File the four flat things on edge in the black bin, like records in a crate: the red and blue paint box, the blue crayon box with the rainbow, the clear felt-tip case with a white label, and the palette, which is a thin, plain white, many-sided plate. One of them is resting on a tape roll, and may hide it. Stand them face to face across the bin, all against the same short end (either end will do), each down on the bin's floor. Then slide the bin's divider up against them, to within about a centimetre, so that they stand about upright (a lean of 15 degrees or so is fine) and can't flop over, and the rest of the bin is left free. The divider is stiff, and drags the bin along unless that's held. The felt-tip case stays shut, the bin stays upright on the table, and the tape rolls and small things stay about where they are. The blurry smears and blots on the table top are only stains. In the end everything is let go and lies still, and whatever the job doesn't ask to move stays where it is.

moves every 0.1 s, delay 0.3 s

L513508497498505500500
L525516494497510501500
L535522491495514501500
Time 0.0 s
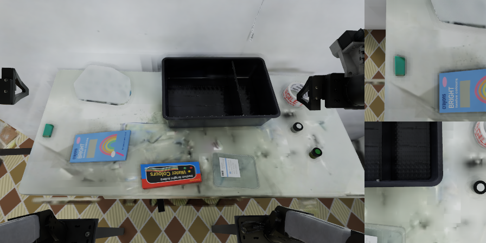C562 R580596321497588547600500506092 L404595319501589545600498501092

L537520490497516502500
L535516491499515502500
L534516491499515502500
L534517491499515503500
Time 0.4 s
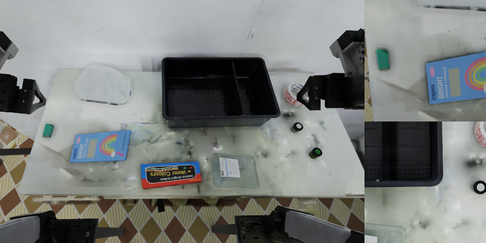C562 R580596321497588547600500506092 L414603316508593537599497488092

L534518492499514503500
L534519492499514503500
L533518493499513502500
L533518493499513502500
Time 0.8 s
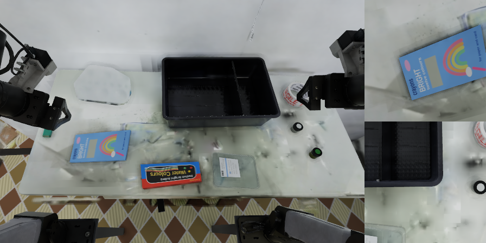C562 R580596321497588547600500506092 L427610312512595529595497468092

L533518493499512502500
L534520493499512502500
L534522494498513503500
L534524495497513503500
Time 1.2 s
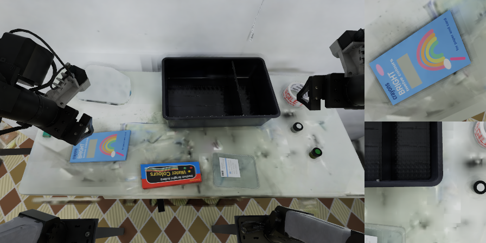C562 R580596321497588547600500506092 L439617308515596523587498451092

L534525496497513504500
L535526495497513504500
L534525495497513504500
L535525495497513504500
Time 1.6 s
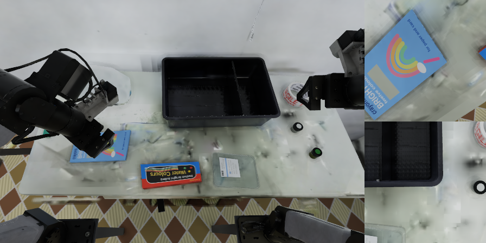C562 R580596321497588547600500506092 L450624305516597517577498437092

L534525495497513504500
L534526494498513504500
L534526493498514505500
L534526493498515505500
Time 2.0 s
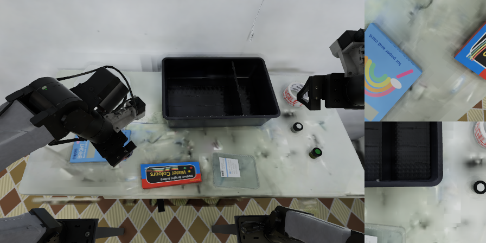C562 R580596321497588547600500506092 L463632302515598510566498425092

L534526494497515505500
L535523495498516505500
L538520496499517504500
L540516497500518503500
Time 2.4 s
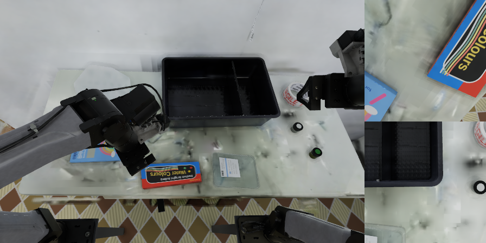C562 R580596321497588547600500506092 L473641298510599504554498416092

L540517497500518503500
L539518497500518504500
L536518496500517504500
L525512498500513503500
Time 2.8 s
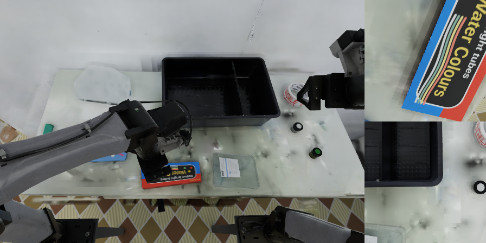C562 R580596321497588547600500506092 L485649295506600499539497408092

L520509498500512503500
L517507499500510503500
L517508499500510503500
L514509496500510504500
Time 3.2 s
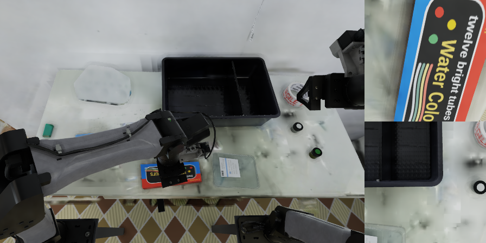C562 R580596321497588547600500506092 L495655293503600498525497403092

L510507497500508504500
L509505498500507503500
L507504499500506503500
L506505499499506504500
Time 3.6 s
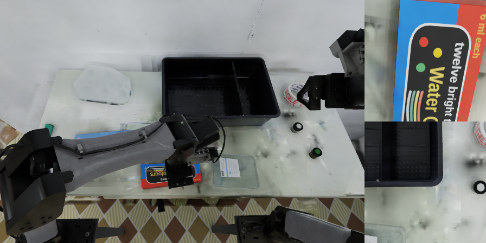C562 R580596321497588547600500506092 L500657292502600498518497402092

L506505498499506504500
L505505497499506504500
L500504496499505504500
L499502497499504504500
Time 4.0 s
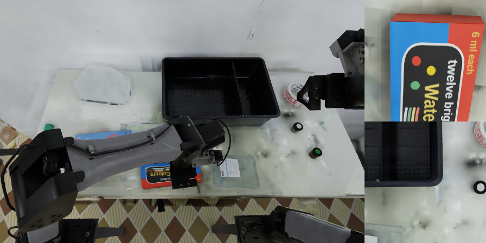C562 R580596321497588547600500506092 L503659293502600498514498401092

L497501498499503504500
L497501499499502504500
L496501498499502504500
L496501498499502504500
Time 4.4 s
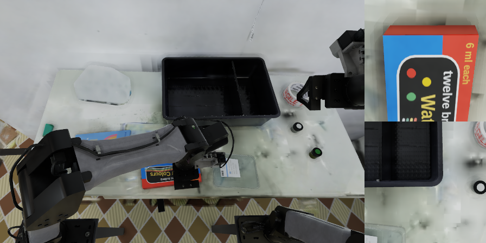C562 R580596321497588547600500506092 L504659292502600498512498401092

L495501498499502504500
L495501497499501504500
L495501497499501503500
L497500498
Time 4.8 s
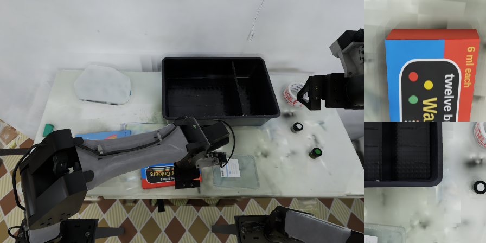C562 R580596321497588547600500506092 L504659292501600498511498401092

L498500499
hold
hold
hold
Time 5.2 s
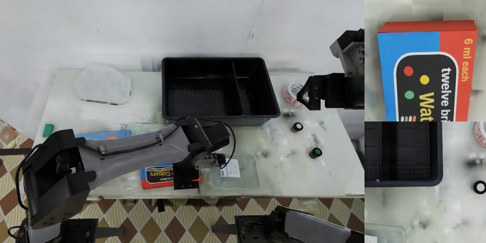C562 R580596321497588547600500506092 L503660292498600497510497401092

hold
L504511500
L507523500
L507529500
L507530501
L505525501501499497500
L504521502501499497500
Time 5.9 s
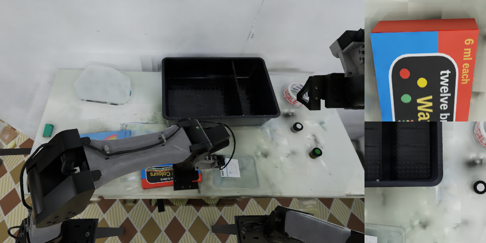C562 R580596321497588547600500506092 L504663291496600496509496400092

L504515502501499497500
L503512501
L502509501501499498494
L500508500501499499494
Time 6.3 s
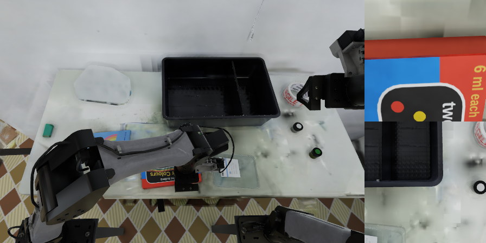C562 R580596321497588547600500506092 L504668291496600496509497400092

L500508500501499499488
L500508500501499499488
L500506500500499499488
L501503500500499499488
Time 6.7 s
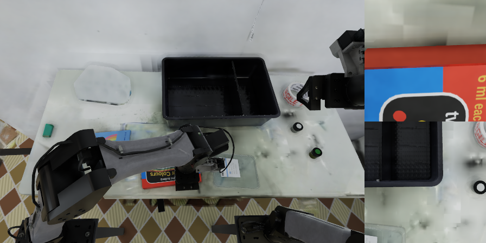C562 R580596321497588547600500506092 L505669292497600497509497400083

L502501500500499499488
L500501500500499499488
L500501500500499500488
L500501499500499500488
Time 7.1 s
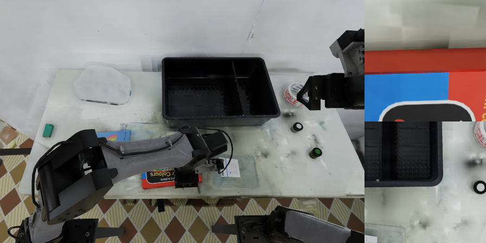C562 R580596321497588547600500506092 L504670292498600497509497400066

L500500499500499500494
L500500499500499500494
L500486500499499499494
L499472500499498499504
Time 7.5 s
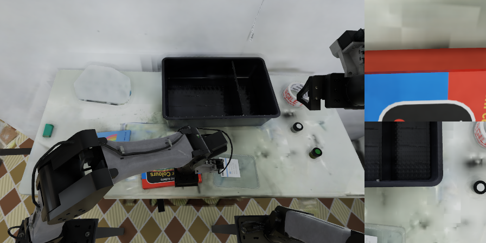C562 R580596321497588547600500506092 L504671292498600497509498400063

L499466503498492495500
L498460505496487492500
L498456506494482488500
L497453508493478485500
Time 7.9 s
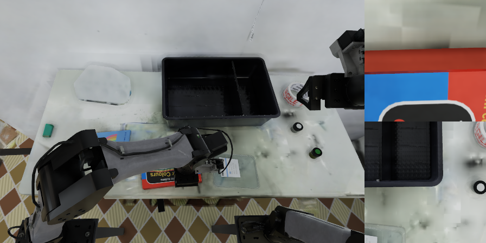C562 R580596321497588547600500506092 L504670292497600497511497401063

L495455508491477484500
L495460505490477484500
L498463505490477483500
L501464505490477482500
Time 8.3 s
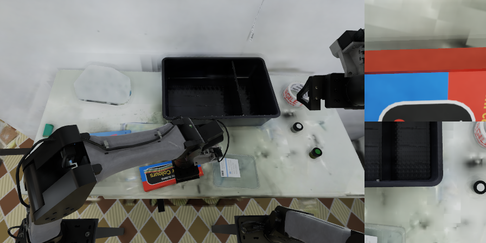C562 R580596321497588547600500506092 L503662295508599493529491405063

L504462507491478480500
L505461508491478479500
R487504494500501503495 L506462509492480480500
R474508487500501505495 L507463508492482481500
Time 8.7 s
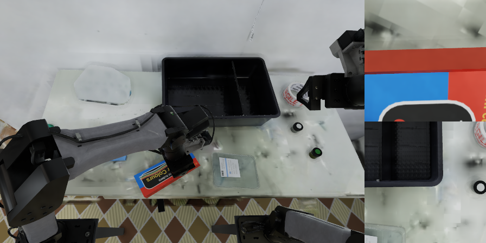C562 R580596321497588547600500506092 L500658296519597486550478416063

R464510482500502507500 L507465507493485482500
R462506480502504508493 L507466506494486482500
R463504482503506509494 L506466507494487482500
R464506483503508509500 L506465508495487482500
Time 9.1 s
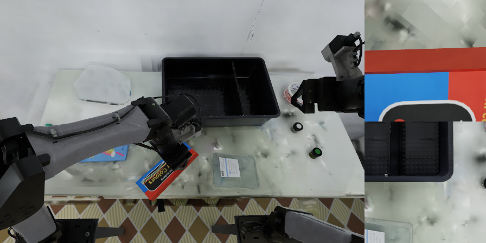C562 R572600318492590543600505508088 L500653298533593483563465430063

R476505489503508507500 L507467508497491484500
R477505490502509507494 L507468507497491484500
R475505490502509508494 L507467507496491483500
R466507487502508509500 L505467508495489483500
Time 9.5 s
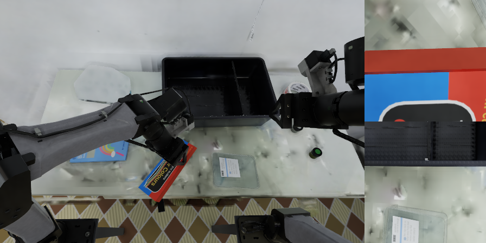C562 R558603311484589543599514509082 L499650300543588482569455443063

R476504490502508507500 L505467508497492484500
R477503491502509508494 L506466509498492484500
R474505492502510509494 L506466508497492483500
R467508487501508510500 L505466509496490482500
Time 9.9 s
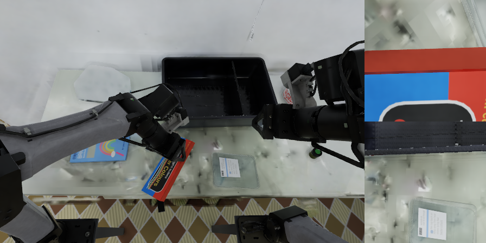C562 R548606305478588541598521507076 L498648302551584482571447454063

R475504492502509508500 L505467508497492484500
R476503494501510509494 L506466509497492483500
R473504493501510509494 L506464509497493482500
R467507489500509511500 L504464509496491481500
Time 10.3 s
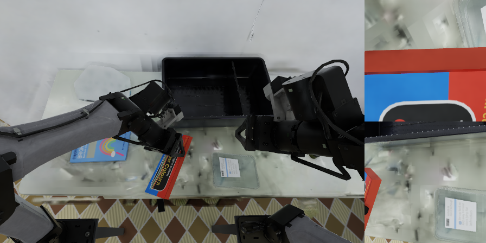C562 R537609300472588539596528504071 L498647303559579482571439466063

R475504493501509509500 L504465509498493483500
R475502495501510510494 L505464509498494483500
R471502495500510511494 L506463510498494482500
R464506491499508511500 L504463510496492480500
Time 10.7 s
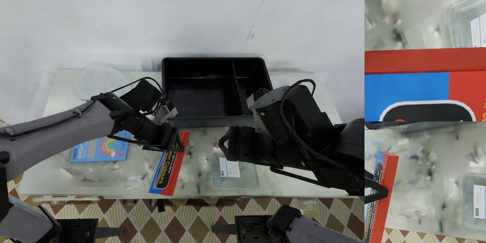C562 R527613295467587536594535501065 L497645305566573483569431479063

R473505496499508508500 L504465508498494483500
R472507500500508507500 L504464509498494482500
R473507504501508506500 L505462510498495481500
R472509503501506505500 L503462510498495481500
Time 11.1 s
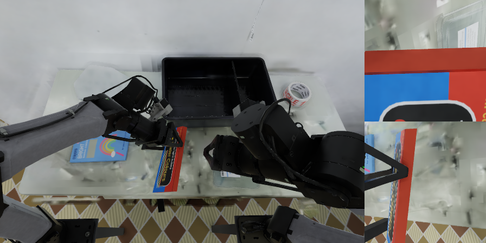C562 R517615290460585534590543497060 L496643307574566484565425491063

R477506504501506504500 L503463510500496483500
R481504507502505504500 L504464507502499485500
R484503507503505503500 L505466504505501487500
R486504508503504502500 L504468503506502489500
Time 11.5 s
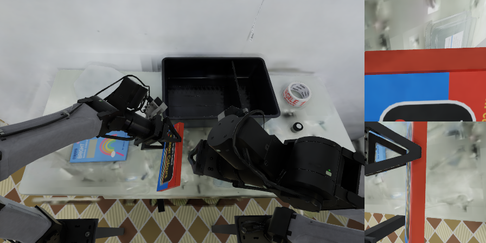C562 R509618289458584533588546493060 L496641309580558486559420503063

R487505507503503501500 L503470503506502490500
R489505507503503500500 L503471503507502491500
R490504506503503500500 L503474503506502492500
R490504506503503500500 L502483502504501495500
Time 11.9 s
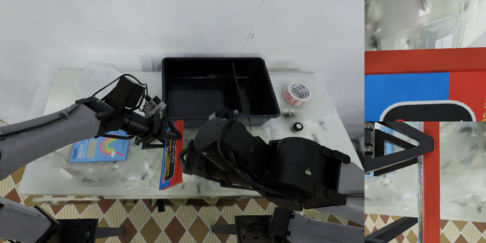C562 R505619289457584534587548491060 L497639310582555486556417505063

R490503506504503500500 L502493502502501497500
R493501506504503501500 L501498502
R496500506504503501500
R498499506503503501500
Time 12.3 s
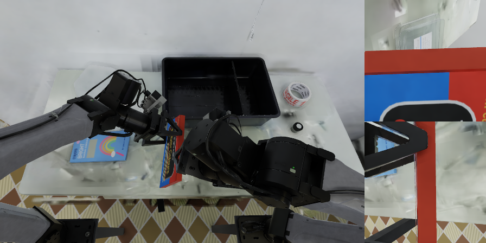C562 R502621290457584534587548491060 L497633310586549487550413500063

R499500506503502500500
R500500505503502500500
R500500505503502500500
R500501505503502499500
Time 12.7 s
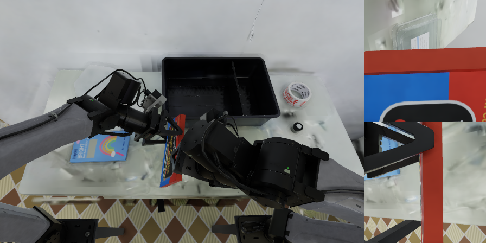C562 R501620290457583534587549491060 L497633310586549487549413500063

R500501503
hold
hold
hold
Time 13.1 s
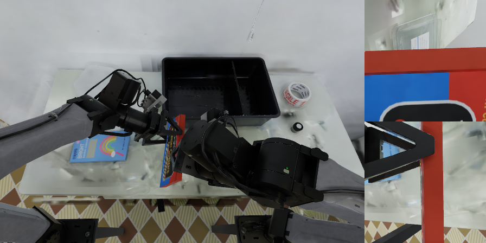C562 R501620291457582537587549491060 L497633310586549487549413500063

hold
hold
hold
hold
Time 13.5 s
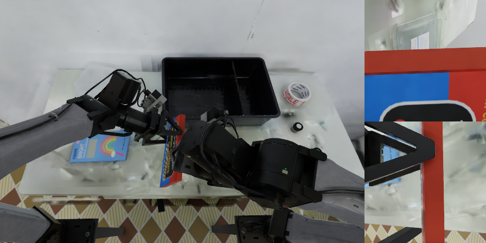C562 R501620291458582538587549491060 L497633310586549487549413500063

R495509500
R491518501
R486524502
R483524503
R485513503501500503500
R489504503501500504500
R494497503501501504500
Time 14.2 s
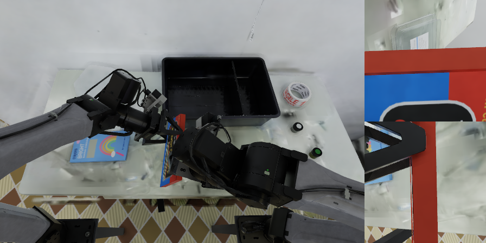C562 R499629291460584536588546490060 L497632310586549487549413500063

R496496502501501503500
R498497501501500502494
R499498501500500501494
R500498501500500501488
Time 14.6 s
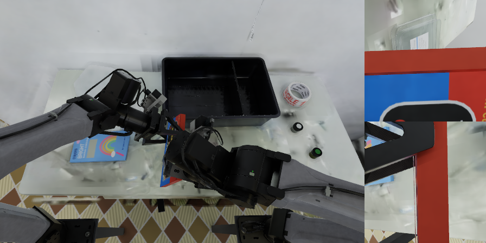C562 R496630292458583537587548491060 L497632310586549487549413500063

R500498501500500500488
R500498501500500500488
R500498500500500500488
R500498500500500500488
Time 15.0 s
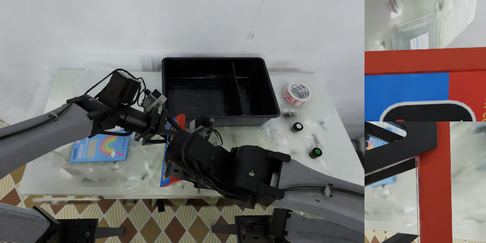C562 R496630292458583537587548490044 L497632310586549487549413500063

R500498501500500500488
R500498501500500500488
R499498500500500501488
R497497500500500502488
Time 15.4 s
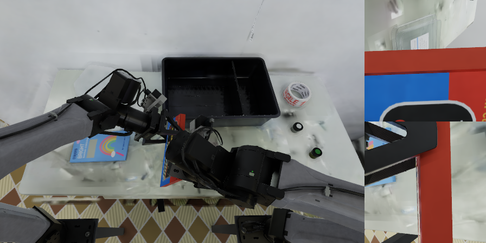C562 R496630292459583537587548490027 L497632310586549487549413499063

R496496500500500502490
R496496501500500502492
R496496500500499502493
R496496500500499502494
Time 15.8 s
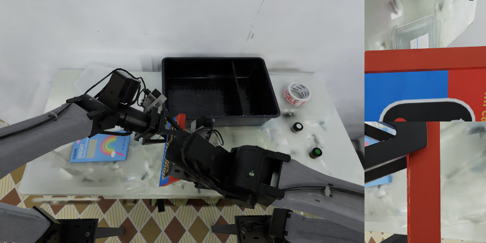C562 R497631292460584537588547490013 L497632310586549487549413499063

R496496500500499502495
R496497500500499502495
R497497500500499502504
R497497500
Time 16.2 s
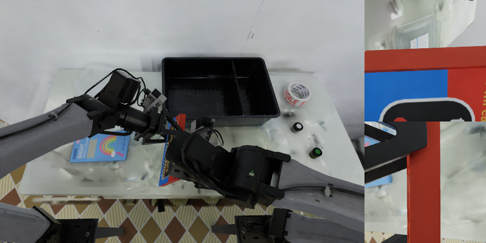C562 R497631292460583537588547490011 L497632310586549487549413499063

R497497500
R497497499
R497497499
R497497499
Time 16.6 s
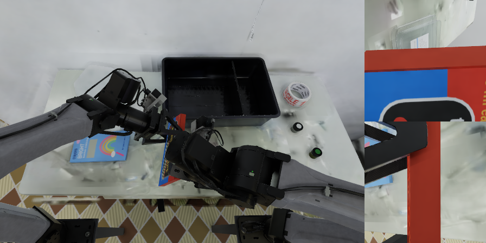C562 R497631292459583537587548489011 L497632310586549487549413499063

R497497500
R497497500
R498497500
R498497500
R498497500 L500500500500500501514
R498497500
R499498500 L500500500500500501496
R505503500 L499499499500500500490
R509506500500503496500 L498500498500500500495
R509506501500503496500 L498501498
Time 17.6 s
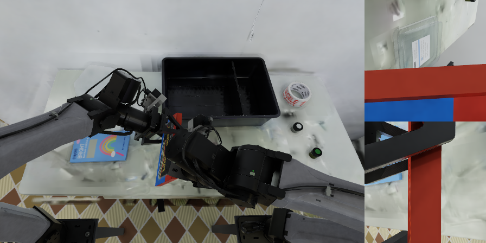C562 R494628292454581536585552492011 L497633311586549488550413499071

R509506501500503496500 L499501497
R509506501500503496500 L499501497
R509506501500503496500 L496500498499500500521
R509506501500503496500 L494498499499500500521
R507505501500502496500 L485492499499500500516
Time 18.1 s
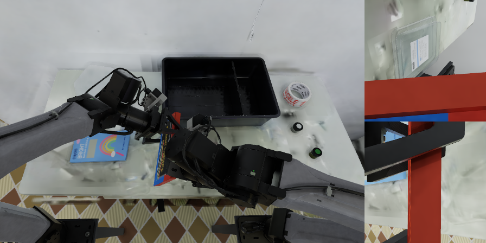C562 R493628292454581536585552492011 L498632311586549488549413499066

R504503501 L476486500500500500505
R499490510501500496500 L470482501501500500500
R495478519502499494500 L469478499502501500500
R490468526503499492500 L469479498502501501500
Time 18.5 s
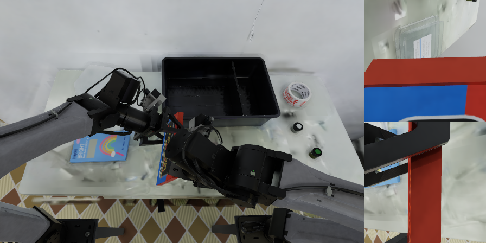C562 R495629292457582538587549491011 L495633312585551488551414502091

R493476524503498492500 L477483495
R495480525503497490500 L480488492501501503500
R495479527503496489500 L480494491501499505500
R493474534504496488500 L475496494501497507500
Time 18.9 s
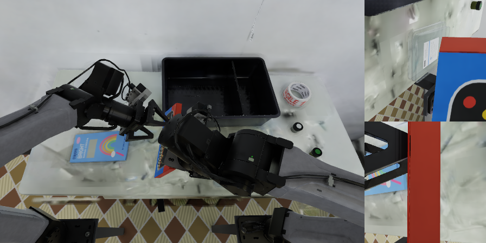C562 R493620298461583539588546490011 L485630315584553492553416503091

R493479528504496491500 L479497496502497506500
R494482530504495491500 L478503496501496509500
R495485534503495489500 L477507495501495511500
R494484542503495488500 L472510496501493513500
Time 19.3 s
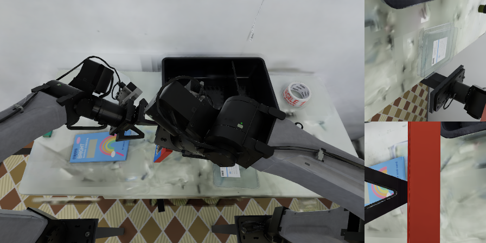C562 R492613306469586541592537492011 L479629314582558494558419505091

R498494533501496488500 L476507496501494510500
R504504531499495485500 L475511495500494511500
R507510534498494483500 L473515494499493513500
R506511543499494483500 L469517494499492515500
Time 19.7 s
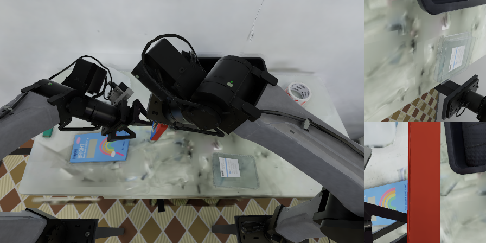C562 R489605318473585545594532495011 L474632315575566500566425508091

R506513534499495485500 L474512494499494512500
R509521530498495485500 L474512494499493512500
R510525530497494485500 L473514494499493513500
R511528538497494485500 L469516494499492514500
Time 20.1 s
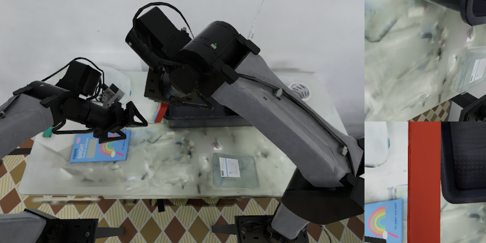C562 R490605330482588545598522497011 L467636316567574505573433513091

R509526533497495487500 L474512494499493511500
R511531530497495487500 L473513494498492512500
R512533527496494488500 L472514494498492513500
R513536532497495488500 L468516494498491515500
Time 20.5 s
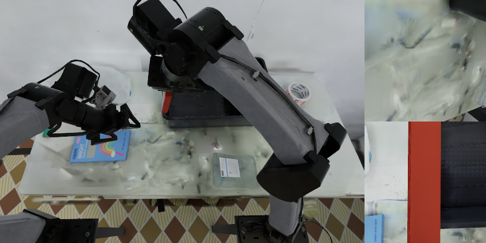C562 R493610340490590543599511500011 L461639316557582510580442518091

R510533529497496490500 L473513494498492512500
R509535530497496491500 L469514494498490514500
R508535530498495492500 L465516494498489517500
R507530528499495493500 L466516494497489516500
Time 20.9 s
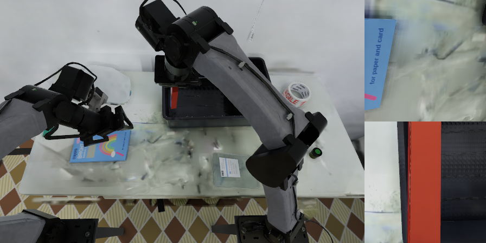C562 R498618346499592540600500502011 L454643317546588514585452522091

R504524523500496495500 L461518494497488518500
R500520515499497497500 L457521494497487520500
R497517510499497498500 L463518493497489517500
R498517508499498498500 L464518494497490517500
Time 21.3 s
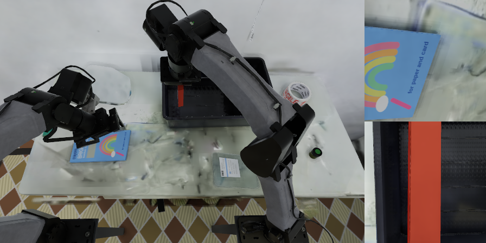C562 R501623352504592539600494505011 L447647318533593517588464529091

R498517508 L467517495497491516500
R498517507 L467518494497491516500
R499514506 L471518493496492514500
R500512505 L474516494496492513500
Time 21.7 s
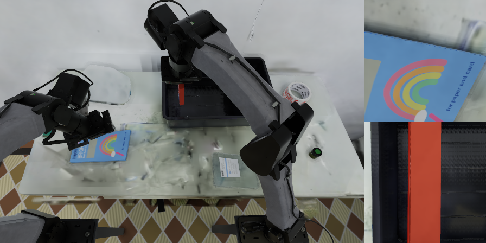C562 R501624353503592539600494506011 L438651318517597519590477537091

R501507503 L477515495497493511500
R500502501 L479513495497494510500
L480513495498494509500
L482512497498495508500
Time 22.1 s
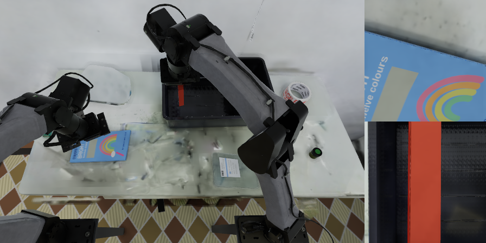C562 R501627355505592538599492507011 L432654318505598519590488541091

L483512497498495508500
L483511498499495508500
L486510498499495506500
L488508497499496505500
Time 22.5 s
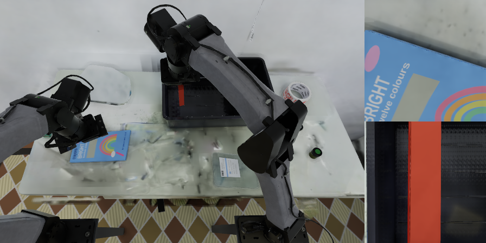C562 R501628355504592538599492507011 L429656317498598517590494544091

L490507498499497504500
L491507497499497503500
L492507497499497503500
L492507497499497503500
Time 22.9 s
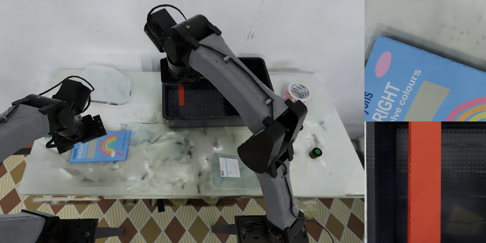C562 R501628355504592538599492507011 L427657317495598518589496545091

L494505497499498502500
L496503499
L498501500
hold
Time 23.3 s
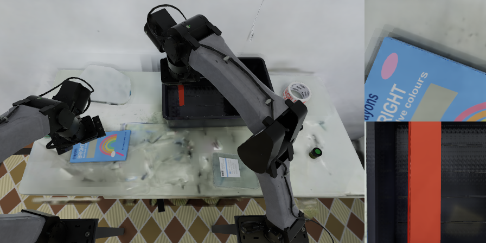C562 R501628355504592538599492507011 L425659317493598517588498547091

hold
hold
hold
R499514500497500500500
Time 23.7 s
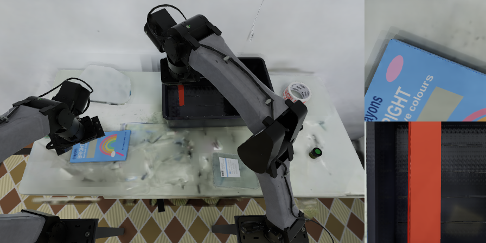C562 R501628355504592538599492507011 L425659317492598517588499547091

R498529502494500501500
R496541502493500501500
R495549503494500502500
R495550505496501504500
R494544506498501505500
R491534508501501506500
R488526509502501507500
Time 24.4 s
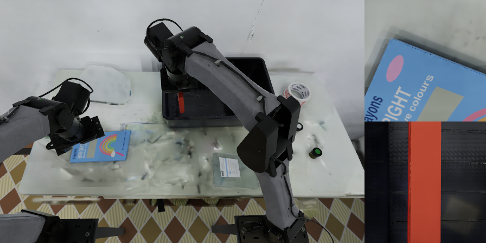C562 R502642353508595531599489508011 L425659317492598517588499547091

R488521507502501507500
R486516505501501506500
R484513503500501505500
R486510501500501504500
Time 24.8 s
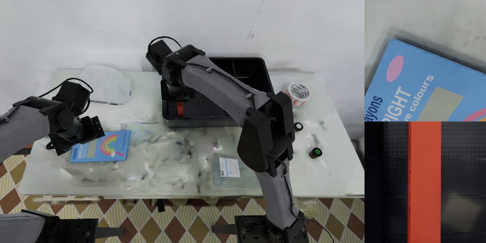C562 R501652354507595531599490508011 L425659317492598517588499547091

R489506501500501504500
R489505501501501505500
R490506500501500505500
R491507499500500504500
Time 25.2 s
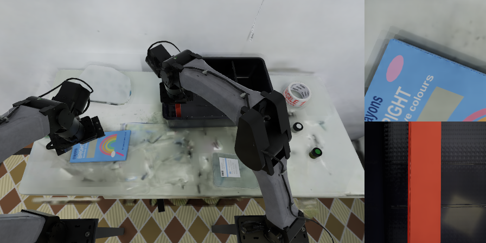C562 R500656355507595531599490507011 L425659317492598517588499547091

R492510497499500503500
R492510498499500503500
R493513497499500503500
R493516496498500503500
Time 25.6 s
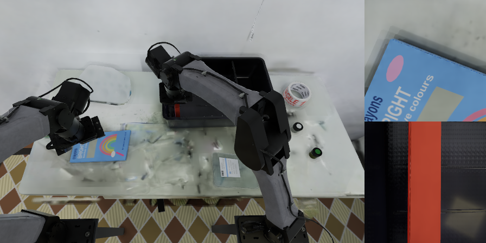C562 R499656356506595532599491507011 L425659317492598517588499547091

R494515496498500502500
R493510497499500503500
R493508497499500503500
R494508496498500503500
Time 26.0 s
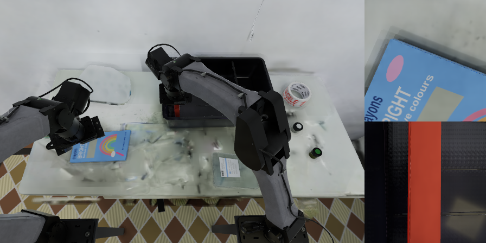C562 R499659356506594532599491507011 L425659317492598517588499547091

R494507495498500502500
R494507495
R495506495
R495506495
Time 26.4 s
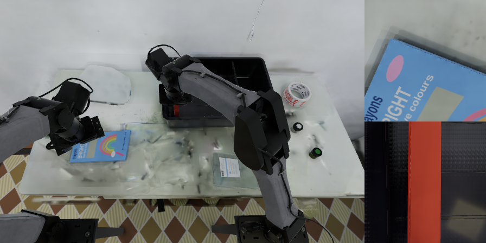C562 R499659356505594533599492507011 L425659317492598517588499547091

R496506495
R497505495
R498504496
R499504496
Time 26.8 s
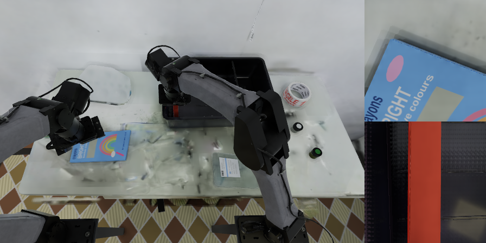C562 R498659356505594533600493506011 L425659317492598517588499547091

R499504496
R499503496
R499503496
R499503496
R500502497
R500502497
R500501498
hold
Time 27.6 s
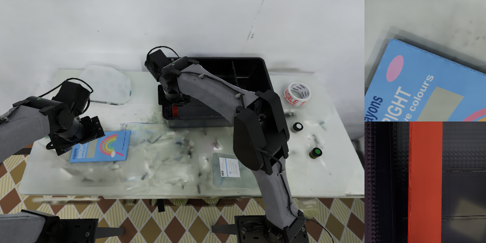C562 R497660356504594533600494506011 L425659317492598517588499547091

hold
hold
R502500500500500500514
R503499500
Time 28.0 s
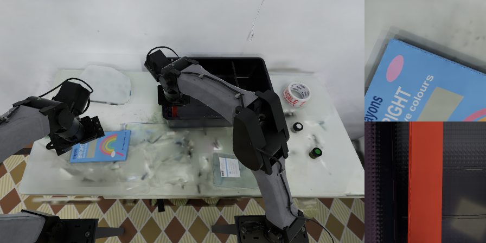C562 R497660356504595532600494506011 L425659317492598517588499547091

R505498502501500499508
R507496504
R506488507504501499500
R506482507504502499500
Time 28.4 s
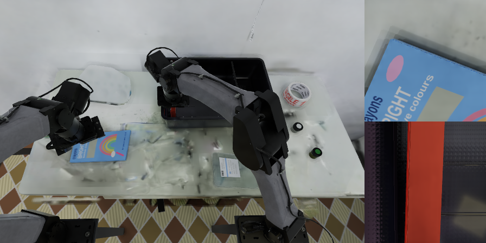C562 R496662354502596529600496508024 L425659317492598517588499547091

R505465505505502499500
R504448504506502499500
R503428503512502500500
R503416502518502501500
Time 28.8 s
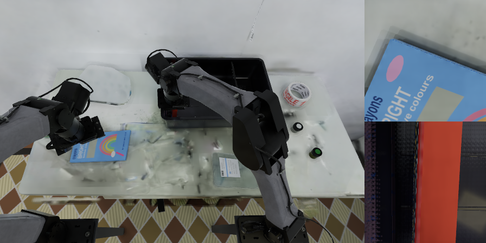C562 R497663352502597526600495508023 L425659317492598517588499547091

R508428503517503501500
R509425501521503500500
R511428499523502498500
R508443487523497493506
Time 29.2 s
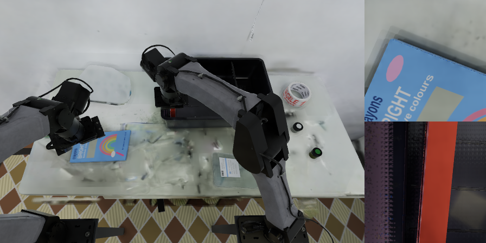C562 R494652348501596528599496513023 L425659317492598517588499547091

R502455479522493490506
R504463488519495492500
R502465492520493493505
R502463492521491493505
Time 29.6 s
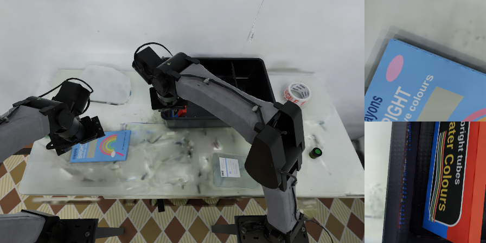C562 R492644339503593535597489520029 L425659317492598517588499547091

R504460497521493495500
R497457492522490495506
R496457489523488495506
R500459494522491496500
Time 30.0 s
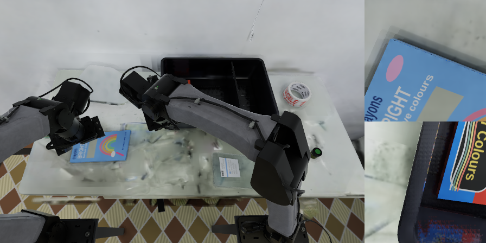C562 R491646329509592539592477533033 L425659317492598517588499547091

R500458491522490496505
R500457490524489497505
R502457495522492498500
R500457490523490498506
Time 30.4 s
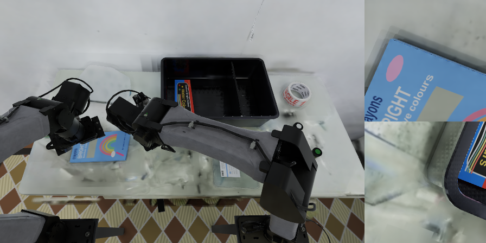C562 R488646319509588546583467546041 L425659317492598517588499547091

R500457489524489498506
R503459494522492499500
R501458490522490500505
R501458489524489500505
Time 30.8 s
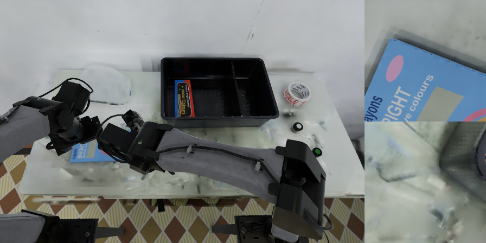C562 R487645308509583554571456556049 L425659317492598517588499547091

R504460495522492501500
R501460489523490502506
R501461488523489503506
R503462495521492504500
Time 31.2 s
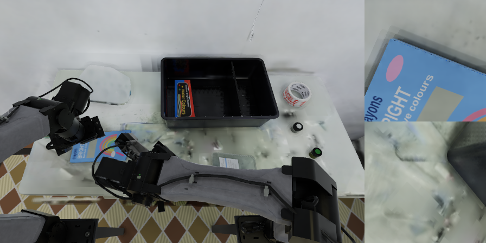C562 R487644298506578562556446563053 L425659317492598517588499547091

R500463490522490504505
R500465488524488505505
R501465495522492506500
R500468489522489506506
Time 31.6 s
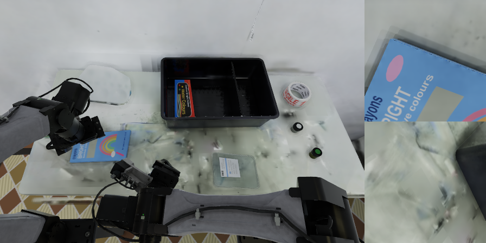C562 R487644289500573569542437566061 L425659317492598517588499547091

R499469488523488507505
R501469494520492508500
R499472489521490508505
R498475488521489510505
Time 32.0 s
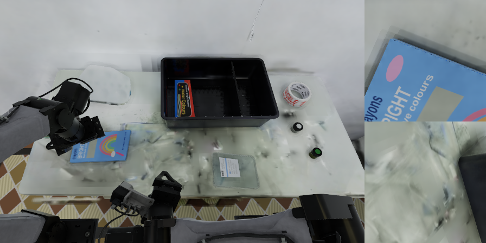C562 R489646280493565576527428564069 L425659317492598517588499547091

R499475493520491510500
R498478488520489511506
R496480487520488513506
R496479490518490512500
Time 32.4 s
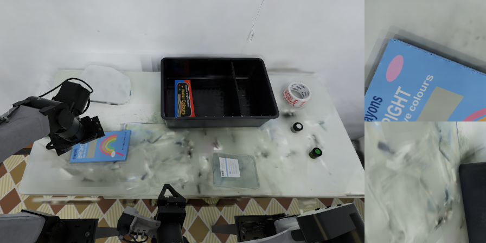C562 R491650271484558580511420560073 L425659317492598517588499547091

R496484487518489512505
R494488485519488513505
R495491487518489512500
R496497485519488512506
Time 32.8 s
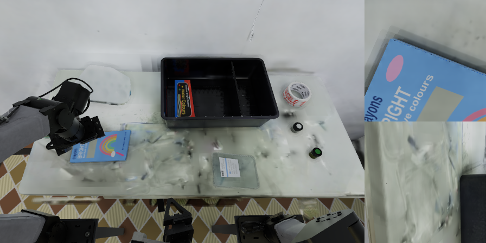C562 R493653264473550582502415553081 L425659317492598517588499547091

R494498485518488514506
R494496485517489514500
R491498489516490514500
R487496494514492516500
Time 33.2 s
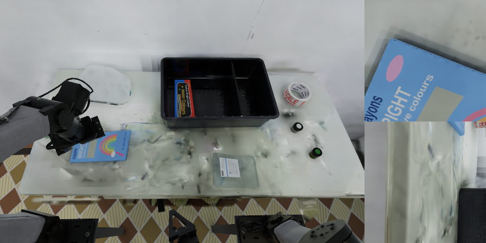C562 R496660258460542582492410542089 L425659317492598517588499547091

R487496498512493516500
R484491502509496516500
R480486504507498517500
R479482506506501517500
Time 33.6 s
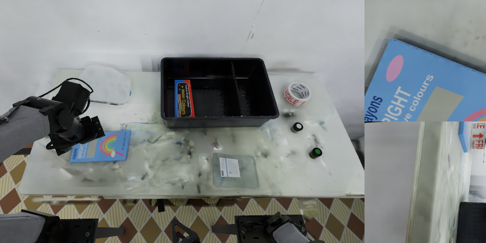C562 R498669255451535580485406532089 L425659317492598517588499547091

R481480508505502516500
R483479511505505516500
R486479513505505515500
R487480513505506514500
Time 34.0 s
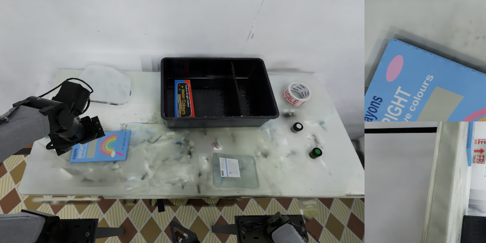C562 R495673254445533577484406529089 L425659317492598517588499547091

R489480514505506514500
R489478512504507514500
R491477511503507514500
R493475510503508514500
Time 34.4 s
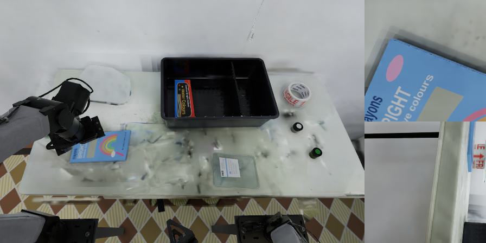C562 R493675256443531576485405528089 L425659317492598517588499547091

R495476510503508513500
R496477511503508512500
R496477511503508512500
R497478510504507511500
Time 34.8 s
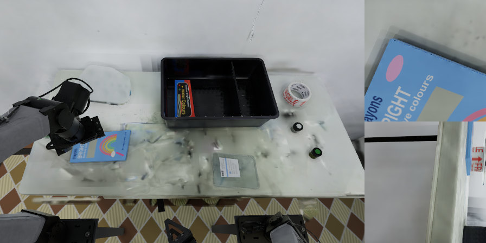C562 R492675256442530576486405528089 L425659317492598517588499547091

R498480507504506509500
R499483504503504507500
R499487502502503505500
R499491501501502504500
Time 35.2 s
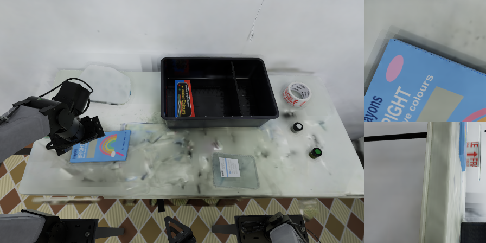C562 R492672258443526578493404527089 L425659317492598517588499547091

R500496501
hold
hold
hold
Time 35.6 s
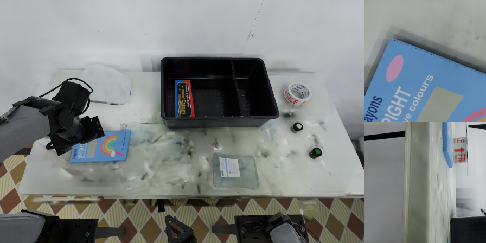C562 R492669259445522580498403525089 L425659317492598517588499547091

hold
hold
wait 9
R501495513494504500500
R504489526489509500500
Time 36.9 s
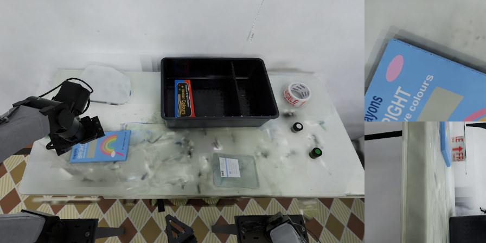C562 R492668259445521580498403525089 L425659317492598517588499547091

R505489528489509499500
R509491530488509497500
R512496531487508494500
R513498528488507493500
R513494530486509494500
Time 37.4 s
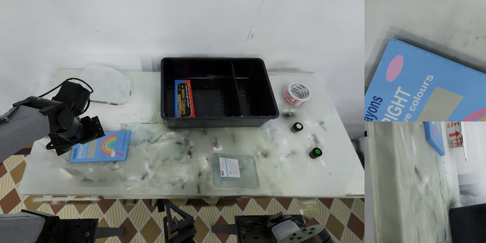C562 R491662267452527583510407536089 L425659317492598517588499547091

R513493531484510494500
R512488537481513495500
R509483537480514498500
R509484534480513499500
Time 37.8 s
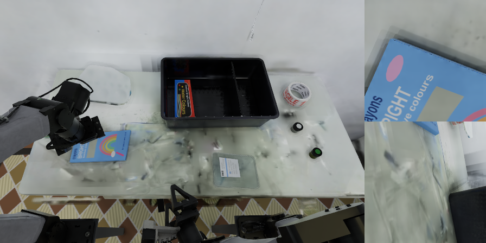C562 R495657279463538585517413546089 L425659317492598517588499547091

R511487533479512498500
R511488531479512499500
R510486531478513500500
R508487529479513502500
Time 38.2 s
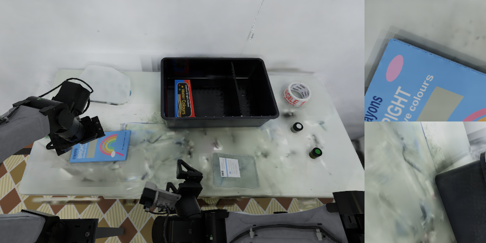C562 R498648294476550583534424556089 L425659317492598517588499547091

R508488528479514503500
R507496514483508501500
R506499514483508501500
R506502517482510502500
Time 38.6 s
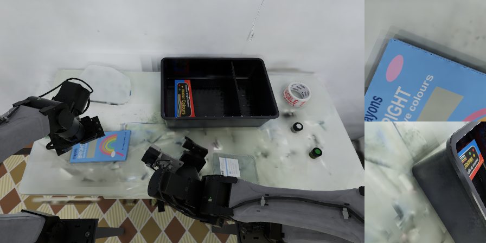C562 R501640307487562577551437559089 L425659317492598517588499547091

R506498527481514504500
R504497529480516506500
R504502526479515506500
R504506524479515507500
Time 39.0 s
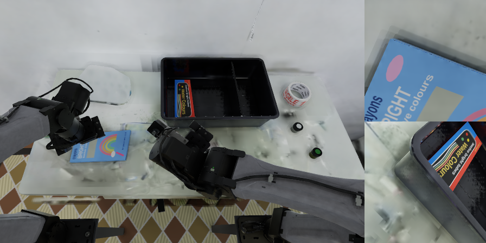C562 R503635317492570571564449557089 L425659317492598517588499547091

R505511524479516507500
R504512523479516508500
R503515524480516509500
R502516523480516510500
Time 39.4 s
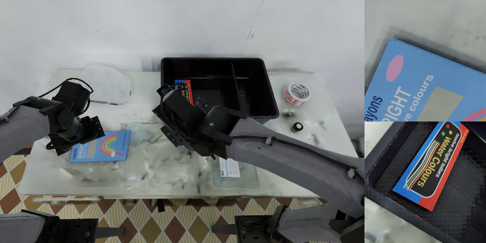C562 R506632329497579562580465548089 L425659317492598517588499547091

R502518523480517511500
R500520523481517511500
R500523523481517512500
R500525522481517512500
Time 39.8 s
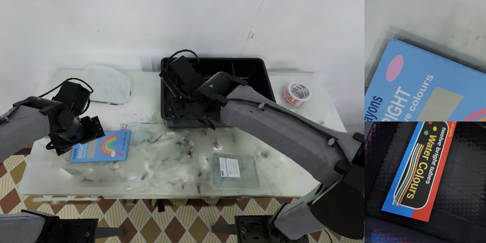C562 R508632341499586552592481534089 L425659317492598517588499547091

R499529519483516511500
R497532516484514510500
R494538509486510508500
R492542507488507507500
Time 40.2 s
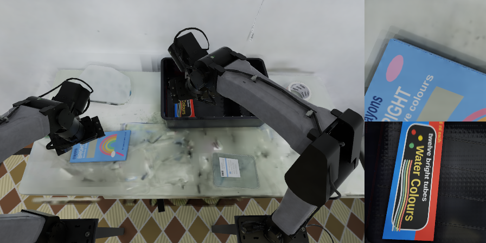C562 R510636352497590543599497514089 L425659317492598517588499547091

R490545503490503505500
R487544504493500504500
R488541502495499502500
R490541499495498501500
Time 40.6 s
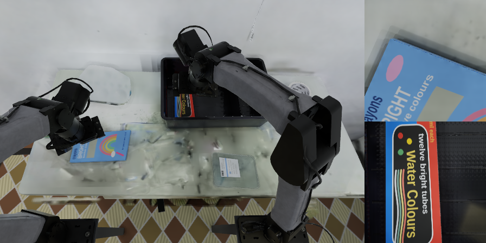C562 R511644356495593536600504503089 L425659317492598517588499547091

R491539498495498501500
R491537498495498501500
R491535497495497500500
R492533496494497500500
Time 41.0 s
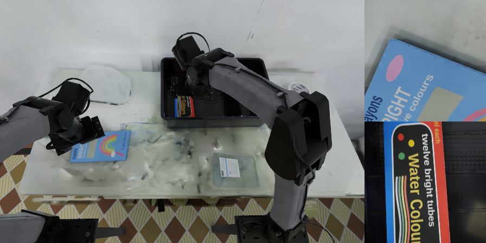C562 R509650357494593536600506502089 L425659317492598517588499547091

R493532495494497500500
R493529494494497500500
R493530494494497500500
R493531494494497500500
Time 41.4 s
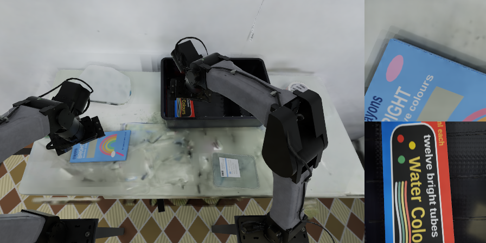C562 R509654359494593536600506501089 L425659317492598517588499547091

R494531493494497500500
R495529492494497499500
R495526492494497499500
R495524492494497499500
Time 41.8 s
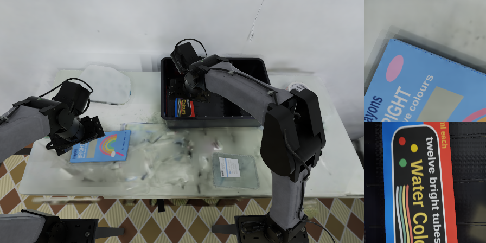C562 R508656359493593537600507501089 L425659317492598517588499547091

R495524492494497499500
R495524492493497499500
R496521492494497499500
R497513493496498500500
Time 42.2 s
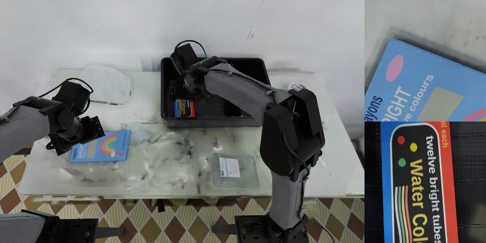C562 R508657359493593536600507501089 L425659317492598517588499547091

R497503496
R498498499
R499497500
R499497501
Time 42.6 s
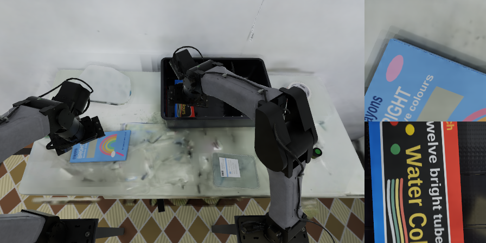C562 R508663357494595531600506502089 L425659317492598517588499547091

R499497501
R499497501
R499497501
R499497501
R500498501
R500498501
R500498501
R500498501
R500498501
R500498501
R500498501
R500498501
R500498501
R500498501
R498505501501498500500
R496513501501496500500
R496518500501496500500
R498525497499497499500
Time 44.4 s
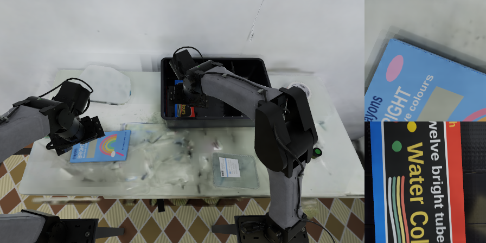C562 R507663357493595531600506503089 L425659317492598517588499547091

R499528496
R499530496
R500528495497499499500
R500524494497499499500
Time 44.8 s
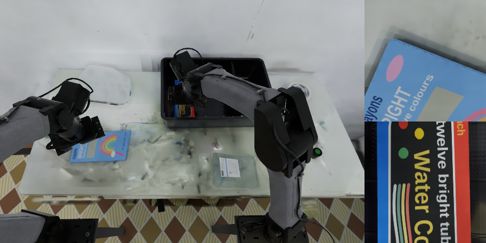C562 R507665359491594534600507506089 L425659317492598517588499547091

R500519494497499499500
R500516495497499499500
R501517494497499499494
R501517493496500499494
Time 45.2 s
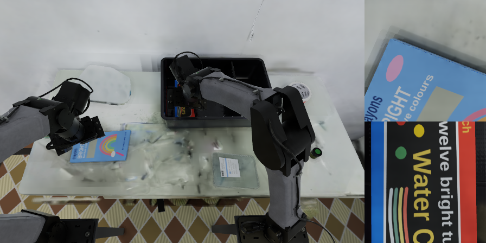C562 R506667359491594534600507506089 L425659317492598517588499547091

R501515493496500498488
R500510495497500499488
R500504497499500500488
R500500498500500500488
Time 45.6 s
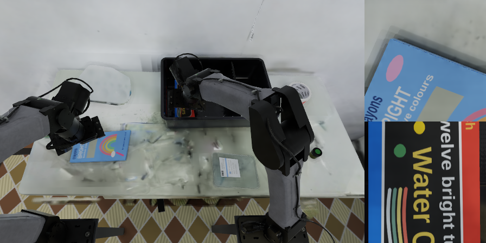C562 R507671358492594532600507506079 L425659317492598517588499547091

R500500498500500500488
R500500498499500500488
R500500498499500500494
R500500498499500500494
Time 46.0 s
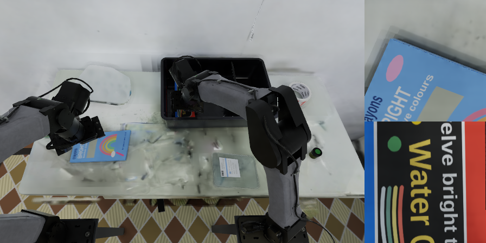C562 R506672358492594532600507506068 L425659317492598517588499547091

R504486498500500500494
R509472498500500500504
R511457497
R513443497
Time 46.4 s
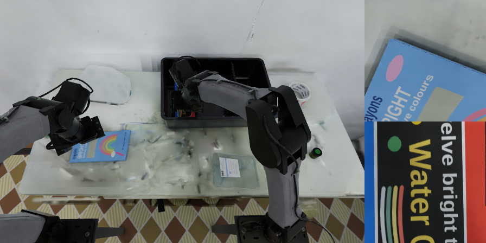C562 R507672358492594532600507506068 L425659317492598517588499547091

R511436500
R508426506504500502500
R509423507505499502500
R511427505505499502500
R513432499504495502500
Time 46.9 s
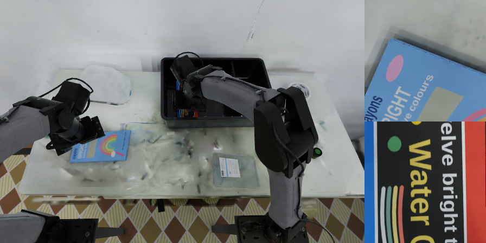C562 R508663354493596527600505507068 L425659317492598517588499547091

R513435495504492501500
R510444493506485502500
R506450491507480502500
R504457489509476503500
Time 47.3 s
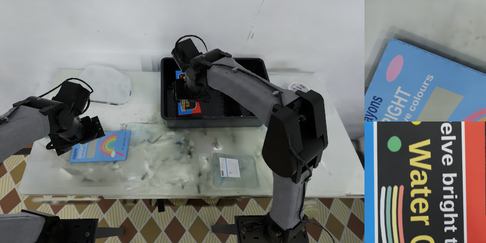C562 R509649353491596528599506512068 L425659317492598517588499547091

R504466486508474502500
R502473486509472502500
R498472491511471504500
R496470493514471505500
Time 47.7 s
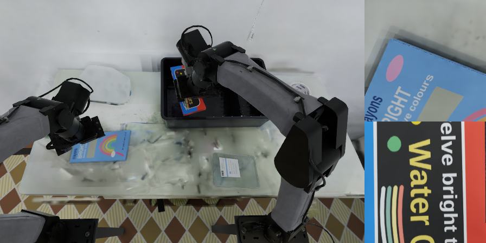C562 R509641348485595528594505533068 L425659317492598517588499547091

R494468495516471506500
R493467495517471507500
R492468496517471507500
R491469496518471507500
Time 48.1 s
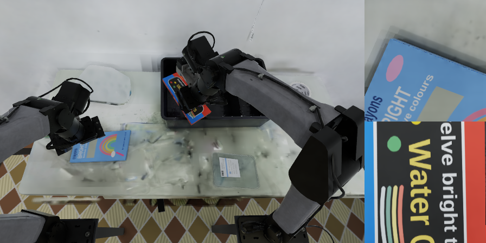C562 R508641342477594525581504558068 L425659317492598517588499547091

R491470495518471507500
R491471494519472507500
R490471494520472508500
R489471494520472508500 L502497499500501499500
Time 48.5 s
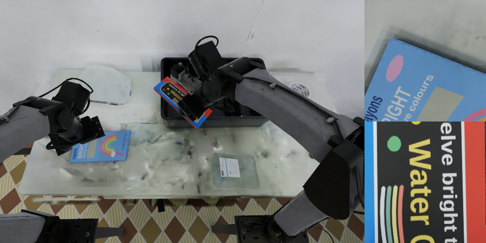C562 R507639337468592524562500579068 L425659317492598517588499547091

R488471495521472508500 L504495499499503499500
R488471495522472508500 L512483496499510495494
R489472494522472508500 L520471493498517491494
R488472494522472509500 L527459491499522488491
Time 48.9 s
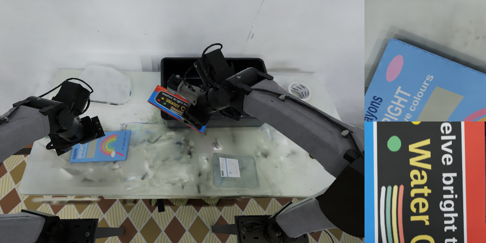C562 R506639332460588524539493592068 L425659317493598517588499547091

R487471494523472509500 L530452490500525486494
R487472493523472509500 L531451487500527485492
R487472492524472509500 L532454483499528485494
R487472491525473510500 L532455481499528485492
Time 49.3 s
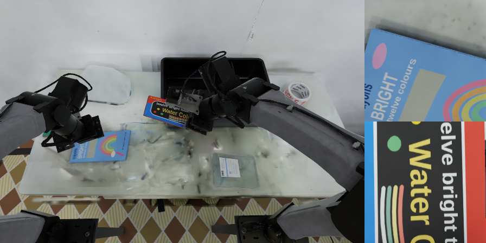C562 R504638328452584523515482597068 L430651316503599516594491534081

R486472491525473510500 L533455480500528484495
R486471491525473510500 L533453480502529484492
R485471491526473510500 L534452480503529484494
R485472490526473510500 L534452480504529483492
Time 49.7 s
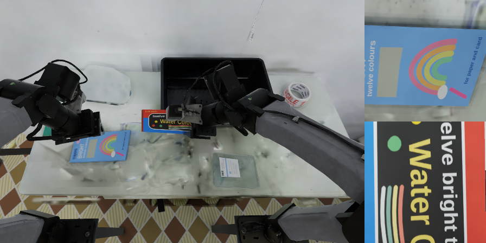C562 R503639323444580522491468594068 L437639314520597513597479512071

R486472488526473510500 L534452479505528483495
R485471489526474511500 L533452478505528482493
R486471488527474511500 L534451478506528482495
R486471488527475511500 L536454479507525483492
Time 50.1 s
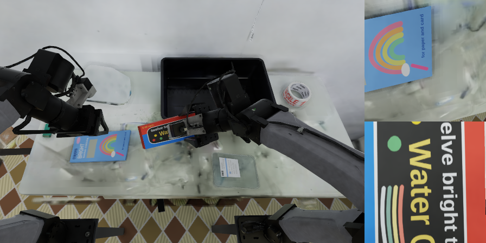C562 R501638318436574520470452582068 L445628311535593509593466488062

R486471488528475511500 L539458480506523484494
R487471488528475511500 L544468481504519486500
R487472487528475512500 L547473485504515488500
R488472490525479511500 L550483489502510491500
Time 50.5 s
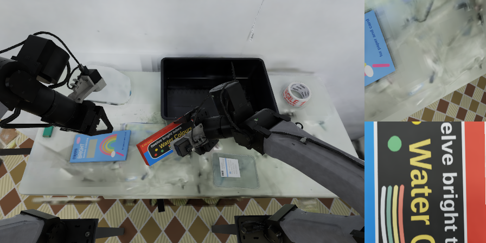C562 R498637313429569518455437563068 L454616307549587504582456465052

R489472492522483511500 L549488495501505493500
R490472496517487510500 L541490502502501493500
R492473498513491509500 L536493507503498494500
R494474500510494508500 L532494508503497495500
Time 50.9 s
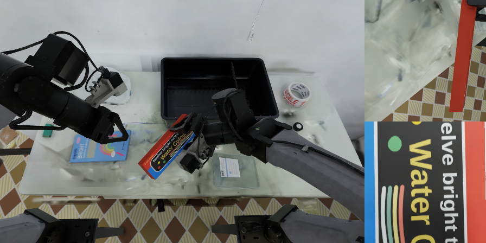C562 R496636309424563515447426541068 L467613300554584497574451453052

R495476500508496508500 L529496508503497496500
R495476501507497507500 L526498507503498496500
R495477501506497507500 L520499507504498496500
R496480501505498506500 L515501506504498496500
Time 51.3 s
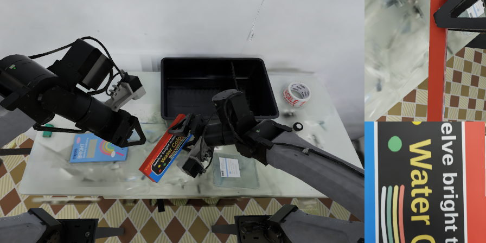C562 R496635309422561514446423534068 L476614299555583496573450453052

R497485502504499505500 L513504504503499497500
R498490503502500503500 L511506502502499498500
R499495503 L511504502503499497500
R500498503 L511504501503499497500
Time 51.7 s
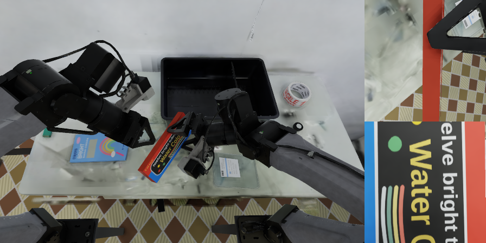C562 R494631308418556514449419529068 L480615300556583497573449454052

R500498503 L509502502503500497500
R500499502 L508497502503500497500
R499499502 L507495503503500496500
R499498502 L507495503503500497500
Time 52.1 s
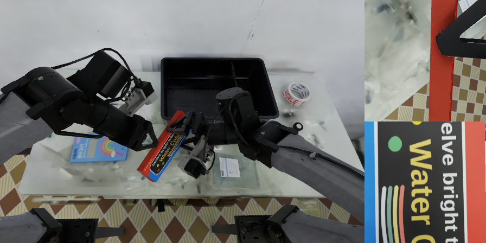C562 R494630308418555514450418528068 L481618299555583497573450454052

R500499502 L506495502503500497500
R500499502 L506495502503500497500
L505496502502500497500
L503497501
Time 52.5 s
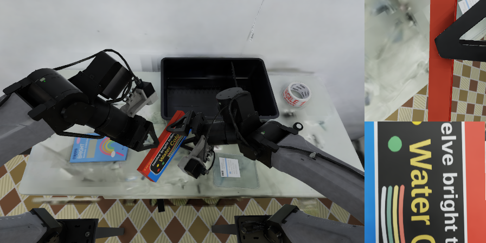C562 R494630308418555515450418528068 L482618300556583498573449454052

L501498500
L501498499
L500497498
L500497498
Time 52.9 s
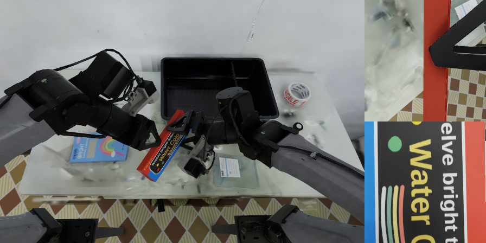C562 R494629308417555515451418528068 L483618300557582499572449454052

L500497498
L500498498
hold
hold
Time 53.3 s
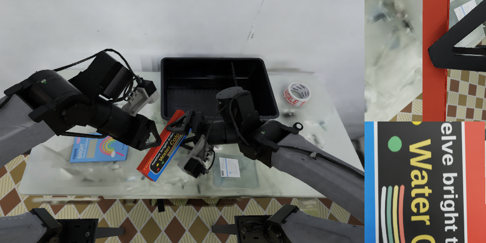C562 R494629308417555515451418528068 L483617300558582499572449453052

hold
L505508496
L510516492
L513521491500500501500
L514519495
L510510503503497500500
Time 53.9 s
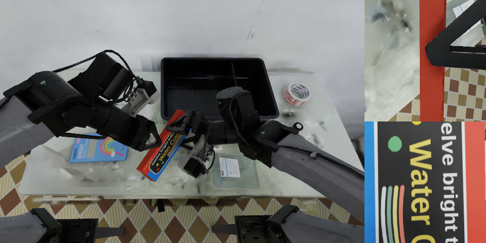C562 R494629308417555515451418528068 L484619298558582498572448453052

L505504508504497500500
L501500509503497500494
L500500508503497500494
L499501507503498501488
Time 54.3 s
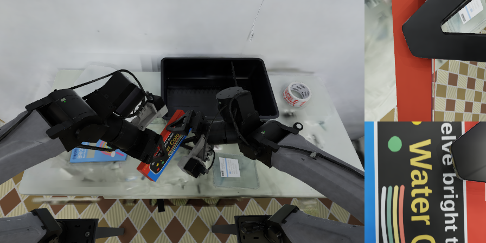C562 R494629308417555515451418528068 L487624295557582496571448453052

L499501506503498501488
L499501505502498501488
L499501503501499501488
L499501502500499500488
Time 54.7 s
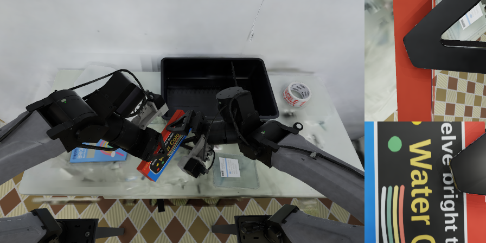C562 R494629308417555515451418528068 L487624296558582498572448453037

L499500501500500500488
L500500500500500500488
L502499498499501499489
L502498498499501498491
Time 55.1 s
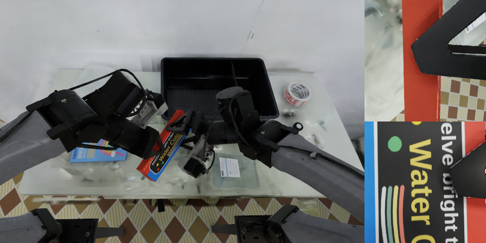C562 R494629308417555515451418528068 L487625297556583500573450453020

L502498498499501498492
L502498498499501498493
L502498498499501499494
L502498498499501499495
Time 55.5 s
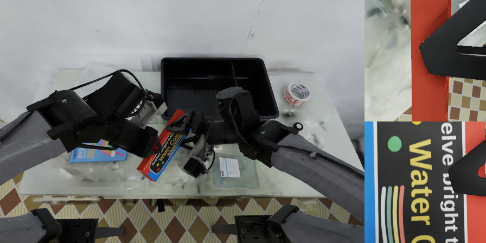C562 R494629308417555515451418528068 L487625297556583501574451454011

L502498498500501499504
L501498499
hold
hold
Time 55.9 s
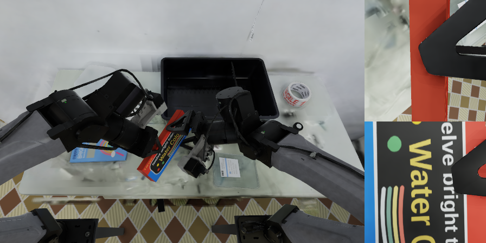C562 R494629308417555515451418528068 L487625297556583500573450454011

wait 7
R500500500500500499508
hold
hold
hold
hold
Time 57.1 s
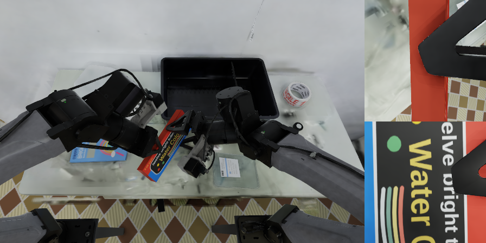C562 R494629309417554515451418528069 L487624297557582500573449454011

R503500499500500499520
R504499498500500500520
R512492492500500500515
R519486485 L499501502
R527479478499500500500 L498502503
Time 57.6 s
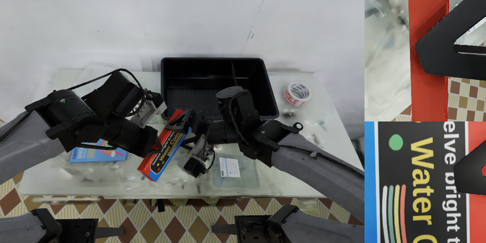C562 R494629309418555515450418528088 L487624296558582499572449454011

R531476473498500499500 L498502503
R524482469493501495500 L501499518501494504500
R516489469487503491500 L504496533503490507500
R510497476488503492500 L505496531502490507500
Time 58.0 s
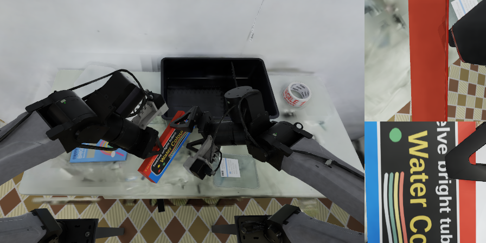C562 R500624306419556518451418529091 L488624296558582499572448453011

R506503476487505490500 L504499534501487509500
R505505475486508488500 L500502536499484511500
R503501476487508489500 L500500538499484512500
R504501478488510488500 L499499541499482512500
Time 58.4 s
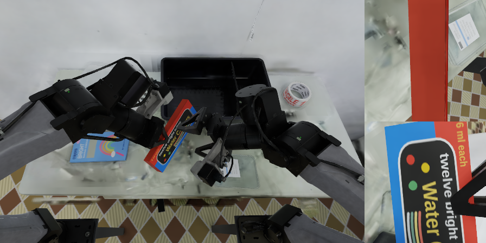C562 R503621301424563517446425538091 L491619303557582506574452453010

R505506479488513486500 L496500542499481513500
R505508480489512486500 L494503539498481513500
R505511480490514485500 L494505541499480513500
R506513481491516484500 L493508543499479514500
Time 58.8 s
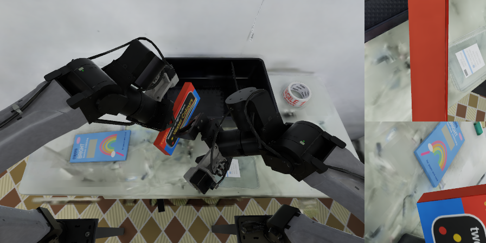C562 R502619295432572516442434548091 L496614314553584515581457460010

R506512481492515486500 L493510540499480513500
R507514482495516486500 L493515543499480513500
R507516482497518485500 L492520544500479513500
R506515483499516486500 L492522542500480513500
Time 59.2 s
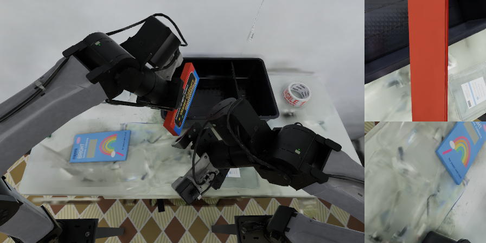C562 R501622289445582516439447558091 L500610327545585525588463469010

R506517484502518487500 L491529542500479513500
R507519485505520488500 L491534543501479512500
R507518486506518489500 L490534540501480511500
R507522487509519491500 L490539540501480511500
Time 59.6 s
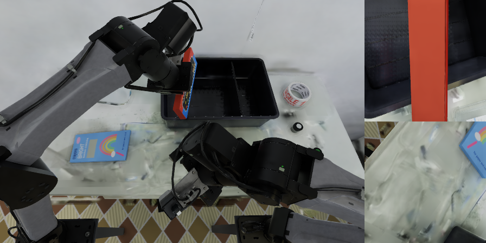C562 R500626282458588521440456567091 L502612338536587534593469480010

R508525488512520492500 L492540541502481511500
R508524488512518493500 L491538538503482510500
R510533487516518495500 L489533527501485509500
R511537486520519497500 L486525518500488507500
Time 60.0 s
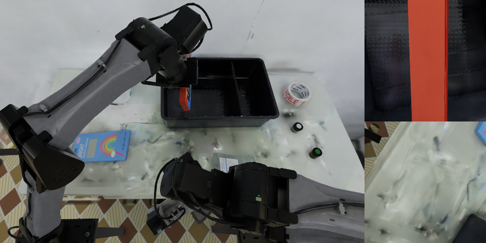C562 R498630276469589533445455571091 L505618349527587541596474491010

R509539483524517502500 L488515515501490505500
R504536486526516507500 L488512513501492505500
R502531490526514514500 L489512512501492505500
R500526491526511519500 L489515511500493505500
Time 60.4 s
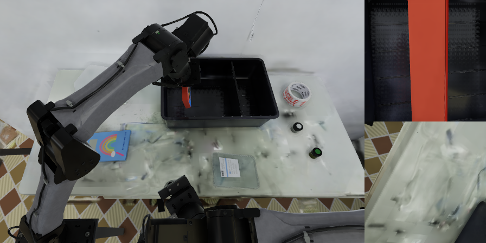C562 R499641267480585549450448569091 L505624353521588543597478497010

R499523491525507522500 L489516511500493505500
R498520491524504524500 L490516509499494505500
R498517491522501526500 L493512506499496504500
R498514491521499527500 L496506502499498502500
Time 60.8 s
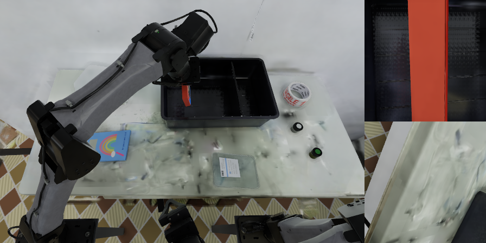C562 R498651261476568569460428557091 L504624354519587545598479500010

R498511491519496528500 L498500498
R498510491517494528500 L499498497
R498510496515493526500 L499498497
R496510500513493524500 L500497498
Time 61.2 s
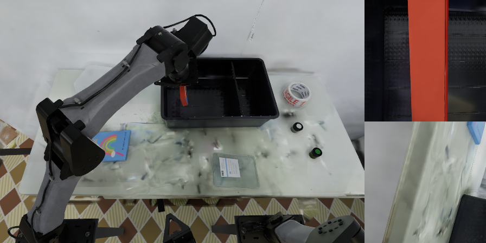C562 R495659255462548579476412541091 L502627357515588545598482504010

R495508508510495518500 L500497498
R495505510507497512500 L500497498
R494502511506498508500 L500498499
R496502512505500505500 L501498499
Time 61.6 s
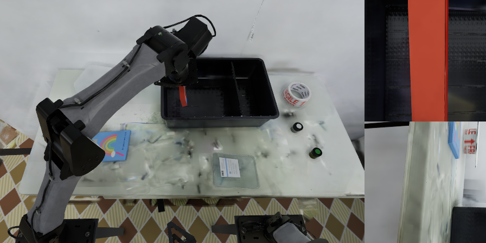C562 R494665253449530580492405531091 L502627356514588544598482504010

R500503514506501502500 L501498499
R502502514506501501500 L501498499
R504503515506501500500 L501498499
R506504516506501499500 L500498499
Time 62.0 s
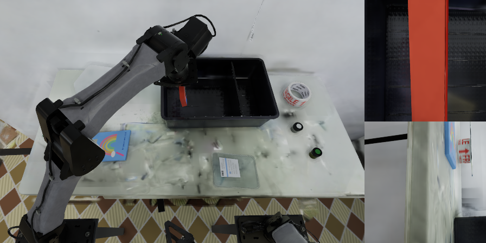C562 R491667254444527579498405531091 L502627356514588544598482504010

R506502514505501499500 L500498499
R507500511505501499500 L501498499
R508499510504501499500
R509500510504501498500
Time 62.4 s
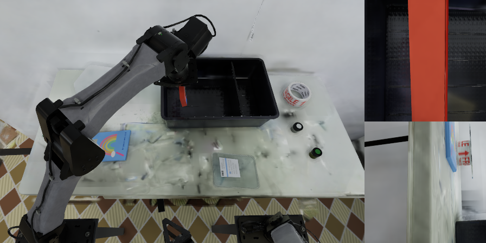C562 R489668256444525579498404529091 L502627356514588544598482504010

R511501511505502497500 L501498499
R512502511505502497500
R510501509504502498500
R507500506503501499500
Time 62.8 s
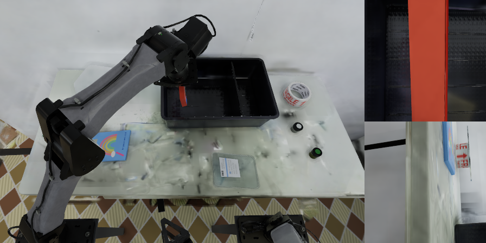C562 R489668256443524578499404529091 L502627356514588544598482504010

R503498503
R501498502
hold
hold
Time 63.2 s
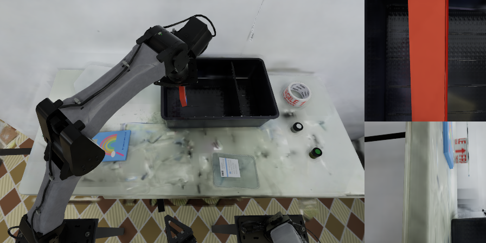C562 R491668258444523580497403526091 L502627356514588544598482504010

hold
hold
hold
hold
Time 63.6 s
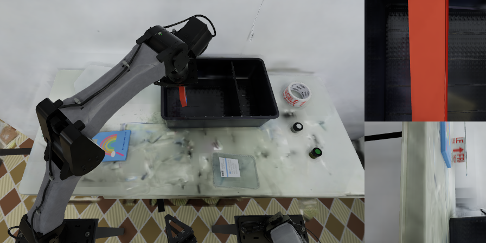C562 R491668259444522580498403525091 L502628356514589544598482504010

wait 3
L499514501499500504500
L498529501498500507500
L497541502497500510500
L496555504495500511500
L497564506494500511500
L499570508493501510500
L498575509491501509500
L497573508491501507500
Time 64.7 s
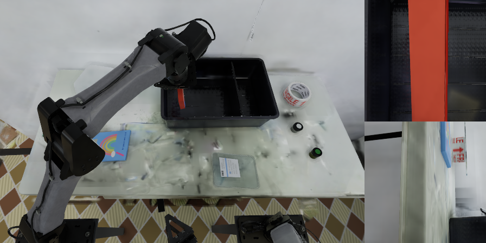C562 R491668259444522580498403525091 L501632355511590542599486505010

L497565506491501505500
L492554505493501504500
L487546506495501503500
L487540504496501503500
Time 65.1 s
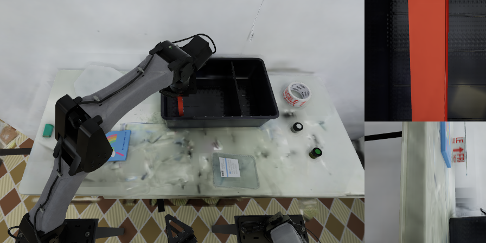C562 R491668259444522580498403525091 L501645356507593536600491504010

L491529504498501502500
L497517505
L500516505
L499519503
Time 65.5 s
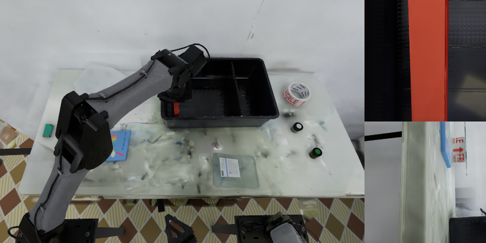C562 R491668259444522580498403525091 L498654356504595531600494505010

L498521502
L498522502
L498522502
L498522502
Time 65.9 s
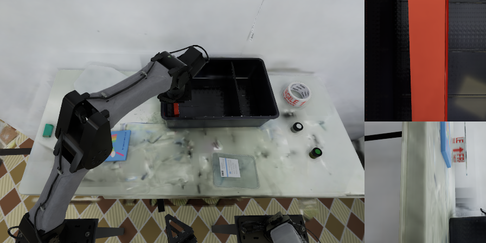C562 R491668259444522580498403525091 L498656357505595532600493505010

L497521501
L498518501
L498516502
L497516501
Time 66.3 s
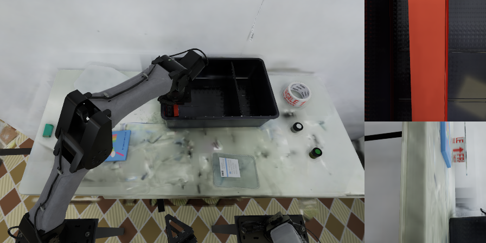C562 R491668259444522580498403525091 L498659357505595532600493505010

L497516501
L496516500
L496515500
L496515500
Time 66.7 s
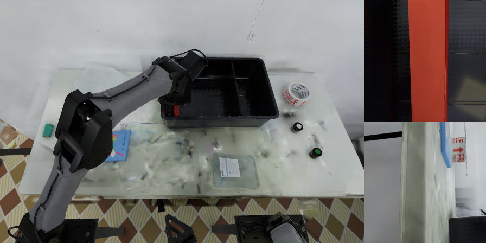C562 R491668259444522580498403525091 L498659357505594533600493505010

L496515500
L496515500
L496514500498500502500
L496514500498500502500
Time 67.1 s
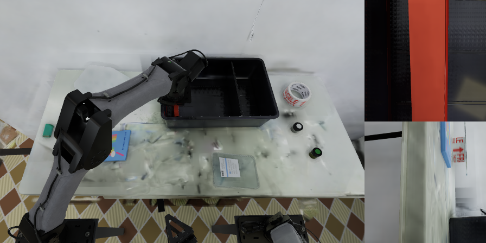C562 R491668259444522580498403525091 L498659357506594533600492504010

L498510500498500502514
L499507500498500502500
L501503500498500502513
L502499500498500502505
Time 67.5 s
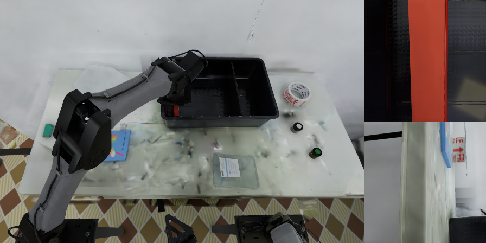C562 R491668259444522580498403525091 L499659357506594534600492504014

L502499500498500502500
L500502497497500503500
L497501494496500504500
L496497492495500504500
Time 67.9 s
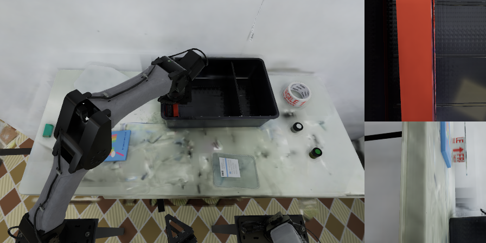C562 R491668259444522580498403525091 L500657358508593535599490504027

L497488491496500504500
L497482490498500504500
L500471486503500503500
L502460482508500503500
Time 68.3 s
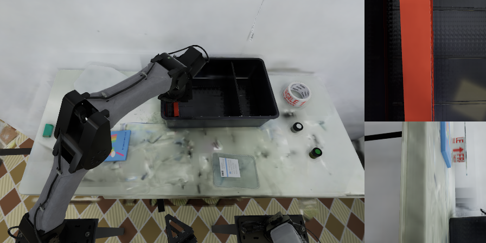C562 R491668259444522580498403525091 L500654358508593535599491504027

L501445481514499503500
L503431480518498502500
L487439484516495501507
L470456489511492501507
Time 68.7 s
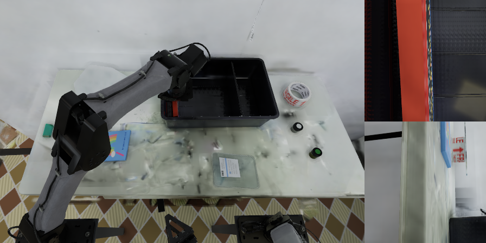C562 R491668259444522580498403525091 L500649355506593537600493502027

L468476493506492501500
L463488498503490501509
L461494498501490500509
L456495494499490500505
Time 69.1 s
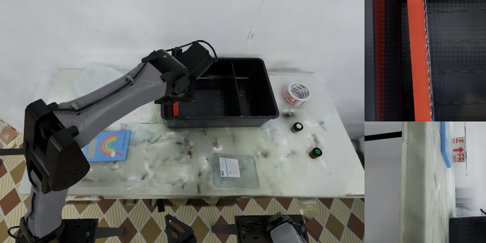C562 R491668259444522580498403525091 L496635348505588547600494501034

L466489496501491499500
L469488494501492498508
L468492491500492497508
L462497486498492498505
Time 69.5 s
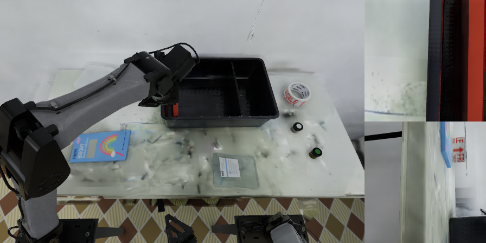C562 R491668259444522580498403525091 L482638347498590543600499509042

L470495491498492497500
L471495490499493497509
L471499487498493496509
L464503481496493497505
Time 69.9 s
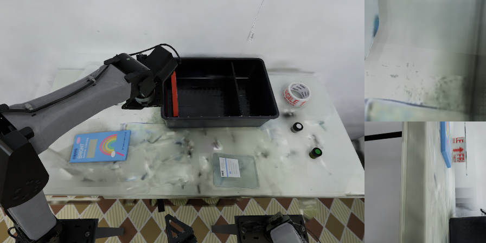C562 R491668259444522580498403525091 L471640344494592540599500515050

L473499487498494497500
L475499488498494497509
L475502485498494497509
L468507481496493497505
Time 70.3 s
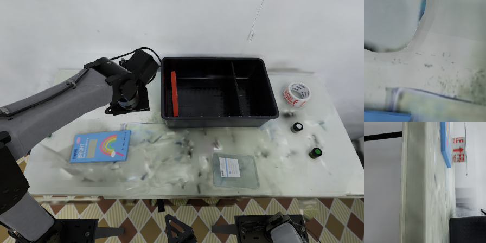C562 R491668259444522580498403525091 L460643339492593535598500522058

L474503485498494497500
L476503486498495497508
L476505484498496497508
L471510480497495497505
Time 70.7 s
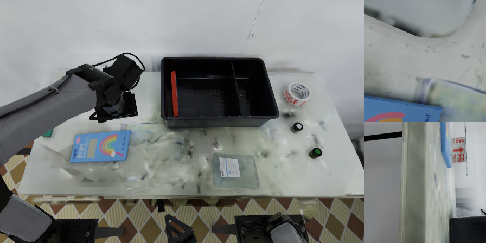C562 R491668259444522580498403525091 L450646334490595530596501528066

L477506484497496497500
L479506484498496497509
L479508483498497497509
L476511480497496497505
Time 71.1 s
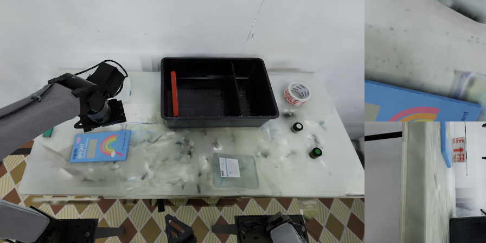C562 R491668259444522580498403525091 L440651329490596525594501534074

L479508483497496497500
L485505487498497497507
L489504489499498497507
L491503490
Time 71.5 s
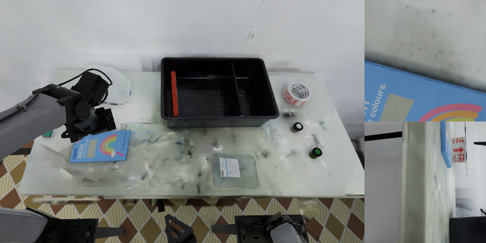C562 R491668259444522580498403525091 L432656323491597520592501539082

L492502491499499498500
L494501493
L495500494
L495500494500499498500
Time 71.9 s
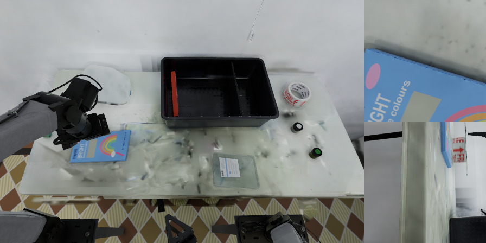C562 R491668259444522580498403525091 L428658319492598518591500541089

L495499494
L495499495499498499500
L497498495
L499498497
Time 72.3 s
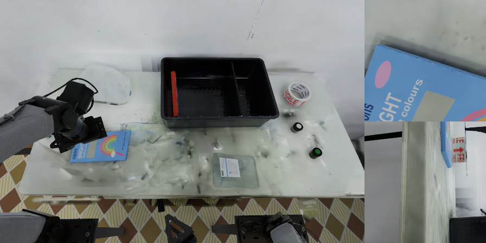C562 R491668259444522580498403525091 L426660318492598518591499542089

L500498497
L500497497
L500497497
L500497497
L500497497
L500497497
L500498497
L500499498
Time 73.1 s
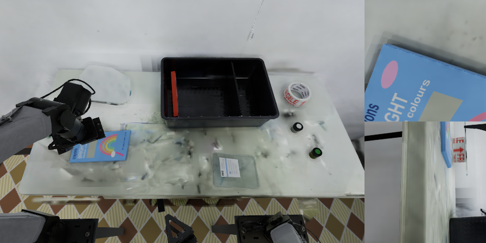C562 R491668259444522580498403525091 L425660318493598518590499543089

L499500498
L499500498
L499500498
hold
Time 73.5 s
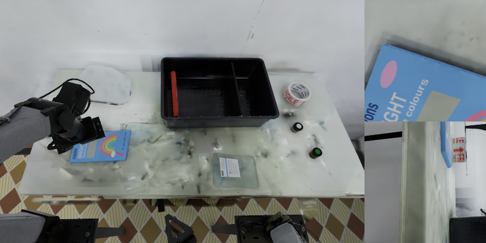C562 R491668259444522580498403525091 L425660318493598518590498543089

hold
hold
hold
hold
hold
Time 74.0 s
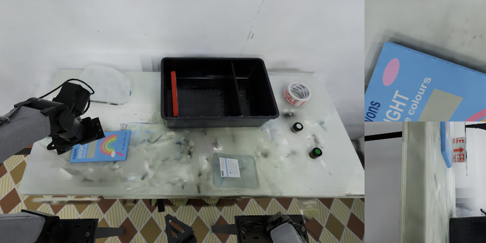C562 R491668259444522580498403525091 L425660317493598517590499543089

L493504513
L486511525
L482516533
L484523538501503500500
L488526541504504499500
L494525534505504499500
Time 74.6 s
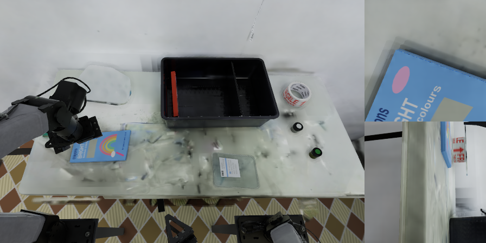C562 R491668259444522580498403525091 L420662319492599513589501546089

L499525527506504499500
L502521521506504499500
L502521516505503500500
L501520510503503500500
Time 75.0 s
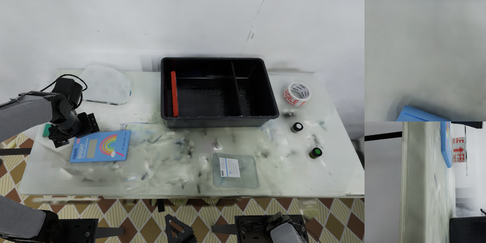C562 R491668259444522580498403525091 L417670326493599513589501546089

L500519506
L500517505
L500517503
L503517495
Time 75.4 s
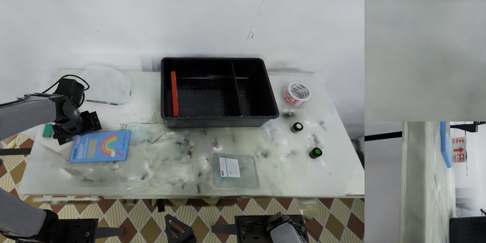C562 R491668259444522580498403525091 L417672329493598517590498544089

L506518488
L512518481
L517516475497502500500
L523515470496502500500
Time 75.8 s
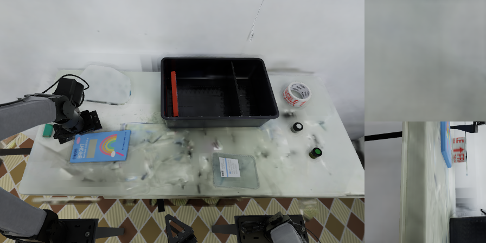C562 R491668259444522580498403525091 L417672330494598519590497544089

L530515465494503499500
L532513463493503499500
L532513463493502498500
L530513462493502498500
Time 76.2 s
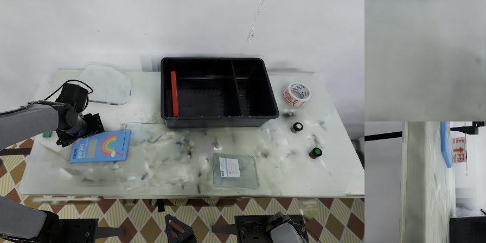C562 R491668259444522580498403525091 L422672327492597524591498541089

L528514461493501499500
L528512460492501499500
L528511459492500499500
L527511458492500499500
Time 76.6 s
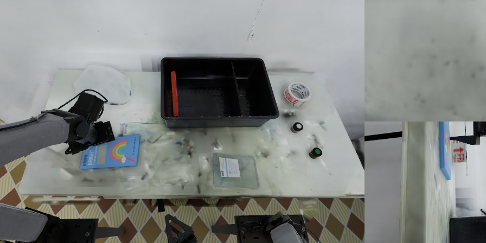C562 R491668259444522580498403525091 L432672321493597525593497536089

L524513459493500499500
L522512460493499499500
L522513461493499499500
L522515460492499499500
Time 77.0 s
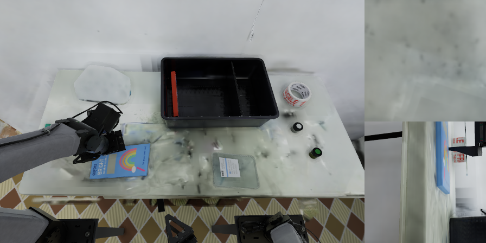C562 R491668259444522580498403525091 L441672313494597525595497532089

L522514459492500499500
L521511459492499499500
L519512460492499499500
L514511465492498499500
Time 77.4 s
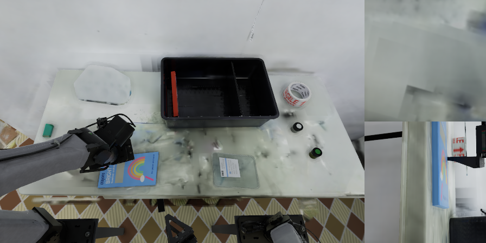C562 R491668259444522580498403525091 L449672307495596526596497528089

L510511470492498499500
L507511472492498500500
L507511474492498500500
L506511475492498500500
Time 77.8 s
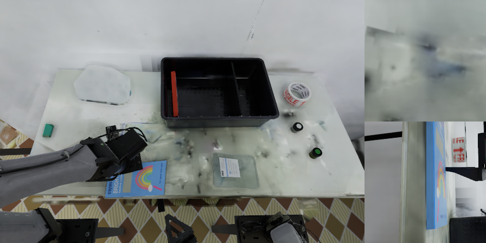C562 R491668259444522580498403525091 L455672300496597526597497526089

L504510478492498500500
L505509478493499500500
L506508477493499500500
L506508478493500500500
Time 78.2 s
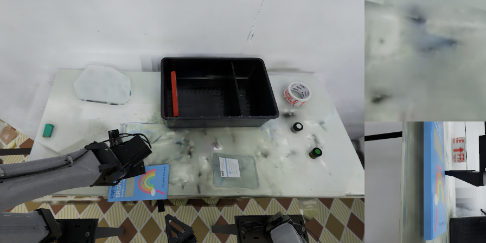C562 R491668259444522580498403525091 L457672297495597526596498526089

L504508481493499500500
L501508484493499500500
L501508485493499500500
L501508486493499500500
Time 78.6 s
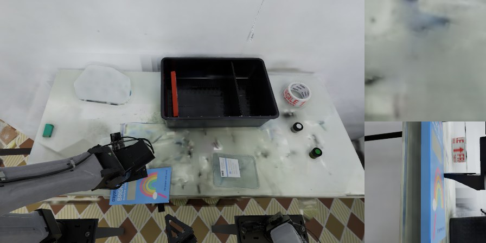C562 R491668259444522580498403525091 L459672295496597525597498526089

L500500500500500500500
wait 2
L502501498
L502501498
L502501498
L502501498
hold
L500500508499502500500
L499499518499504500500
L503497523500511500500
L507496527501517500500
L516498522502516501500
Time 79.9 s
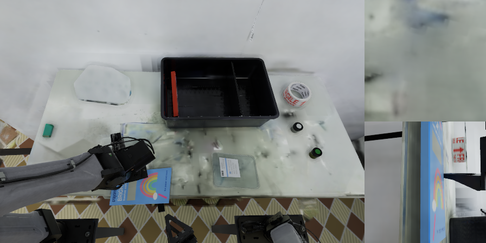C562 R491668259444522580498403525091 L459672295497597523597497525089

L522500517502512501500
L523501514502508501500
L520501511502505500500
L518500509503504500500
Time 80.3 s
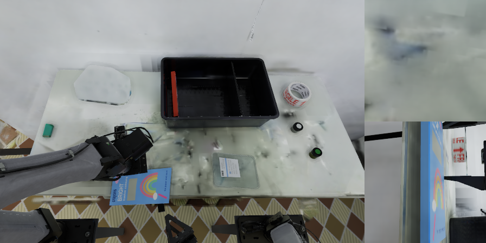C562 R491668259444522580498403525091 L460671300499598522599498515089

L516501509503503500500
L515501509503502500500
L514502509503501501500
L514502509
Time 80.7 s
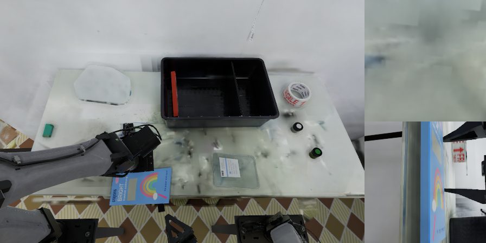C562 R491668259444522580498403525091 L465670301501598522599497511089

L512502508
L508502508
L504501507503499501500
L503502507503498501500
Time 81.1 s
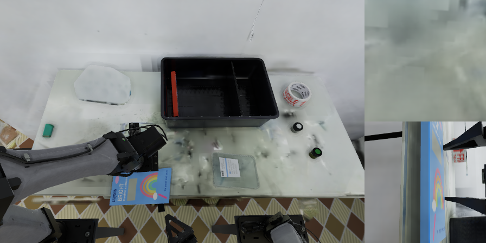C562 R491668259444522580498403525091 L469671302501598522600497508089

L503502507503498501500
L503502507503498501500
L502501507
L501500506
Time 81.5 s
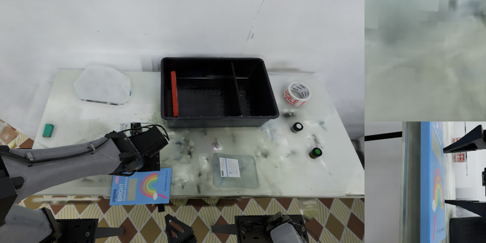C562 R491668259444522580498403525091 L469671302501598522600497508089

L501499505
L501499504
L501500503
L501500502
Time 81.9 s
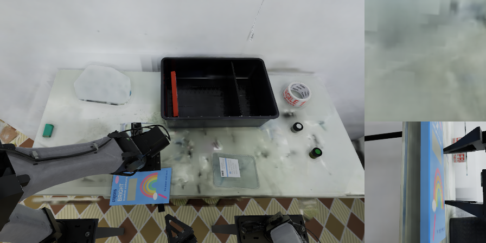C562 R491668259444522580498403525091 L469671303500597523600498510089

hold
hold
hold
hold
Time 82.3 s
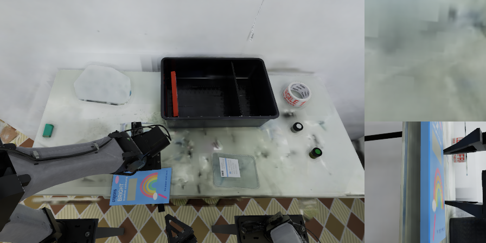C562 R491668259444522580498403525091 L470671304500597524599498510089

L500501492499501500500
L501502485498501501500
L501502486
L499502484
L496503484498501502500
L495503484498501502500
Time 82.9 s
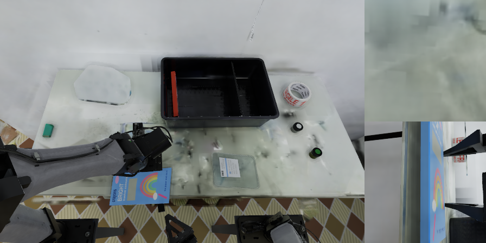C562 R491668259444522580498403525091 L472671302501597525600497508089

L494503484498504502500
L493503485498505502500
L493502486498506502500
L495500486499507502500
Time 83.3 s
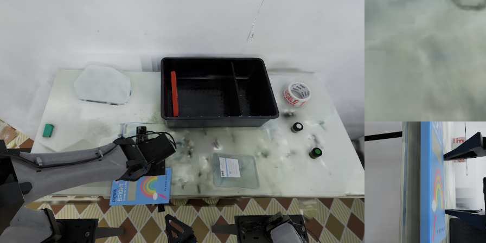C562 R491668259444522580498403525091 L474671299501597524600497506089

L496500485499509502500
L495500485499510501500
L494500487498508501500
L493500490498506501500
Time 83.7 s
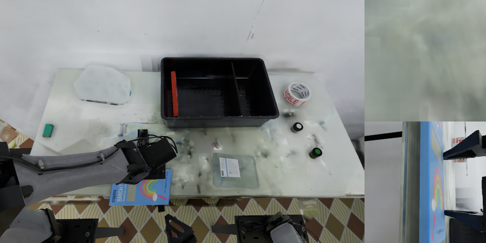C562 R491668259444522580498403525091 L474672297501597524600498503089

L493500491498505501500
L493500491498504501500
L493500491498504501500
L492500491498504501500
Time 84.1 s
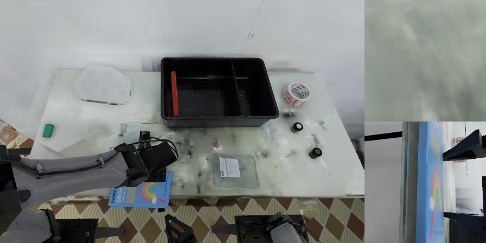C562 R491668259444522580498403525091 L475672296502597525600498499089

L494500492498504501500
L496500494498502501500
L498500496
L498500497
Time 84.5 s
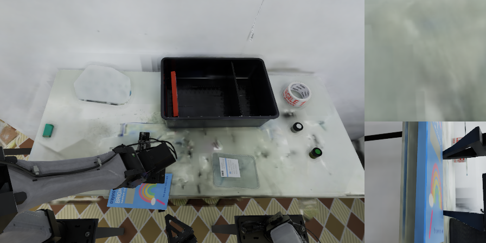C562 R491668259444522580498403525091 L473672295503597525600498496089

L498500497
L497500498
L497500498
L497500499
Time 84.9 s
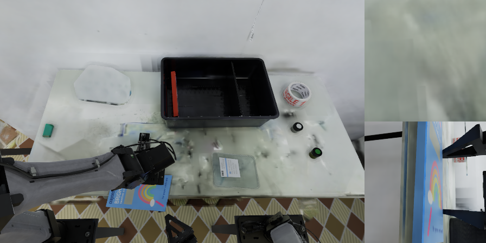C562 R491668259444522580498403525091 L474672294503597524600498495089

L498500499
hold
hold
hold
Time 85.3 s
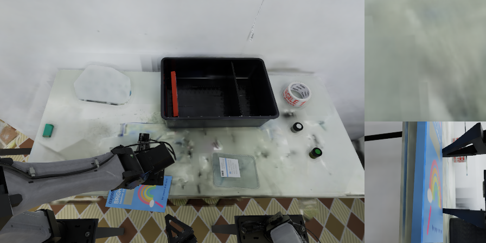C562 R491668259444522580498403525091 L473671294503597523600498495089

hold
R491500509 L495492506
R482500518500498500500 L491483510
R479501522 L480475511
R479503519500496500500 L472470511500501499500
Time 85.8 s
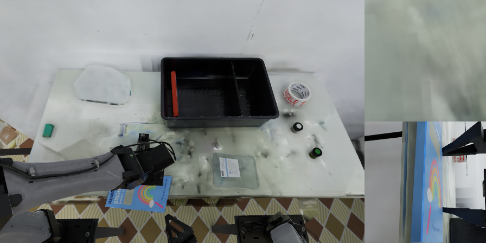C562 R491668259444522580498403525091 L473671293502597523600499495089

R477500512500494501500 L468469508
R477498512499495501500 L464473503497507500500
R478498515499495501500 L461478499494511502500
R481498511499495501500 L470487498494511502500
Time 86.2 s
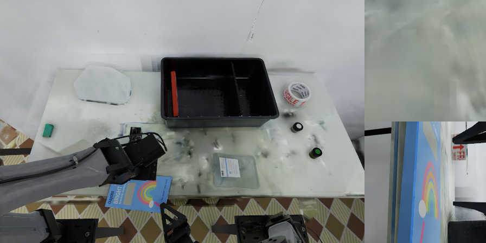C562 R486668267446522581498403525091 L466662297504597525600496497089

R483496506499495501500 L473489496493517500500
R484494501500495501500 L474489495492523497500
R486495499499496502500 L471487496494527494500
R487494498499497503500 L472485495496530491500
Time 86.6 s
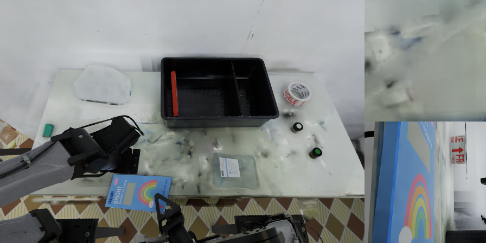C562 R483668273446523581496403525091 L455655298506598520599496490089

R489494497499497504494 L475485494500532490500
R489495497499497504494 L477486494504533489500
R490495497498497504488 L479486494508532489500
R490495497498497504488 L481485496511532488500
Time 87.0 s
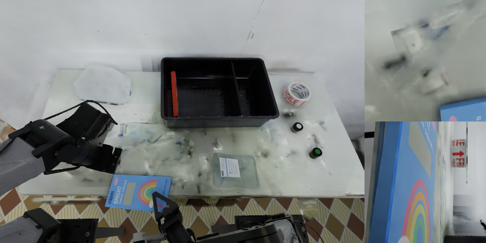C562 R482668274445523580494403524089 L443650298515598515595489472089

R492496497498498504488 L483484498515531489500
R494497498499499503488 L484484499518530490500
R497498499499499502488 L486485499521529493500
R499500500500500500488 L487484500523528494500
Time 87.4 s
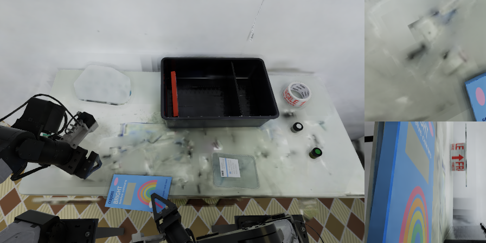C562 R480667273443523579496403525072 L432645297528594518586484451089

R501501500500500500488 L488484502525526496500
R501501500500500500488 L488484503526524498500
R501501500500500499488 L489483503528523500500
R501501500500500499488 L489483504528521502500
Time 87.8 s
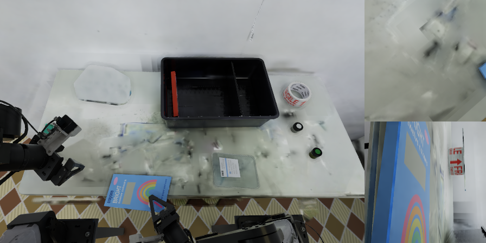C562 R479666273442522578497403526054 L424641296536588530574492433089

R501501500500500499488 L491484504526519503500
R501501500500500499488 L494485505524517503500
R502487502500501499488 L499489505517513502500
R502472503500501500488 L504492505512510500500
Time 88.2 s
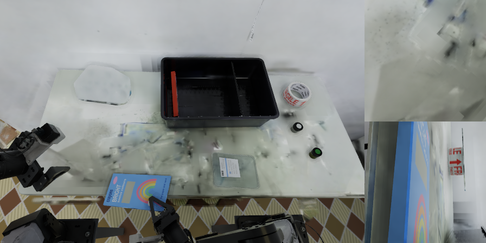C562 R479666273442522578498403526036 L417638296539581544564511424089

R505461512496504502488 L506493505507507498500
R510461522493506503488 L504495504505504497500
R514477525492507499490 L503495504504503497500
R517486526490507497493 L503495504504502497500
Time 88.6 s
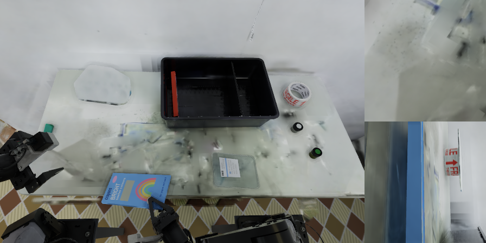C562 R478658273442521579502404527017 L416637296540577549556522420089

R517489524489507497495 L502496504503501497500
R515482526488508500495 L501497503502501498500
R510484518490506501495 L500498503
R507481517489506502500 L500499502
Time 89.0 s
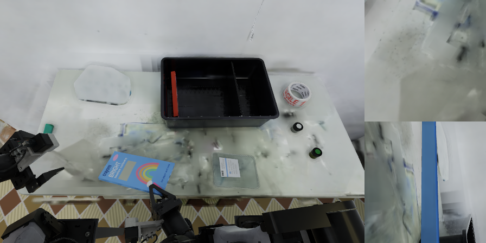C562 R481647283448525582509407535006 L417636296542575551554524420089

R507480518489506502500 L499499502
R509472523488508503500 L499499501
R507476518490507504504
R508476516489507503500
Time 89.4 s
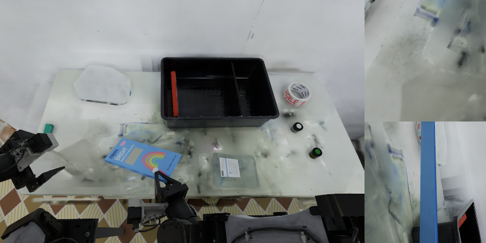C562 R484640290454531583515411542005 L417635297544574552554524420089

R509478517489508503500
R511471522488510504500
R509474517490508505500
R510474516490508505500
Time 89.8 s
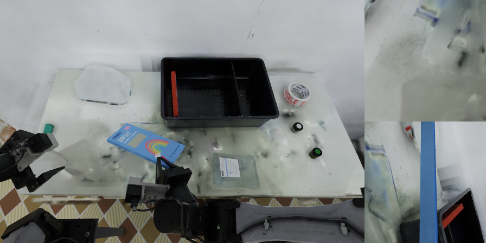C562 R486631297459537583524416549005 L417635297544574552554524420089

R511475517489508505500
R512469522488510506500
R513464525487512508500
R513465524486513509500
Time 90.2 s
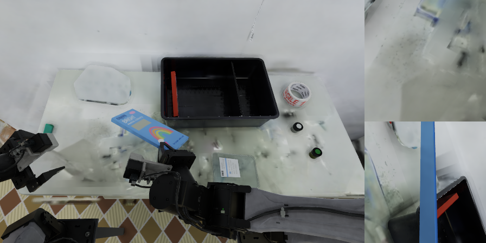C562 R488623304465543583533422554005 L417635297544574552554524420089

R513472520487512508500
R513479521486513507500
R512486523485514506500
R510494518487512503500
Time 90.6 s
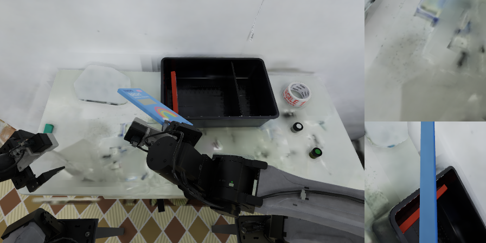C562 R491608314471547583550433555005 L417635297544574552554524420089

R511494520486513505500
R512495522485515507500
R513496529484518509500
R514499530484520511500
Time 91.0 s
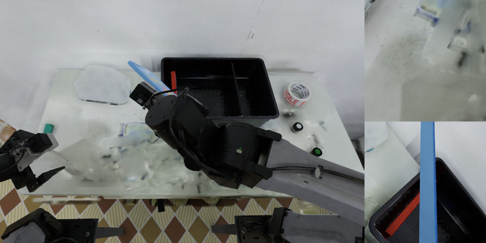C562 R494602322478554581562443555005 L417635297544574552554524420089

R513509527483520511500
R513516526483520511500
R512523526484521511500
R512527526485521511500
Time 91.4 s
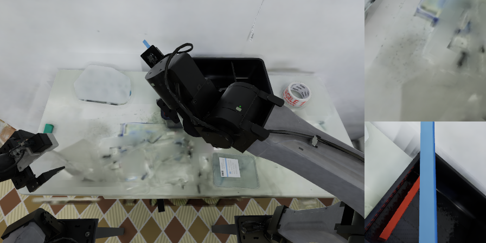C562 R498599333486562577578458547005 L417635297544574552554524420089

R510532525486522511500
R509533523487521511500
R506526516490516509500
R505522512492514508500
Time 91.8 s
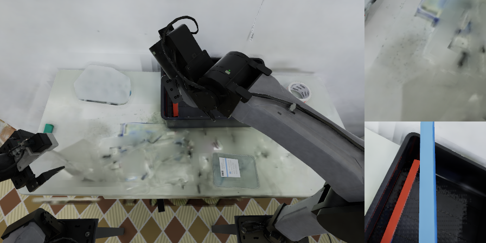C562 R503606343495571570590473533005 L417635297543574552554524420089

R504517510493512507500
R503516511494511506500
R503517510495510505500
R503516507495508503500
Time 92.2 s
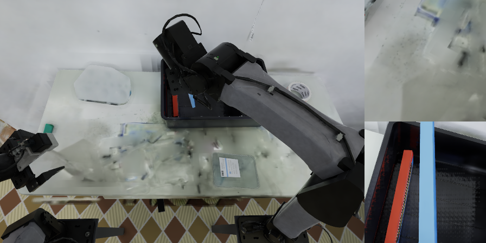C562 R505613349499576565596484521005 L417635297543574552554524420089

R502513505496507503500
R502510504497505502500
R502509504497505501500
R501509505497505501500
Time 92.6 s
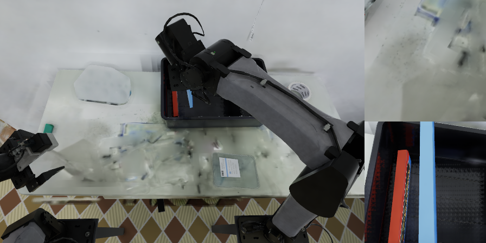C562 R506618351500578562598489514005 L417635297543574552554524420089

R501511506497505501500
R502511505497505501500
R502509504497504501500
R501506502498503500500
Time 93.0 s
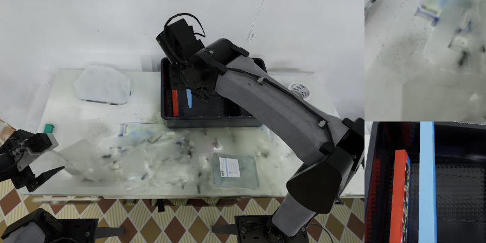C562 R506619353501579561599491510005 L417635297543574552554524420089

R500505501
R500504501
R500504501
R500504501
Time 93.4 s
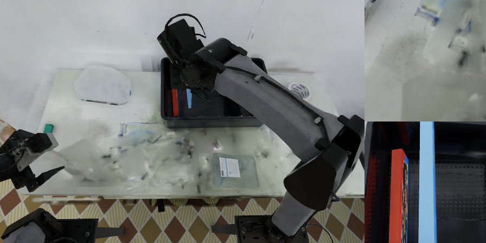C562 R506620353501580560599493508005 L417635297543574552554524420089

R501504500
R502503499
R502502499
hold
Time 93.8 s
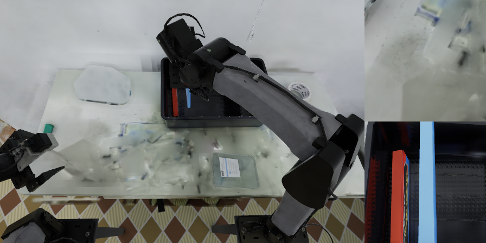C562 R506621354501580560599493507005 L417635297543574552554524420089

hold
hold
hold
R496514500500500496500
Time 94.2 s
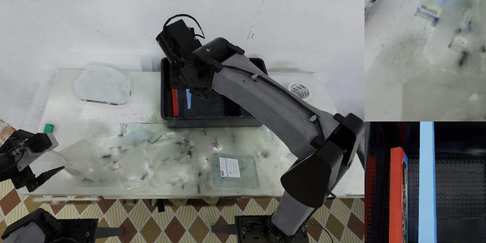C562 R506621354502581559599492507005 L417635297543574552554524420089

R492528500501500493500
R489537500501500491500
R491545499502500492500
R492548499503500495500
R495543500504500497500
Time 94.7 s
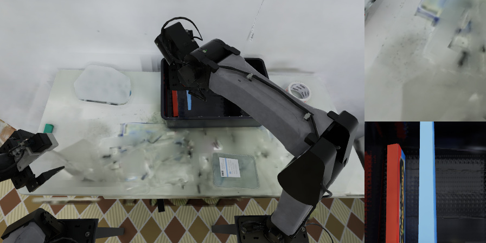C562 R506627354506582557599488507005 L417635297543574552554524420089

R492536503505501499500
R487532503505500501500
R480522502505500501500
R475515499504500500500
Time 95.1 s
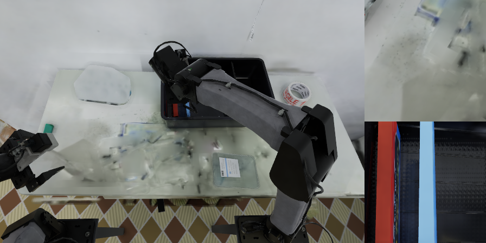C562 R506641353510582556598483507005 L417635297543574552554524420089

R472509499504500500500
R471501500505500501500
R479498499504500501500
R488498499503501500500
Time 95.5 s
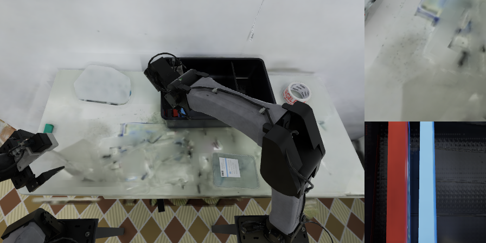C562 R500648353510582557598483507005 L417635297543574552554524420089

R493499498
R495501498
R497502497
R497506496502499497500
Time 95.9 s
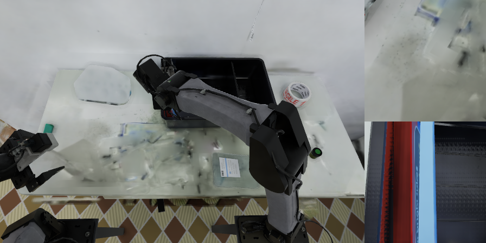C562 R495648354508581558599486506005 L417635297543574552554524420089

R497508496502499497500
R497511496501499497500
R497514496
R497516496
R497517496
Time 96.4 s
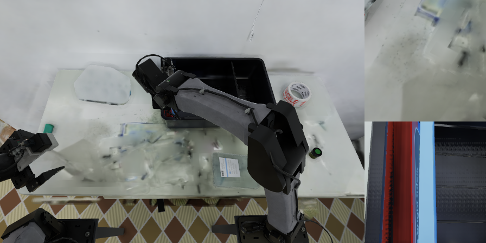C562 R495648354509581558599485506005 L417635297543574552554525420089

R498517495
R498516495
R498516494
R499515494
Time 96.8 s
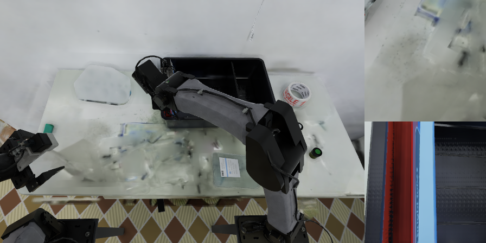C562 R494649355509580559599485505005 L417635297543574552554524420089

R499515493
R499515493
R499514493
R500512494
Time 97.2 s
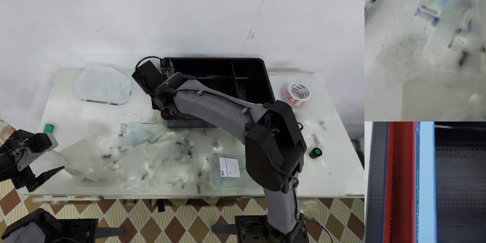C562 R494650355509580560599485505005 L417635297543574552554525420089

R500511495497499499500
R501510495497499500500
R501509495497499500500
R501507496497499500500
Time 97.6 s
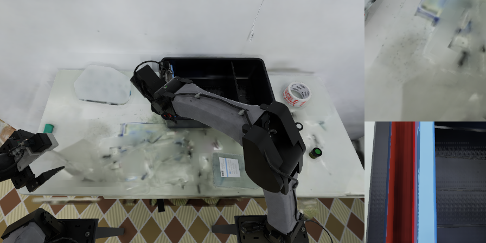C562 R494651355510578562598483505005 L417635297543574552554525420089

R500504497
R500503498
R500502498
R500502498
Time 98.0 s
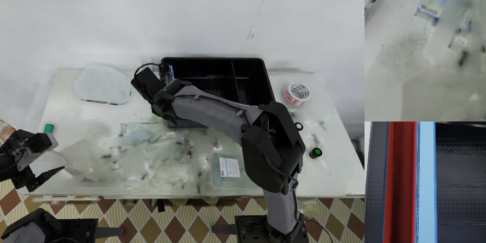C562 R494652354510578561598483505005 L417635297543574552554525420089

R500502498
R499502498
R499502498
R498502498
R499501499
R499502499
R500501499498499500514
R500501499498499500506
R503498501500500499511
R505491506503501499505
R504490506504501499505
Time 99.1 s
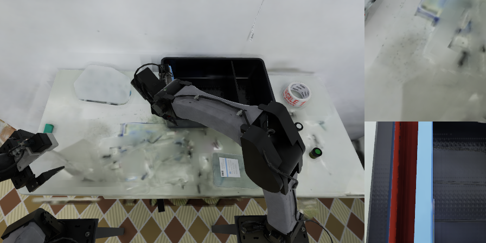C562 R493655352508582557598484508014 L417635297543574552554525420089

R504489506505501499500
R503483503505501498500 L507505500496505505500
R502477501505501498500 L513509499491509510500
R502469499505502498500 L519510499489512515500
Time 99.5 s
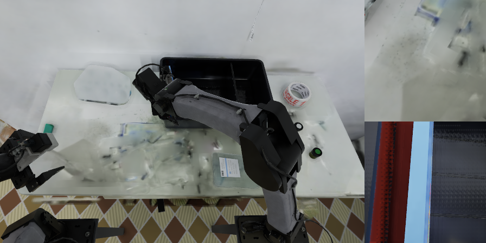C562 R494655352508582556599485508019 L417635297543574552554525420089

R501461498505502498500 L516508501489511518500
R498451498507502499500 L515506503492508521500
R495442500509502501500 L515504504494506523500
R497432500511503502500 L516500505498505524500
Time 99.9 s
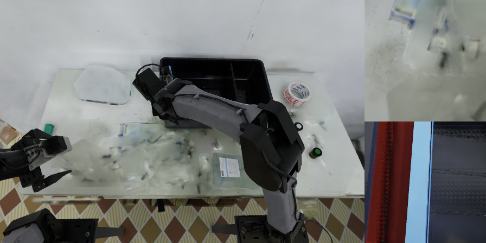C562 R495656350510584553598483509019 L425637295543583537536522409089

R502423499512504503500 L516497508501503524500
R504428502512505503500 L507497510503498518500
R516434494510508505508 L510496510506497517500
R526440485507512508508 L515494510509498518500
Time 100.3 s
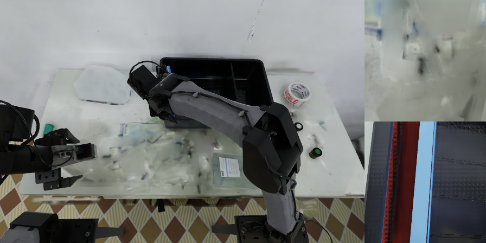C562 R492649347510586551598482511019 L435637293530592526513523404089

R527445486507512508500 L516491510510500515500
R532455482505514509509 L517490510512499513500
R535467481504516509509 L515491510514497512500
R538475478502517508505 L522490508515500512500
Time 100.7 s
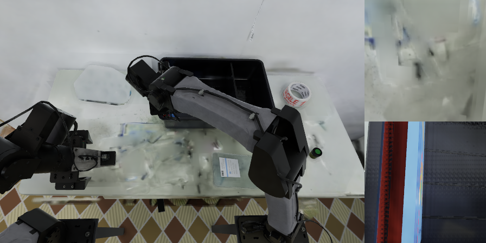C562 R496642342510587547599485506026 L443637292517595526498526404089

R538475479502518509509 L526490506517501510500
R539475482502519510509 L527489507519500508500
R538475484503519510505 L526490506519499506500
R538478483503519509509 L529490505521499504500
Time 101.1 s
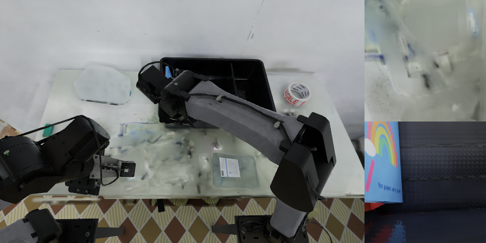C562 R504643331511592538599490496039 L451635291508594534488535407089

R538481482502519509509 L532491504523500502500
R536482483502518508505 L532492503523500500500
R536484484502519508509 L533494501523500497500
R536487483502520508509 L534495498524500494500
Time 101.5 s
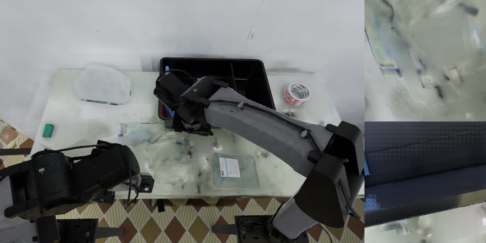C562 R514645321510595528598495480052 L460635287505588547476546415089

R534488484502518507505 L532497497522501494500
R534490484502519507509 L530503494522501492500
R534492484502519506509 L528509492522501491500
R533493485502518506505 L525511491521501492500
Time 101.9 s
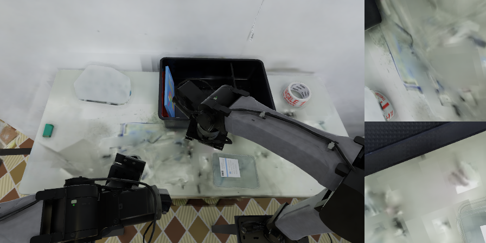C562 R524648312509598517593498464061 L472635282511579560470560426089

R532495485502518505509 L526513488521502489500
R532497485502518505509 L526514487521502486500
R531498486502517505505 L523514487520502486500
R531499486502517505509 L522515486518503484500
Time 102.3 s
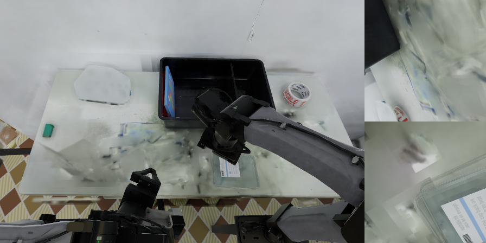C562 R533652303505600507586499449073 L481639276520569570468572438089

R530500487502517505509 L522516485518503482500
R529501488502516504505 L520516484517503482500
R523499494504513503500 L519518482515504480500
R517497498506510501500 L518518481514504478500
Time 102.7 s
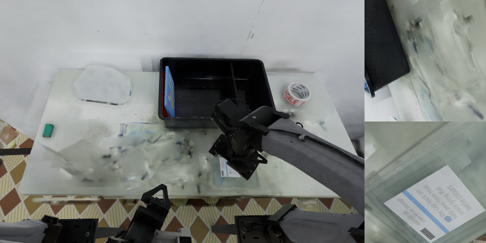C562 R542656294501600497576497435086 L488647268532557576470582451089

R514495502507508500500 L515517482513504478500
R511493506508506499500 L515519483512504477500
R509491510509504499500 L513518487510503477500
R507490511510502499500 L511515490509502479500
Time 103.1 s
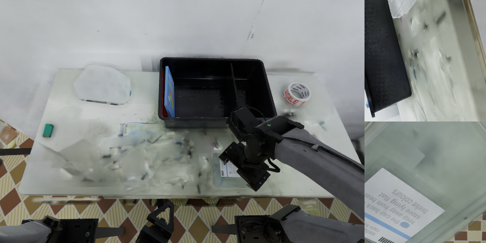C562 R546659288497600491569495428086 L494656260546544577476590463089

R508490512510502498500 L510509499507501483500
R508490512510502498500 L508504507506499486500
R508490512510502497500 L504501512505498489500
R508491511510501497500 L502500514505497492500
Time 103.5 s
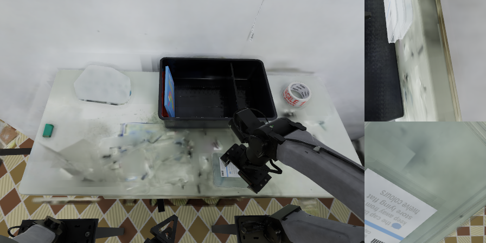C562 R546659288496599490567495426086 L498666255556534576486594468089

R508494510507501496500 L499500515505496494500
R507497508505501496500 L497501514505496495500
R505500506503501497500 L496502514505497497500
R502500504 L493502514505497498500
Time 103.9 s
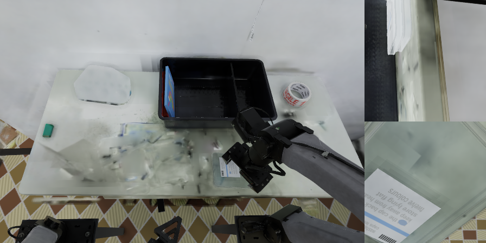C562 R547657289495600496567500425086 L501668255560530575492595468089

R500499503 L493502514505497498500
R499499502 L493502513504497498500
R498499501 L493502511504497499500
R498499501 L492500510503497499500
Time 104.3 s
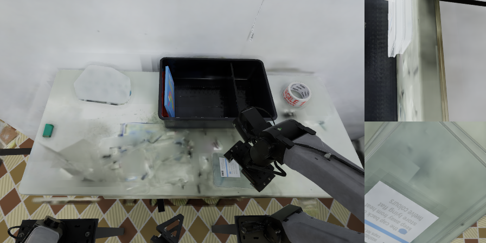C562 R549657291498600498566500425086 L503669257560528575494595470089

R498500501 L491500509503497499500
L490501509503497500500
L490501509503497500500
L489502509503497500500
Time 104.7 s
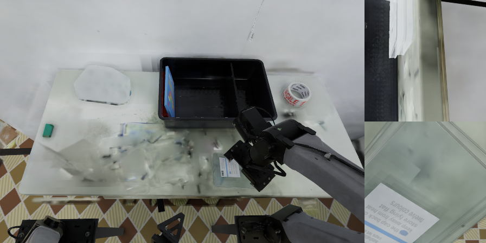C562 R549657291498600499566500425086 L503670257561526575495595470089

L491501508503497500500
L494499506503497500500
L497497504502497499500
L498497502
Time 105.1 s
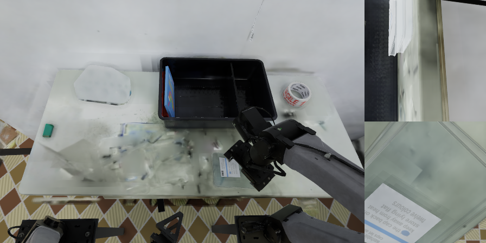C562 R549657291498600499566500425086 L501671259560526576494596471089

L499498501
hold
hold
hold
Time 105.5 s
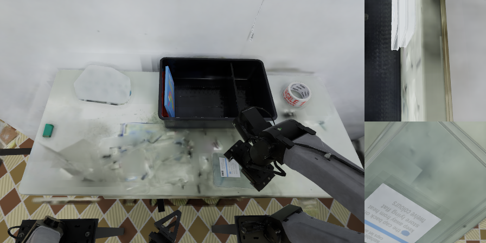C562 R549657291498600499566500425086 L501670260558524577496596473089

hold
R511503509
R522506518500502500500
R528508523
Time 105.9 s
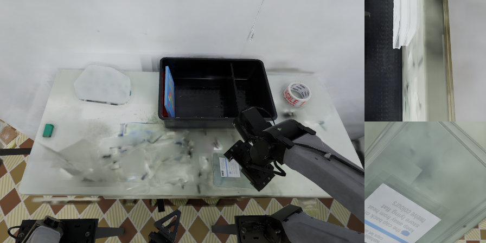C562 R549657291498600499566500425086 L501670260558524578496596473089

R529511525499500500500
R529511527 L502499499
R526509527500497501500 L502499499
R520515524502496501500 L502498499
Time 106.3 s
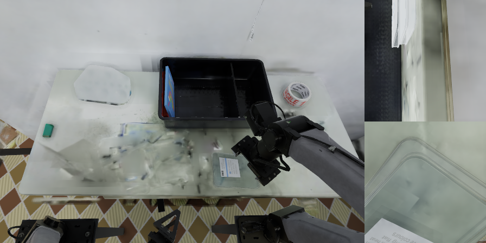C562 R557659296498600499560500420086 L500670260558524578495596473089

R515522521502496501500 L502499499
R508527514502496501500 L502499499
R504531506500496501500 L502499499
R498526497499496500500
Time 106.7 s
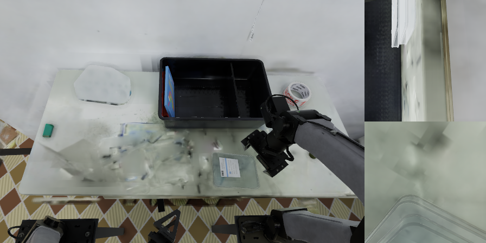C562 R565663303498600499558500419086 L500670260558524578496596473089

R495520494
R487513490
R481510485
R472507480
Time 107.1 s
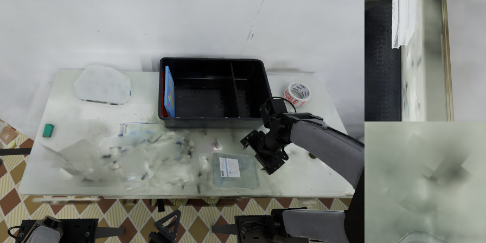C562 R566670305498600500560501420086 L501670260558524578496596473089

R468504477
R464502476500503501500
R464502475500505501500
R465503475499506500500
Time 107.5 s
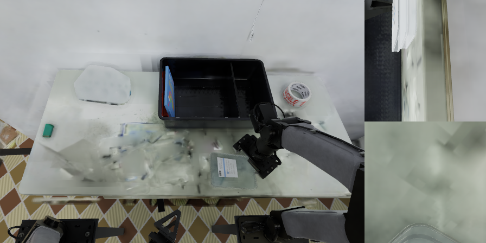C562 R557672301498600499564500423087 L501670260558524578496596473089

R465503475498506500500
R467503476498506500500
R467504477498507500500
R472504480498507500500
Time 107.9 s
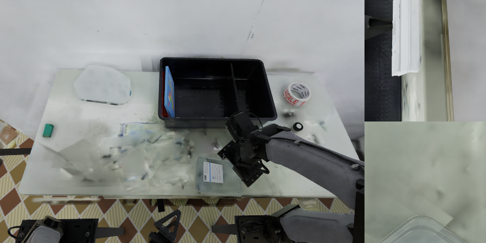C562 R544672295498600500565501424087 L501670260558524578496596473089

R475503484498506500500
R481503488498505500500
R485503491498504500500
R491503493498504499500
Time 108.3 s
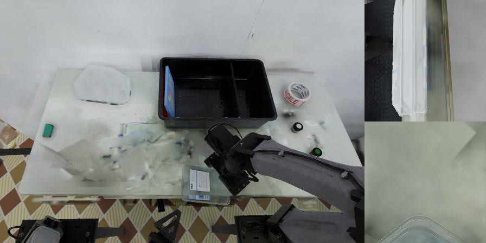C562 R535672289498600501563502422087 L501670260558524578496596473089

R495503495498503499500
R500500498
R504496501
R507481503
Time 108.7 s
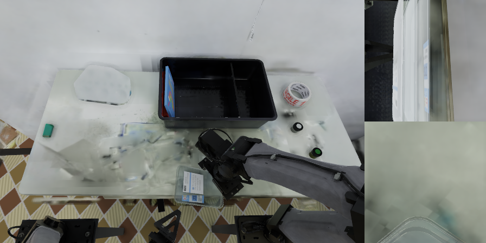C562 R531672287498600501561502420087 L501670260558524578496596473089

R509465504
R511450503
R513444499497498498500
R515462492495497496500
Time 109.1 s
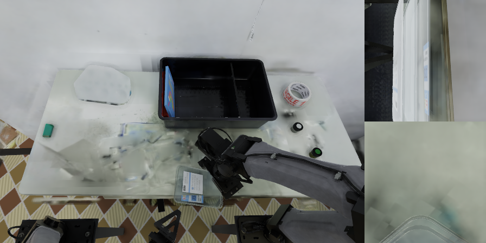C562 R531668289497600502559503419087 L501670260558524578496596473089

R516482487493497495500
R515497485492497494500
R512499488494498496500
R509499491495498497500
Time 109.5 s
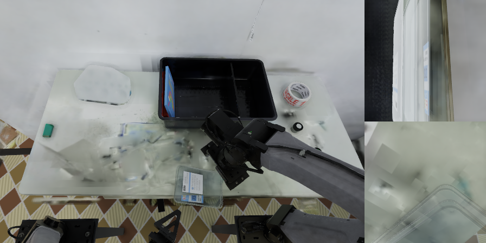C562 R531654292494600504559507419087 L501670260558524578496596473089

R507499493496499498500
R505499494497499498500
R502499496
R501499498
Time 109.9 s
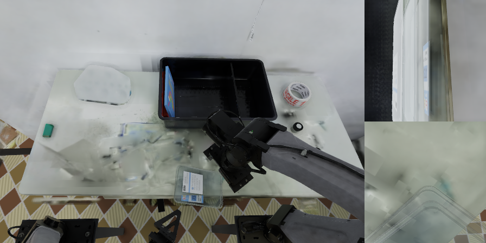C562 R533654290498600501560502420087 L501670260558524578496596473089

hold
R499499501
R498499502
R498499502
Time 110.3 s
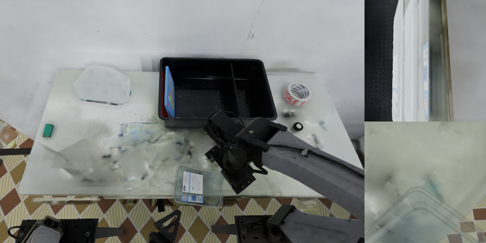C562 R534654289499600499560499420087 L501670260558524578496596473089

hold
hold
hold
hold
R494503504503493499500
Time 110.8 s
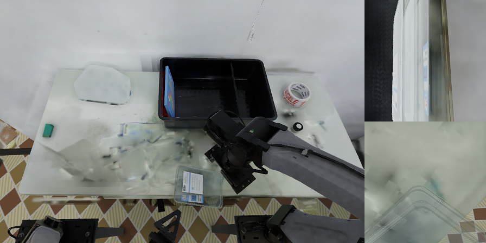C562 R534654289499600499560500420087 L501670260558524578496596473089

R489506508505485497500
R485508513508479496500
R481510517511475494500
R481510521513474494500
R480510523514473494500
R481510525515473494500
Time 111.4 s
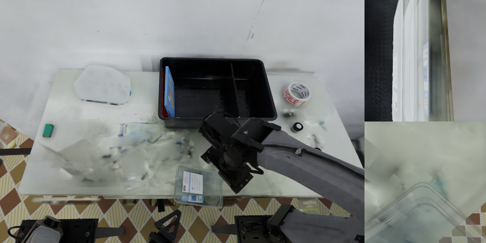C562 R531655289501600500572500431087 L501670260558524578496596473089

R480510525515473494500
R479509525516473495500
R478509525516472495500
R480510525515474495500
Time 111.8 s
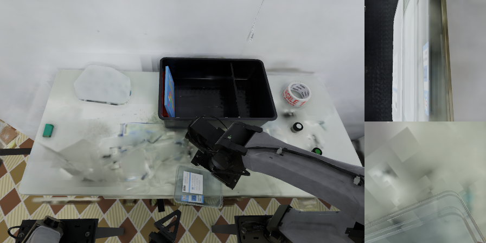C562 R527658293504599509587501452087 L501670260558524578496596473089

R482514523514477495500
R487521521512484496500
R491527518510489497500
R497530514507493497500
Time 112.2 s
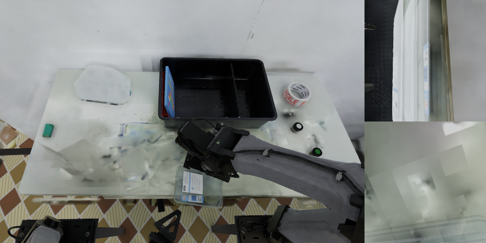C562 R521661298504598519597501475087 L501670260558524578496596473089

R500530510506496497500
R500522509506498498500
R500517505506499499500
R501515502505499498500
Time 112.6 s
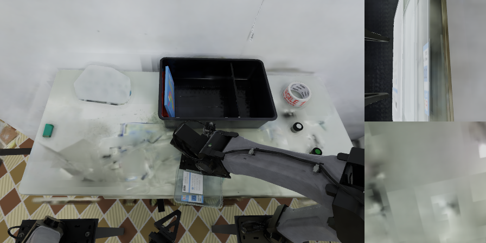C562 R519667301504597523599500483087 L501670260558524578496596473089

R501513498505497498500
R499512496504495497500
R500510497504495497500
R499509498504493498500
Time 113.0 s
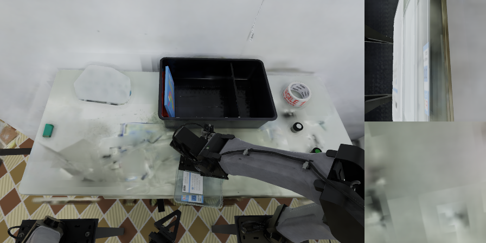C562 R518670301502597524599502484087 L501670260558524578496596473089

R499509498504490498500
R497509497504487498500
R496507496504485498500
R496506498504488499500
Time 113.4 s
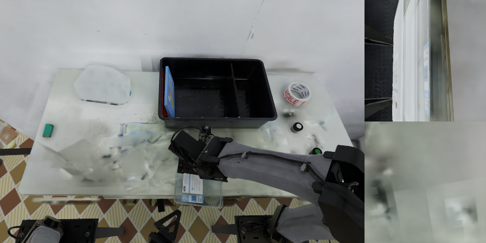C562 R517670300501597525599501490087 L501670260558524578496596473089

R498505499503492499500
R499505500503495499500
R499505499503497500500
R499505499503498500500
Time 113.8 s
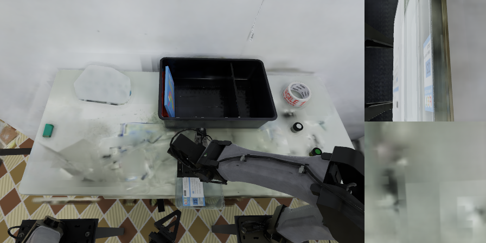C562 R516671299500597525600500500087 L501670260558524578496596473089

R499505500503498500500
R500504500503498500500
R501502502
R501501502
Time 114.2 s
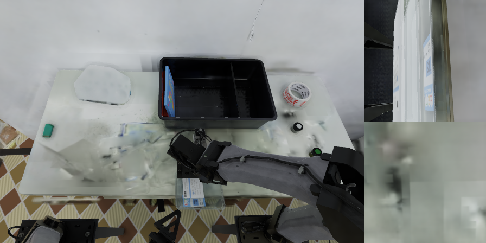C562 R516672298499597526600500502087 L501670260558524578496596473089

R501499503
R501499502
hold
hold
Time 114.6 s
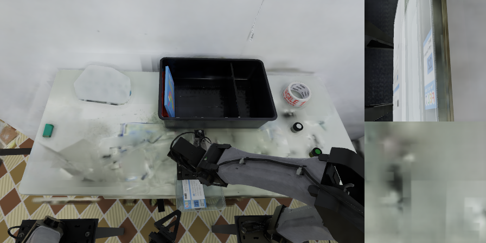C562 R516672298499596527600500504087 L501670260558524578496596473089

hold
hold
L508498504503498500500
L517497508506495500500
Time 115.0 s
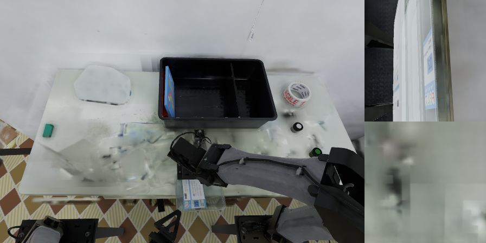C562 R516672299499596528600500504087 L501670260558524578496596473089

L522498517505495500500
L519503526505496502500
L510505528505498505500
L509504522503500505500
R501488501 L509499511502502503500
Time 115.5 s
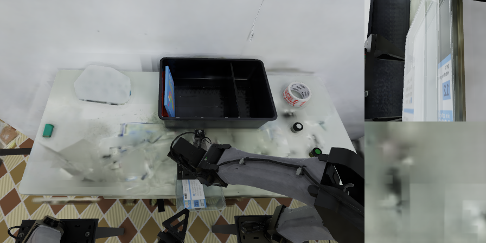C562 R516672299499596528600500504087 L508667263556520581501597475089

R502477503 L508498505501503503500
R506464503 L505500502501502503500
R509456503 L503501501
R511457502498499499500 L502501501
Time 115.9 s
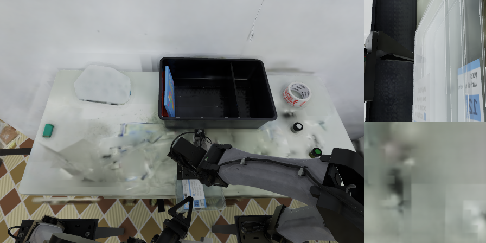C562 R516671299498596529600501504087 L510666269554519582499597477089

R523463502496495497500 L502501501500501501494
R533470502493490496500 L502501501500501501494
R533477500492489497500 L502501501500501500488
R533479499492484499500 L501501500499501500488
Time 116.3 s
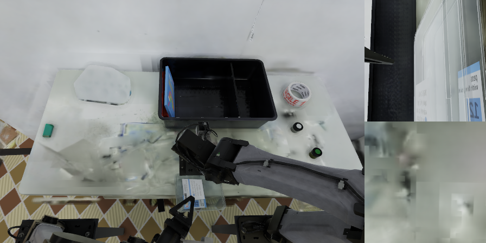C562 R518658300495595531600503506087 L510666269554520582497598478087

R533481497493480501500 L501501500499500500488
R532484497494479502500 L500501500500500500488
R533487496496477502500 L500501500500500500488
R533491493496474502500 L499501500500500500488
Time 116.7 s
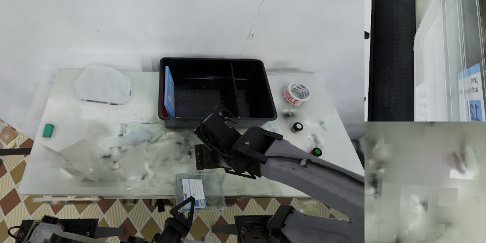C562 R530650303494595530599502514087 L511666269555520581497597478071

R528493493497476502500 L499501500500500500488
R527491494500474502500 L499501500500500500488
R526489495503473502500 L499501500500500500488
R521492495502476503500 L499501500500500500488
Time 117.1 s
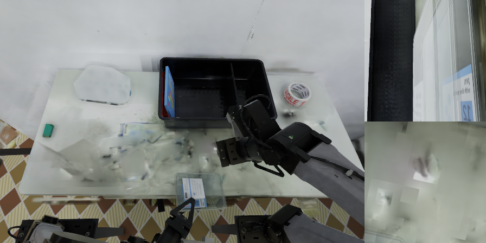C562 R544644305489595531596501529087 L511666269555520581497597478053

R520490496505475502500 L499501500500500500488
R521489497507473501500 L499501500500500500488
R514492497506478502500 L499501500500500500488
R514490499509477501500 L499501500500500500488
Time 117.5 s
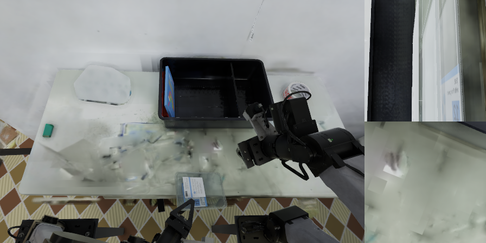C562 R555640306485593535589497545087 L511666269555520581497597478035

R515488500511476500500 L499501500500500500488
R523485503515476498500 L499501501500500500494
R523483504517475496500 L499501501500500500494
R510486503514477497500 L499486502500499500494
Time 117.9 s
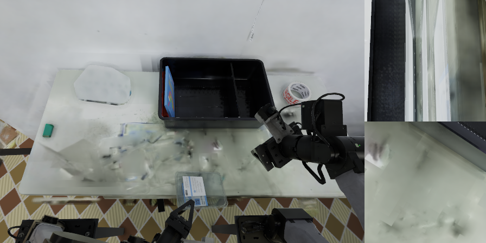C562 R565636307484589542581488557087 L511665269555520581497597478025

R500489503510480499500 L498472503499499500504
R491492503507485502500 L498472503
R489493503504490505500 L497468510497498499500
R490494502503494506500 L494473516495496500500
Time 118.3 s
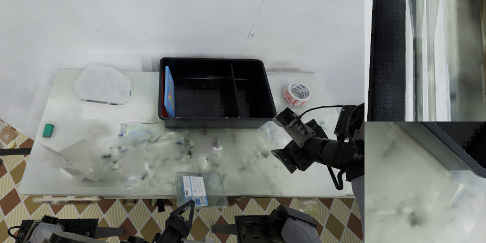C562 R574633308485585550570473566087 L512663269555520581498597477025

R490494502502496507500 L492473521493496500500
R491495502502497507500 L493469523491495497500
R491495502502497507500 L495469523489495496500
R492495502501498506500 L497470524488495496500
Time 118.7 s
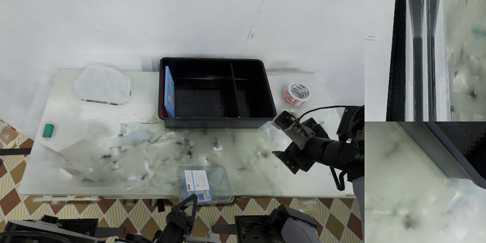C562 R574633308483584551565471570087 L512651274554520582505596473025

R493496501501498505500 L499478517490496497500
R496497501500499503500 L499477517489496496500
R498497502 L499476518488496496500
R500497502 L498468524487494494500
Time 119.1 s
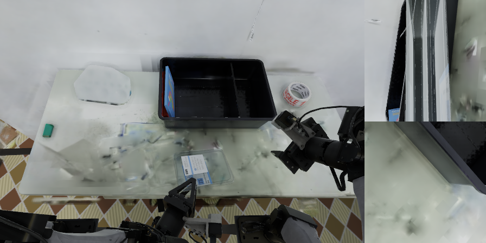C562 R572632308479583552565473571087 L511640282550524583515592464025

R501496502 L499473517490495494500
R501497502 L498474516489495493500
L497476518488494494500
L496472522487493493500
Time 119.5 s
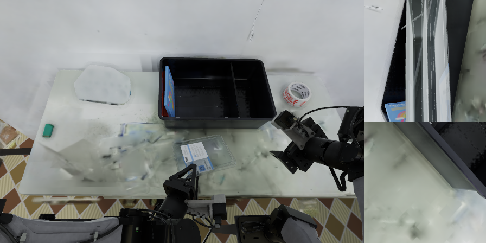C562 R571631308477582552565473571087 L511631289546529584524587457025

L496464526486491489500
L495464526485491488500
L495472521487492490500
L494475522486491490500
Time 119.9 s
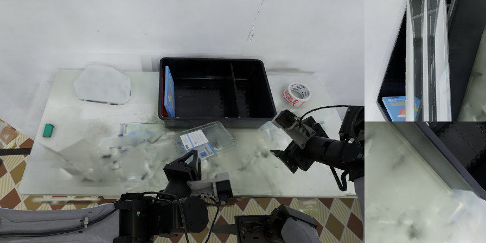C562 R571631309477582552565473571087 L511624297542535584534580450025

L493476524485490489500
L494480518487492491500
L495483521486490490500
L496491523484490490500
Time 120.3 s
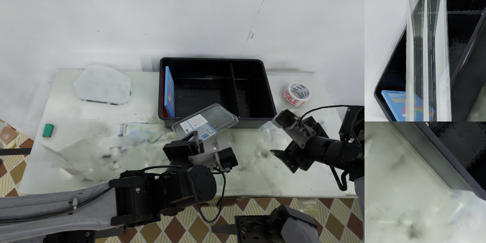C562 R571631309477582552565473571087 L511616306538541583548568445025

L497492530482487489500
L495494533482485487500
L496500530481484487500
L496504527481484487500
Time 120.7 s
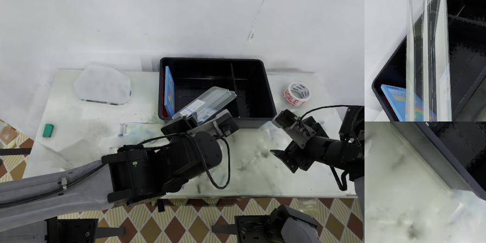C562 R571631309477582552565473571087 L510608315534545582563553444025

L496507527481484487500
L495510527482483487500
L494512527482483487500
L495514527482482486500
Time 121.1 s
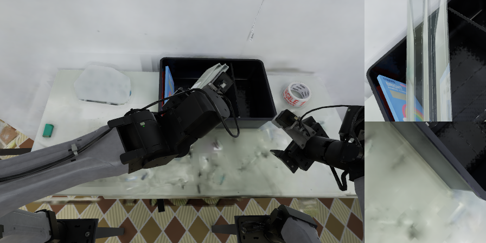C562 R571631309477582552565473571087 L510605327528553580579534449025

L495516526482482486500
L495517525483481486500
L495519524483481487500
L495520522484482488500
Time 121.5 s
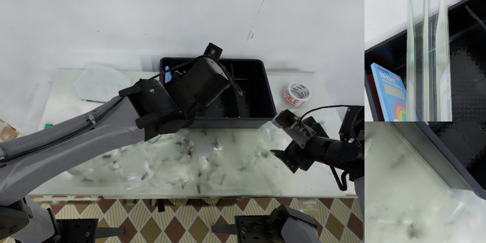C562 R572631309478582552565473571087 L510607339523561576591514462025

L495517514487486491500
L495517510488488493500
L496515507489489494500
L497513509490489494500
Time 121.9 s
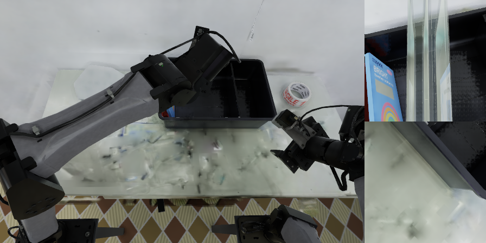C562 R572631309478582552565473571087 L509610349519567572598496478025

L495514508491490496500
L494514504492492498500
L495513502493494499500
L496511502493494499500
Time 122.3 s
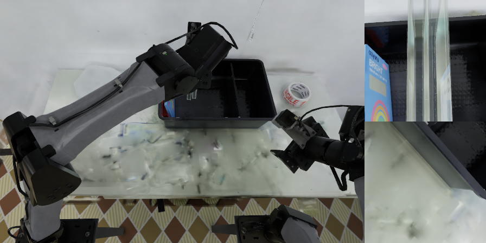C562 R572631309478582552565473571087 L509612353517570569598487489025

L497510504493494498500
L496512505493493498500
L495513503494495500500
L495512500494496501500
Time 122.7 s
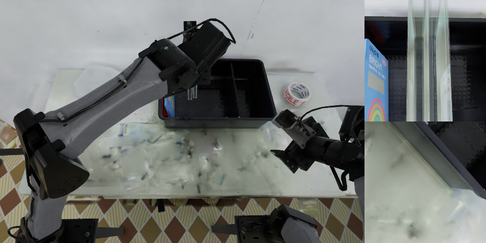C562 R572631309478582552565473571087 L509613355517572568598482495025

L496510497495498502500
L497507496496499502500
L496507496496499503500
L496507497497499503500
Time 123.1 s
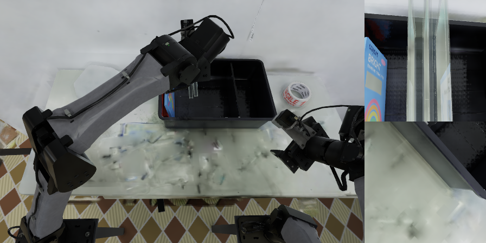C562 R572631309478582552565473571087 L509614356516573566598480499025

L497507498497499503500
L497506498498499502500
L498504499
hold
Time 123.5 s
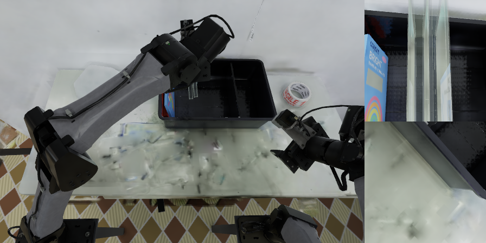C562 R572631309478582552565473571087 L508615356514575565598481500025

hold
hold
L501515502498500504500
L502530503497500508500
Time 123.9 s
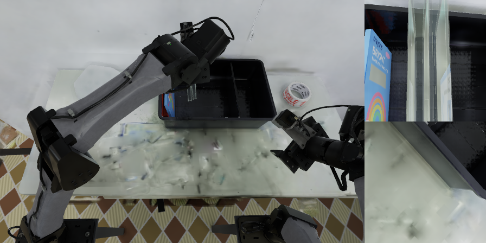C562 R572631309478582552565473571087 L508616356513576564598482501025

L503540504496500510500
L501546506493501509500
L500544508491501507500
L499537508491501504500
L496533507493501502500
L492532501495502501500
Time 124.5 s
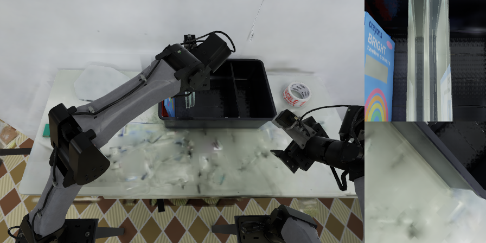C562 R572631309478582552565473571087 L509631357506581558600491502025

L487524498498502500500
L485512498500503499500
L484487502504503495500
L481488502503503496500
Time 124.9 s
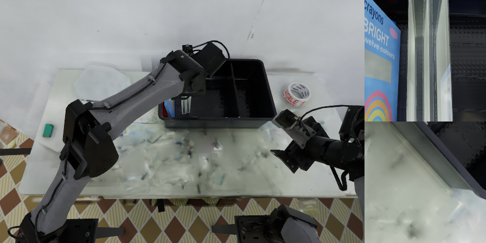C562 R572631309478582552565473571087 L505647358500586550600497505026

L485488501503503497500
L491488501503504498500
L496488500503504498500
L498489499502504499500
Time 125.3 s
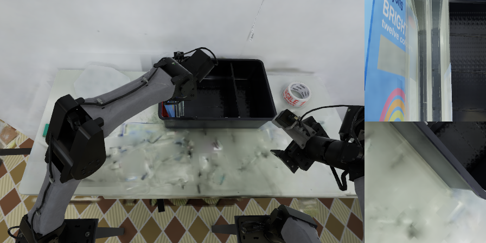C562 R572631309478582552565473571087 L499647358502586551600494505025

L498489500502503499500
L498493500502503499500
L498497499502503499500
L498500499502503499500
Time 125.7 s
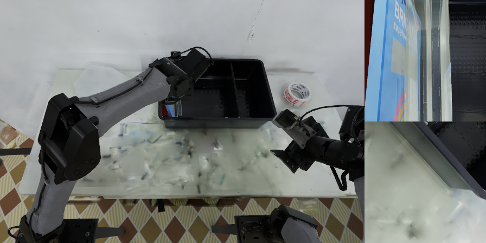C562 R572631309478582552565473571087 L499647359504586551600493504025

L498502500502503499500
L498505500501503500500
L499508500
L498510499
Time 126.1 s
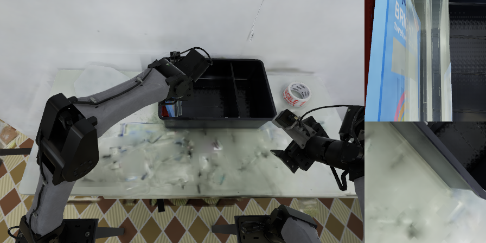C562 R572631309478582552565473571087 L499647358505585552600492504025

L498510498
L498510497
L498510497
L497510497499503502500
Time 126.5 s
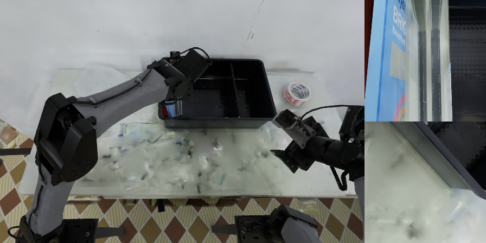C562 R572631309478582552565473571087 L499647359506584553600491504025

L497510496499502502500
L497510496499502502500
L497510496499502502500
L497510496499502502500
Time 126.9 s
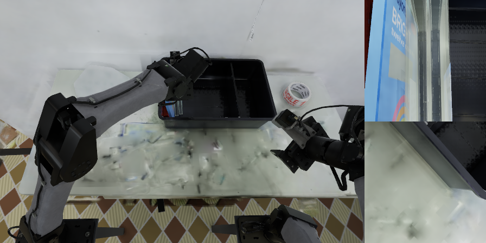C562 R572631309478582552565473571087 L499647359506584554600491503025

L499507497499502502500
L500505497498502502500
L502502498498502502514
L504500498499502502514
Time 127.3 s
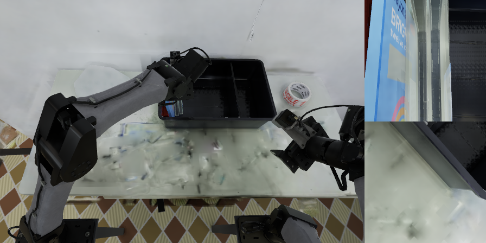C562 R572631309478582552565473571087 L499647360506584554599491503025

L504500498499502502510
L502502497499502502500
L501497495498502502500
L501491493498502502500
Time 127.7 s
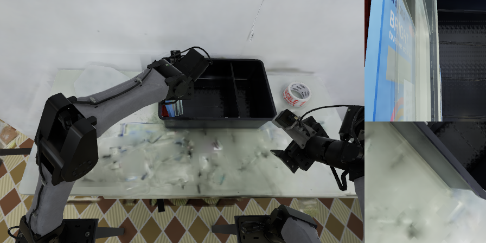C562 R572631309478582552565473571087 L500646360506584554599490503038

L501484491498502502500
L501479490499502502500
R491501500501497497500 L500475487
R482503501502494494500 L498470486500502501500
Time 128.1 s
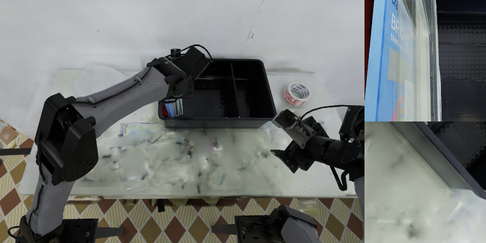C562 R572631309478582552565473571087 L500644360506584554600491503038

R470506501503491490500 L496462484503501501500
R465509501505491487500 L496453481506501501500
R471512500504494488500 L497448482508501500500
R475514502505497487500 L485449479506503502500
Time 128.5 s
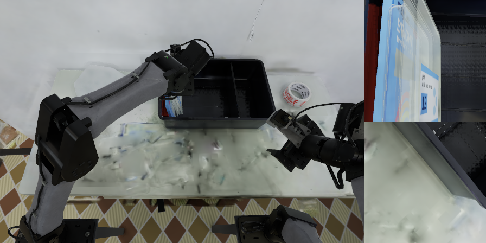C562 R566631310476582552557469576087 L499641358504585552600493504038

R475514505507498486500 L471459476502504505500
R475513505508498487500 L464471475499505507500
R477511507509499488500 L458483473495508510500
R479510509510501488500 L453491474492510511500
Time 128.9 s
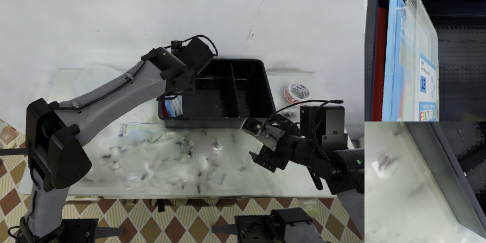C562 R551632309478582552540459582087 L498630354506583555600492501038

R476511509511499488500 L451495472490511511500
R485511509509501491500 L463494475491511508500
R485510510511501492500 L466493473491512505500
R480508510512500492500 L465493471491514504500
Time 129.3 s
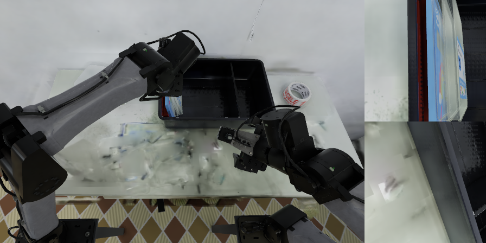C562 R539634309480580557527449582087 L485628348500586550600501497038

R470509508514496491500 L458495466489514505500
R479508508511499493500 L467493472492512503500
R480507509513500494505 L469493472492513502500
R476505510514499495505 L468497470492515501500
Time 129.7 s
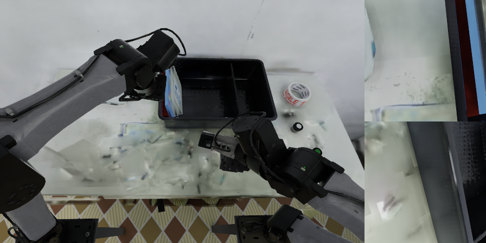C562 R530636311482577561516441579087 L473628343499590543599506489038

R467508508516496494500 L461499466490516501500
R477507508513498495500 L468497471492513500500
R476505509515498496500 L471495471494514499500
R472503510516497497500 L471497469494515498500
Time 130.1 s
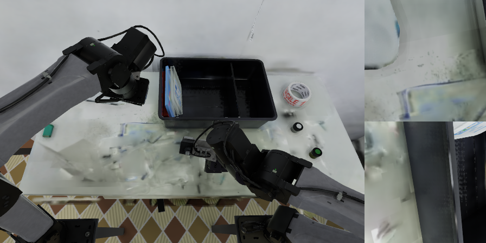C562 R519638312481572567508433574091 L462627338501593536598507481038

R464506508517494496500 L464499466493516498500
R474505507515496496500 L472497472495514497500
R473502508515496498500 L474497472496515496500
R470501509516496500500 L474500469496517495500
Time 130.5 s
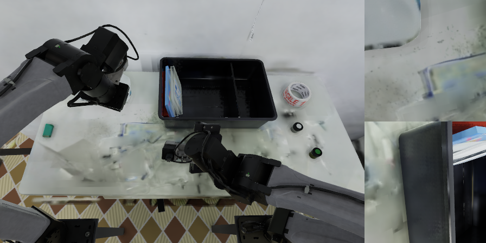C562 R508640313478565573501426567091 L451626332504595531596505473038

R463504508517495500500 L467502466496517495500
R472502507514496500500 L476499471497515496500
R472498509514497502500 L479498470499516495500
R469495511515497503500 L479500470500517494500
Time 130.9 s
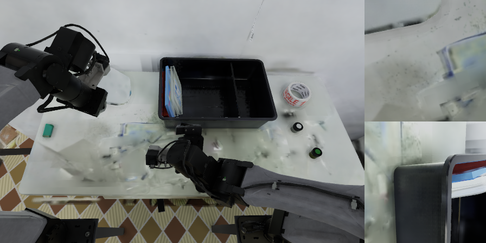C562 R497643315473557577496419559091 L438626327508596528594502466038

R463498512515496503500 L471502466500517493500
R469495510513497503500 L479500472501515494500
R468489513513497505500 L483500471502516493500
R466487516513497506500 L483501470503517493500
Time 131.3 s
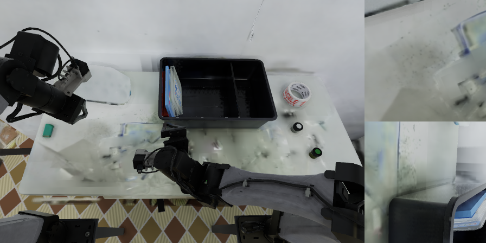C562 R487647317468551580492414551091 L427626322513595527592499460038

R462492518513497505500 L476502467504517492500
R471494513511498503500 L484500472504516493500
R474495515510497502500 L488500473506517493500
R473494518510497502500 L488501472508518493500
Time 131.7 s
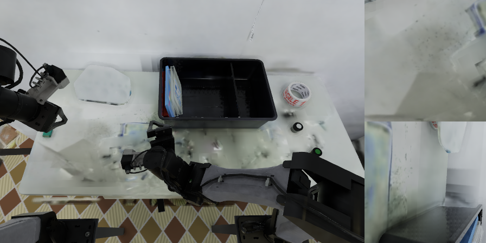C562 R477648321463543582492410543091 L415626317518594529589497455038

R468498522510496502500 L482501469509517492500
R475500517508497501500 L490500475509516493500
R476502522508497500500 L500499480509516493500
R475502528508497500500 L505500483508516493500
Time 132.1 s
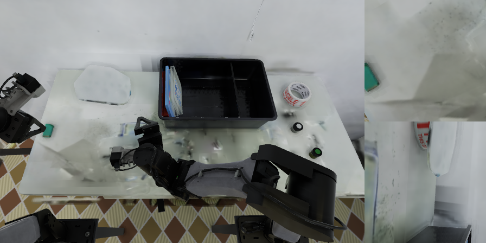C562 R467648325459536584491407536091 L403626311523592533586497450038

R473503531507497500500 L505500484507513493500
R474506532507496499500 L509501487505511494500
R476506529507496498500 L515501491503509493500
R477506526506496498500 L519502494502508493500
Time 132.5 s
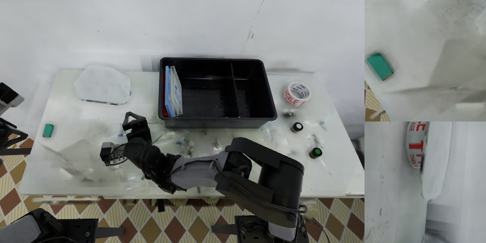C562 R459650332457532584490405530091 L396626307526589538582500443038

R483506521505497498500 L518502494501506493500
R486505518504497499500 L517503494501505493500
R489506516504498499500 L517503494500504492500
R491506514504498499500 L515502494500503493500
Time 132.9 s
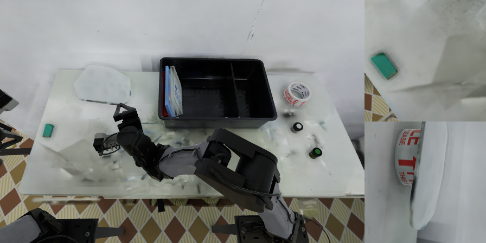C562 R452652340455529585488404526091 L395625306527588539580502440038

R493507513503499499500 L510499496501502496500
R494506512503499499500 L506499498
R495504512503499499500 L502498499
R496505512503499499500 L500498499
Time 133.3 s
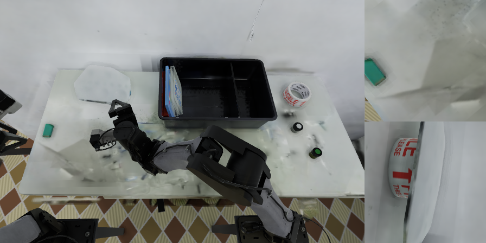C562 R448653343453527584486404524091 L399626304534587537578497437038

R496507511503499499500 L500498499
R497507510
R499506507
R501504506
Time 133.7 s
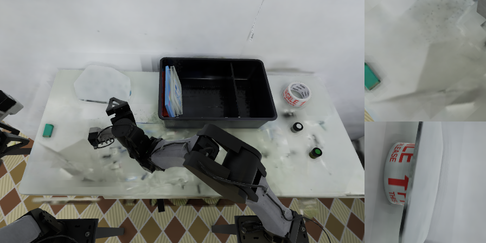C562 R446653346453526584486403522091 L400626304535586538577497436038

R501503506
R502503506
R502503506
R502503505
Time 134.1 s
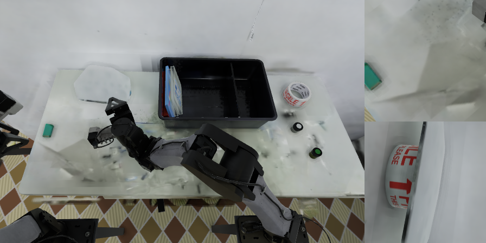C562 R445654346452526584485404521091 L400626304534586538577498436038

R501502503
hold
R499498500
hold
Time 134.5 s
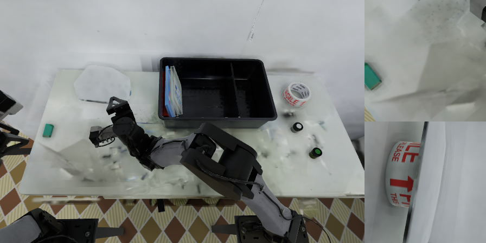C562 R446655347453525584485403520091 L400626304534586538577498436038

hold
hold
hold
R494501508
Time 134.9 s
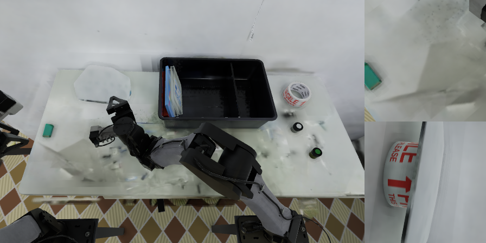C562 R446654348452525584485403520091 L400626304534586538577498436038

R488502518
R485505526
R487513528498500496500
R488520526496500494500
R487523524496499493500
R489520520496499493500
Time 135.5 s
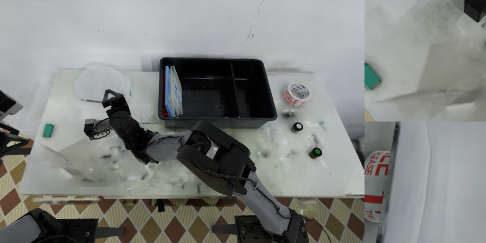C562 R440651355452519585491402517091 L400626304534586538577498436038

R491517516496499493500
R495512510496499494500
R498509505496499494500
R500511500496499494500
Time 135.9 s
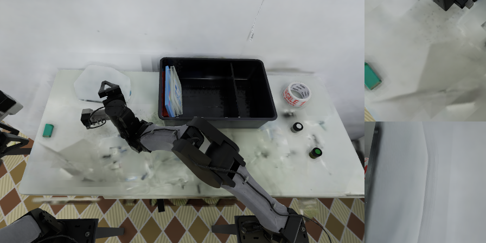C562 R436653364452520585490402517091 L400626304534586538577498436038

R501513499496500494500
R502513499497500495494
R502511499497500496494
R502511499497500496488
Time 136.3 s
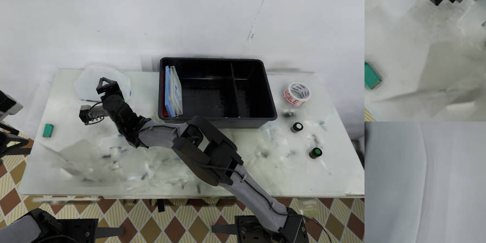C562 R435652365452521585488402518091 L400626304534586538577498436038

R502511499497500496488
R502510499498500497488
R501507499498500498488
R501504500499500499488
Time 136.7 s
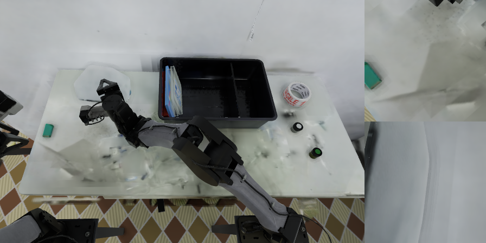C562 R435654365452523585487403519076 L400626304534586538577498436038

R501503500499500499488
R500501500500500500488
R500500500500500500488
R500499500500500500488
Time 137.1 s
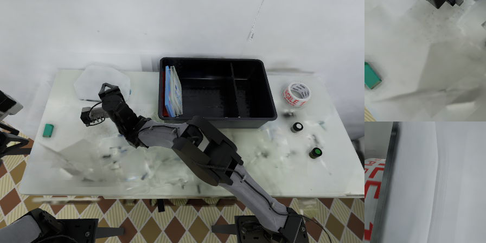C562 R435655365453526584485403521058 L400626304534586538577498436038

R500499500500500501488
R500499501500500501488
R500499500500500501488
R500499500500500501488
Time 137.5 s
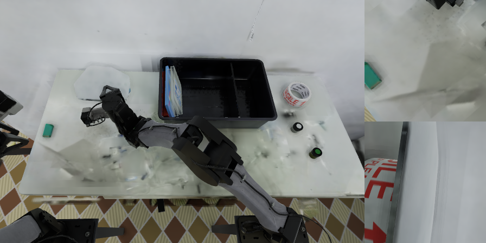C562 R435656365453526584484403521040 L400626304534586538577498436038

R500499500500500501488
R500499500500500501488
R500499500500500500488
R500499500500501500491
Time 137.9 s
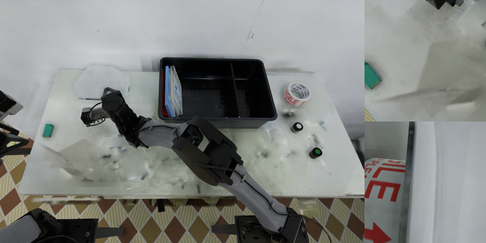C562 R435656365452526584484403521022 L400626304534586538577498436038

R501499501500501500493
R500499500500500500495
hold
hold
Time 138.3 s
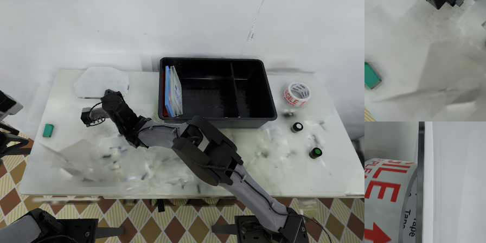C562 R435655365452525584485403521005 L400626304534586538577498436038

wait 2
R503487497500501500504
R506472494
R515456493494503503500
R523439491490505506500
R531426493486509511500
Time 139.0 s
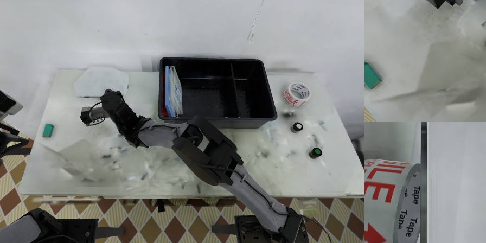C562 R435655365452525584485403520004 L400626304534586538577498436038

R536418496485512516500
R541422497483515518500
R544431496482516517500
R545442495481517515500
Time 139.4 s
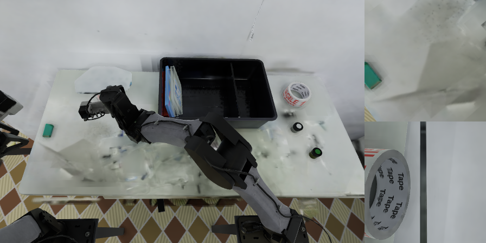C562 R441640362455533583492406533004 L400626304534586538577498436038

R545445494481518515500
R544443495482519516500
R545437495484520517500
R546435495485521518500
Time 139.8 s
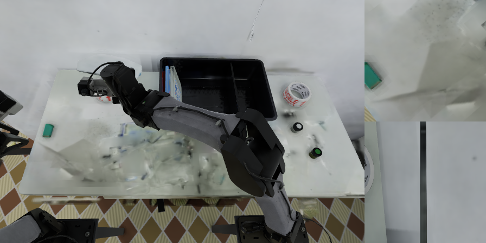C562 R452626362461544581510415551004 L400626304534586538577498436038

R547438494486522518500
R548446493487523517500
R549453492487523516500
R549460491487523515500
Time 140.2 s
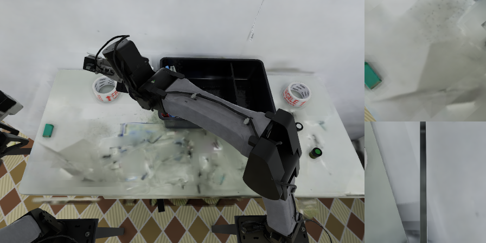C562 R462614361468553579532428561004 L400626304534586538577498436038

R550461491488524515500
R550464490489524515500
R549466490490524515500
R549470489491525515500
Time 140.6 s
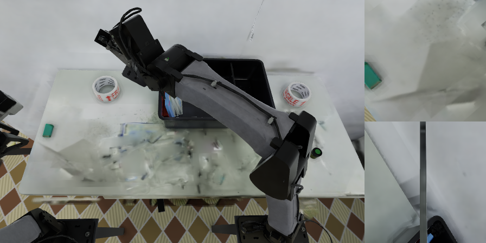C562 R473608361477562575554444563003 L400626304534586538577498436038

R548473489492525516500
R547477489492525515500
R546479489493525515500
R545484489493525515500
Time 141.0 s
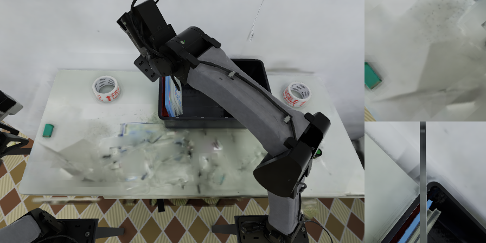C562 R485607359486570570573460555003 L400626304534586538577498436038

R544486489494525515500
R541490488495524514500
R537496487495522512500
R531498487495518509500
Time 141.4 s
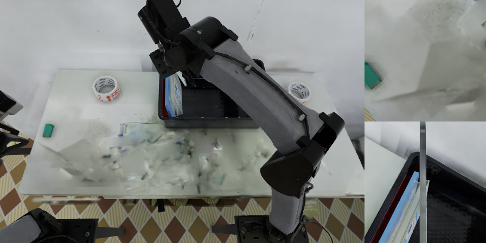C562 R497607359494575566589474538003 L400626304534586538577498436038

R526498488496515508500
R523495489497512506500
R521493489499510505500
R519491489500509504500
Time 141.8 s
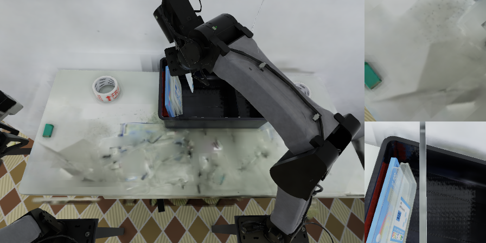C562 R505610358500579562597485520003 L400626304534586538577498436038

R518490489500508504500
R518490491500507504500
R518490491500507503500
R517490491500505502500
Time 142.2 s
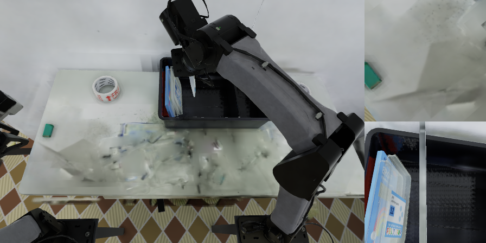C562 R508612357502581559599489512003 L400626304534586538577498436038

R513488490501504502500
R511488490
R511487490
R510486491
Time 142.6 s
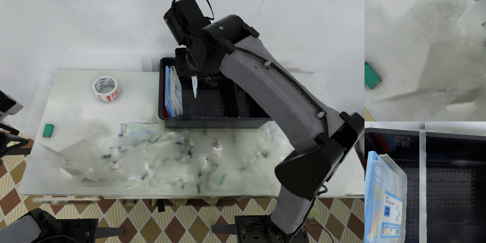C562 R510613357503581558599492506003 L400626304534586538577498436038

R510486491
R508487493
R506492495
R504499498
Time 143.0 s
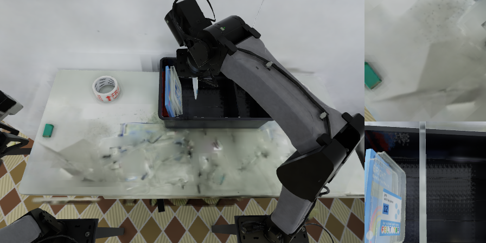C562 R511612355503581558600493505003 L400626304534586538577498436038

R502504500
R501504501
R501502502
R500502502
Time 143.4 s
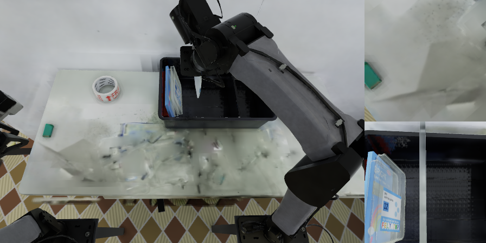C562 R513609354502581559600494505003 L400626304534586538577498436038

R500502502
R500502502
R500502502
R500502502
R500502502
R500501502
R499502502
R499502501
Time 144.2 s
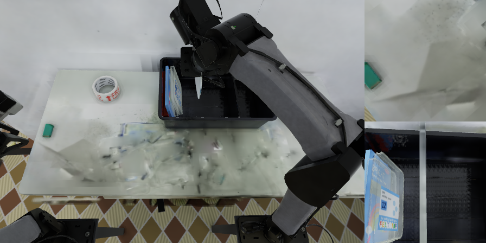C562 R513609354503581559600493505003 L400626304534586538577498436038

R499502501
R499502501
R499502501
R499502501
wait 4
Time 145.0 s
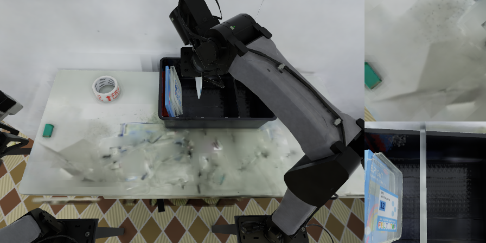C562 R513610354504581559600492504003 L400626304534586538577498436038

R492512502500500498500
R485525504500500495500
R479534505500500494500
R479542503501500495500
R481542501502499498500
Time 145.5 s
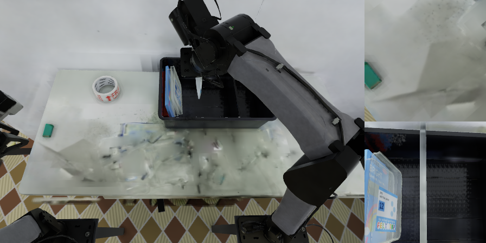C562 R513612355506581559599490504003 L400626304534586538577498436038

R486535501503500500500
R486532504505500502500
R485532504505500503500
R478524502505500503500
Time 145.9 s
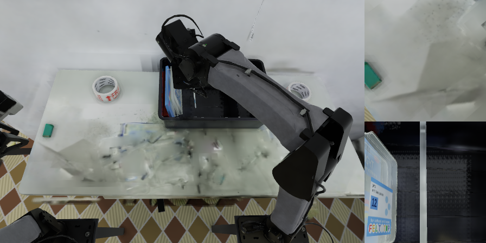C562 R511628355512583555598483505003 L400626304534586538577498436038

R471513502504500504500
R465503502504499504500
R465497501504499504500
R473491502505500504500
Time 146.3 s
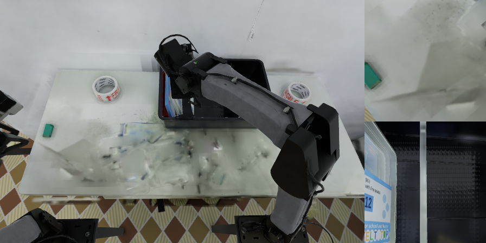C562 R508637355513582556598482504003 L400626304534586538577498436038

R482490500504501503500
R487492500503501502500
R489494500
R491495498
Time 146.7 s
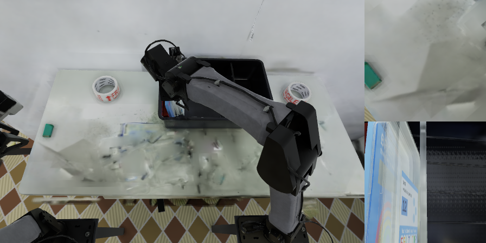C562 R501639356511581557599484505003 L400626304534586538577498436038

R492500496
R492503497
R492506497
R492507496
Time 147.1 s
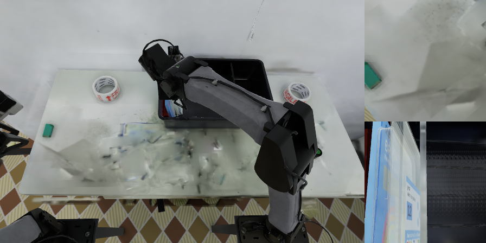C562 R500639357511581558599484503003 L400626304534586538577498436038

R493511496
R493512496
R492512496
R492511496
R492510495
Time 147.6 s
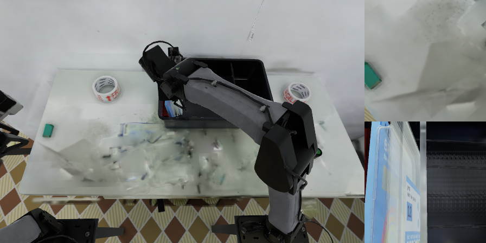C562 R500641357511580558599484503003 L400626304534586538577498436038

R493509494
R493508494
R493508493
R493508493
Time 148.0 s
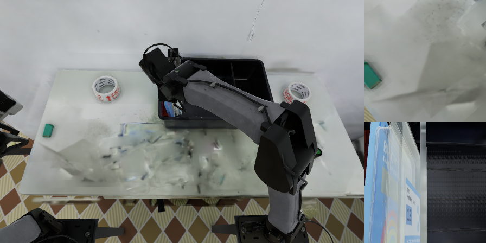C562 R500641357511579560599484502003 L400626304534586538577498436038

R493508493
R493508494
R494507494498498501500
R495507495497498502500
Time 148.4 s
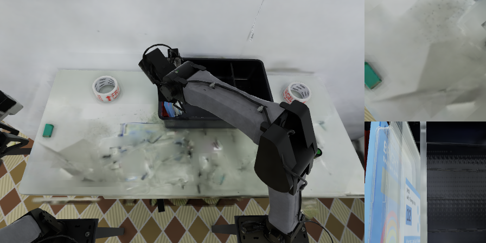C562 R500641357512579561599484502003 L400626304534586538577498436038

R495507495497499502500
R496506496497499502500
R497506496497499502500
R498504497497499502514
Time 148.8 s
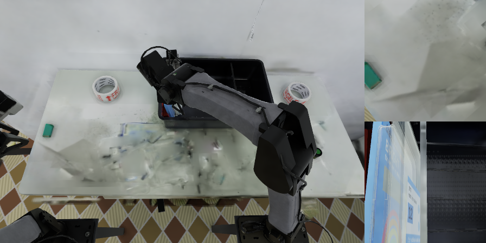C562 R499641357512578561599483502003 L400626304534586538577498436038

R500502498497499502506
R504499501498499500509
R507491505
R508489506
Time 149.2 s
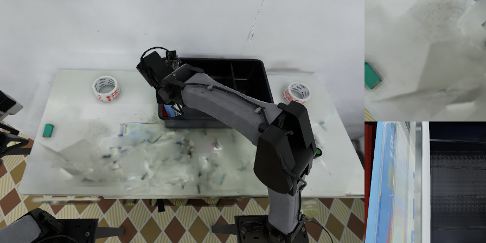C562 R498644355509580559599485504013 L400626304534586538577498436038

R508489506
R507484502
R507479498
R505472492
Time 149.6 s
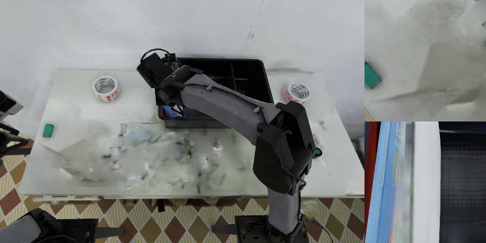C562 R497644355508581558599487505016 L400626304534586538577498436038

R506466489
R503458486504501500500
R502450485505501501500
R502443486507502502500
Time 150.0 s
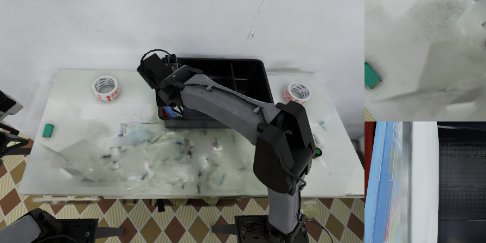C562 R498645353510583555599484506016 L400626304534586538577498436038

R503439487507503503500
R506433486511503502500
R509430486515503501500
R520435491512504499500 L511503510501504498506
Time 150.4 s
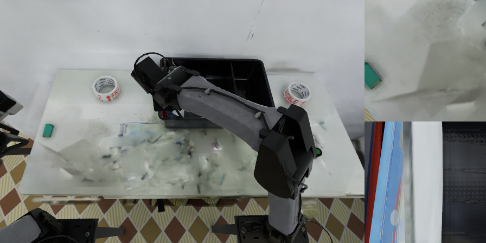C562 R496641347509584554598484507016 L400626304534586538577498436038

R529443498508504499500 L523506519503508497506
R533454504505505499500 L526508521503509496500
R539465509500504499500 L529508525505509495507
R544472513496503501500 L529507529506509494507
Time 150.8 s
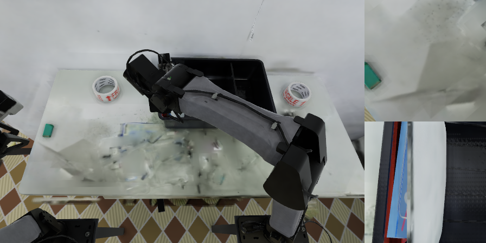C562 R495631342508581558599485508016 L402627305535586537575497434043

R546476513492501502500 L533508533507510493500
R536475508493500503500 L527505527506508494500
R533478505492498504494 L527505527506507493507
R532479504491497506494 L530504529506509493507
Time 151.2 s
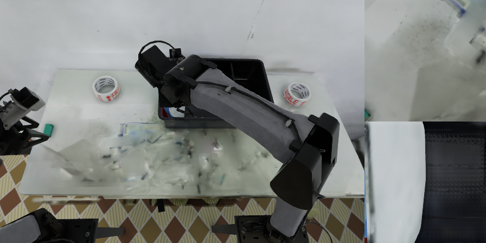C562 R505630345511585552599485504016 L411630312543584534566497425050

R538480507490497508500 L535506533506511492500
R533477507493497507500 L529505527505509493500
R531477505494496508500 L528503527506508493508
R530479504494495510500 L530502529506509492508
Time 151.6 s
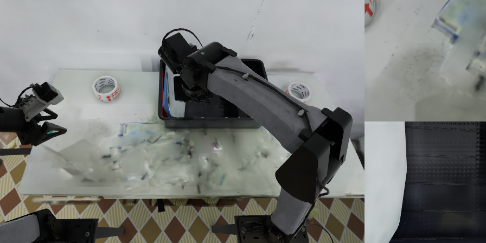C562 R514633348508592539599489504011 L420633319550580531557496418056

R533480505493495512500 L536504533506511491500
R531479504495497509500 L530501528506510492500
R530481503495496510500 L529496531508510492507
R529483502495495512500 L531492535509510492507
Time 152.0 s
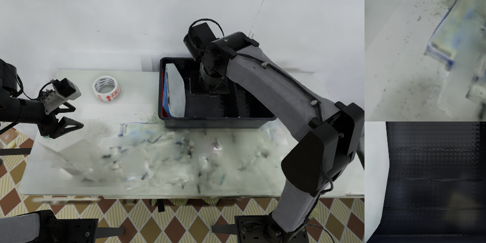C562 R524635351500596529600498505011 L429638326558577527549494413063

R532485504494495514500 L536494539509512491500
R530485504496496511500 L531494532508510492500
R527488503497496512500 L530494531507511492508
R524491504498495514500 L532494533507511491508
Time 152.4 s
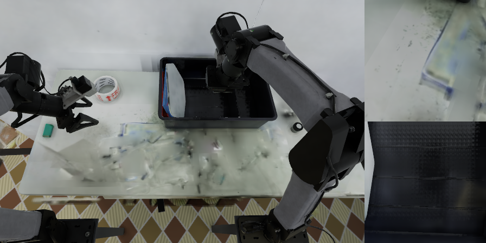C562 R533636353490597521599509504011 L438641333565573522539493408070

R528494506497495516500 L538495537507514490500
R526495504497497513500 L533496527506512492500
R525500504498497513495 L533496526506512491507
R522501504499496515495 L533496527507513491507
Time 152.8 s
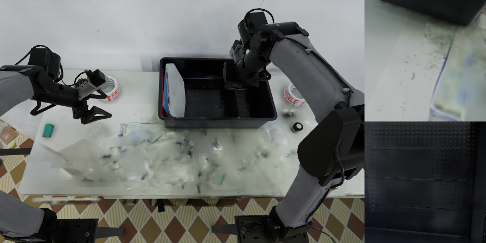C562 R542636355478596518598522503011 L447643341571569516529492405077

R525502505500496517500 L538498533507515490500
R522502503499497514500 L532498524506513492500
R519507503500497513496 L533501520505513492506
R514509503502496513500 L535502518504512491506
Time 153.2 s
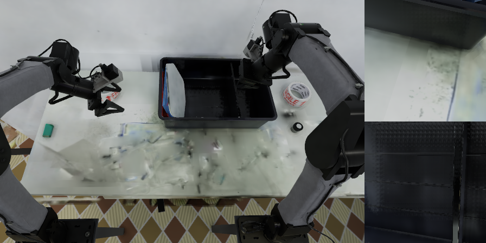C562 R551637358466592516594535501001 L456645349576564510519493402083

R512509503503497512500 L534503519504511492500
R511513505504498509500 L534509512502510493500
R506514506504498507500 L531509508502508494500
R502514506505497505504 L528507508503506494500
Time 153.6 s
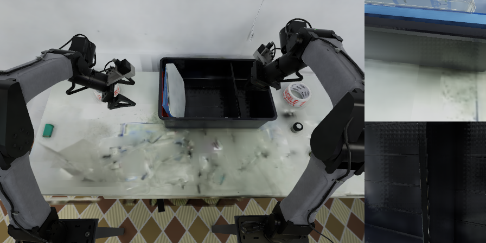C562 R557642358455588514589545499000 L465648356580560504509495401089

R501509506505497504500 L521503508503504495500
R502507505505498503500 L518502508503503495500
R503505505505499502500 L516501507502502496500
R503506504504499502500 L517502507502502496500
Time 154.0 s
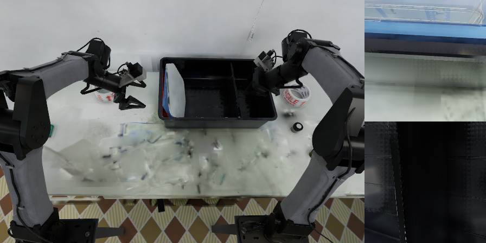C562 R557648358451586514587549499000 L472653356581558499503494400089

R503505504503499502500 L517503505502502496500
R503503505503499502500 L516503505501501496500
R503504504503499502500 L514504505501501497500
R503505503503499502500 L513507503500501497500
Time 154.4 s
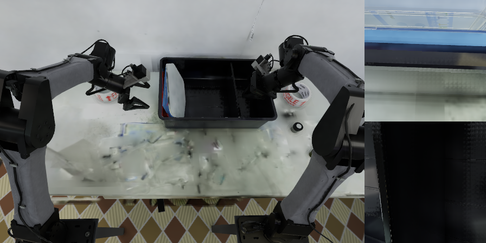C562 R557652358451586515587550500000 L474655357582558499502496400089

R503503502503499502500 L512508502
R503500503503499501500 L510507501
R503498503503499501500 L509506500
R503497503503499501500 L507505500
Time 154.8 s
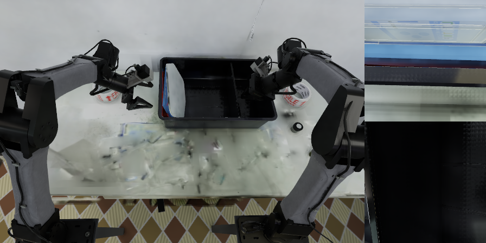C562 R557655358451586515587550500000 L477655358582557500502497400089

R503497502 L507505499
R503497502 L506505499
R503496502 L506505498
R503496501 L506505498
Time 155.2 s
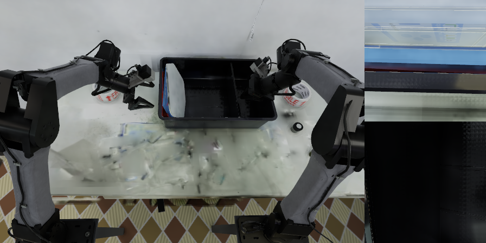C562 R557655359451586516587550501000 L477655358582557500502498400089

R502496501 L504501499
R502497501 L502499500
R500497501 L501498500
R500497501
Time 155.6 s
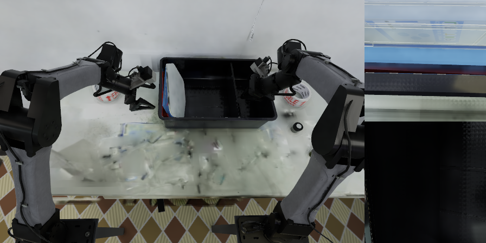C562 R558655359450585517587550502000 L479657358583556499501496400089

R500498501
R500498501
R500498501
R500498501
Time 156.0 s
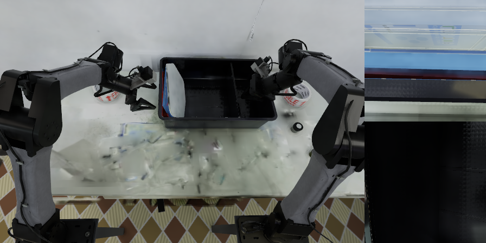C562 R558655359450585517586551503000 L479657358583555498501496400089

R500498501
R500498501
R500498501
R500498500
R500498501
R500498501
R500498501
R500498501
R500498500
R500498501
R500498501
hold
L506499501
L512500501
R494497501 L515499501
R489496501 L517500502
R483497500500500502500 L514501503
R478496500500500504500 L511501505
R468497500500500508500 L508502506
R461497499500500513500 L507501506
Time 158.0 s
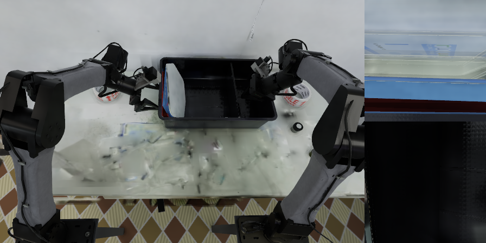C562 R557655359450585517586551501000 L484656357584554497499495400089

R454499497500500516500 L507501506
R447500494499500519500 L507500506503499501500
R435498492499498520500 L507500505503500501500
R428494491500496519500 L507500505503500501500
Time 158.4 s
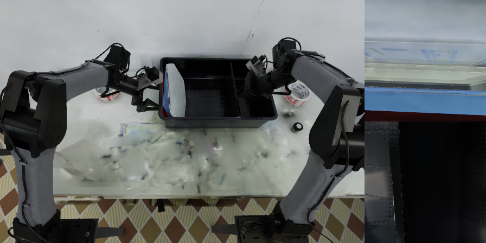C562 R551654361446582519583555500000 L485657357584554497501494400089

R425492490500495516500 L507499505503500501500
R425491490500495514500 L507499505503500501500
R426491490500496512500 L507499505503500501500
R427491490500496510500 L508499504503501500500
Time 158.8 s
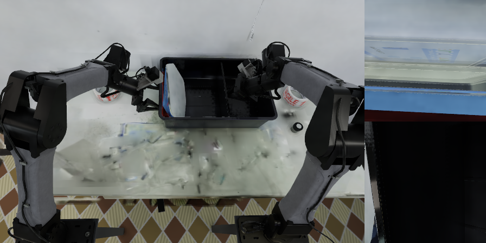C562 R539656361438576520578563498000 L484657357584555497501493400089

R430491490501496509500 L508498504503501500500
R433491490501496508500 L508497504503501500500
R447492491501496508500 L507496503503501500500
R451493491500496508500 L507496502503501499500
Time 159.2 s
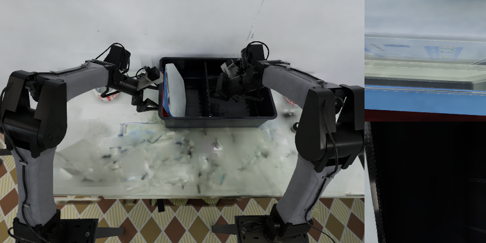C562 R523656361436574519576565498000 L484658358583556498502493400089

R455495492500496507500 L507496502503501499500
R459496492501495506500 L507496502503501499500
R460496493501495506500 L506496502503501499500
R461497493501495506500 L506496502503501499500
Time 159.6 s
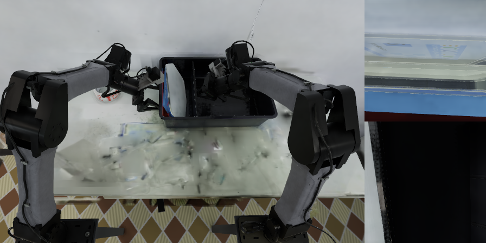C562 R514655361435573520574567497000 L485658358583556498502494400089

R464497494501495506500 L506496502503501499500
R465498495501495505500 L507496502503501499500
R465498495501494505500 L508496502503501499500
R465498495501494505500 L508496502503501499500
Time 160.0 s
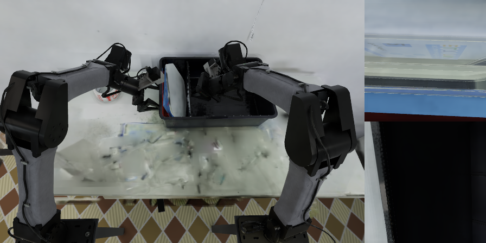C562 R509654360435573520574567496000 L485658358583556498502494400089

R467498495502494505500 L508496502
R467499495502494505500 L509495501
R466499495502494505500 L510495501
R467499495502494505500 L510496502
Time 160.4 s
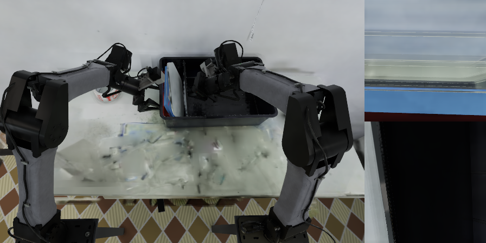C562 R507654360435573520574567496000 L485658358583556498502494400089

R469499495502494505500 L509495502503501498500
R471499495502494505500 L509495501503502498500
R472499495501494506500 L509495501503502498500
R472499495501494506500 L508495501503502498500
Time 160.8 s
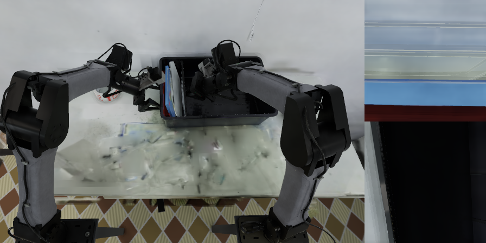C562 R505654360435573520574567496000 L485658358582557499503494400089

R472499495502494506500 L508495501503502498500
R475499495502494505500 L508495501503502498500
R480499495501495505500 L508495501503502498500
R480499495501495505500 L508495501503502498500
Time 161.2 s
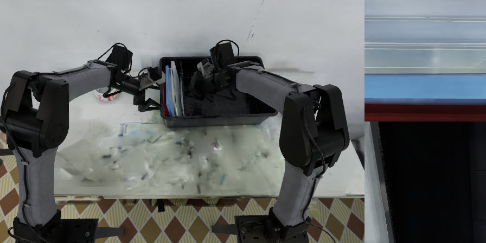C562 R503654360435573520574567497000 L486658358582557499503494400089

R478499495501495505500 L509495501503502498500
R476499496501495505500 L510495501503502498500
R476499496501495504500 L510495501503502498500
R477499496501495504500 L510495501503502498500
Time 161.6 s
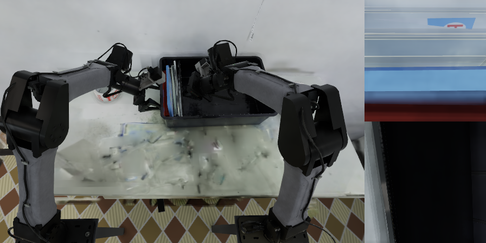C562 R502654360434573520574567497000 L486658358582557499503494400089

R479499495501495504500 L510495501503502498500
R480499495501496504500 L510494500503502498500
R480499494501496504500 L510495500503502498500
R480499494501495504500 L510495500503502498500
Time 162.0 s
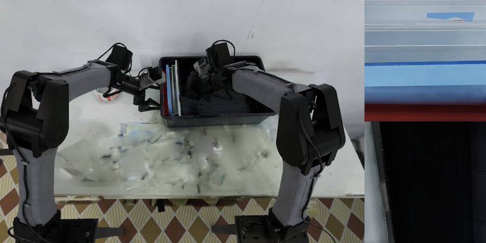C562 R501654360434573519574568497000 L485658358582557499503494400089

R481499495501495504500 L510495500503502498500
R481499494501495504500 L510495500503502498500
R480499495501495504500 L510495500503502498500
R487498495501495504500 L506495500503502498500
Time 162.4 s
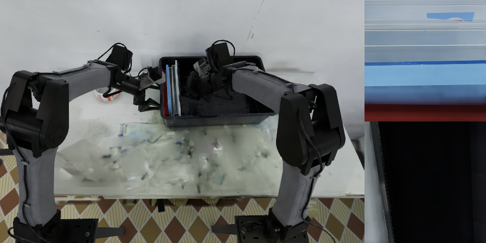C562 R501654360434573519574568497000 L485658358582557499503494400089

R494498495501495504500 L501495500503502498500
R500497495501495504500 L496494499503502498500
R507496495501495504500 L491494499503503498500
R518488494501495504514 L478489497503502498500
R530481493501496503507 L466484494502502498500
R536468486500498502522 L460466483501503498500
R540455479500499500517 L455448473
R543448474500501498534 L455430463
R535466477499501497523 L468438465500502498500
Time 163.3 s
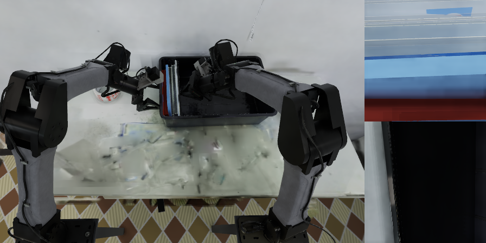C562 R503651359429569516570572501014 L481658359582557499502496400089

R535471475497501496512 L469440460499502498500
R533483478495501495522 L477464465495502498500
R532485480495502495522 L480479469493501499500
R529482485498502495512 L484486475494501499500
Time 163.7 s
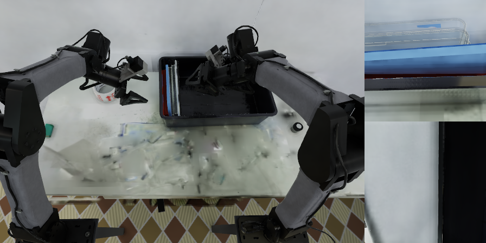C562 R509634355427566518567574505048 L472640355583556502501502400089

R525481488500502496500 L487487478495501499500
R523482491500502496500 L487485480497500499500
R523484492500502497500 L487484482497500498500
R522486493500503497500 L487483483
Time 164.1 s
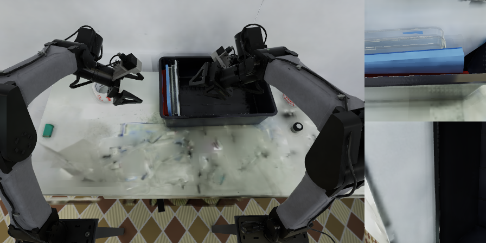C562 R513631351428567515569573503070 L470638351583556499500499400089

R522486492500503497500 L487483483
R522485492501503496500 L488482483
R521487494501503496500 L488482484
R520490495501503496500 L488482484
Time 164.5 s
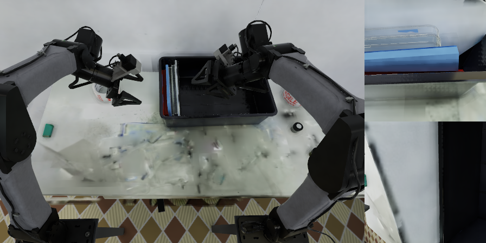C562 R514629349428567515568573502070 L469637351583556499500498400089

R519492496501503497500 L489482485
R519494497501503497500 L489482485
R519494497501503497500 L489482485
R518494497501503496500 L490485486
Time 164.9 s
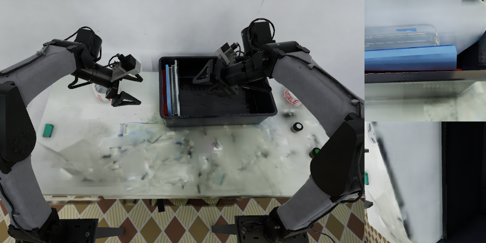C562 R515627349428568515569573502070 L469637350583556498500497400089

R515495496501502497500 L494491489
R510499497500501497500 L498499492
R506504498499501497500 L501504495497500501500
R504507500498501497500 L500504498
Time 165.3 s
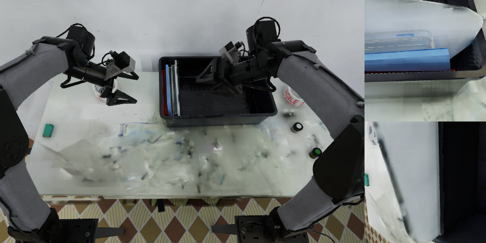C562 R518624348428567517569573502070 L466632348584555500501499400089

R503506501 L501503500
R502505502 L501501501
R501504502 L501501501
R500503502 L501501501
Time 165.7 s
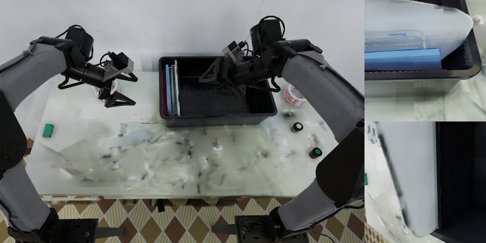C562 R519624347429569517570571502070 L466632347584555498500496400089

R500503502 L500501502
R499502502 L500501502
R499502502 L500501502
R499502502 L500501502
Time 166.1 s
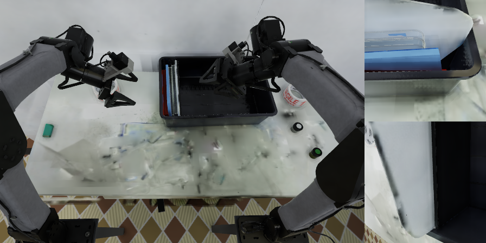C562 R520625347430570517571571501070 L466632347584555498500496400089

R499502501 L499501502
R499502501 L499501502
R499502501
R499502501
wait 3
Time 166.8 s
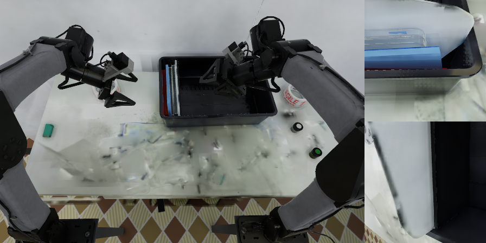C562 R520625347430570516571571501070 L466633347583555498501496400089

hold
hold
hold
hold
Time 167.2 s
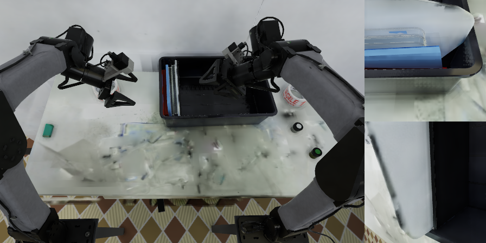C562 R520626347430570516571571501070 L466633347583555498501496400089

hold
hold
hold
hold
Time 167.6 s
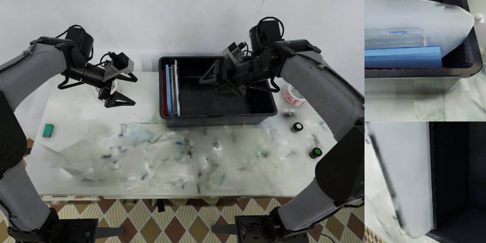C562 R520626347430570516571571501070 L466633347583555498501496400089

hold
hold
hold
hold
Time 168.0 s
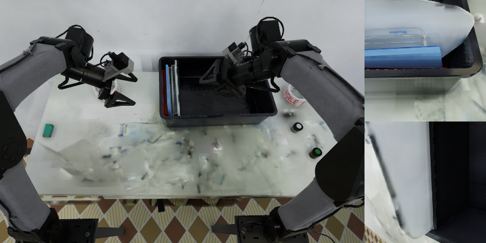C562 R520626347430570516571571501070 L466633347583555498501496400089

done
